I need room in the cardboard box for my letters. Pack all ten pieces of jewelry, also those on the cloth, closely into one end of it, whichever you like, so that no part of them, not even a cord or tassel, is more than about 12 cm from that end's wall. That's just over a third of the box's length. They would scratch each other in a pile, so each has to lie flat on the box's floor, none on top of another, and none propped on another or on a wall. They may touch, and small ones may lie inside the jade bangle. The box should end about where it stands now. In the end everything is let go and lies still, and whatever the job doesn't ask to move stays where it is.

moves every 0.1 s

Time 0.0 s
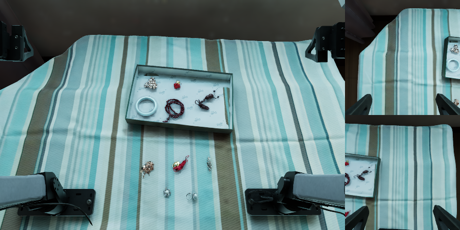C564 R590606339499588547600501501092 L414607339501589546600499500092

R500504503500507499500
R500508505499515498500
R488522509497524499495
R479532512495531501495
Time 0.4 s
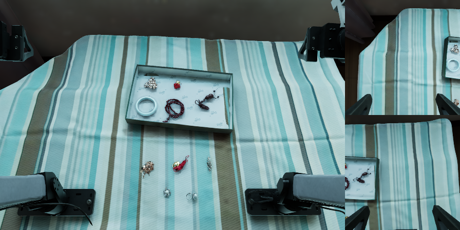C564 R586611340504590544600500491089 L414607339501589546600499500092

R465546514492537504494
R458554518491542506494
R451562520489544507494
R448565519488544508494
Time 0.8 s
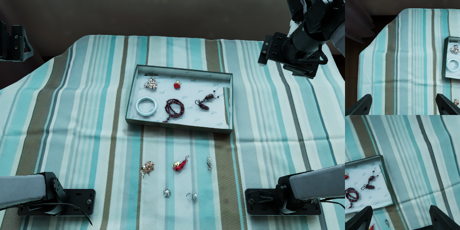C564 R569629345509596527593502462080 L414607339501589546600499500092

R447565518489544509494
R447564517489543510494
R446564516489542511494
R444564515489540512494
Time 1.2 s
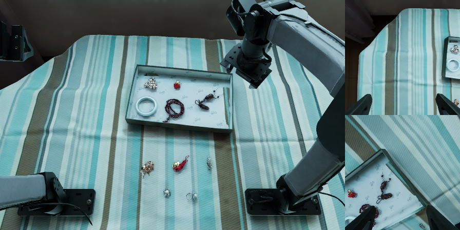C564 R554648350510599512575501434073 L414607339501589546600499500092

R448555513491534511494
R453544512493529511494
R467527509496520508494
R478516506497513505494
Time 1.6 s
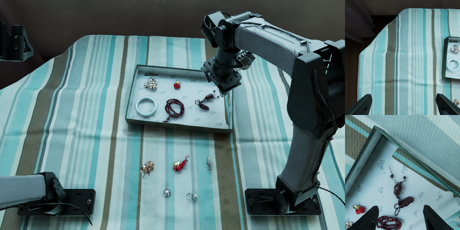C564 R540667354502600501553500415063 L414607339501589546600499500092

R487507502497507502494
R492502500497504501494
R495501497497503501494
R497501496497502500494
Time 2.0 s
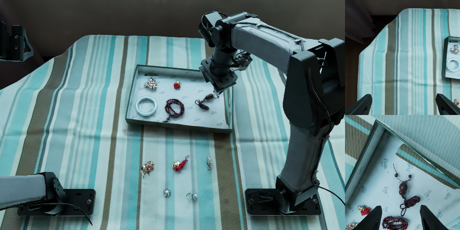C564 R538668356501600501549501413054 L414607339501589546600499500092

R497501496497501500494
R498501495497501500494
R498501495497501500494
R500501495497500499494
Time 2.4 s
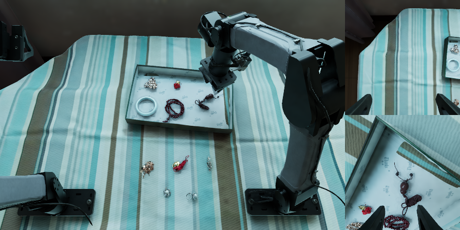C564 R537668356500600501549501413045 L414607339501589546600499500092

R501501495497500499494
R502500495498500499494
R502500496498500499494
R502500497499500499494
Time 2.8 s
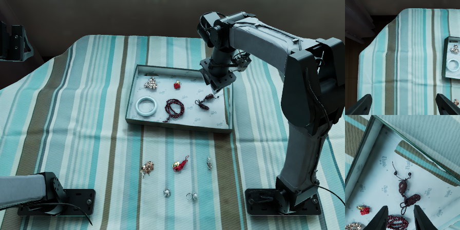C564 R537668355500600499548499412037 L414607339501589546600499500092

R501500498499500499494
R501500499500500500495
hold
hold
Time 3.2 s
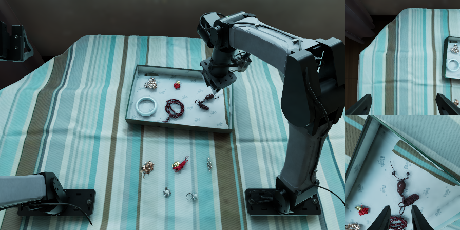C564 R537668354501600499548498413031 L414607339501589546600499500092

hold
R500503502
R500506504502500501500
R499514505
R499523506
R500528504
R501529502
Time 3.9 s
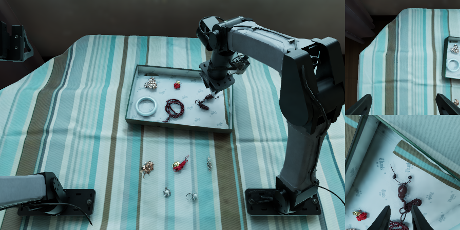C564 R537672355501600499548499412031 L414607339501589546600499500092

R501524502
R500520503501500501500
R500517504
R501517503
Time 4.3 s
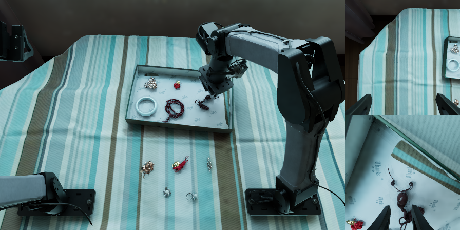C564 R537677355500600499548499412031 L414607339501589546600499500092

R502516500
R502514499500500500500
R502511500
R502509501
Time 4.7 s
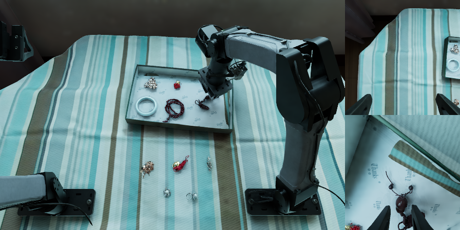C564 R537678355500600499548499412031 L414607339501589546600499500092

R502509500
R502508500
R502508500
R502507500
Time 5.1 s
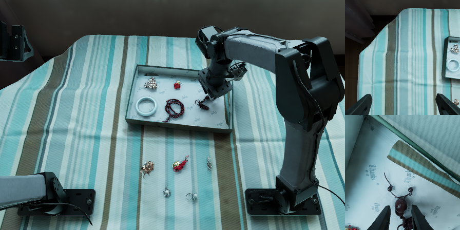C564 R537680354500600499548499412031 L414607339501589546600499500092

R501504501500500500495
R501502501500500500495
R500500501500500500494
R500500500500500500494
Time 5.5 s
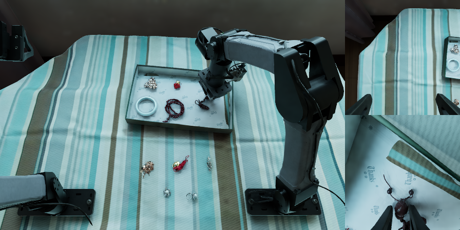C564 R537681354500600499548499412024 L414607339501589546600499500092

R500500500500500500494
R500500500500500500494
R500500500500500500494
R500500499500500500494
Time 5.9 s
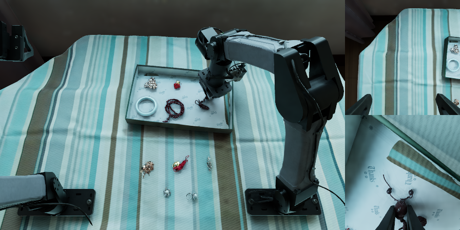C564 R537681355500600499548499412017 L414607339501589546600499500092

R500500500500500500495
R500500500500500500495
R500500500500500500507
hold
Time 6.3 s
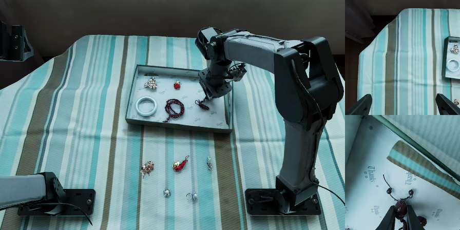C564 R537681355500600499548499412017 L414607339501589546600499500092

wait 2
R501494499
R501489498499500499500
R502475496
R502462496498499499500
R502441497499493500500
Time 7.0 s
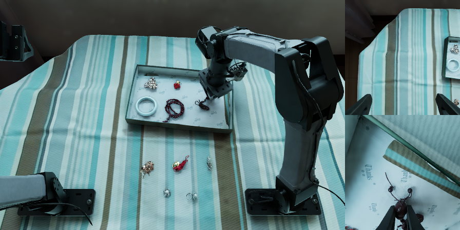C564 R537678354502600496549496413017 L414607339501589546600499500092

R500425499501486501500
R500434493502471501500
R501447487502458501500
R502464482502450501500
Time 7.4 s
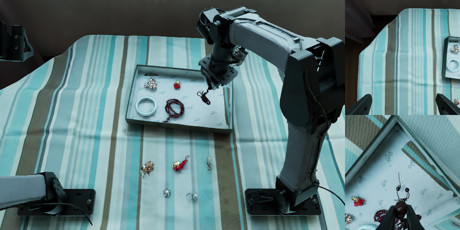C564 R537665355501600498569498427017 L414607339501589546600499500092

R500475482502447501500
R498480482502446501500
R499482481502446501500
R498482483502446502500
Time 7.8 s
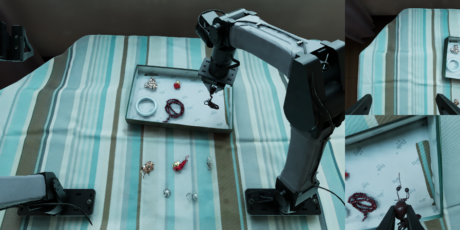C564 R536664350502600497595497469017 L414607339501589546600499500092

R498482484503446502500
R497481485504446503500
R497482485504446503500
R496482487504446503500
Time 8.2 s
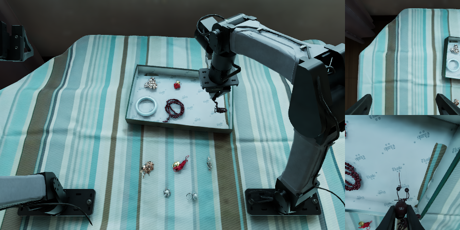C564 R536664345503600496598498518017 L414607339501589546600499500092

R496483489505446504500
R496483490505446504500
R496484490505446504500
R495483491506446504500
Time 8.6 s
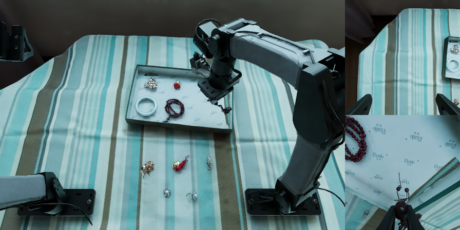C564 R536664340503600496577501563017 L414607339501589546600499500092

R494484491506446504500
R494484492506447505500
R494484493507448505500
R493489489507455505500
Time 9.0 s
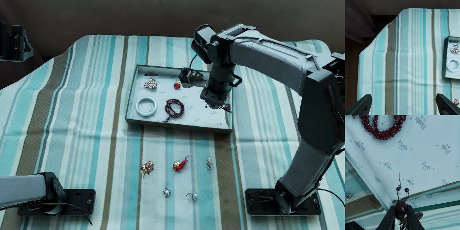C564 R535664336502600496539503592017 L414607339501589546600499500092

R492494485507462505500
R493496483506476504500
R495497485505487503500
R495492494505495503500
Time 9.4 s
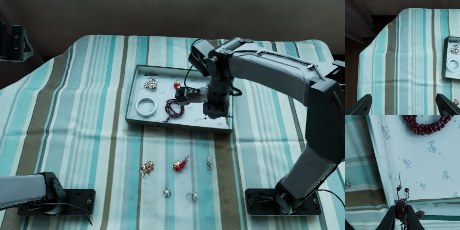C564 R534667329502600495517504599017 L414607339501589546600499500092

R495489501506497504500
R495486505506498504500
R496486504506498504500
R497486503506498503500
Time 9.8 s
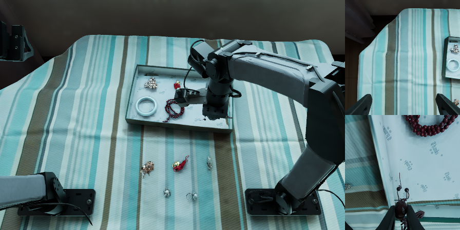C564 R534668329501600496516503599017 L414607339501589546600499500092

R497486503505498503500
R498488502505498503500
R499492502503499502500
R500497501
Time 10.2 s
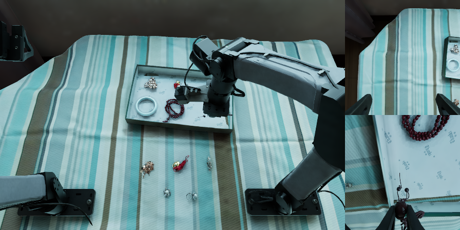C564 R533664330498600501515499599017 L414607339501589546600499500092

hold
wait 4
R497507502501500500500
R494512505503501501500
R494521504
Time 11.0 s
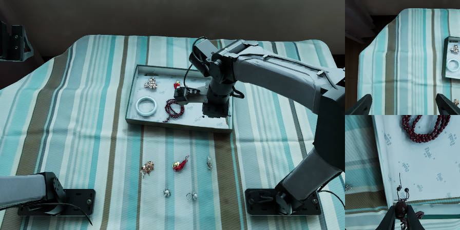C564 R532666330497600502514498599017 L414607339501589546600499500092

R495527503
R498527502500501500500
R500525502
R502523503
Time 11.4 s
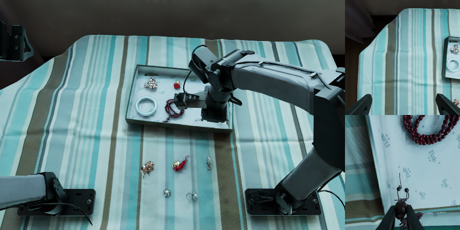C564 R532671329496600504513497599017 L414607339501589546600499500092

R505523502
R505522502
R505522501498501498500
R504520502498501498500
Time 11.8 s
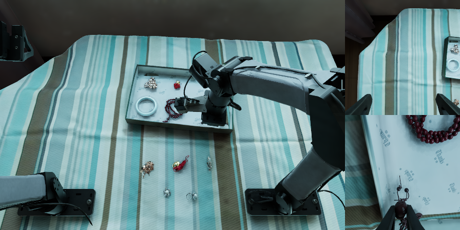C564 R533675329496600504513496599017 L414607339501589546600499500092

R504519502497501498500
R504517501497501498500
R505516500497501497500
R505514499497502497500
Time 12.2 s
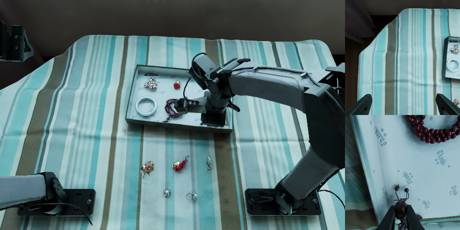C564 R533677329497600505513495599017 L414607339501589546600499500092

R505513499496502498500
R505512498496502498500
R505511498496502498500
R505511498496502498500
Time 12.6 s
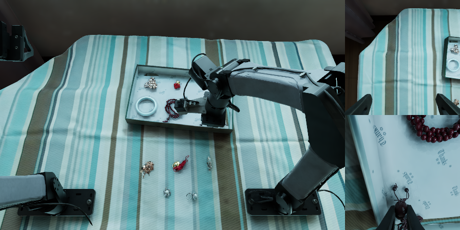C564 R533678329498600505513496599017 L414607339501589546600499500092

R504511499496501498500
R503509498497501499500
hold
hold
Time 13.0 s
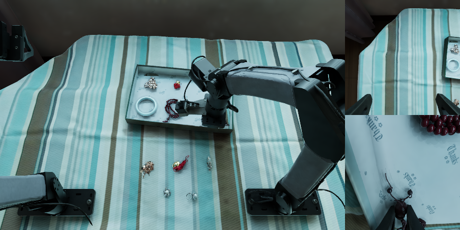C564 R534681329500600502514498599017 L414607339501589546600499500092

hold
hold
hold
R500499500500500500514
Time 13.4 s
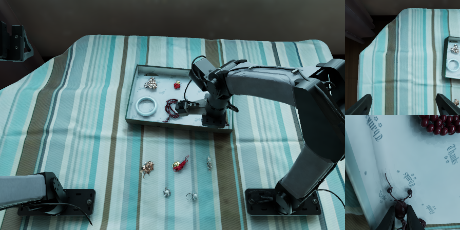C564 R534681329499600501514499599019 L414607339501589546600499500092

R500499500500500500506
R499496500
R499493499
R499487498
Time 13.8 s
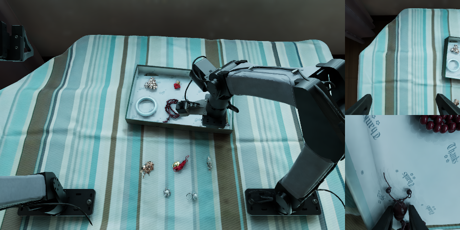C564 R535681329500600501514499599023 L414607339501589546600499500092

R500481498
R500469498499504500500
R499456499500508500500
R491452504501527500500
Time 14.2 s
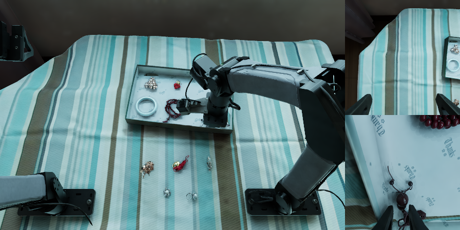C564 R535676329501600500518500598023 L414607339501589546600499500092

R485455507501546500500
R480469509500560500504
R477482509499567500500
R475493508497569499505
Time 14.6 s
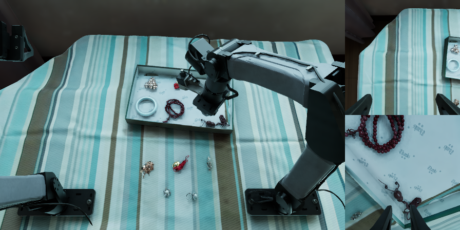C564 R529667334499600504566498575027 L414607339501589546600499500092

R474499507496570499500
R473499508497570499500
R472496510498569499500
R470498512499558499500
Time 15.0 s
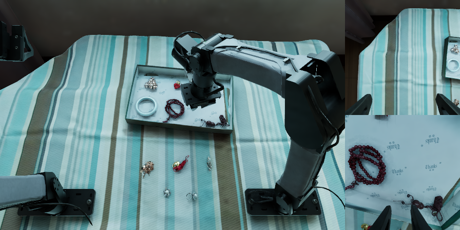C564 R522668339500600502598500520029 L414607339501589546600499500092

R470500512499549499500
R474504509499529499505
R477505507499514499505
R485502503499505499500
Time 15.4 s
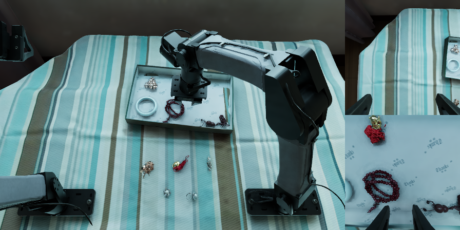C564 R515671343500600502600500492034 L414607339501589546600499500092

R490499501499502499500
R493497499
R494496499
R494497499
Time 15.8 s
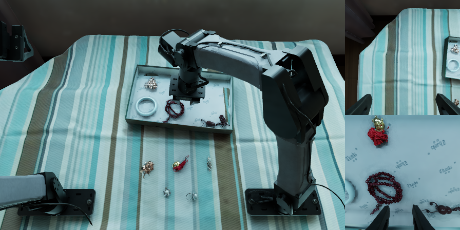C564 R514671343499600502600501491034 L414607339501589546600499500092

R495497499
R496498498
R499499498
R501500498
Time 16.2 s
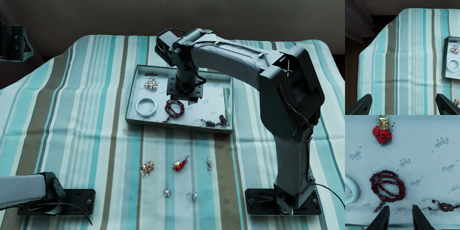C564 R513670343500600501600500491034 L414607339501589546600499500092

hold
hold
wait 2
R498503502
R497506502501501500500
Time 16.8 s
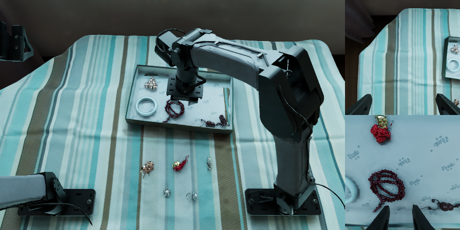C564 R513670342501600500600499490034 L414607339501589546600499500092

R497510502
R497514503502500501500
R497517504
R499521503
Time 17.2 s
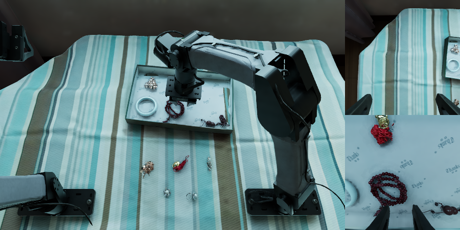C564 R512673343500600501599500490034 L414607339501589546600499500092

R501523500
R502522500
R501519501
R501516501501500500500
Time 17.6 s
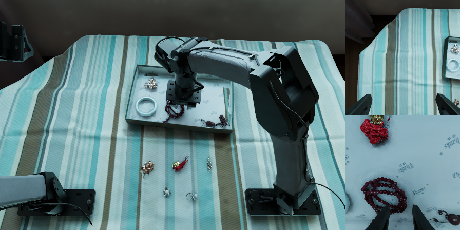C564 R512677342501600500599500490034 L414607339501589546600499500092

R501514500
R502514499
R503512499
R503510499
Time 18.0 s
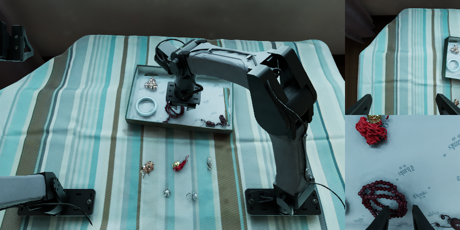C564 R512679342501600500599499490034 L414607339501589546600499500092

R502508499
R502508499
R502508499
R502506500
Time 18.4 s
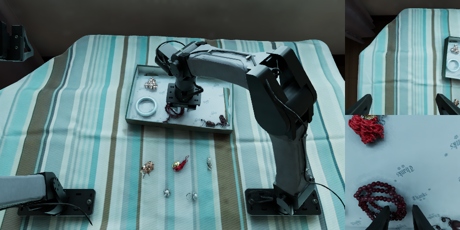C564 R512680342501600500599499490034 L414607339501589546600499500092

R501503501500500500495
R500502501500500500495
R501501501500500499494
R501501500500500499494
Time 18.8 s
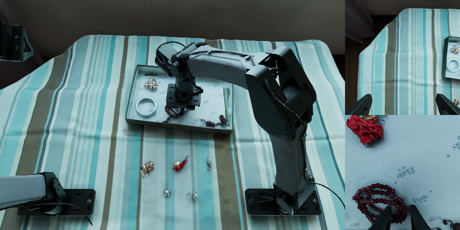C564 R512681342501600500599499490027 L414607339501589546600499500092

R501500500500500500494
R501499500500500500494
R501499500500500500494
R501499500500500500494
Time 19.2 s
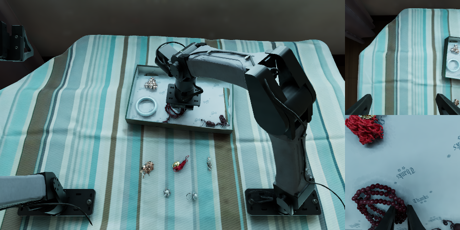C564 R512681342501600500599499490018 L414607339501589546600499500092

R501499500500500500494
R501499500500500500494
R501499500500500500494
R501499500500500500495
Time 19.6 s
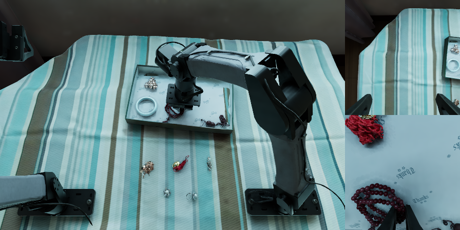C564 R512681342501600500599499490014 L414607339501589546600499500092

R501499500500500500495
R501499500500500500507
hold
hold
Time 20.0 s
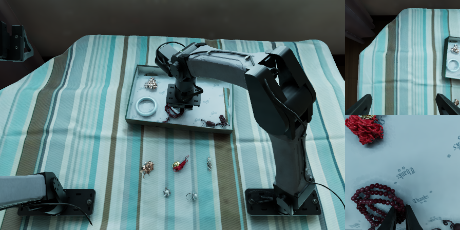C564 R512681342501600500599499490014 L414607339501589546600499500092

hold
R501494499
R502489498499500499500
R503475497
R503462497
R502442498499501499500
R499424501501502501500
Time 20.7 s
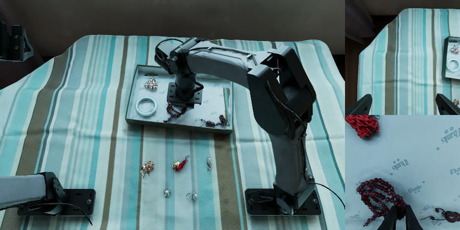C564 R513675341503600497599496490013 L414607339501589546600499500092

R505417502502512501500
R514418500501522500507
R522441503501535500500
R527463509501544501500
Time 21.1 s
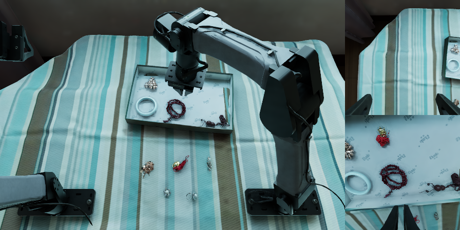C564 R514657344501600499596498471009 L414607339501589546600499500092

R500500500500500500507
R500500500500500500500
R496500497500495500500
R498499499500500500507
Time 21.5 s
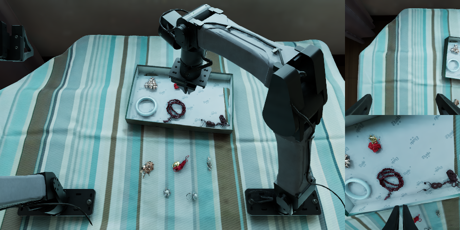C564 R516657345502600499594498465006 L414607339501589546600499500092

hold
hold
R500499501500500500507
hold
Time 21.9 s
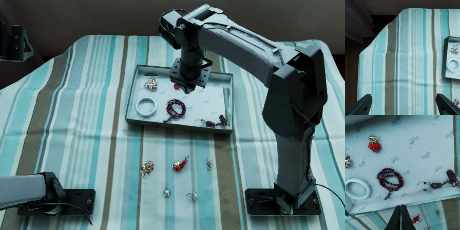C564 R516657345502600499594498465003 L414607339501589546600499500092

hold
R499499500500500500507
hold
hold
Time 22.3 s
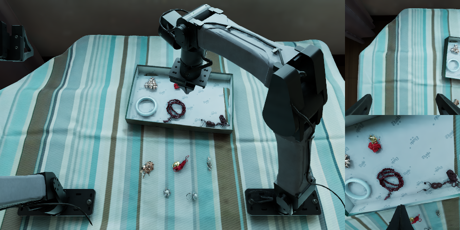C564 R516657345502600499594498465000 L414607339501589546600499500092

R500499501500500500507
R496505504502494502514
R491510506504488504509
R490525503504479504521
R490537499504473503515
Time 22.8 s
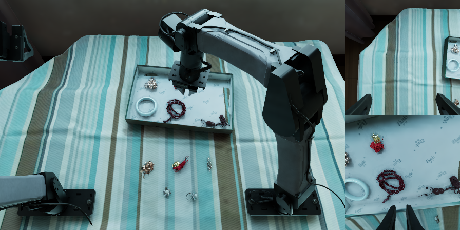C564 R515662345501600499597499474021 L414607339501589546600499500092

R492535494502476501517
R492525494502482501509
R492513498502488502505
R495508500502493501500
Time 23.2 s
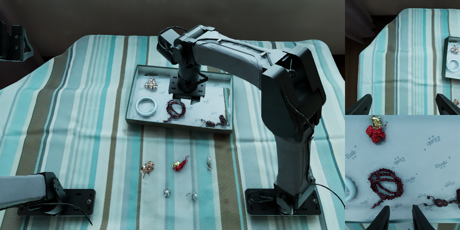C564 R514669342502600499599498489033 L414607339501589546600499500092

R496505501502496501500
R497504500501497501500
R498504500501497501500
R498504500501497500500
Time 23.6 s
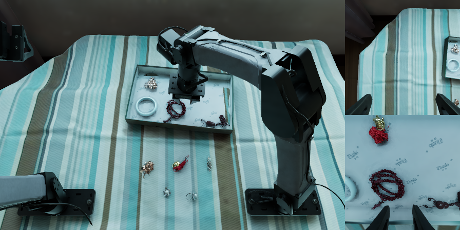C564 R514669343501600500600499491033 L414607339501589546600499500092

R498503499
R498502500
hold
hold
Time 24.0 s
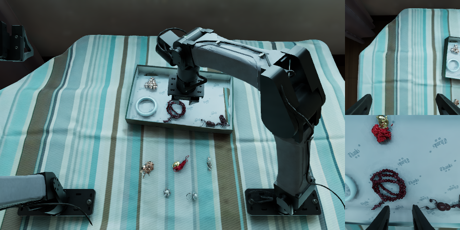C564 R513670343501600501600500493033 L414607339501589546600499500092

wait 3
R501504501500499500500
R500508502501498501500
R500513502
R499515503501498501500
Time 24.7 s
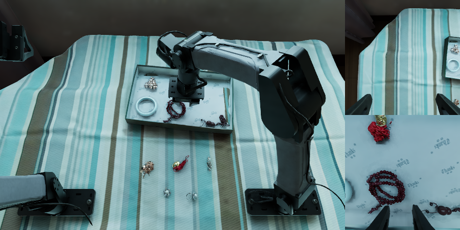C564 R514672342501600501600499495033 L414607339501589546600499500092

R499516504
R499517504
R500517503
R500516503
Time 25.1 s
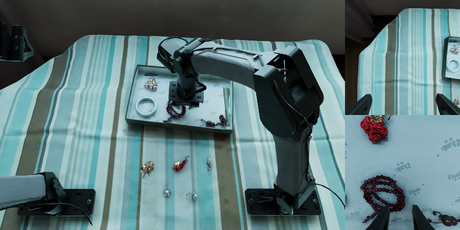C564 R514677342500600501600500496033 L414607339501589546600499500092

R500513503500500500500
R500511503
R501509502
R502508501499501500500
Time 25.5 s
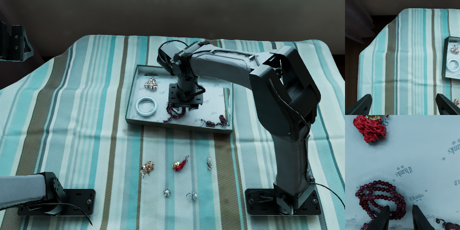C564 R514680342501600501600500497033 L414607339501589546600499500092

R502506501
R501504501
R501503501
R501503500
R501503500
R501503500
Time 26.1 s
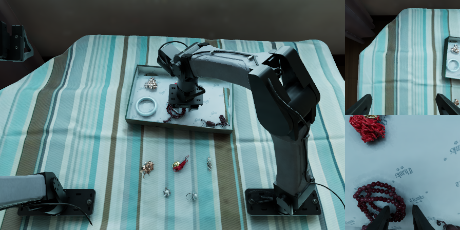C564 R514681342501600501600499497033 L414607339501589546600499500092

R501502500499501500495
R500502500499501500495
R500500500499500500494
R499500500500500500494
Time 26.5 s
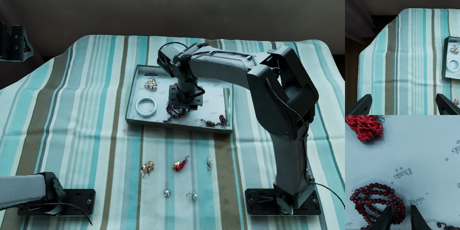C564 R514681342501600501600499497027 L414607339501589546600499500092

R499499500500500500494
R499499500500500500494
R499499500500500500494
R499499500500500500494
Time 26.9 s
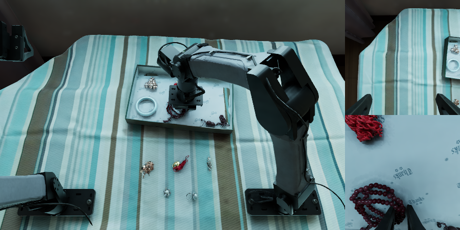C564 R514681342501600501600499497018 L414607339501589546600499500092

R500499501500500500494
R500499501500501500494
R499499501500500500494
R499499500500500500495
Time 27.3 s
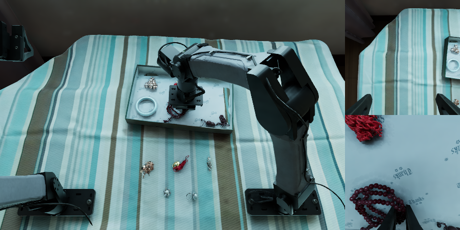C564 R514681342501600501600499497014 L414607339501589546600499500092

R499499500500500500495
R500499501500500500507
hold
hold
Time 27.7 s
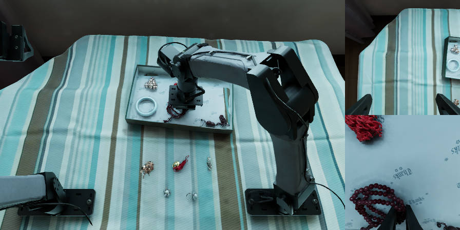C564 R514681342501600501600499497014 L414607339501589546600499500092

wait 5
R500493499
R501488498499500500500
R502474497
R503462496
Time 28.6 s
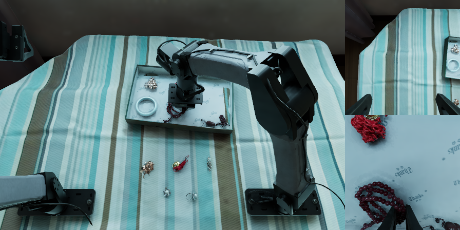C564 R514679342502600500600498497014 L414607339501589546600499500092

R504445495499502499500
R505431494499503500500
R510425495500514500500
R518425495500525500500
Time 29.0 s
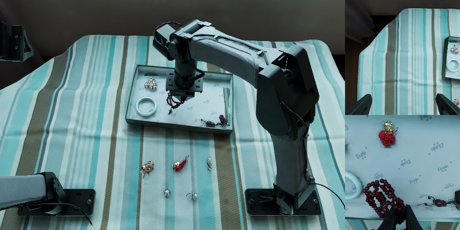C564 R512666344502600500600498495014 L414607339501589546600499500092

R525445499500538501500
R529465505501547501500
R532480507501552501500
R530486508501553501500
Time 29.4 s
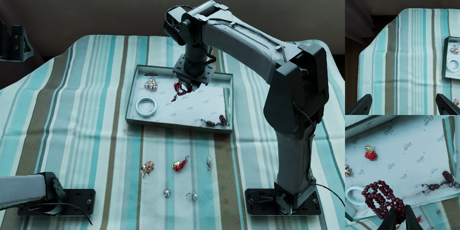C564 R519656348503600499588497452014 L414607339501589546600499500092

R530487507502553502500
R531487506502553502500
R530487506502553502500
R528487509503553502500
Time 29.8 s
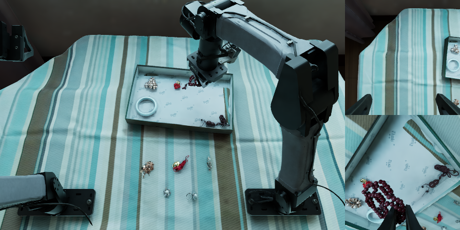C564 R529656352503600497553496415014 L414607339501589546600499500092

R526489510503552502500
R526490511504550503500
R528499513504542503500
R530507515505534503500
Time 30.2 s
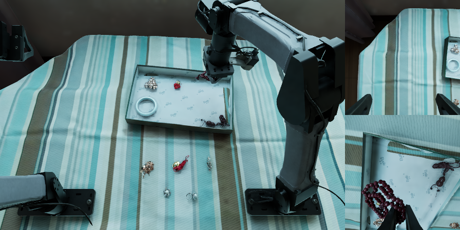C564 R537658356502600496511496401014 L414607339501589546600499500092

R525508510504521502500
R518506505503511502500
R508499501503504502500
R504495499503502502500
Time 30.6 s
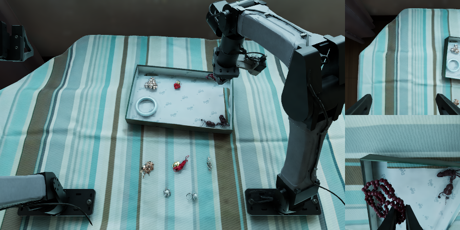C564 R543662358502600495499496400014 L414607339501589546600499500092

R503493498503502502500
R503493498503502502500
R503493497503502502500
R503492497503502502500
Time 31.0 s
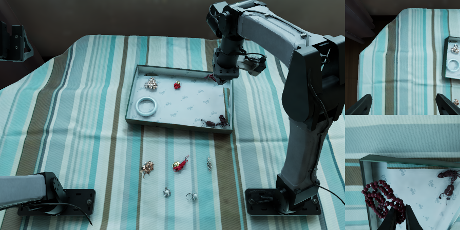C564 R543663358502600496499496400014 L414607339501589546600499500092

R502491498503502502500
R501490501503501502500
R499494501
hold
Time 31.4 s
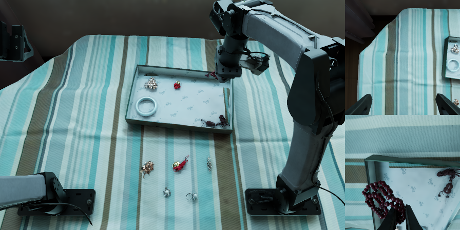C564 R544660358500600499498499400014 L414607339501589546600499500092

R499502499
R500502499
R500502499
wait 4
R499506502
R498512505502500500500
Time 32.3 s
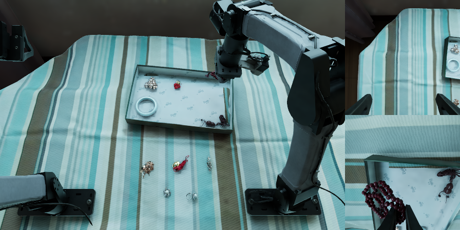C564 R543661358500600499498499400014 L414607339501589546600499500092

R497521506
R497528506
R497533506
R498539505
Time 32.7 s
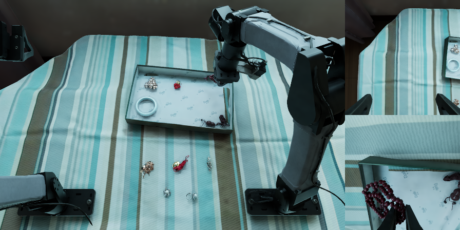C564 R543667358500600501497501400014 L414607339501589546600499500092

R499539502
R499535501498500499500
R499530502
R499527502
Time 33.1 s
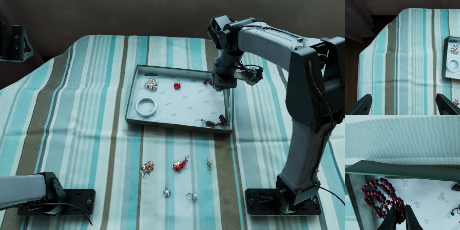C564 R543673358499600502497502400014 L414607339501589546600499500092

R500525499497500499500
R500524498496500499500
R501522498496500498500
R501521497496500498500
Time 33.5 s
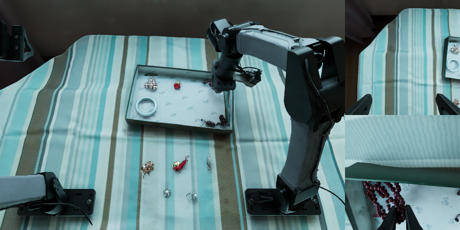C564 R543676358499600502497502400014 L414607339501589546600499500092

R503519501496499498500
R505518505495499498500
R505517510496500498500
R505513516
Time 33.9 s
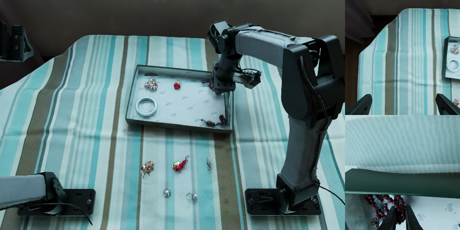C564 R544679359500600500496500400014 L414607339501589546600499500092

R503509513
R503507508
R503508502497498498500
R502509501497498498500
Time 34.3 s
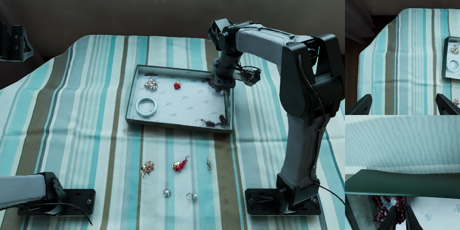C564 R544679362499600501495501400014 L414607339501589546600499500092

R502508501497498498500
R502509501497497498500
R502508500497498498500
R503505499498498499500
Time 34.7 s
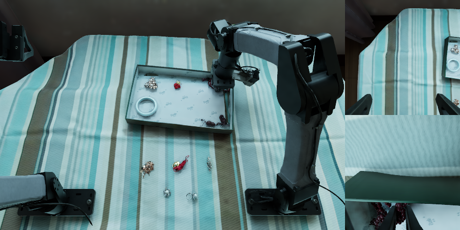C564 R544681362500600499497499400014 L414607339501589546600499500092

R502501499
R502499499
hold
hold
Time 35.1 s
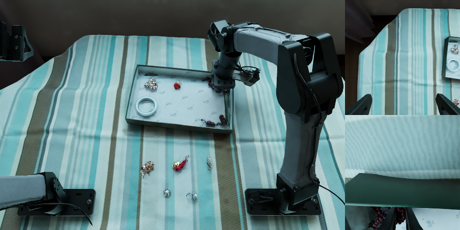C564 R545681362500600498498498400014 L414607339501589546600499500092

hold
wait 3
R500499500500501499514
R500499500500501499506
R500497500
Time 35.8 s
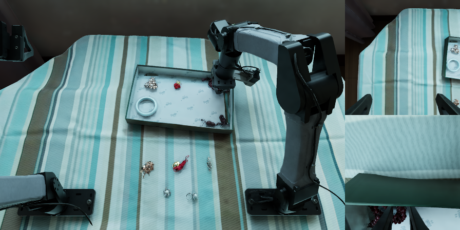C564 R545681362500600498498498400023 L414607339501589546600499500092

R500496500
R501491499
R501486499
R501476499500499499500
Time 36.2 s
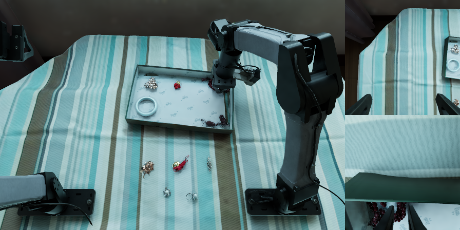C564 R545680361501600497498497400021 L414607339501589546600499500092

R501466499500497500500
R498457493501483500500
R496452485501469500500
R491460478502452501500
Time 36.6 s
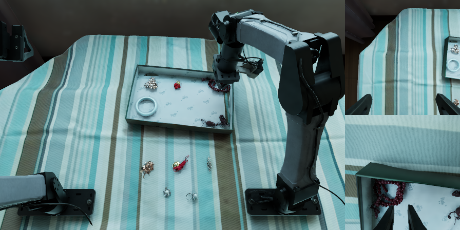C564 R545672360501600495513495401021 L414607339501589546600499500092

R485470476505441502500
R481482471504434502500
R481492464503432500500
R482496466503432501500
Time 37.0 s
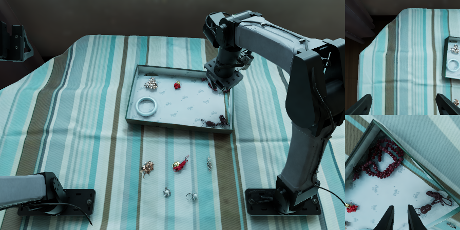C564 R540667351502600495567495426021 L414607339501589546600499500092

R482496469504432502500
R481494473505432503500
R480494475506432504500
R480494474506432504500
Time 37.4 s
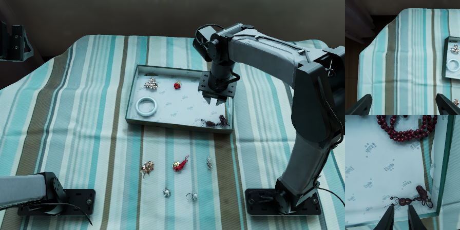C564 R536667340504600495598496482021 L414607339501589546600499500092

R481495474506433504500
R481495474506433505500
R480496474505433505500
R480496474505432505500
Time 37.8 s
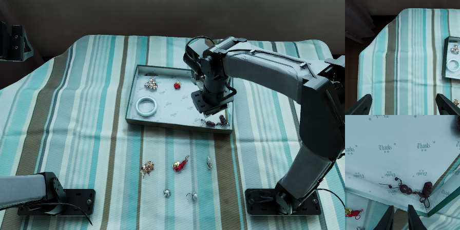C564 R531667330503600496589499545021 L414607339501589546600499500092

R479497474505432505500
R480497473505432505504
R480497473505433505500
R480497473504433506500
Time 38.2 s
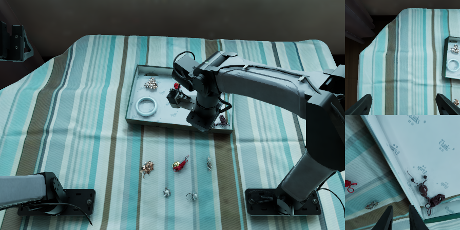C564 R526668321503600497550501587024 L414607339501589546600499500092

R480497472504433506500
R480498472503433506500
R480498471503433506500
R479498471503435506500
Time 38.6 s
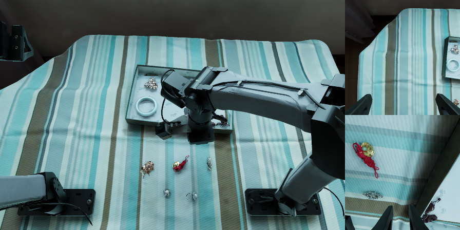C564 R521668310503600498479503598024 L414607339501589546600499500092

R479498471503437506500
R479500470503447507500
R479502470502456507500
R483504474502472506500
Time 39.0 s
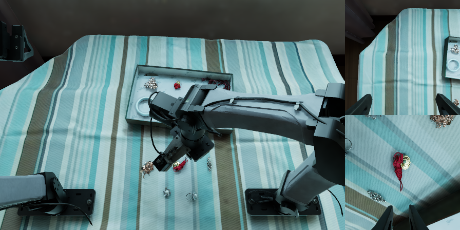C564 R516669300503600499434503575024 L414607339501589546600499500092

R486505478502485505500
R490504486501494505500
R493502492501497505500
R495501496501499505500
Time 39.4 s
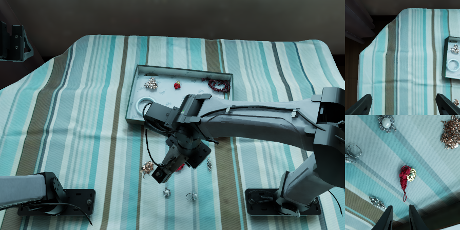C564 R514670297502600499428502569024 L414607339501589546600499500092

R495501496501499505500
R496501496501499504500
R496500496501499505500
R495498497501499504500
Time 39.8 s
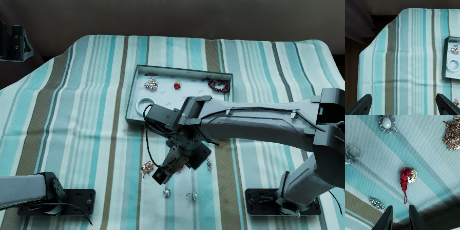C564 R514671296501600500427501569024 L414607339501589546600499500092

R495497498501500504500
R496497499
R498499499
hold
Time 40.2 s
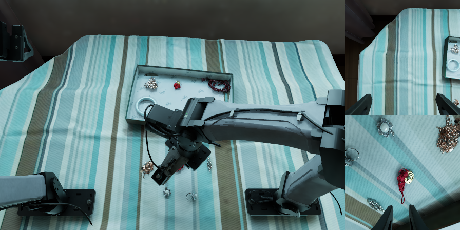C564 R513670296498600501427498568024 L414607339501589546600499500092

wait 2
R499503499499499500500
R497506499500498501500
R496511499500497501500
R496516499500496501500
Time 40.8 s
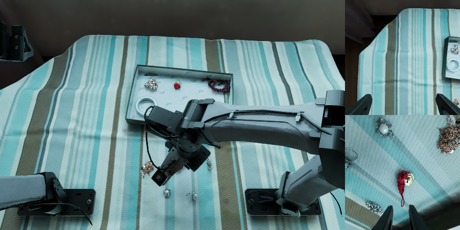C564 R512671296497600502427497568024 L414607339501589546600499500092

R497518500500497501500
R498521501499497500500
R498521500499497499500
R499521500499497498500
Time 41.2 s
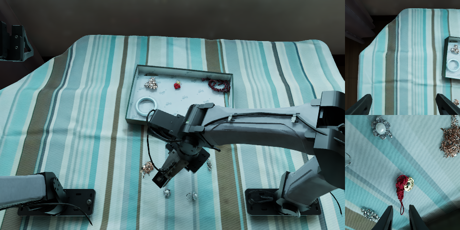C564 R512675296495600502426494567024 L414607339501589546600499500092

R500520500498498497500
R502519499498498497500
R502517499498498497500
R503516498498498496500
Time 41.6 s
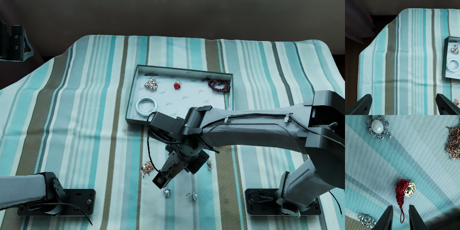C564 R512678296495600502426495567024 L414607339501589546600499500092

R503514499498498496500
R503512499498498496500
R503511499498498497500
R503511499498498497500
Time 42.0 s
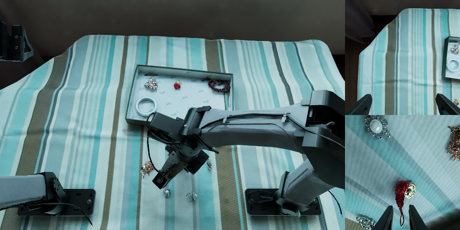C564 R512679296495600502426495567024 L414607339501589546600499500092

R503511499498498496500
R503509499498498497500
R502505499499498498495
R500500500499499500495
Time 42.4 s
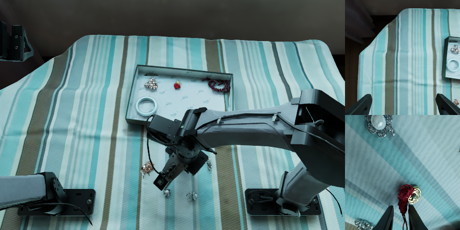C564 R513681296498600501425498566021 L414607339501589546600499500092

R500500500499500500494
R500500500499500500494
R499500499500500500494
R499500500500500500494
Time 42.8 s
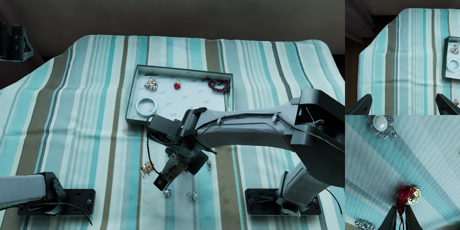C564 R513681295498600500424498565014 L414607339501589546600499500092

R500500500500500500495
R500500501500501500495
R500500500500500500495
R500500500500500500507
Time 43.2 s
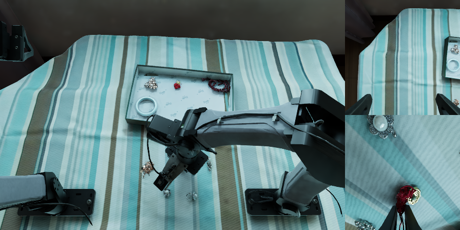C564 R513681295498600500424498565012 L414607339501589546600499500092

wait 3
R501494499
R502488499500500499500
R503474499
R505459499499501498500
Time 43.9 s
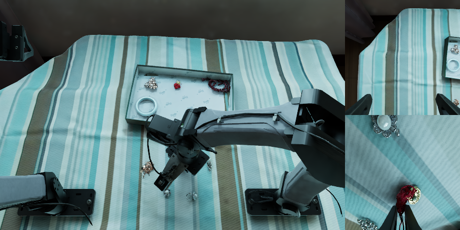C564 R513681295499600500424500565012 L414607339501589546600499500092

R503439501
R504424503500503501500
R516433518501512501500
R530449533500522500500
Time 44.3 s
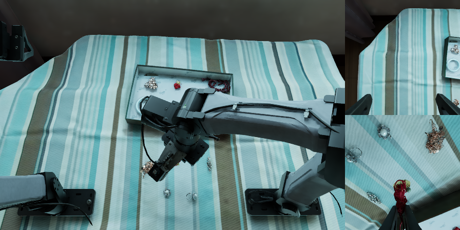C564 R512663299497600500427497569012 L414607339501589546600499500092

R542472548499530498500
R541484554500533499500
R537488555501534500500
R534489555502534501500
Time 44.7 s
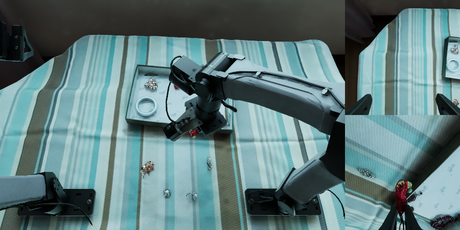C564 R525660318498600500455499590012 L414607339501589546600499500092

R533491557501535500500
R533496557500535499500
R532498558500534499500
R532498558501533500500
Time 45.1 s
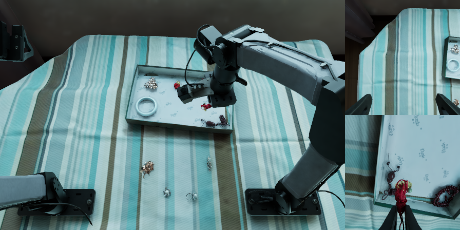C564 R536660337498600501490499599012 L414607339501589546600499500092

R529504553501527500500
R527510548502521500500
R519513532501513500500
R511511522501507500500
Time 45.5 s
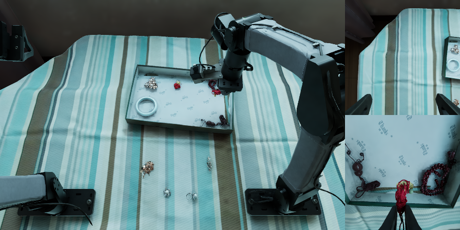C564 R545666350500600499510501599012 L414607339501589546600499500092

R503502514502503500500
R500497511503502501500
R499494510504502501500
R499493510504502501500
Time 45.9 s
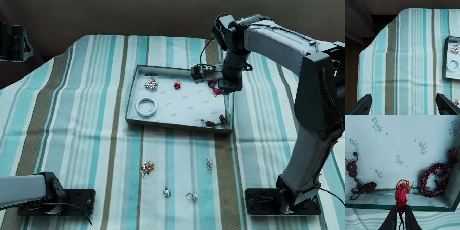C564 R545668350500600498511502599012 L414607339501589546600499500092

R500493509504502501500
R500493509504502501500
R500494508503502501500
R500495506503502500500
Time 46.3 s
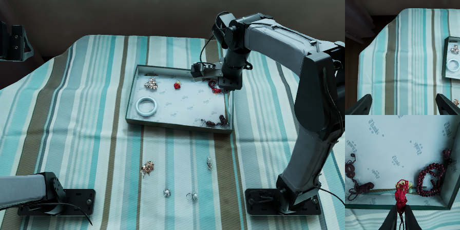C564 R545667352499600500512500599012 L414607339501589546600499500092

R501496504
R501498501
R501498500
hold
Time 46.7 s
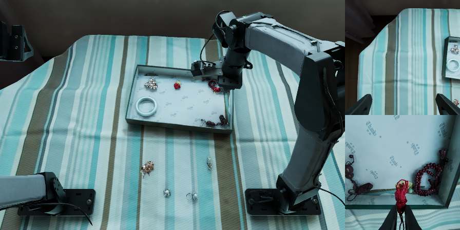C564 R545666353499600501513499599012 L414607339501589546600499500092

hold
hold
hold
hold
hold
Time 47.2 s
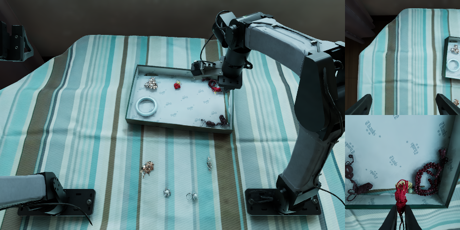C564 R545666353499600501513499599012 L414607339501589546600499500092

hold
hold
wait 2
R500499500500503500500
R500499500500507500500
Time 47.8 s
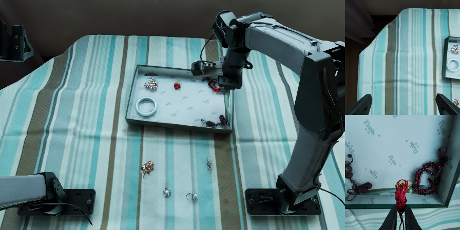C564 R545666353500600501515499599012 L414607339501589546600499500092

R499500498500514501500
R498500497501520501500
R497502495501527501500
R498503492500532501500
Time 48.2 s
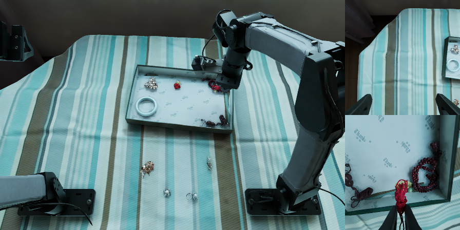C564 R545666353500600503534498594012 L414607339501589546600499500092

R499504489500537501500
R497506486499540501500
R496506485499544501500
R495506485499546501500
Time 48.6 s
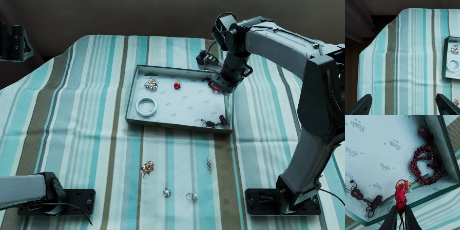C564 R545667351500600503567498574012 L414607339501589546600499500092

R495506485500548501500
R495506485500550501500
R495507485500550501500
R495507485500550501500
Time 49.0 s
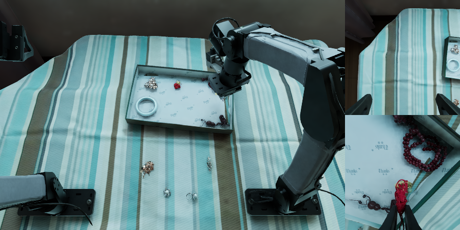C564 R544668347501600502593498536012 L414607339501589546600499500092

R495508485499549501500
R495508485499548501500
R495507486500545501500
R496508486500543501500
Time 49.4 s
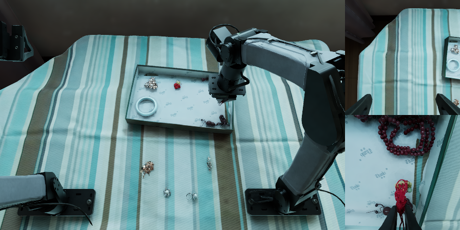C564 R542670344502600502600499491012 L414607339501589546600499500092

R496507487500538501500
R497508488500535501500
R497509489500529501500
R498509489499524501500
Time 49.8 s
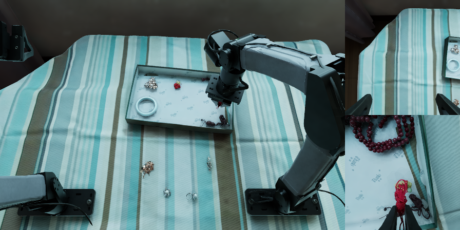C564 R542671341501600502592499460012 L414607339501589546600499500092

R498509491500516501500
R498509493500510501500
R498513494500505501500
R497516495
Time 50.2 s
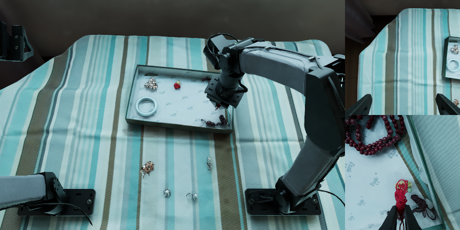C564 R541673341501600503587501450012 L414607339501589546600499500092

R497518492
R497519490
R497519489
R497518489497499499500
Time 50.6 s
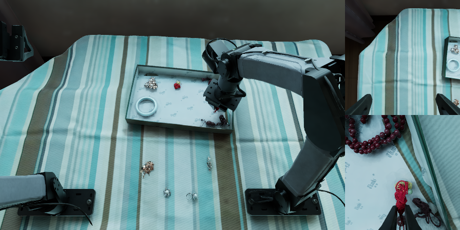C564 R541676340500600504586502449012 L414607339501589546600499500092

R498516490497499499500
R500516489496499498500
R502516488495499498500
R502515489495499498500
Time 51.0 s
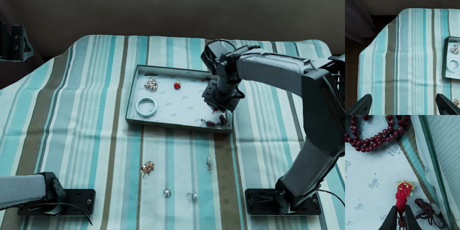C564 R540677340500600505586503450012 L414607339501589546600499500092

R503515489495499498500
R503515489495499498500
R503515489495499498500
R503515489495499498500
R502513490495500498500
R500509493497500499500
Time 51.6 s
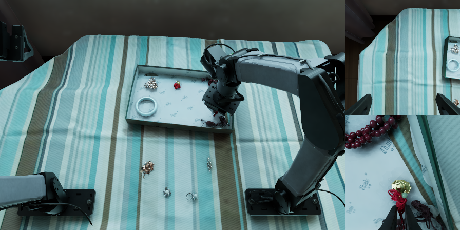C564 R541679338501600502587500450012 L414607339501589546600499500092

R499505496
R499502498
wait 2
R501494499499499500500
R502488498
R503474500499493499500
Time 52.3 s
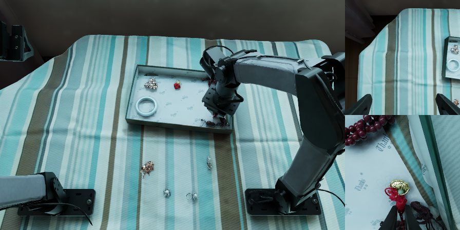C564 R541680337502600501587499450012 L414607339501589546600499500092

R504461502499488499500
R510462513500475500500
R516468523501465501500
R522478527501464501500
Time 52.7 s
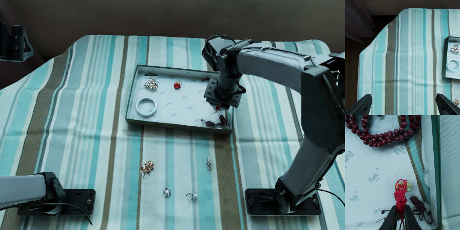C564 R542674341501600500595499469012 L414607339501589546600499500092

R524484530502466500500
R516496522501477500500
R509506514501487499500
R504510507501493499500
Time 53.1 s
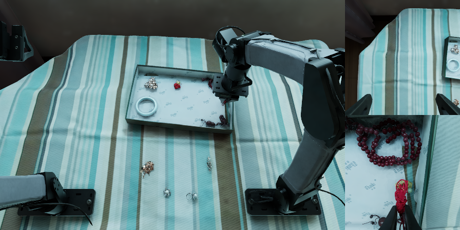C564 R546674347501600501599499487012 L414607339501589546600499500092

R503511507502497500500
R503512503
R503513500
R502511500500498500500
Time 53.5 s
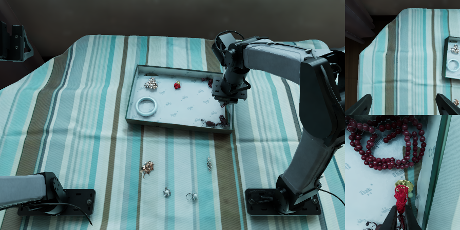C564 R547678346501600501599500488012 L414607339501589546600499500092

R501509500
R501507501
R502505499500498499500
R503503501
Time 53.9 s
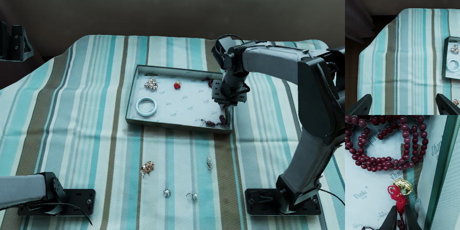C564 R547680345501600501599499488012 L414607339501589546600499500092

R503501502
R503500502
R503500502
R503500502
R503501502
R502501502
hold
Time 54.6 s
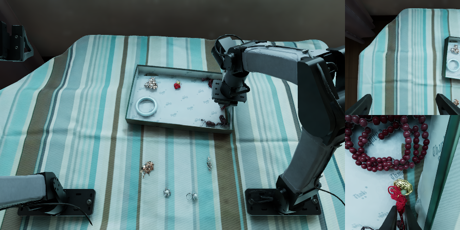C564 R547680345501600501599499489012 L414607339501589546600499500092

R501500501500499500514
R501500501500500500506
R501498500
R501494500
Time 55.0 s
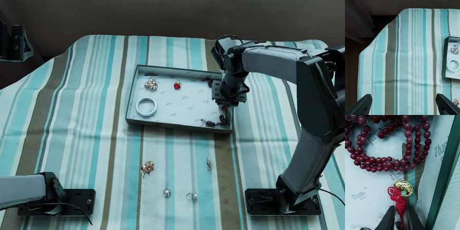C564 R547681345501600500600499490019 L414607339501589546600499500092

R501488500
R501483499
R501472499500502499500
R501461499500503499500
R489450491501508500500
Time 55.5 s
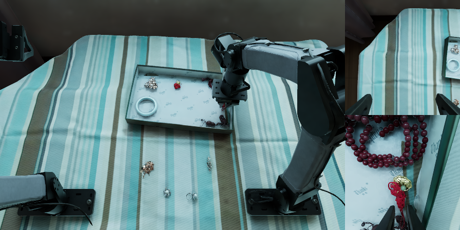C564 R547678345502600498599498490019 L414607339501589546600499500092

R479445479501512500500
R459455461502516501506
R443468451503518501506
R437480444502519501507
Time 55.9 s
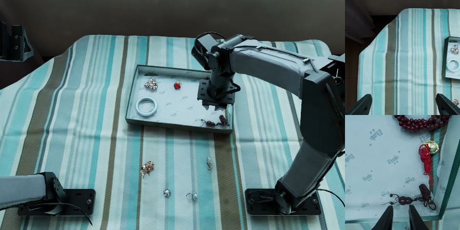C564 R531669335501600500599499483025 L414607339501589546600499500092

R440488441501520500500
R444490441500521500506
R444491443500521500500
R442492446500520500506
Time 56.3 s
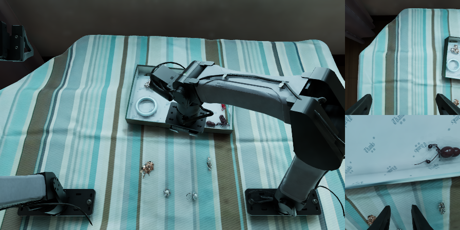C564 R510669315501600500597499474032 L414607339501589546600499500092

R439494448500519500500
R447499454500515499500
R455502460500512499500
R472503473500509499500
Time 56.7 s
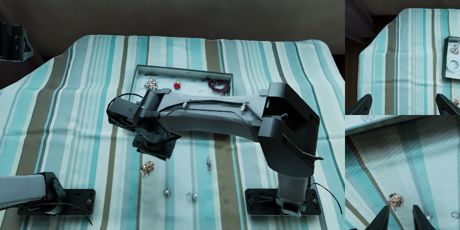C564 R491671300500600500595500468035 L414607339501589546600499500092

R484503483500506498500
R494499493500505499500
R496495498500504500500
R498492499501503500500
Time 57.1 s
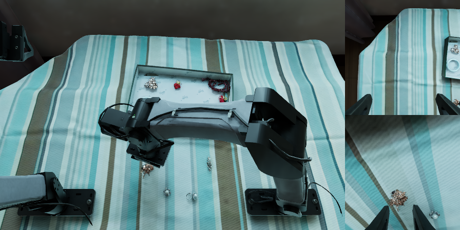C564 R489673298502600500594498466035 L414607339501589546600499500092

R498492499501503500500
R498492499501503500500
R498492499
R499493499
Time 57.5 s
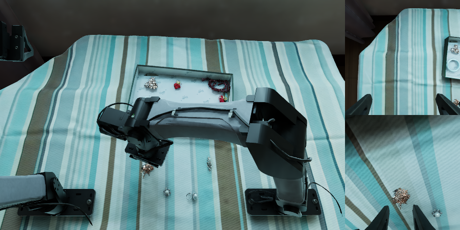C564 R488672298500600500593500464035 L414607339501589546600499500092

R502495499
R504498500
R503499500
R502499501
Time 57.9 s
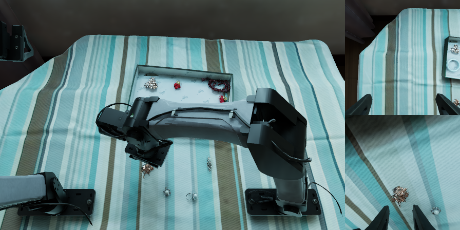C564 R488672297502600500593499463035 L414607339501589546600499500092

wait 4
R498502501500499501500
R496505502500499502500
R495510502
R495515502
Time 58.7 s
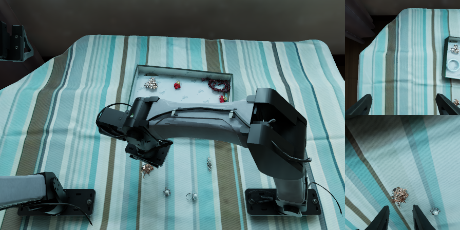C564 R488672298502600501593499463035 L414607339501589546600499500092

R496520502
R498525501
R501528501
R502527500
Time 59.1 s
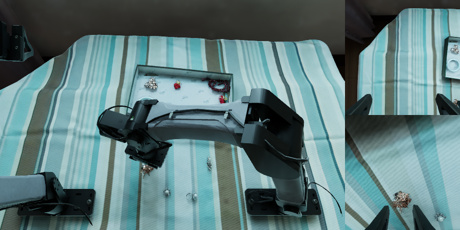C564 R488675298501600501593500463035 L414607339501589546600499500092

R501523500
R501521501
R501519500
R503518500499500499500
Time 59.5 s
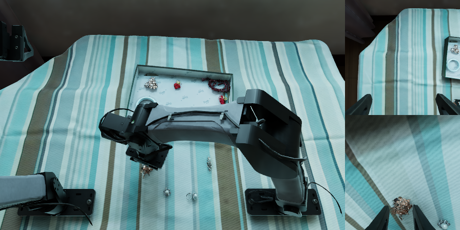C564 R487678298500600501593500463035 L414607339501589546600499500092

R503516500
R503514500
R503512500
R502511500
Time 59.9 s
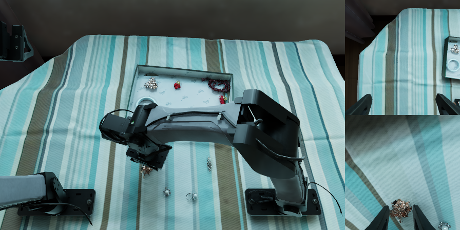C564 R488679298501600501593499463035 L414607339501589546600499500092

R502511500
R502511500
R503510500499499500495
R502507500499499500495
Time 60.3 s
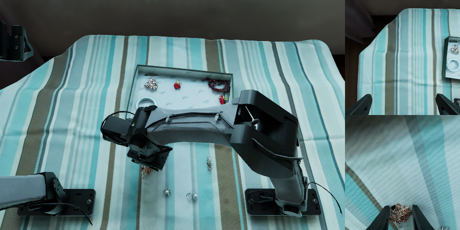C564 R488682297502600501593499463032 L414607339501589546600499500092

R500503500500499500495
R499501499500499500495
R499500499500499500495
R500499500500500500495
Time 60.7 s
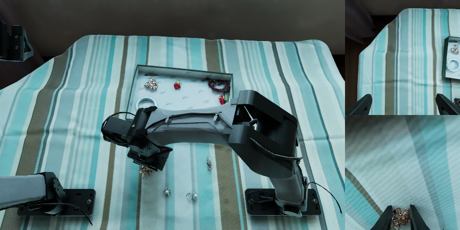C564 R488682297501600501593499463025 L414607339501589546600499500092

R500499500500500500495
R500499500500500500495
R500499500500500500495
R500499500500500500495
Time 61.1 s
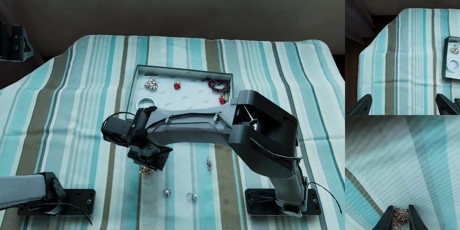C564 R488682297501600501593499463023 L414607339501589546600499500092

R500499500500500500508
hold
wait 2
R501494500
R502488499499500499500
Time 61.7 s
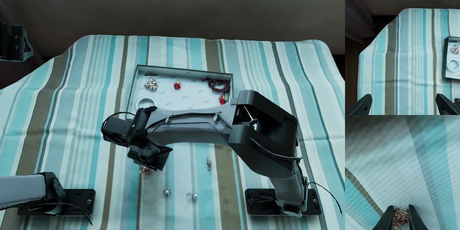C564 R488682297502600501593499463022 L414607339501589546600499500092

R503474499
R504461498
R503441499499499499500
R504426498
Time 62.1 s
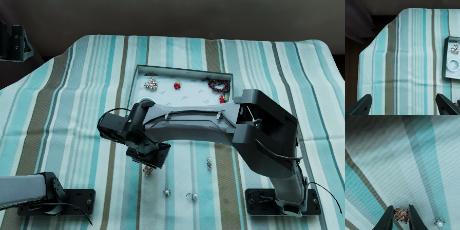C564 R488676298504600500593496464022 L414607339501589546600499500092

R507415502500496502500
R514413504500494502500
R532434516500490501500
R546456530500487501500
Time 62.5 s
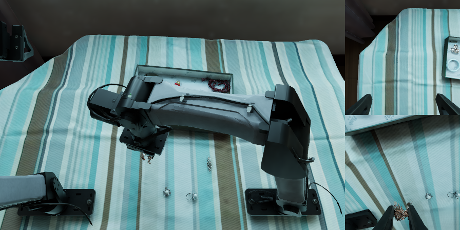C564 R489656301500600501595500470022 L414607339501589546600499500092

R559476540500487499500
R561487541500486499500
R558491539500484500500
R554491538500483501500
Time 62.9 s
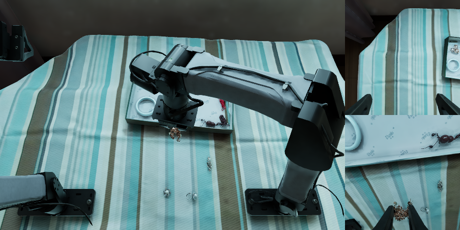C564 R508654316504600499598496478023 L414607339501589546600499500092

R551490540502483503500
R549490541502483504500
R546493543504484505500
R543495545505485506500
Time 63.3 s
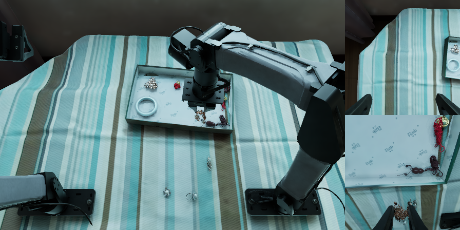C564 R526655330504600498599496489023 L414607339501589546600499500092

R536507539506489505500
R529516533506493505500
R518517519504496504500
R510512511503498503500
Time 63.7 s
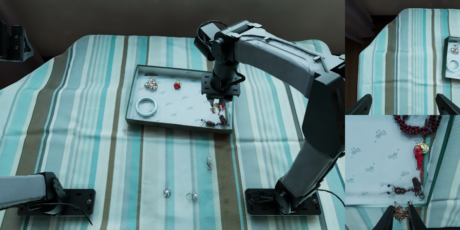C564 R537662338503600498600497493023 L414607339501589546600499500092

R503504507503499503500
R499501505503500502500
R499499504503500502500
R499498503502501502500
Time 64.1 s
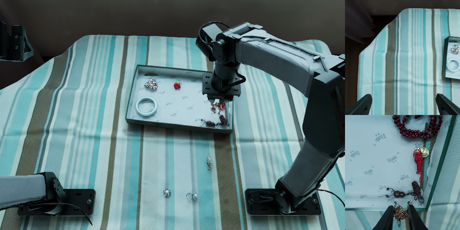C564 R537663339502600499600497494023 L414607339501589546600499500092

R500498502
R500498502
R500498502
R500498502
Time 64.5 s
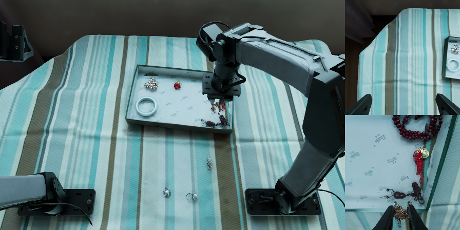C564 R537663339502600500600498494023 L414607339501589546600499500092

R500497501
R499497500
R499497500
R499497500
R499497500
R497501502502500502500
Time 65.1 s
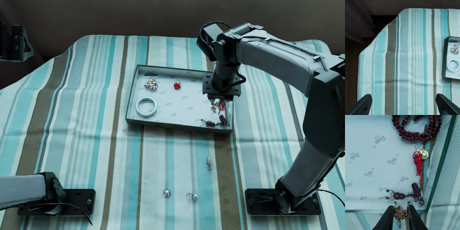C564 R537663340502600500600498493023 L414607339501589546600499500092

R496505503503501502500
R495514502503501502500
R493520501503501502500
R493526500503500502500
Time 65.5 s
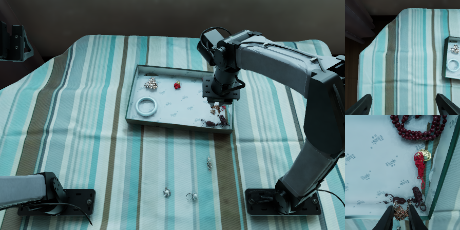C564 R538668339501600502600499493023 L414607339501589546600499500092

R493529500502500501500
R495525504
R497521507500500500500
R498521510
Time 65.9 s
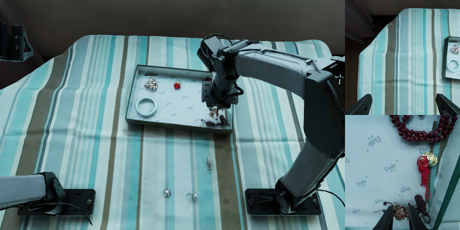C564 R537672340500600504600501493023 L414607339501589546600499500092

R500523509
R502524509497500498500
R503522509497500498500
R502519507497500498500
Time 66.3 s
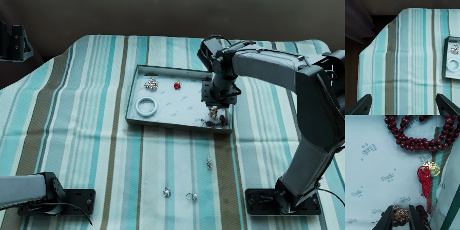C564 R538676342500600504600500492023 L414607339501589546600499500092

R501517506497499498500
R500514504
R500512504
R499511503
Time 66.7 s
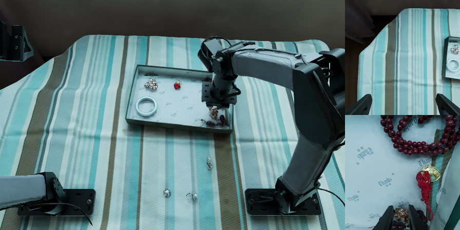C564 R538678343500600503600500492023 L414607339501589546600499500092

R499511502
R499510502
R499510502
R499508503
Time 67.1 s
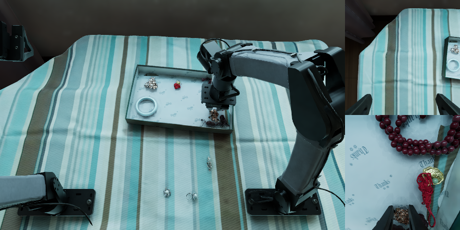C564 R539681342502600501600498493023 L414607339501589546600499500092

R498503504
R498499504
R498498503
hold
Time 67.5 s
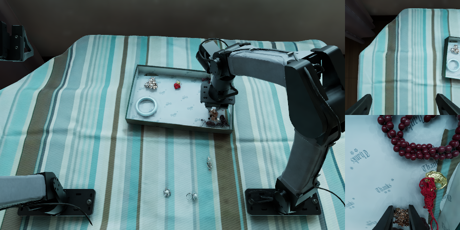C564 R538681343502600501600499493023 L414607339501589546600499500092

hold
hold
hold
hold
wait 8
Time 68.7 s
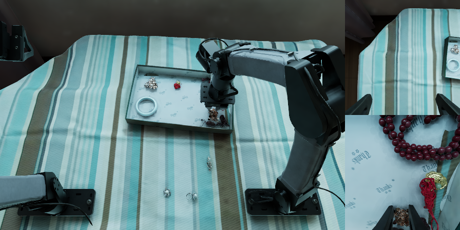C564 R538681343501600501600499493023 L414607339501589546600499500092

R500500499500500500514
R501500499500500500506
R501498499
R501495499
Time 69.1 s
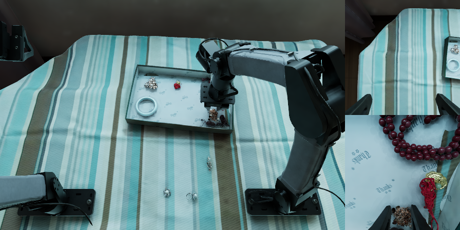C564 R538681343501600501600499493029 L414607339501589546600499500092

R501490498
R501485498
R502474497499501500500
R503465495499502499500
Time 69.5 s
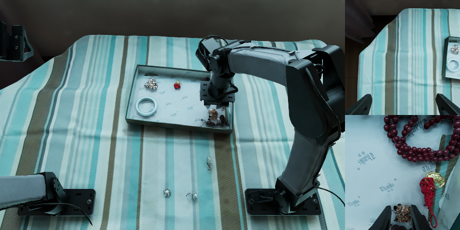C564 R537678344501600501600499493029 L414607339501589546600499500092

R501457479499505500500
R501452462499507500500
R497463437500510500500
R494480418500510500500
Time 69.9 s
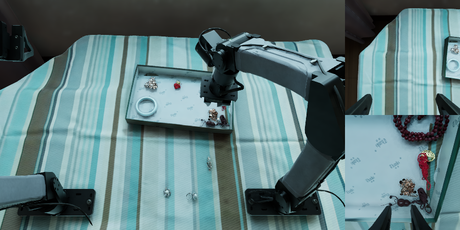C564 R535667336499600505599501488029 L414607339501589546600499500092

R496498403497510499500
R498504405497511499500
R498505420498510500500
R498505432500508501500
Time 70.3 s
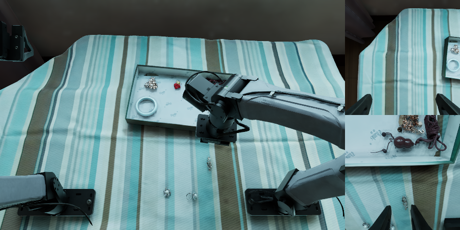C564 R531668307501600501599499487029 L414607339501589546600499500092

R501507453500505500500
R503508467500503500500
R504505484500503501500
R505503492500503501500
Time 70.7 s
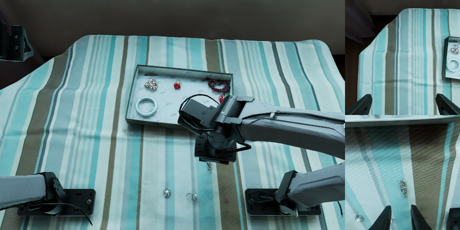C564 R531670297502600500599498486029 L414607339501589546600499500092

R504500495
R504500495
R504500494
R505500494
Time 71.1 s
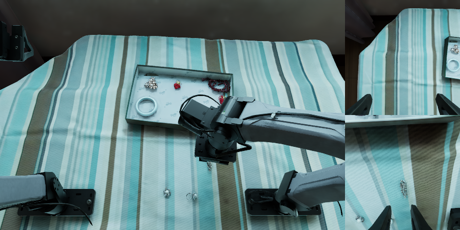C564 R531670297502600501599498485029 L414607339501589546600499500092

R504499495
R502499497
R501500498
R502501498
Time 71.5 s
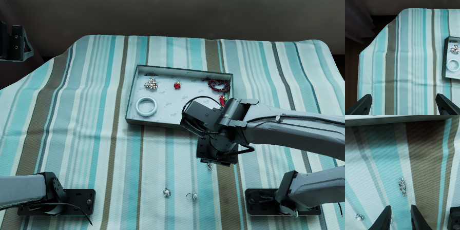C564 R532670296501600501599499484029 L414607339501589546600499500092

R502501499
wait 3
R498502501501499501500
R497505502501498502500
R496511503501498502500
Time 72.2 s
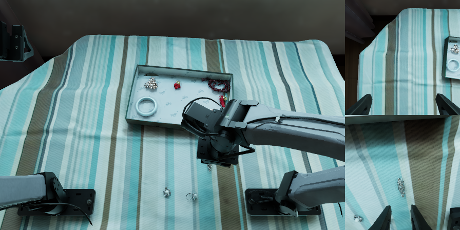C564 R532671296501600501599499484029 L414607339501589546600499500092

R495514503501498502500
R495516503
R496519503
R497519503
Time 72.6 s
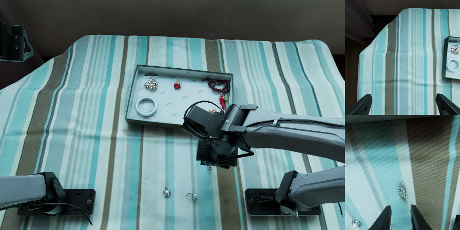C564 R532674296499600502599502484029 L414607339501589546600499500092

R498519502
R498517502500498498500
R499515501
R500513501499498498500
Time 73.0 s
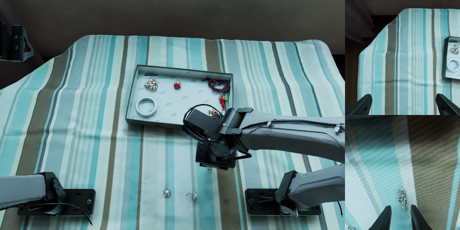C564 R532678296499600502599502484029 L414607339501589546600499500092

R501512500499498497500
R501510500499498497500
R501509500499498497500
R501508500499498498500
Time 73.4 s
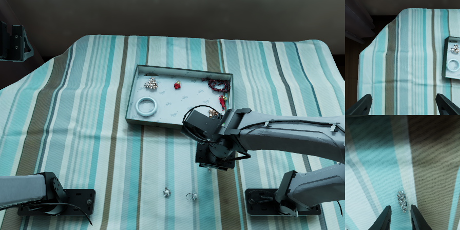C564 R531679296499600502599502485029 L414607339501589546600499500092

R502507500499498498500
R502507500499498498500
R501507500499498498500
R501506500499498498495
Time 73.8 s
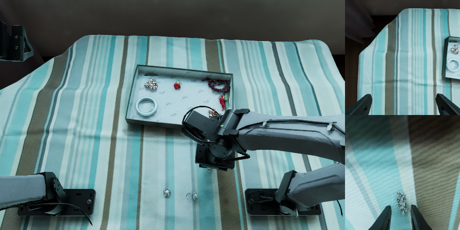C564 R532680296500600502599500485028 L414607339501589546600499500092

R501504500499499498495
R501501500500499499494
R500500501500500500494
R500499501500500500494
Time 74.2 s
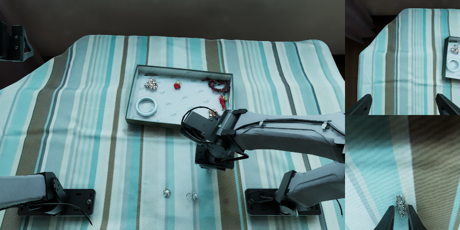C564 R532681296501600501599499486019 L414607339501589546600499500092

R500499501500500500494
R500499500500500500494
R500499500500501500494
R500499500500501500495
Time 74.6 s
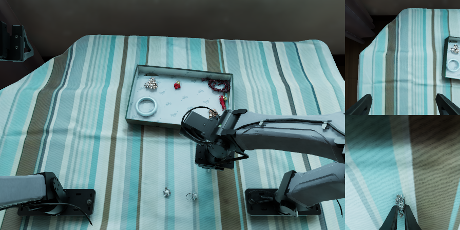C564 R532681296501600501599499487011 L414607339501589546600499500092

R500500500500501500495
R500499500500501500495
R500499500500501500495
R500499500500501500507
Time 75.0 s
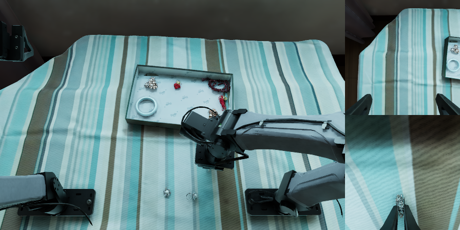C564 R532681296501600501599499487010 L414607339501589546600499500092

hold
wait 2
R501494500
R502489499499500499500
R503476498
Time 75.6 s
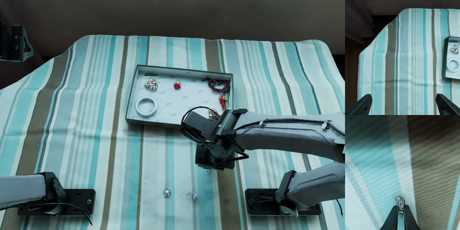C564 R532680296502600500599498487010 L414607339501589546600499500092

R503463498499498499500
R501448510500496500500
R502441521499495499500
R500458546500495499500
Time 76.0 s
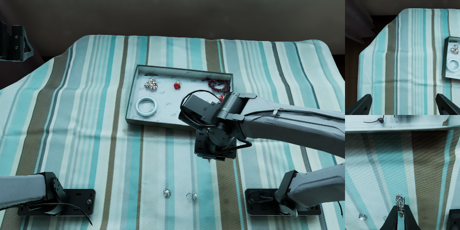C564 R530666301499600502599501487010 L414607339501589546600499500092

R499478565500495499500
R501498573498495497500
R500505574497495496500
R498502574498494498500
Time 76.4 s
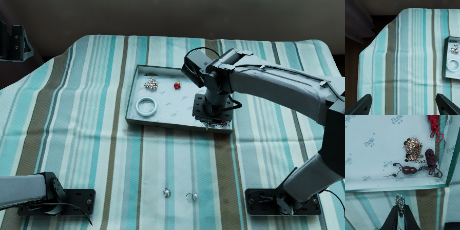C564 R530664326501600501599499483010 L414607339501589546600499500092

R497499574498495499500
R497500575498496499500
R497502574498496499500
R497507563498497499500
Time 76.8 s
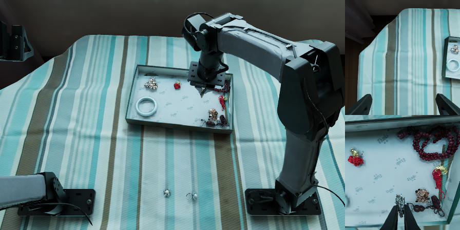C564 R528665353500600502598500482010 L414607339501589546600499500092

R498510554498497499500
R499512534498497499500
R500512522498497499500
R502508508498498499500
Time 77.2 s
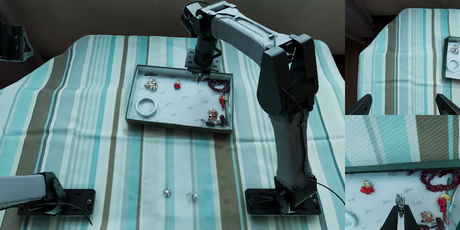C564 R526668365501600502598500482010 L414607339501589546600499500092

R502504504
R502502503
R502502502
R502502502
R502502503
R502502502
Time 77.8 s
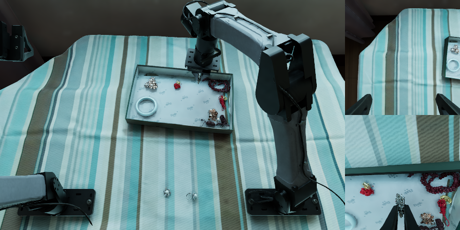C564 R527669366501600502599500483010 L414607339501589546600499500092

R502502501
R501502500
hold
hold
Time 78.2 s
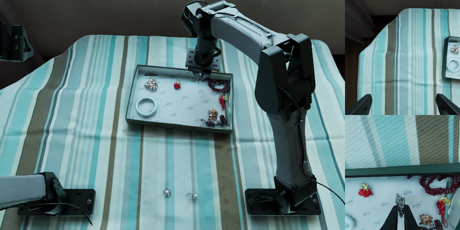C564 R527669366501600501599499484010 L414607339501589546600499500092

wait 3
R500502502
R499505503501500501500
R500511503
R500515504
R500520503
R500525501
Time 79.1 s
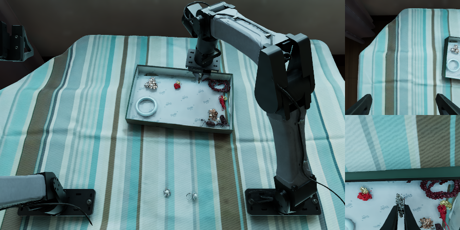C564 R527671367501600502599499484010 L414607339501589546600499500092

R500526499
R500523500
R500519501
R499517501501500500500
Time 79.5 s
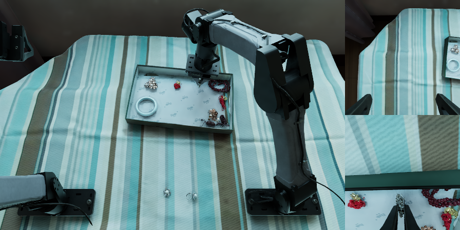C564 R528676366501600501599499484010 L414607339501589546600499500092

R500515500
R501515499
R501513498
R500510499
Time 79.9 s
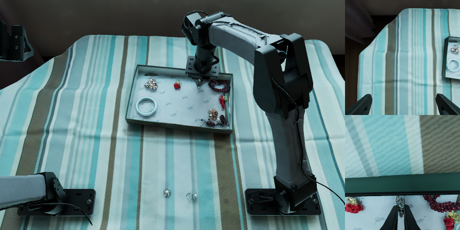C564 R528678366501600501599499484010 L414607339501589546600499500092

R500509499
R500509499
R500509499
R500507499
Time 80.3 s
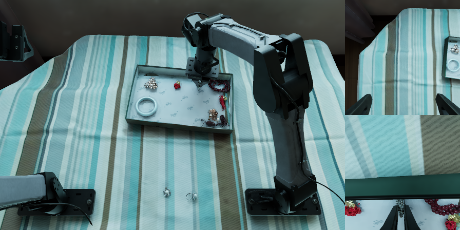C564 R528679366501600501599499484010 L414607339501589546600499500092

R500504500
hold
hold
hold
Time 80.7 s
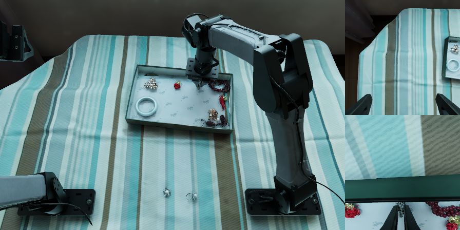C564 R528680366501600501599499484010 L414607339501589546600499500092

R500501499499500500514 L505503503500505501500
R500501499499500500507 L511507507500510501500
R500498499 L524518513497521502495
R501495499 L536529519495530502495
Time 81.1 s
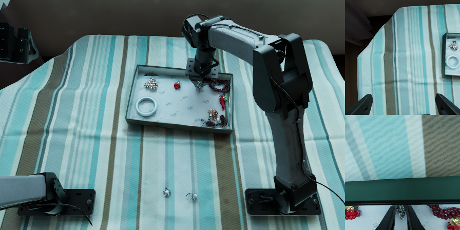C564 R528680366501600502599499484018 L418610340504590544599500489089

R501490498 L550543527492541503494
R501485498 L558552531491547505495
R502476498499500499500 L563557532491551506494
R502467497 L564557531491553507494
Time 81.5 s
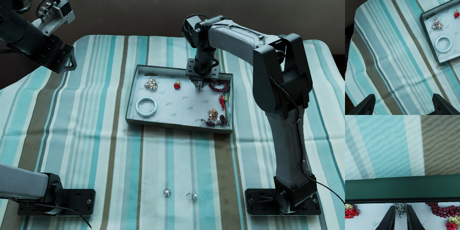C564 R528679366502600500599498484018 L437626347516595526584501445081

R509451498500502499500 L563557530492553509494
R517441497500505500500 L562557529493553510494
R541438492500511500500 L561553529495553511494
R561435489502516501500 L559548531497553512494
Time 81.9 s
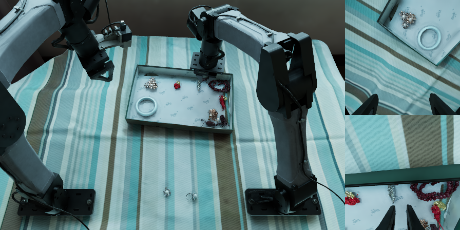C564 R534671366503600498598497479018 L458646355516599505543498410073

R573433486503519501500 L557548531499552513494
R576439482502519501500 L555550529499552514494
R564450482501517500500 L548547524499545513494
R553460480500514500500 L541542521499539512494
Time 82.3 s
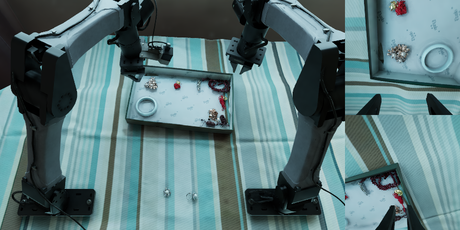C564 R558657364501600500591499459018 L480662365507600500494501400064

R535468482500509500500 L527530512499527510494
R523472484500506500500 L516521505498518508500
R511475487501503500500 L501512497496509506500
R505478488 L494507495496505505500
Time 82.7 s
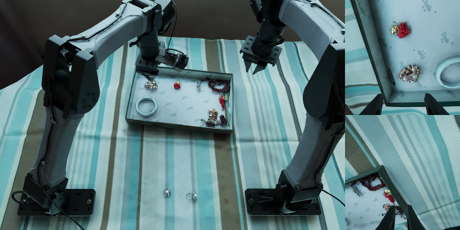C564 R565655363502600499588498453018 L488667369504600503476504403060

R503478490 L491507493495503505500
R502478490 L491507492495502505500
R502478490 L491507492495501505500
R502478491 L491507492495501505500
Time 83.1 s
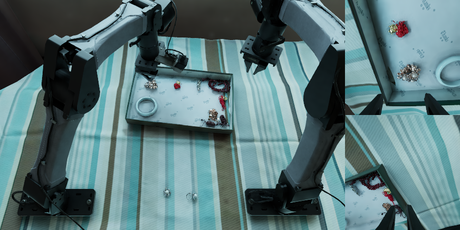C564 R566654362502600498588498453018 L488667369503600503475504403060

R502481492 L492507493495501505500
R502488495 L494505495496501503500
R501496498 L496503497498500502500
L498500498
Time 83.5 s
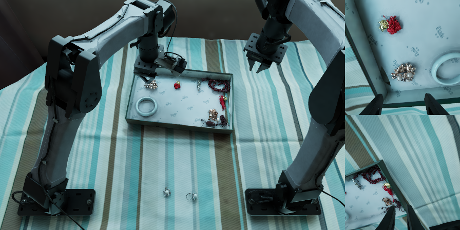C564 R566649359501600500588499453018 L486669367499600499474499404060

R500501502
R500501503
R500501503
R500501503
R500501503
R500501503
R500501502
R500501502
R500501502
R500501502 L500503503501502499500
R500501502 L500506506502504498500
R500501502 L501516507502505498500
R500501502 L503523509502505498500
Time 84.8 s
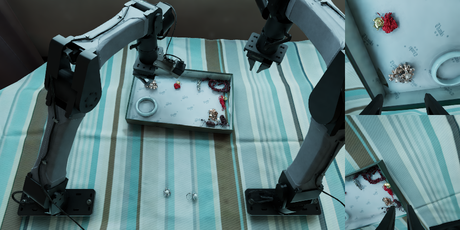C564 R566649360501600501588499452018 L485671366498600498472497404060

R500501502 L503524509502504498500
R500502501 L504523508502502498500
R500503500 L502524505
R500503500 L502524505
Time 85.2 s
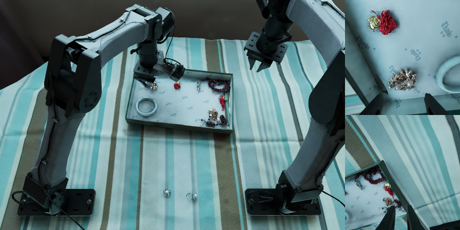C564 R566649360501600501588499452018 L485676367499600498470498405060

R500503500 L502522505
R500503500 L503519505
L502517504500501499500
L502515504
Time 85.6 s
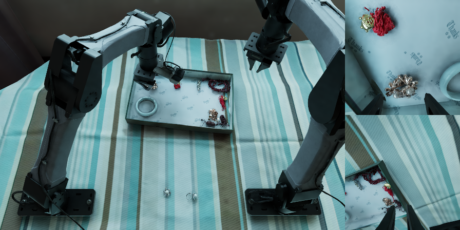C564 R566649360501600500588499452018 L485679367499600498470498405060

L502513504
L502511504
L502510504
L502510504
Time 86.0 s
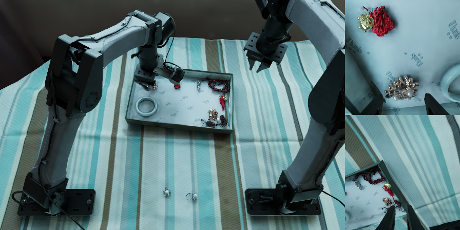C564 R566649360501600500588499452018 L485679367499600498470498405060

L502510504
L501509503
L501507501500501500495
L501503500500501500495
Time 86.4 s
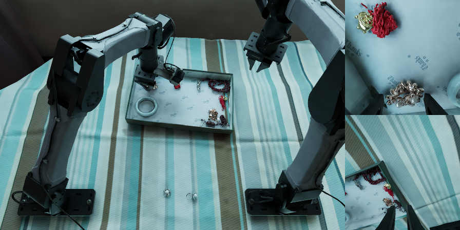C564 R566649360501600501588499452018 L485682368499600499470498405057

L501501500500500500494
L501500499500500500494
L501500499500500500494
L500500499499500500494
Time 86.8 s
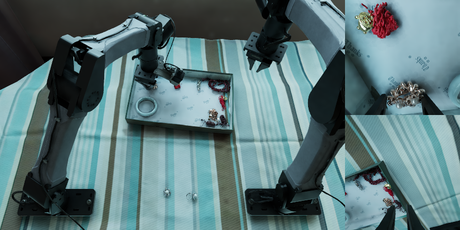C564 R566649360501600501588499452018 L485682368499600499469499405049

L500500499499500500494
L500500499499500500494
L500500499499500500494
L500499499500500500495
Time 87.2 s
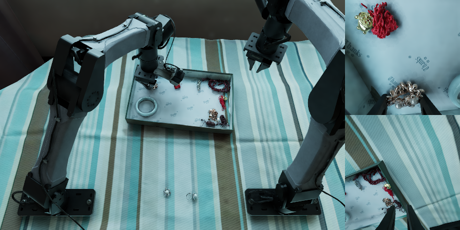C564 R566649360501600501588499452018 L485682368499600499469499405046

L500499499500500500495
L500500499500500500507
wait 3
L500494498
L499488497499500500500
L499474497499496500500
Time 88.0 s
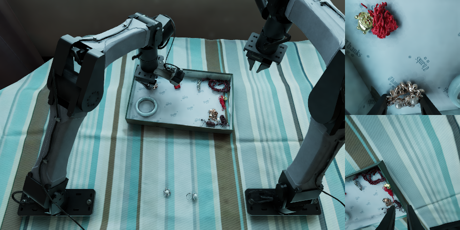C564 R566649360501600501588499452018 L485682368499600499469498405046

L499460497498493500500
L507454493499474500500
L514456487500456500500
L521472477498442500500
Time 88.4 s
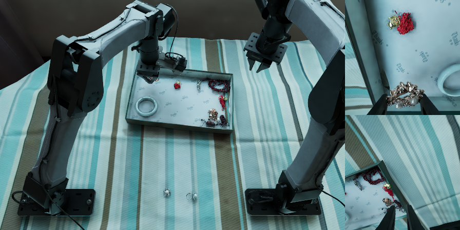C564 R566649360501600501588499452018 L487673367499600498493498400046

L528481475499435499500
L533484476501432499500
L533484478502430498500
L531485479502429498500
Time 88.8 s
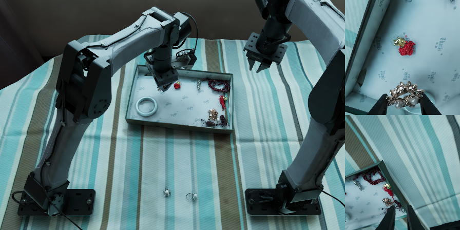C564 R566649360501600501588499452018 L497673359498600497550498414046

L530486479502429498500
L530487479502429499500
L531488479502429499500
L531488480502429499500
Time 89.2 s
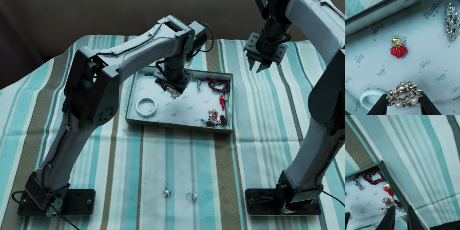C564 R566649360501600500588499452018 L506672352499600497592500461046

L532490481502429499500
L531493481502428499500
L530496480501428499500
L530496480501431498500
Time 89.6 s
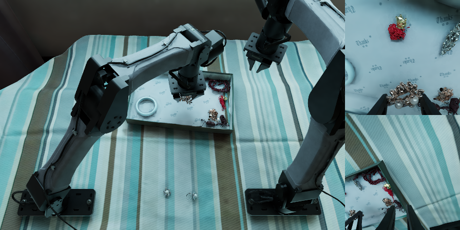C564 R566649360501600500588499452018 L516672346500600499597500524046

L531495482502433497500
L528494484502442497500
L525494487502451496500
L518494492502466497500
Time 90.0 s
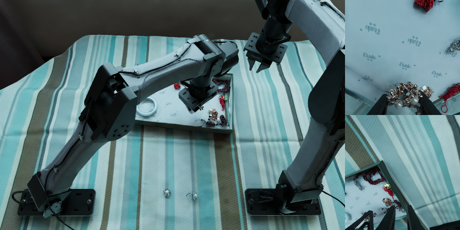C564 R566649360501600500588499452018 L523673339502600499573499568046

L513494496502478497500
L510493500503487498500
L508493502503492498500
L507493503503495498500
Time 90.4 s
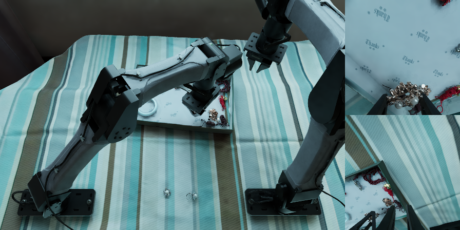C564 R566649360501600500588499452018 L525673338502600499564499577046

L506493504503497498500
L506493504503497498500
L506493503503498498500
L505494503503498498500
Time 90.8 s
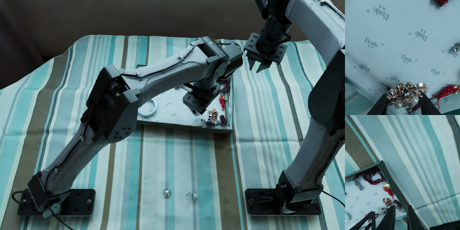C564 R566649360501600500588499452018 L525672338503600500563498578046

L502496503
L502497503
L502497502
L501497502
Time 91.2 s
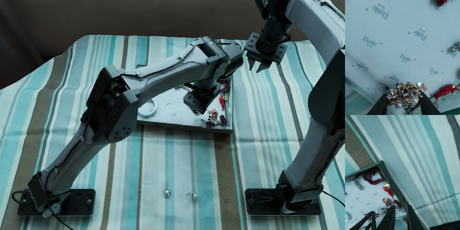C564 R566649360501600500588499452018 L526672339504600501561497579046

L500497502
L500497502
L499497501
L499497501
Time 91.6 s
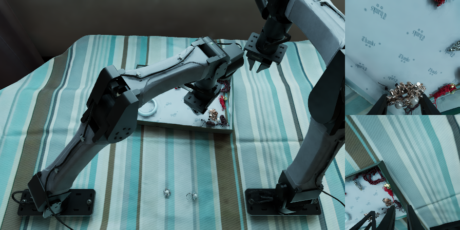C564 R566649360501600500588499452018 L526672339504600502562496579046

L499497500
L499498500
L499497500
L499497500
L499498500
L499498499
L499498499
L501500498
L502501498499501500500
L502506498499501501500
L503511498
L503517499498501502500
L504522500
L503526500498501502500
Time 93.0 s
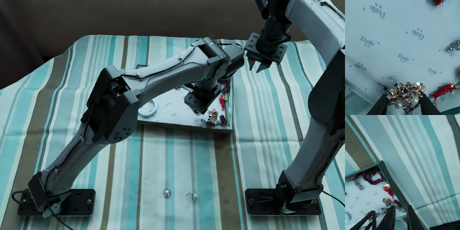C564 R566649360501600500588499452018 L526672339504600502562496579046

L503529499498501502500
L501531498497501503500
L498533497496501504500
L498531496496501504500
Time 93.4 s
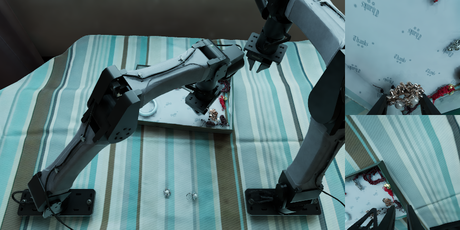C564 R566649360501600500588499452018 L528674340505600503562494579046

L497531495496501505500
L496529495496501505500
L497527495496501505500
L497526495496501505500
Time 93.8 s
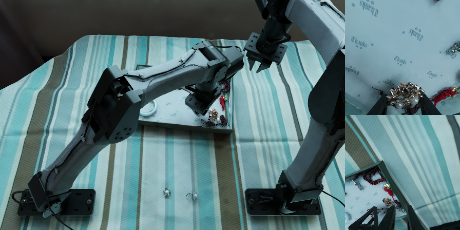C564 R566649360501600500588499452018 L527675340505600503562495579046

L497525495496501504500
L497524496496501504500
L497520496497501504500
L498513497498501502500
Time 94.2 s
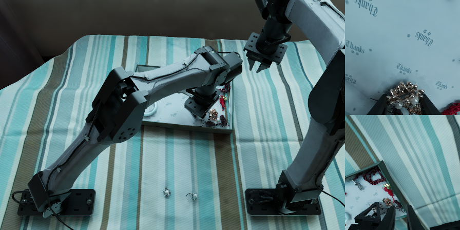C564 R566649360501600500588499452018 L527680339502600501562499579046

L500504498
hold
hold
hold
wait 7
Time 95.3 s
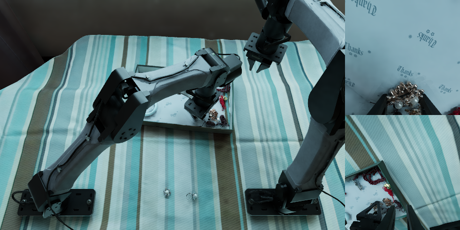C564 R566649360501600500588499452017 L527682339501600500562500578046

L501497499
L501497498
L503497498
L504497498
L504498498
L505499498
L505499498
L505498498
L505498498
L505498498
L504499499
hold
L497502503
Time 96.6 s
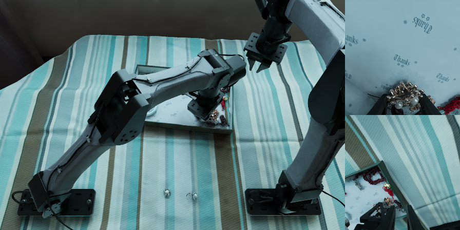C564 R566649360501600500588499452017 L529681337503600501564497577046

L495504501
L495503501
L495501501
L495501501
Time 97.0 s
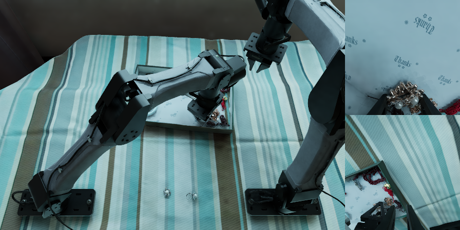C564 R566649360501600500588499452017 L529681337502600500564499577046

L496500501
L498500502
L498500501
hold
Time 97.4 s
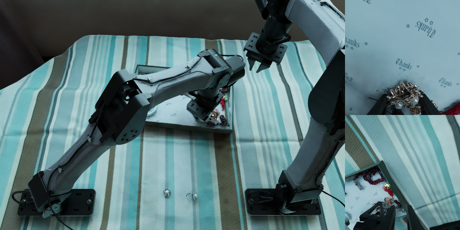C564 R566649360501600500588499452017 L528681337501600500563499577046

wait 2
L499500501
L498500502
L497500502
L496501502
L497501501
L498500500
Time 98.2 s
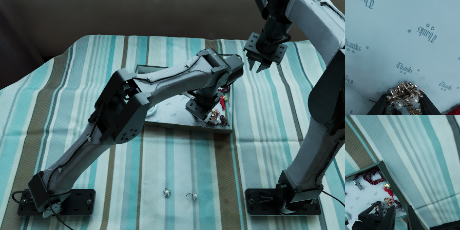C564 R566649360501600500588499452017 L528682338501600499563500578046

hold
hold
L499499500500501500514
L499499500500501500506
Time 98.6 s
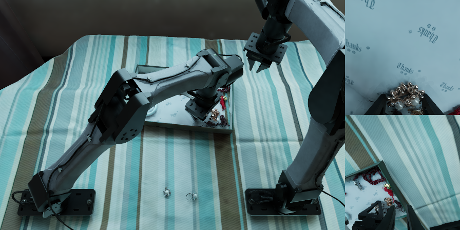C564 R566649360501600500588499452017 L527682338500600499563500578054

L499496500
L500493501
L500487500
L500482500
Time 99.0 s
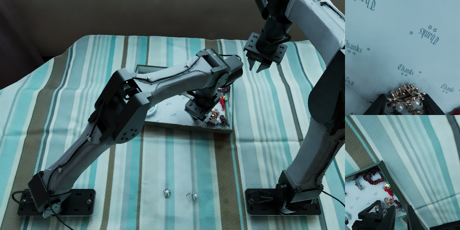C564 R566649360501600500588499452017 L527682338500600499563501578053

L499470500502501498500
L500459500503502496500
R500500501 L487445505503503496500
R500500501501499500500 L475431509503504496500
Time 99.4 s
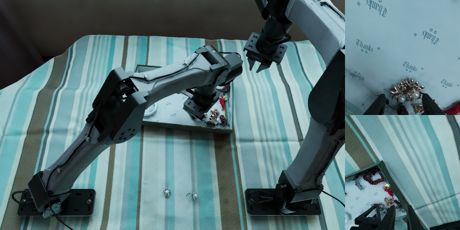C564 R566649360501600500588499452017 L525677338500600499563501578053

R495501498501493500500 L450434516502505497500
R491502494502486500500 L430447518501505499500
R480504482503473500500 L417463517500505501500
R470503472505461501500 L418471518501506500500
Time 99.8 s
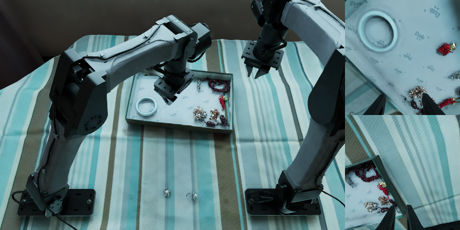C564 R564655355502600496593497464017 L501663344498600497562503579053

R456499457507448502500 L424473519502508498500
R449496450508441503500 L428472521504509496500
R446498445508437504506 L429470524506508495500
R446502444506436504506 L428471524506507496500
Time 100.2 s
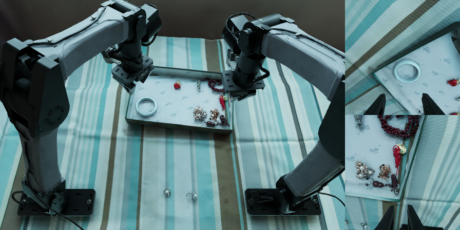C564 R548657335503600498598498521021 L473657350498600495562505579053

R447505444506437504506 L437473522506506496500
R446506444505437504500 L445477518505506497500
R446507443505437505500 L463482510504505498500
R445506442504437506500 L476484505503504499500
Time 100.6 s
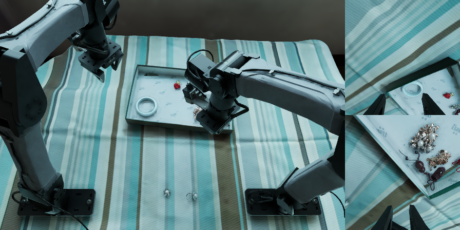C564 R531662314503600499564499576025 L454653357501600498560501580053

R446506441504437506505 L490486500502504499500
R445506441503437506505 L498487498502503499500
R445507440502438506505 L501487498503503499500
R446511439501439504500 L501487499503503499500
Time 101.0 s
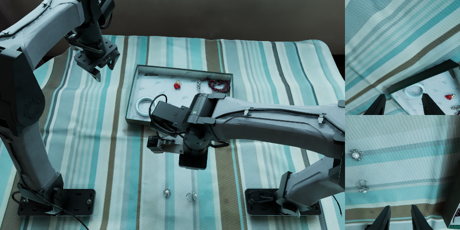C564 R515665292501600501504499600031 L453653358500600498561502579053

R450513446500450503500 L501487499503502499500
R451510453500460504500 L501487499503502499500
R459503468500476506500 L501488499503502499500
R468501478500488505500 L502491500
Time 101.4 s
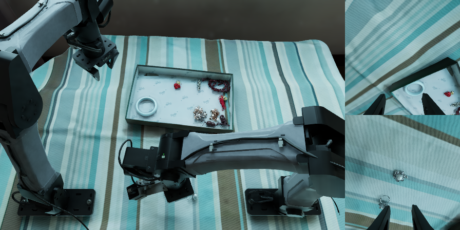C564 R504671277502600500466500594032 L453651357501600500562500578053

R479498489500494504500 L502495501
R485496495500497504500 L502499501
R487495497500498504500 L502499502
R488494497500498504500 L502499502
R488494497500498504500 L502499502
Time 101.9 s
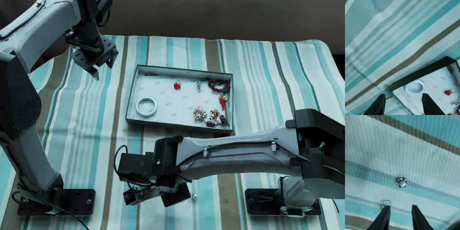C564 R503672276502600500464500593032 L452650357501600500563499578053

R488494497500498504500 L502499502
R489495498500498504500 L501500502
R493498498
R497500499
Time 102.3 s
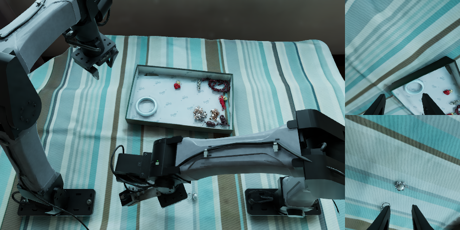C564 R500670275498600501463499593032 L453650357501600500563499578053

hold
hold
hold
hold
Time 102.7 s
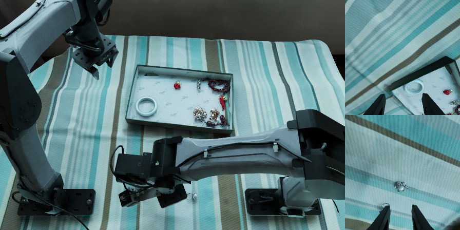C564 R500670275498600501463498593032 L453650357501600500563499578053

R500500500500506500500
R500501500500512500500
R500502500499521500500
R499503499499529500500
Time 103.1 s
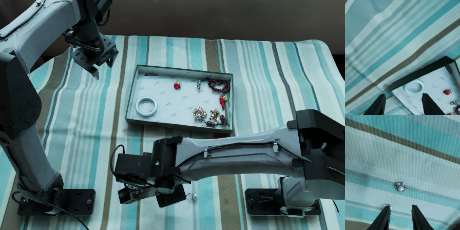C564 R499670275498600501471498596032 L453650357501600500563499578053

R500504499499537500500
R500504500499542500500
R501505499499545500500
R501506499499546499500
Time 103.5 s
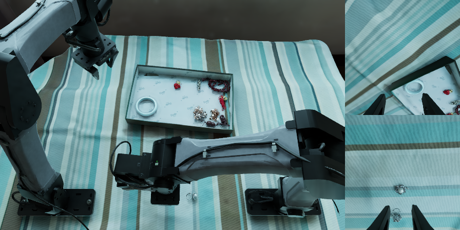C564 R499671276497600502507499600032 L453650357501600500563499578053

R502507499499545499500
R503508499499544499500
R503508498499539499500
R504508498499534499500
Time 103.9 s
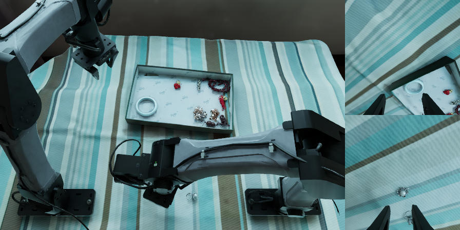C564 R498671276497600502543500590032 L453650357501600500563499578053

R505510498499526499500
R505511499499519498500
R506516499499511498500
R507521499499506497500
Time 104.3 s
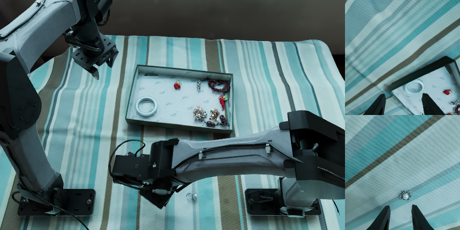C564 R496673276496600502556501583032 L453650357501600500563499578053

R509523499499504497500
R509522499499504497500
R509519498499504497500
R509516499499503497500
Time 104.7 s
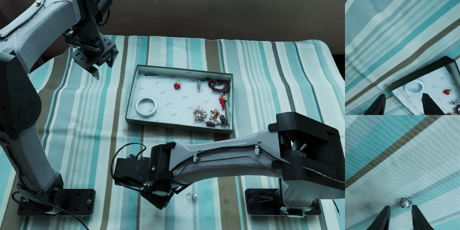C564 R497677276497600502557500582032 L453650357501600500563499578053

R510514499499503497500
R512513498499503497500
R512511498499503497500
R511510499499503497500
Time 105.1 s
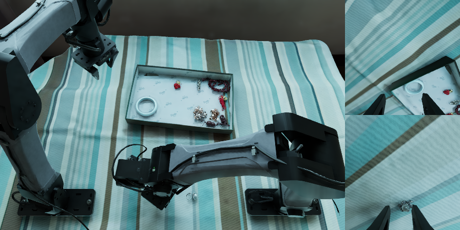C564 R497679276497600502557500582032 L453650357501600500563499578053

R510508499499503497500
R510508499499503496500
R511508499499503496500
R511508499499503496500
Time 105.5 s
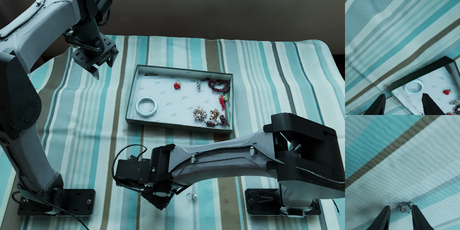C564 R497680276497600502557500582032 L453650357502600501563499578053

R510506499499503497495
R507504499499502498495
R503501499500501499494
R501500500500501500494
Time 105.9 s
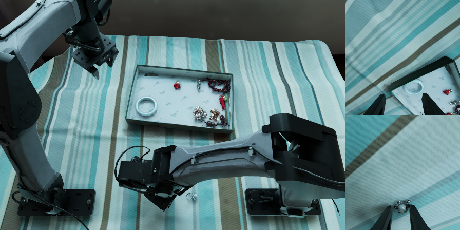C564 R499681275499600502559499581025 L453650357502600501563499578053

R501500500500500500494
R501500500500500500494
R500500500500500500494
R500499500500500500494
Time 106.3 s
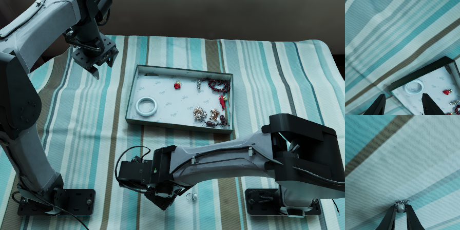C564 R500681275500600502559499580016 L453650357502600501563499578053

R499499500500500500494
R499499500500500500494
R499499500500500500495
R500499500500500500495
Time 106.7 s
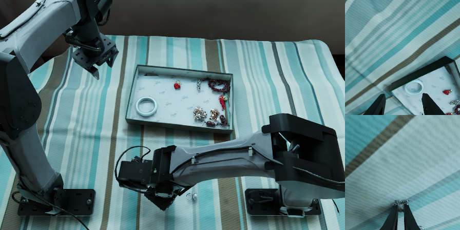C564 R499681275499600501559499580010 L453650357502600501563499578053

R500499500500500500495
R500499500500500500495
R500499500500500500495
R500499500500500500507
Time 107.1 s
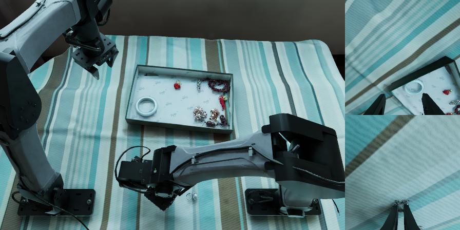C564 R499681275499600501559499580010 L453650357502600501563499578053

hold
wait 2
R501493500
R503487500500500499500
R504472500500497498500
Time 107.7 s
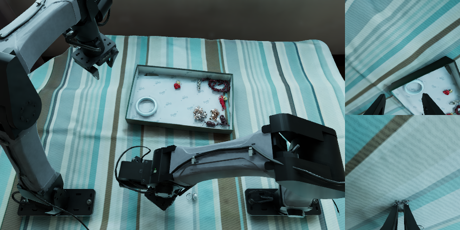C564 R500681275501600501559499580010 L453650357501600501563499578053

R503456500500495499500
R506444517500486501500
R514438534500477501500
R524454559500470502500
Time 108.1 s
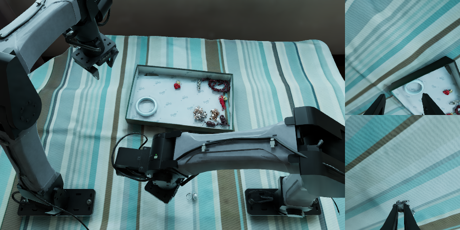C564 R501668281501600501551499586010 L453650357502600501563499578053

R528472576501466502500
R533487581501463501500
R534494579500461500500
R533495577500460500500
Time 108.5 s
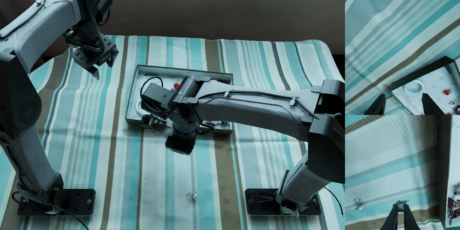C564 R510665305500600501532499595010 L453650357502600501563499578053

R532496578500460500500
R528497580500460500500
R529500580500461499500
R530501579500463499500
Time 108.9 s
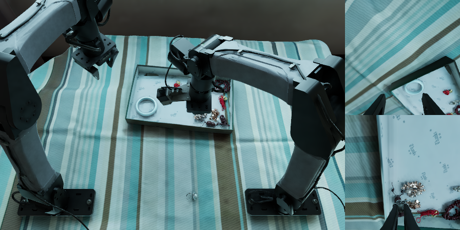C564 R522665335499600501501499600010 L453650357502600501563499578053

R531500579499465499500
R527504571500471499500
R524508563500478499500
R517512539499486498500
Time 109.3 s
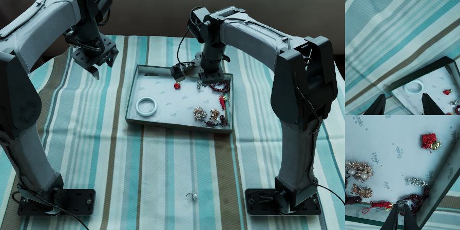C564 R531667360498600502481497598010 L453650357502600501563499578053

R511512524499492498500
R507507509499495498500
R504502505499496499500
R503499504500497499500
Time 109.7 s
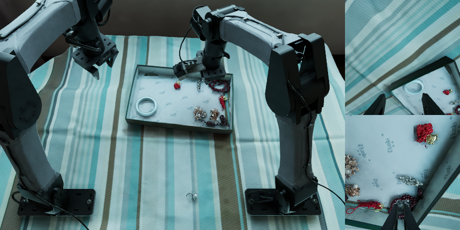C564 R532670363498600501478498597010 L453650357502600501563499578053

R503499504
R504500503
R504501503
R504501502
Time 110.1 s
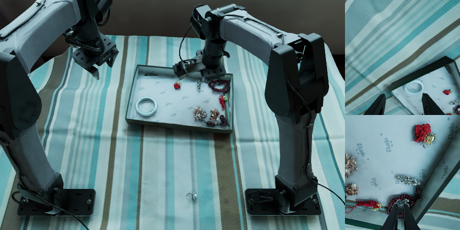C564 R532670364498600502476498597010 L453650357502600501563499578053

R504501501
R502500500
hold
hold
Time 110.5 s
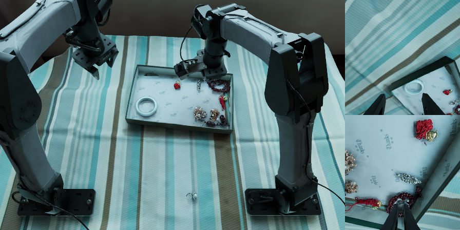C564 R533670364499600501476499597010 L453650357502600501563499578053

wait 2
R499503501501498501500
R498506503501496501500
R498511503501495501500
R498517504502495501500
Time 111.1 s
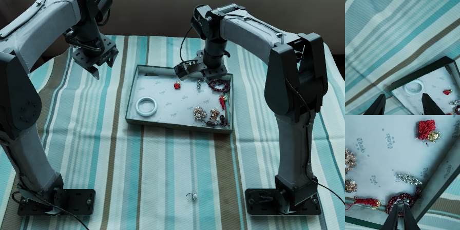C564 R533670364499600501472499596010 L453650357502600501563499578053

R498521504502496501500
R499523502
R499523501501499501500
R500521500
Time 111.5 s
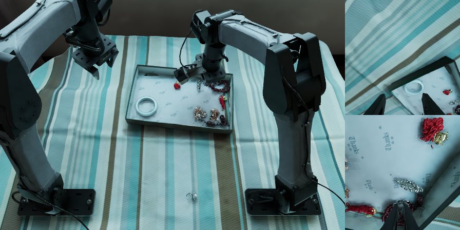C564 R533675364499600501470499595010 L453650357502600501563499578053

R500519501
R500517501500500501500
R500514501
R500513499
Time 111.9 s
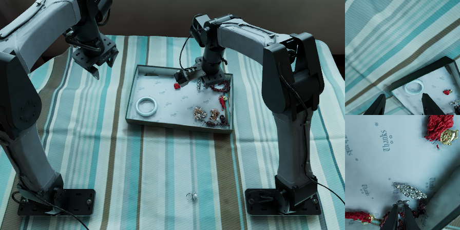C564 R533678364499600501470499595010 L453650357502600501563499578053

R500510499
R499508498
R499507499
R499507499
R500507499
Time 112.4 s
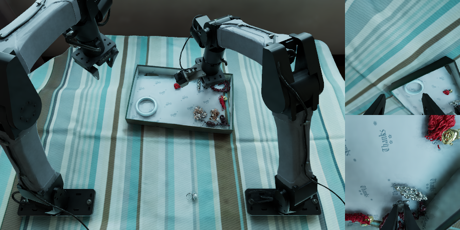C564 R533679364499600501470499595010 L453650357502600501563499578053

R499507499
R499505499
R499503500
hold
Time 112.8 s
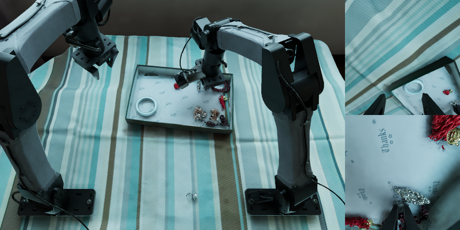C564 R533680364499600501470499595010 L453650357502600501563499578053

hold
hold
R499501499500501500514
R499501499500501500506
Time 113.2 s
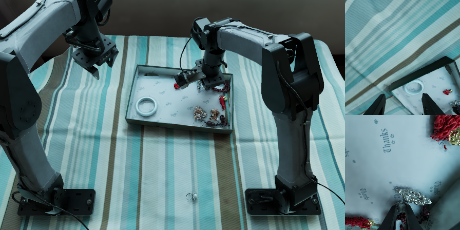C564 R534680363499600500470500595017 L453650357502600501563499578053

R500498499
R499496501
R500490500
R500485499500501500500
R499473500
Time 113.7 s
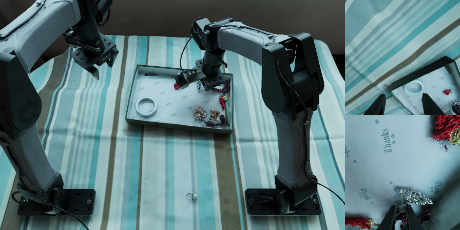C564 R534680363499600500470500595016 L453650357502600501563499578053

R499461500
R496450486501503501500
R493444470503505501500
R489453443503506502505
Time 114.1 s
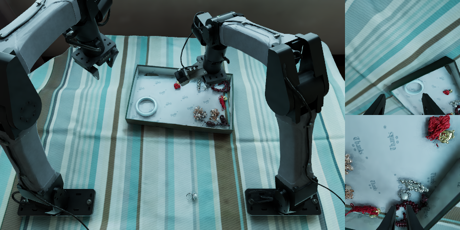C564 R533673360499600501472499596017 L453650357502600501563499578053

R484463423503506502505
R481477412502506502506
R480485415503508502500
R482488418503510502505
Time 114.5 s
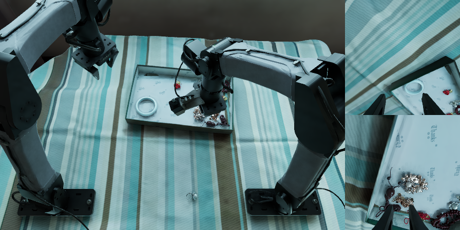C564 R529670330501600498472502596024 L453650357502600501563499578053

R482487420504511503500
R482487421504511504505
R482488420504512504500
R482489420503512504505
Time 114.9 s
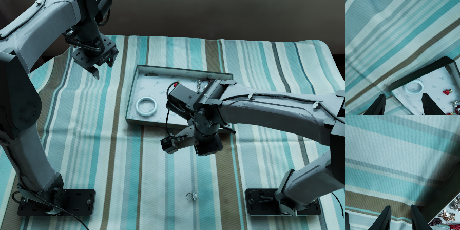C564 R524670301502600499474501596030 L453650357502600501563499578053

R482490420503511504500
R484493429502509505500
R486495438502507505500
R490496458501506505500
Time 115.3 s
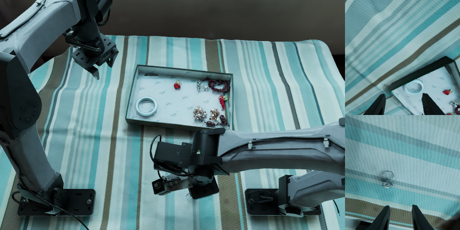C564 R520671277502600501472500596032 L453650357502600501563499578053

R492497472501504504500
R495495487501504504500
R496493494500503503500
R497492497500503503500
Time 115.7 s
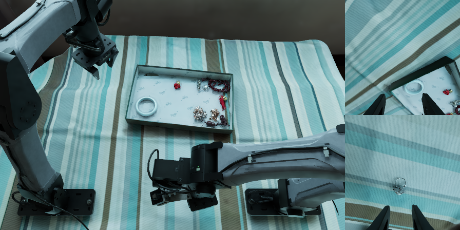C564 R519672273501600501474499597032 L453650357502600501563499578053

R496492497500502503500
R496492497500502503500
R497492497500501503500
R497492497
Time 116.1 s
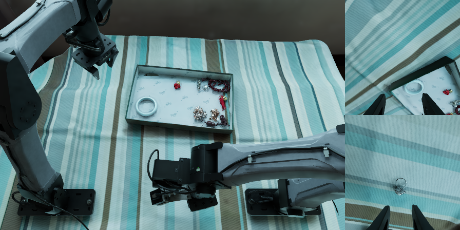C564 R519672273501600501475499597032 L453650357502600501563499578053

R497492498
R497493498
R498495499
R499497500
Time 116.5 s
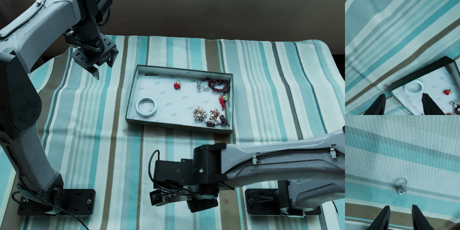C564 R518670272499600501475499597032 L453650357502600501563499578053

R499497500
R499498500
R499498500
R499498500
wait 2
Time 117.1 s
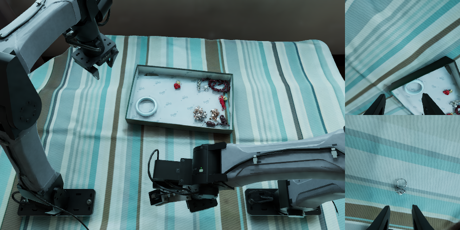C564 R518670272498600501475499597032 L453650357502600501563499578053

hold
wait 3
R498503500501500501500
R497506500
R496511500501501502500
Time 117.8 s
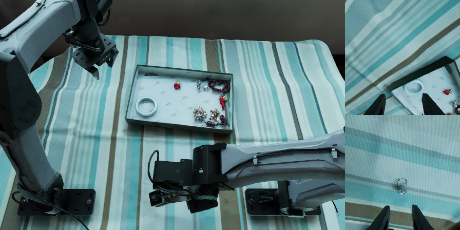C564 R518670272498600501475499597032 L453650357502600501563499578053

R496517501
R497522501
R500527501
R502527501
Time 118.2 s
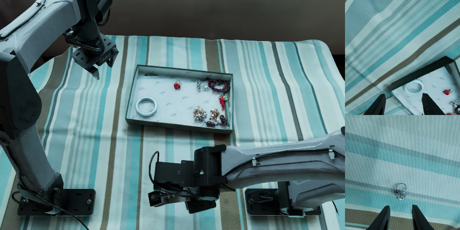C564 R517672272495600501476498597032 L453650357502600501563499578053

R502527501500500498500
R503526501
R504525501500500497500
R506523501500500496500
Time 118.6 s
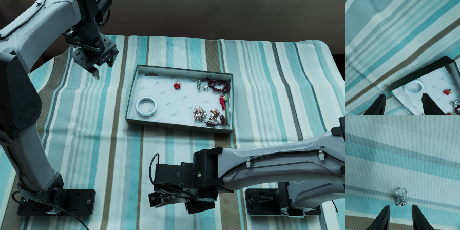C564 R516676272495600501476498597032 L453650357502600501563499578053

R506521501500500496500
R506519501500500496500
R507517501500500497500
R507516501500500497500
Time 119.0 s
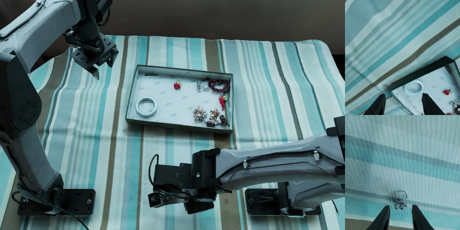C564 R516677272495600501476498597032 L453650357502600501563499578053

R507516501500500497500
R506515501500500497500
R505512501500500497500
R502507501500500498495
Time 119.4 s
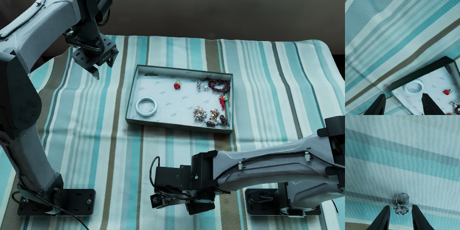C564 R518680272498600501476499597032 L453650357502600501563499578053

R500503501501500500495
R500501501501500500494
R501501500500500500494
R501500501500500499494
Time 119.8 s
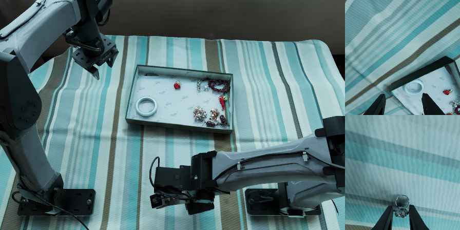C564 R518681272498600501476499597023 L453650357502600501563499578053

R501500501500500499494
R501500500500500499494
R501500500500500499494
R501500500500500499495
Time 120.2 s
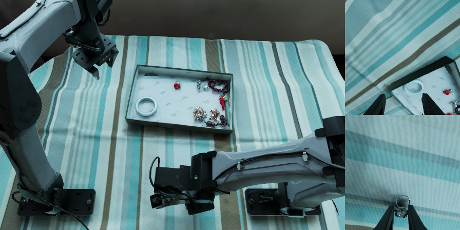C564 R518681272498600501476499597021 L453650357502600501563499578053

R501500500500500499507
hold
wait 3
R502494500
R504489500
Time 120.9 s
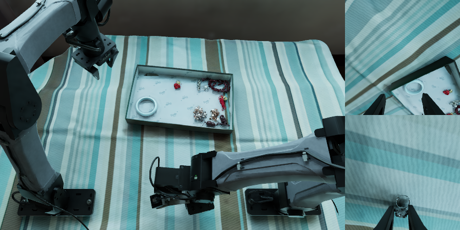C564 R518681272498600501476499597021 L453650357502600501563499578053

R505476500500501498500
R503463500
R502447512501511501500
R506438523501520501500
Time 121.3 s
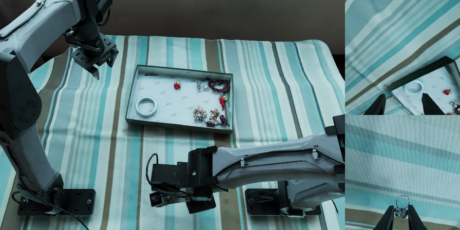C564 R519675272502600501476500597021 L453650357502600501563499578053

R507452547501538503500
R508471565501551504500
R512488573501558502500
R510493573501559502500
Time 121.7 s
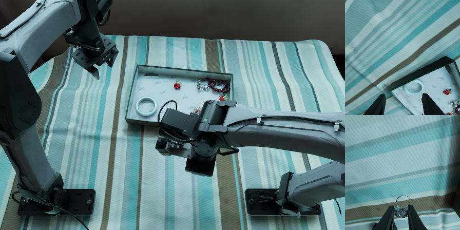C564 R522665294501600501530499595021 L453650357502600501563499578053

R506494573502559502500
R507496574502560501500
R507496575502561501500
R507495575502561501500
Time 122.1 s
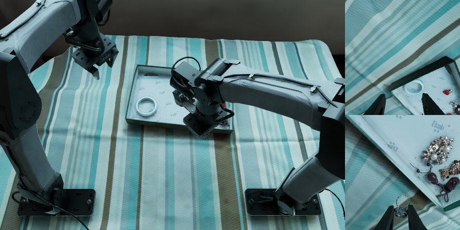C564 R525666319502600500580498560021 L453650357502600501563499578053

R508495575502559501500
R508496574502558501500
R507499566502546501500
R506503557502535501500
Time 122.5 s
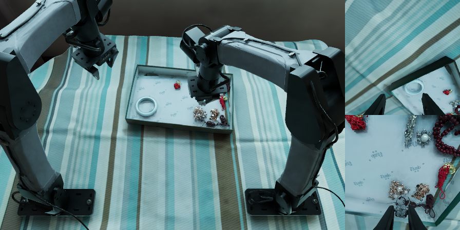C564 R528668344501600501599499511021 L453650357502600501563499578053

R505505538501520500500
R504505524501510500500
R502500512501505500500
R501496507502503501500
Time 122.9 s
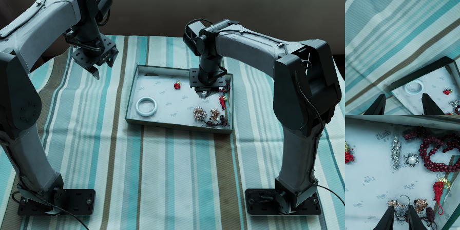C564 R529671350502600499600498501021 L453650357502600501563499578053

R499493507502502501500
R500493506502502501500
R500493507502502501500
R500494506502502501500
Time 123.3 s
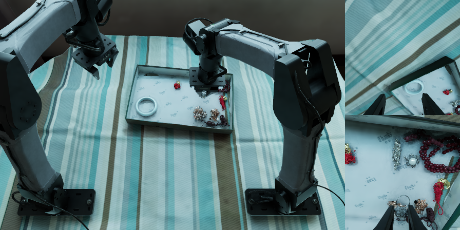C564 R529670351502600500600498500021 L453650357502600501563499578053

R501495505
R501497502
R500497501
R500498500
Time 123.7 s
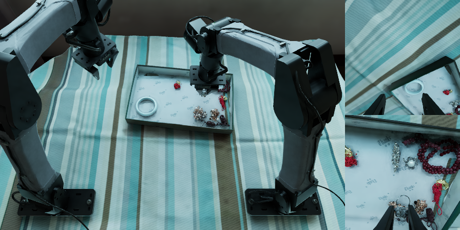C564 R529670352501600501600499499021 L453650357502600501563499578053

R500498500
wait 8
R499501502
R498504503502499501500
R498509504
R498515504
R499520503
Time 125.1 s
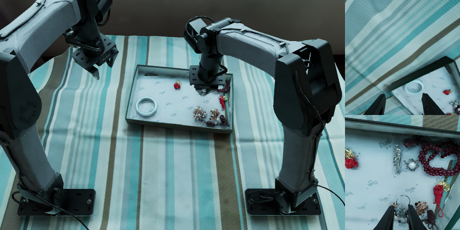C564 R529671353501600502600499499021 L453650357502600501563499578053

R499523502
R499523502
R499523502
R500523501
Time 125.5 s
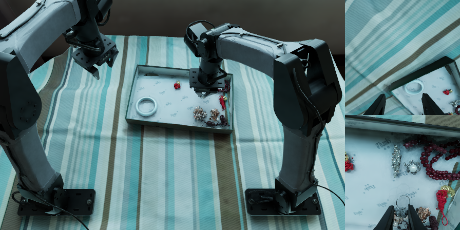C564 R529674352500600503600500499021 L453650357502600501563499578053

R500523500499499499500
R500521500
R501521499
R501520498
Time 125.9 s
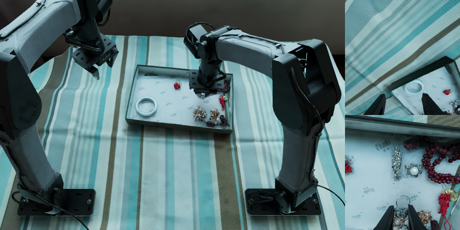C564 R529676353500600503600500498021 L453650357502600500563499578053

R501519498497499499500
R501517498
R501516499
R501515499
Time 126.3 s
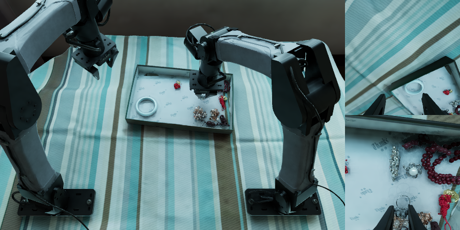C564 R529677353500600503600500498021 L453650357502600500563499578053

R500515499
R500513499
R500508499
R500504499
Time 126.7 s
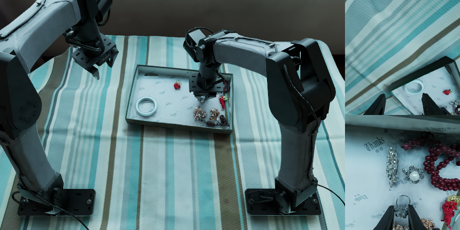C564 R529680352501600501600499498021 L453650357502600500563499578053

hold
hold
R500501499500499500514
R500501499500499499506
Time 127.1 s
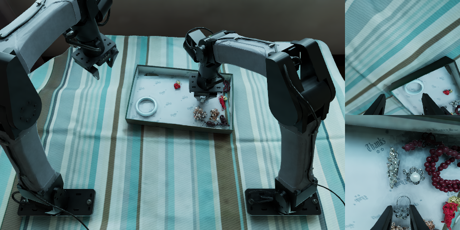C564 R529680352501600501600499499028 L453650357502600500563499578053

R501498498
R501494499
R500488498
R501483497
R501470497
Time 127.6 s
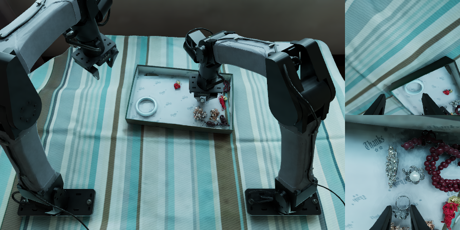C564 R530680352502600500600498499027 L453650357502600500563499578053

R500457497499499499500
R482454507498494499500
R465456516497489499500
R453473524498486499506
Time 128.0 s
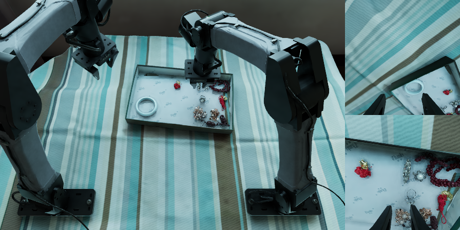C564 R523668360499600504600500504028 L453650357502600500563499578053

R450496518495485497506
R463505509496488496505
R474501507498492498500
R489493500499496499500
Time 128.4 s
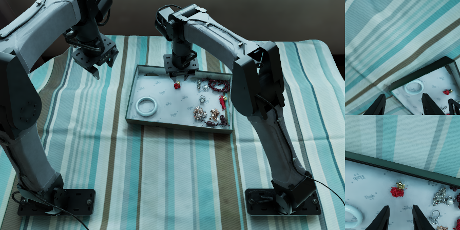C564 R510672367500600503599499515034 L453650357502600500563499578053

R495488498
R499490494
R499491494
R498491495
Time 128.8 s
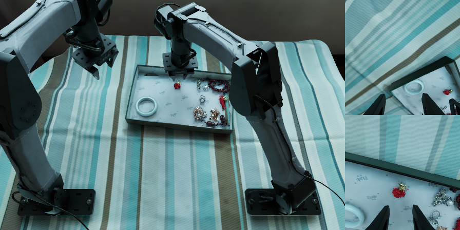C564 R510672367500600503599499516034 L453650357502600500563499578053

R498491495
R498491496
R497494497
R499496498
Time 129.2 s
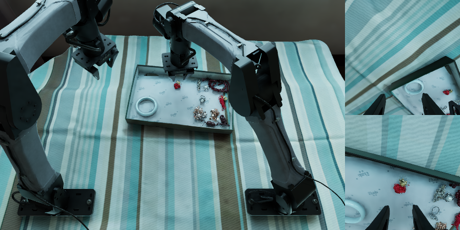C564 R509670366501600502599499517034 L453650357502600500563499578053

R499497500
R500498502
R500498502
R500498501
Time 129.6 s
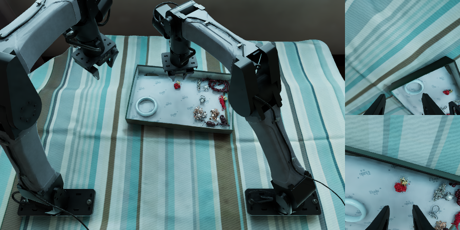C564 R509670366501600502599499517034 L453650357502600500563499578053

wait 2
R499502502
R498505502
R497510503501499501500
R496516503
R496521503
R498525501
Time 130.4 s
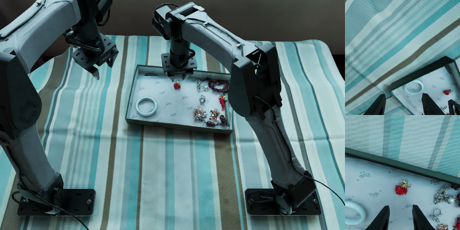C564 R509672366500600502599499517034 L453650357502600500563499578053

R498525501
R498523501500499500500
R497519502
R498518501
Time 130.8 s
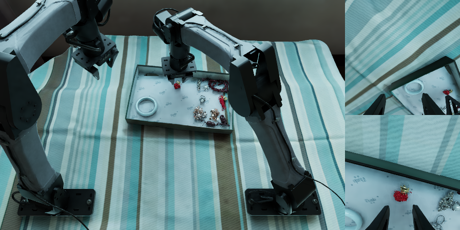C564 R509675366500600502599499517034 L453650357502600500563499578053

R500519499
R500517499499500499500
R499514500
R499512500
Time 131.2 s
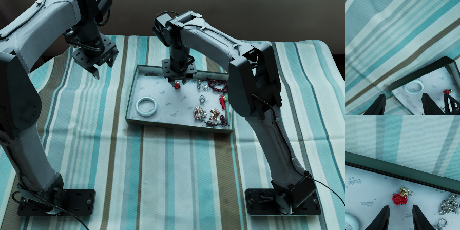C564 R509677366501600502599499517034 L453650357502600500563499578053

R499512500
R499512500
R499512500
R499512500
R499512499499500499495
R500511499499500499495
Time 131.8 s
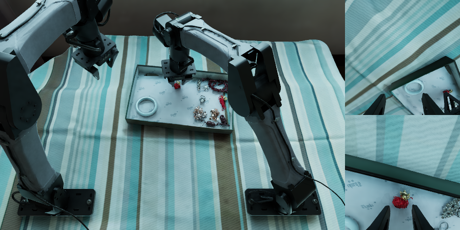C564 R509679366501600502599499517031 L453650357502600500563499578053

R500507498499500499494
R500503499500500500494
R500499500500500500494
R500498500500500500494
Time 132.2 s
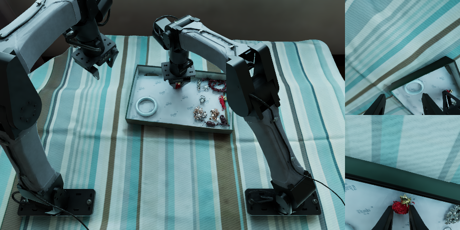C564 R509681366501600501598498517023 L453650357502600500563499578053

R500497500500500500494
R500497500500500500494
R500497500500500500494
R500497501500500500495
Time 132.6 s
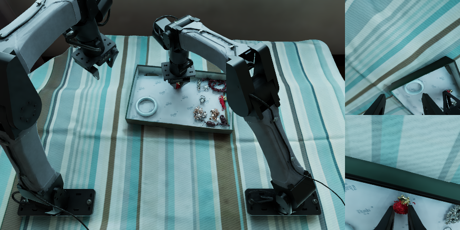C564 R509681366501600501598498517020 L453650357502600500563499578053

R500497500500500500495
R500497500500500500507
R500497500
R500497500
R500498500
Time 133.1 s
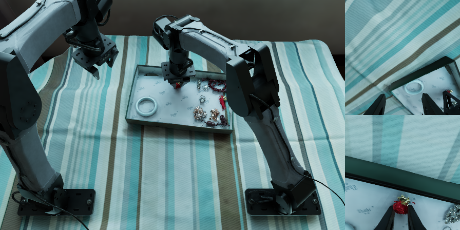C564 R508680366501600501598499517020 L453650357502600500563499578053

hold
hold
hold
R501494499
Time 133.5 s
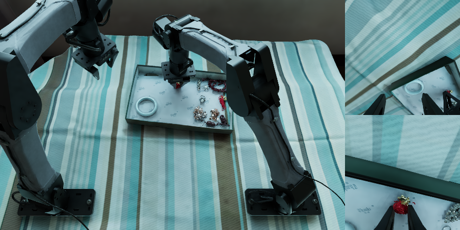C564 R509680365501600501598498517020 L453650357502600500563499578053

R501489499
R501476499500497500500
R500465500501494501500
R513462496503477502500
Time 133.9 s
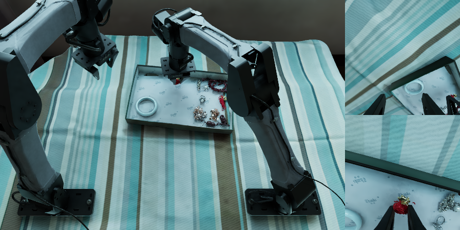C564 R508675366501600502598499521020 L453650357502600500563499578053

R528466490504461502500
R551475478504449500500
R560477480507443504500
R559481485508450505500
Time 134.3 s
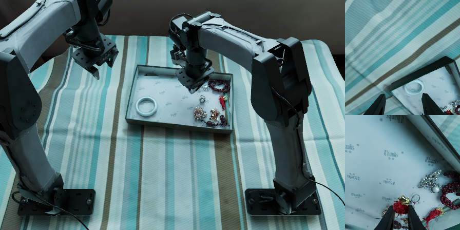C564 R524671354504600496579499561020 L453650357502600500563499578053

R552487489507457505500
R533492494506471504500
R523495494505482503500
R512494500505490503500
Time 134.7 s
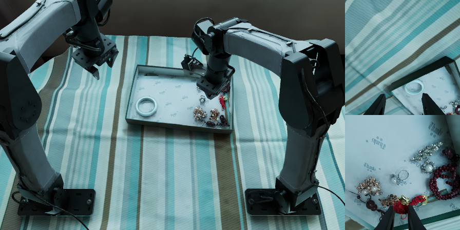C564 R535671349503600496560501580020 L453650357502600500563499578053

R507492503506495503500
R504491506506497503500
R504491505506499503500
R504491504506499503500
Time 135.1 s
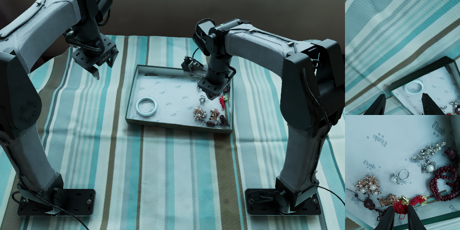C564 R536671349502600497557501582020 L453650357502600500563499578053

R504491504505500503500
R503491504505500502500
R501494504504500501500
hold
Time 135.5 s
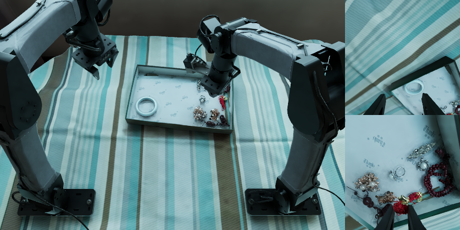C564 R537668350500600502557499582020 L453650357502600500563499578053

hold
hold
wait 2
R499504501
R499508503501501501500
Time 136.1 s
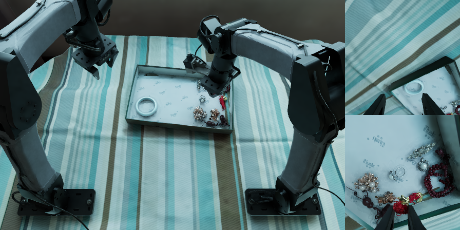C564 R536668350499600503557498582020 L453650357502600500563499578053

R499514504
R499520503
R499521503
R499522503
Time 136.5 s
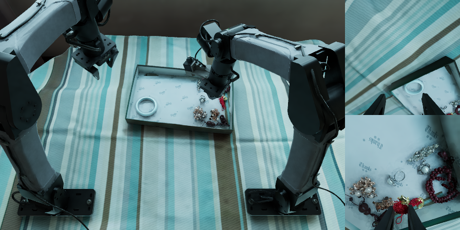C564 R536672350498600504557498582020 L453650357502600500563499578053

R500522502
R501522501
R501521501497501499500
R501521500497501498500
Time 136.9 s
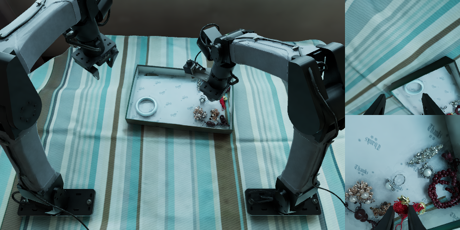C564 R536675350498600505557497582020 L453650357502600500563499578053

R502520500496501498500
R502520498496501498500
R502519497496501498500
R503517497496501498500
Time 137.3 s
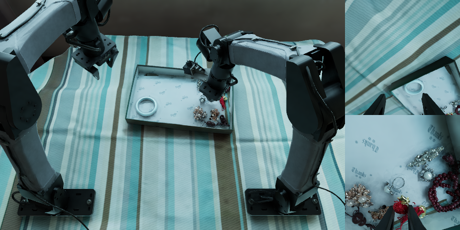C564 R536676351498600505557497582020 L453650357502600500563499578053

R503516497496501498500
R502515497496501498500
R502515497496501498500
R502515497496501498500
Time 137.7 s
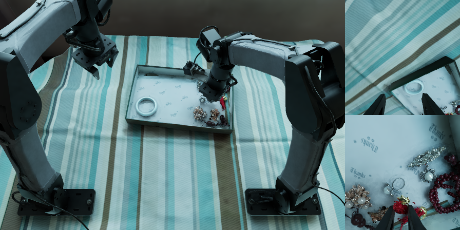C564 R536677350498600505557497582020 L453650357502600500563499578053

R502513498496501498500
R502508499
R501502500
hold
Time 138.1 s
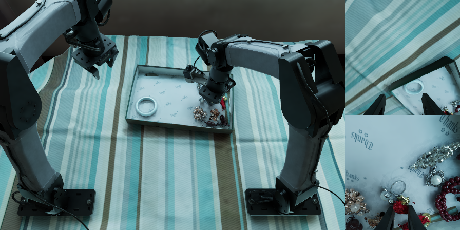C564 R537680350500600502557499582020 L453650357502600500563499578053

R500498501
R500498501
R500498501
R499498501
R499498501
R499498501
R499498501
R499498501
R499498501500500500514 L493499501500498500500
R499498500500500500506 L486499502500495500500
R500497499 L467499504500489500500
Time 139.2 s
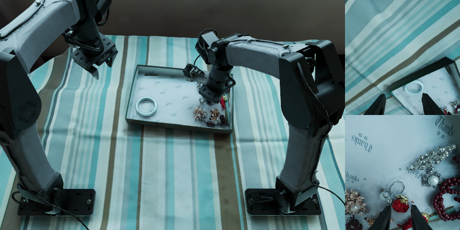C564 R537680350499600502558498582028 L451650358502600500562499579053

R501496498 L448500507500484500500
R501491497 L436500507500480500500
R501487498 L435498507500480500500
R501479497 L452497505501485500500
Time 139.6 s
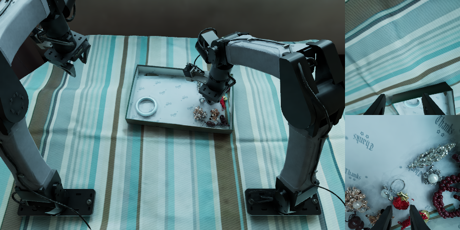C564 R537679350500600501558499582026 L431651361501600500543500590053

R502472496499500500500 L468497503501490500500
R493461493499498499505 L485497502501495500500
R485451490498497499505 L493497502
R460462489500492500517 L496497502
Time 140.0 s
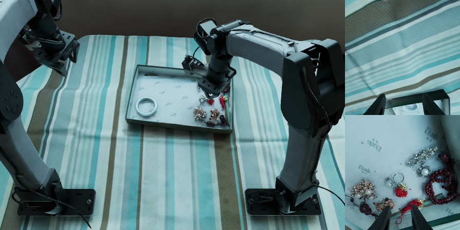C564 R534670352500600501557499582034 L426651361501600500538500592053

R439478485500488500514 L496497502
R427496479498484499522 L497497502
R426510478495484496515 L496497502
R430515480495485495521 L497497502
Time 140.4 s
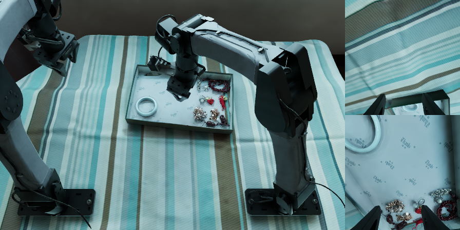C564 R509666349499600503542498591062 L426651361501600500538500593053

R432511484496486496514 L498497502
R438507488500488500516 L499497502
R445505490502489502510 L500498501
R465505490501492502508
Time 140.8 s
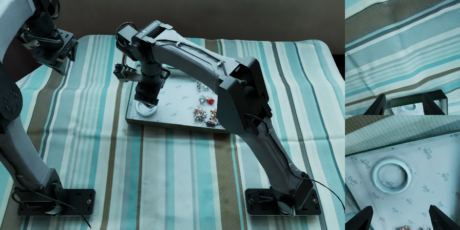C564 R486668347496600505529496596081 L425650362501600501537499593053

R477505492501495502500
R490506493500497500500
R495505495
R495505495
R495505495
R495505495
R495505495
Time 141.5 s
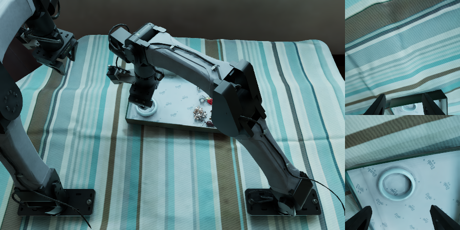C564 R483668346495600506527496596083 L425650362501600501537498593053

R496505496
R497504498
R499502500
hold
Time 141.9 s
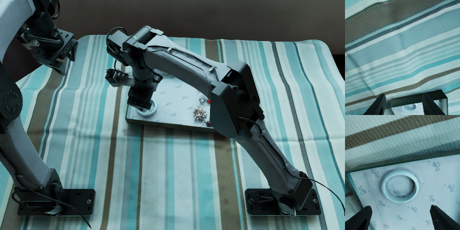C564 R483669345495600505526496597084 L425650361501600501537499593053

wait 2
R499503501
R499506500499500500500
R500512500499500498500
R500517499498500497500
R499519500498500497500
R498518501
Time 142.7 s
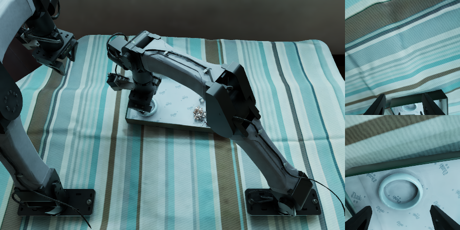C564 R483675345499600503526498597084 L425650361501600501537499593053

R496512502499500500500
R496510502
R497510501
R498509501
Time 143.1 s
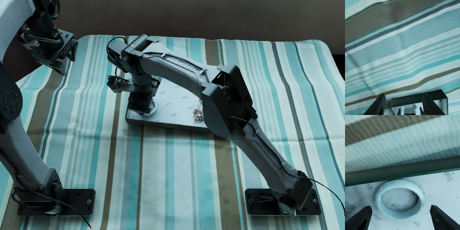C564 R482678345498600503526498597084 L425650361501600501537499593053

R499508500499500500500
R502509498
R503509497
R502508497
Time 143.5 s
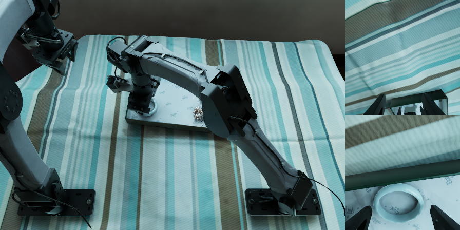C564 R481679346498600503526497597084 L425650361501600501537499593053

R503507497
R503507497
R503507497
R503507496
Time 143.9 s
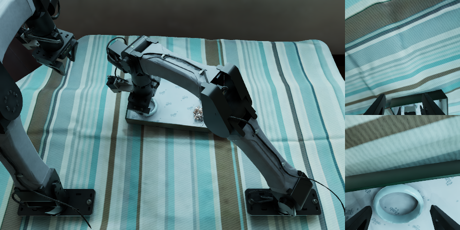C564 R482679346498600503526497597084 L425650361501600501537499593053

R503506497498500498495
R502504497499500499495
R501502498499500499494
R501499499500500500494
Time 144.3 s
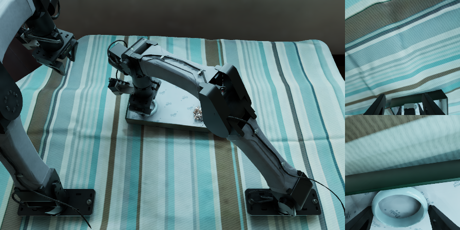C564 R482681345500600502526498597077 L425650361501600501537499593053

R499497500500500500494
R499497500500500500494
R499497500500500500494
R499497500500500500494
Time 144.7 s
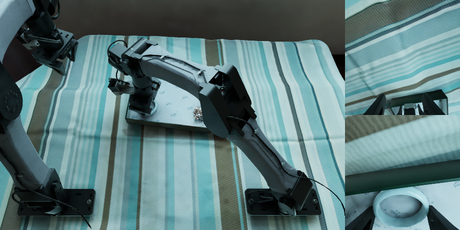C564 R482681345500600502526498597072 L425650361501600501537499593053

R499497500500500500495
R499497500500500500507
R500497499
R500498499
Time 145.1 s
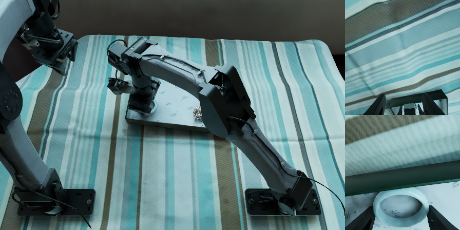C564 R482681345499600502526498597072 L425650361501600501537499593053

hold
hold
hold
hold
R500494500
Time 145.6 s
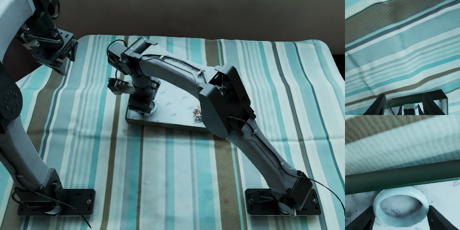C564 R482680345500600502526498597072 L425650361501600501537499593053

R501489500
R501477500502502503500
R502468499503504504500
R515462501501520503500
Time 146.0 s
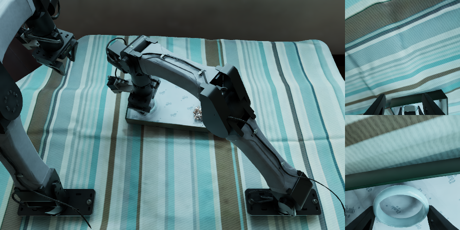C564 R482678345500600502528498596072 L425650361501600501537499593053

R527454504500535501500
R541458510501549503500
R550468516502558504500
R559478518503563504500
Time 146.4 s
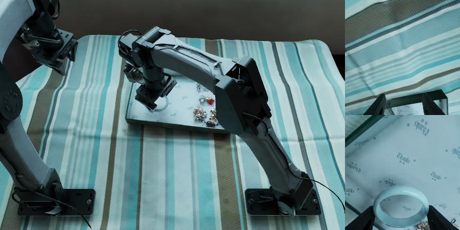C564 R495672345504600499566498575072 L425650361501600501537499593053

R555483521506564506500
R552486519507564506500
R551486518508563506500
R550486519508561505500
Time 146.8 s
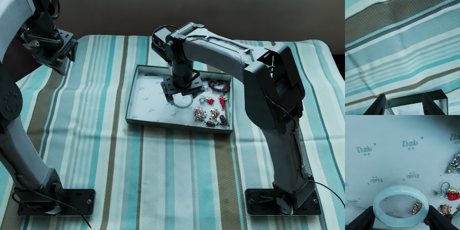C564 R512672347505600497595496530072 L425650361501600501537499593053

R552487519508560505500
R546488517507552504500
R541489513507544503500
R528488510506530503500
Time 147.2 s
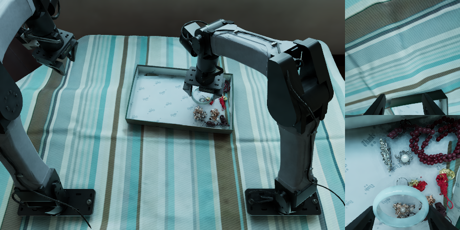C564 R530672350505600496596495473072 L425650361501600501537499593053

R520488507506519503500
R511488505506510503500
R507488504506506503500
R505487504506504503500
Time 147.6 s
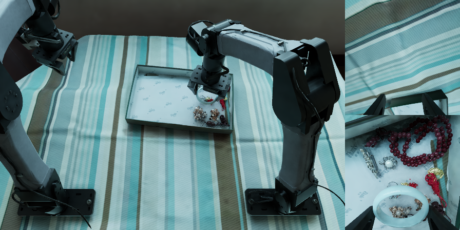C564 R532673351504600496593494463072 L425650361501600501537499593053

R504487504506503503500
R504487504505502503500
R504487504505502503500
R503488504505502503500
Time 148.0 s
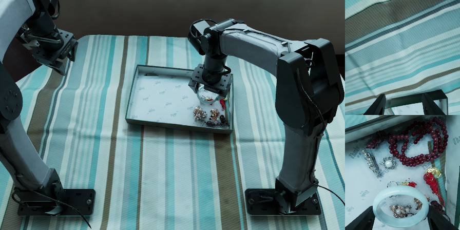C564 R533671351503600498592497462072 L425650361501600501537499593053

R502492503504501502500
R501497502
hold
R500503500
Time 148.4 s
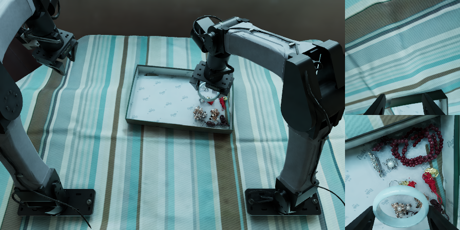C564 R533669352501600501592500461072 L425650361501600501537499593053

R500503500
R501502499
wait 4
R500504501
R500507503
R500512503500499500500
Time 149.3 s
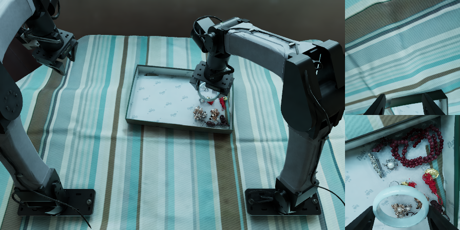C564 R533669352501600502592500461072 L425650361501600501537499593053

R501518503
R501522501
R500523501
R499523501
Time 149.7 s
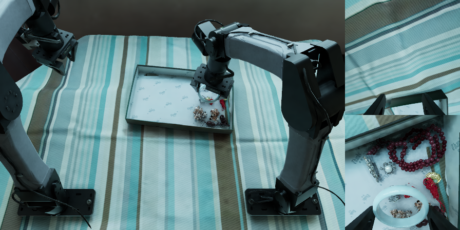C564 R534673352500600503592501460072 L425650361501600501537499593053

R500524501
R500523500
R500522500497498499500
R500520499497499498500
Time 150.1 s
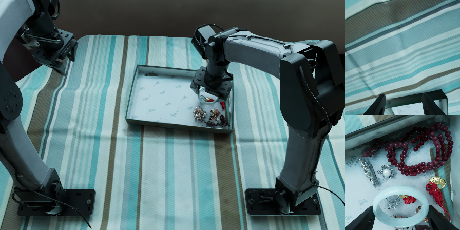C564 R534676352500600503592501460072 L425650361501600501537499593053

R501518498497499498500
R501516498497499498500
R501514497497499498500
R501513498497499498500
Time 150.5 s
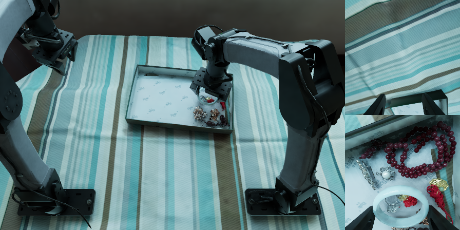C564 R534677352500600503592501460072 L425650361501600501537499593053

R501513498497499498500
R501513497497499498500
R500511498497499499500
R500506498
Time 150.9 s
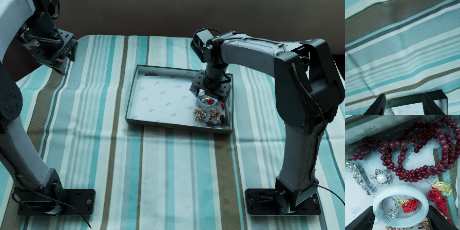C564 R534680352501600501592499460072 L425650361501600501537499593053

R500502499
hold
hold
R500500500500499500514
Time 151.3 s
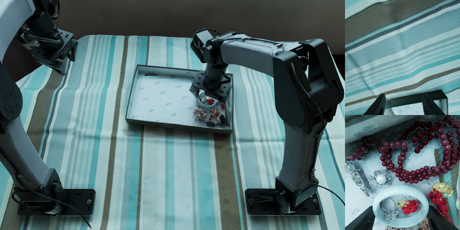C564 R534680352501600501592499461075 L425650361501600501537499593053

R500500500500500500506
R500497500
R501495499
R501490499
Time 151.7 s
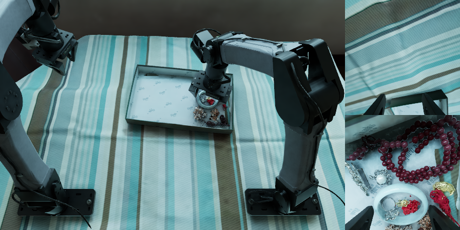C564 R534680352501600501592499461078 L425650361501600501537499593053

R501484498499500499500
R502472498
R502460498
R516446503500505500500
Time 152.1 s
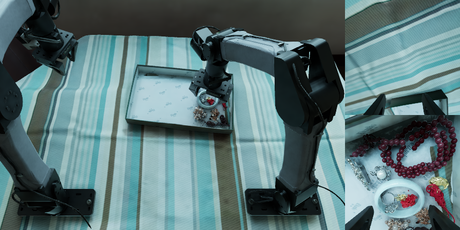C564 R535677352502600498592497461078 L425650361501600501537499593053

R533436506501510500500
R555432511501517501500
R569432514502522501500
R567440512502521500500
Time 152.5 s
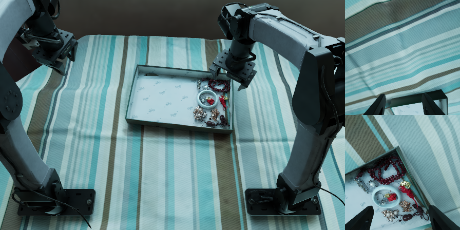C564 R552662358501600499583498444078 L425650361501600501537499593053

R558448507501518500500
R538459501500512500500
R525465499501508500500
R511473495501503500500
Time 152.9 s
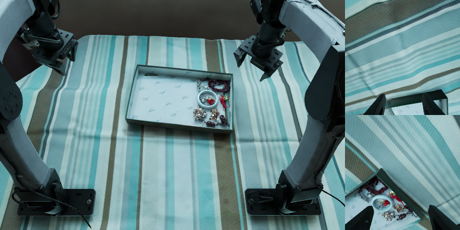C564 R565655361501600499574498433078 L425650361501600501537499593053

R504478495
R502481495
R501481497
R501481498
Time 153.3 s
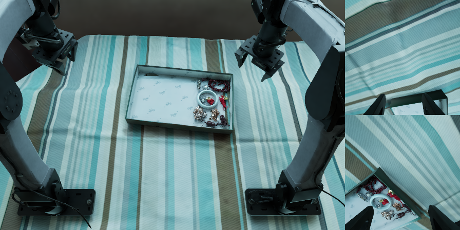C564 R566654361501600498574497432078 L425650361501600501537499593053

R501481498
R501483498
R501486498
R501491498
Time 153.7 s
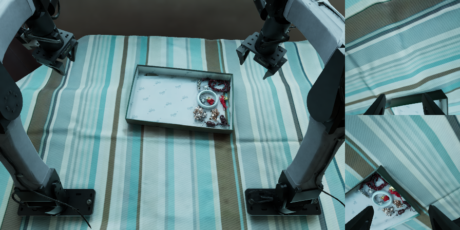C564 R566650360501600500574499432078 L425650361501600501537499593053

R500497500
R500501500
R500502501
R500502501
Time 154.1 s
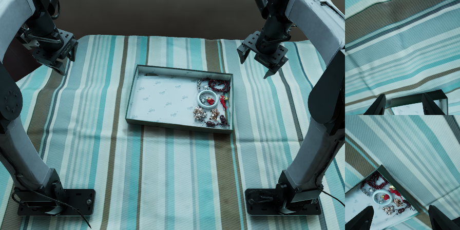C564 R566649360501600500574499432078 L425650361501600501537499593053

R500502501
R500502501
R500502501
R500502501
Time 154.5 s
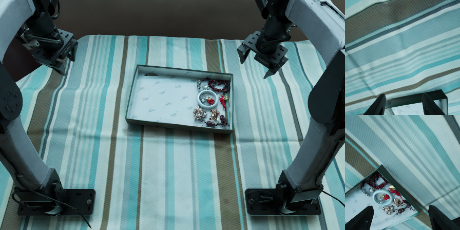C564 R566649360501600500574499432078 L425650361501600501537499593053

R500502501
hold
hold
hold
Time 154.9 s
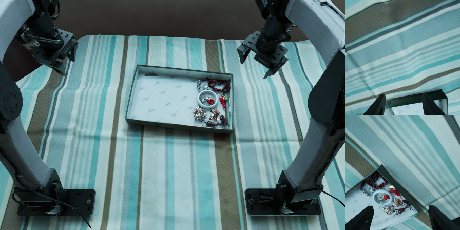C564 R566649360501600500574499432078 L425650361501600501537499593053

hold
hold
hold
hold
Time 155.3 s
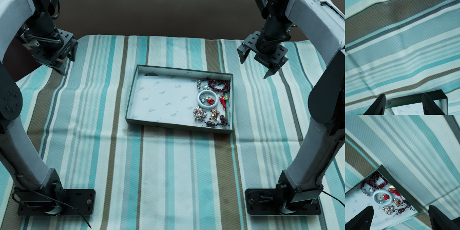C564 R566649360501600500574499432078 L425650361501600501537499593053

done
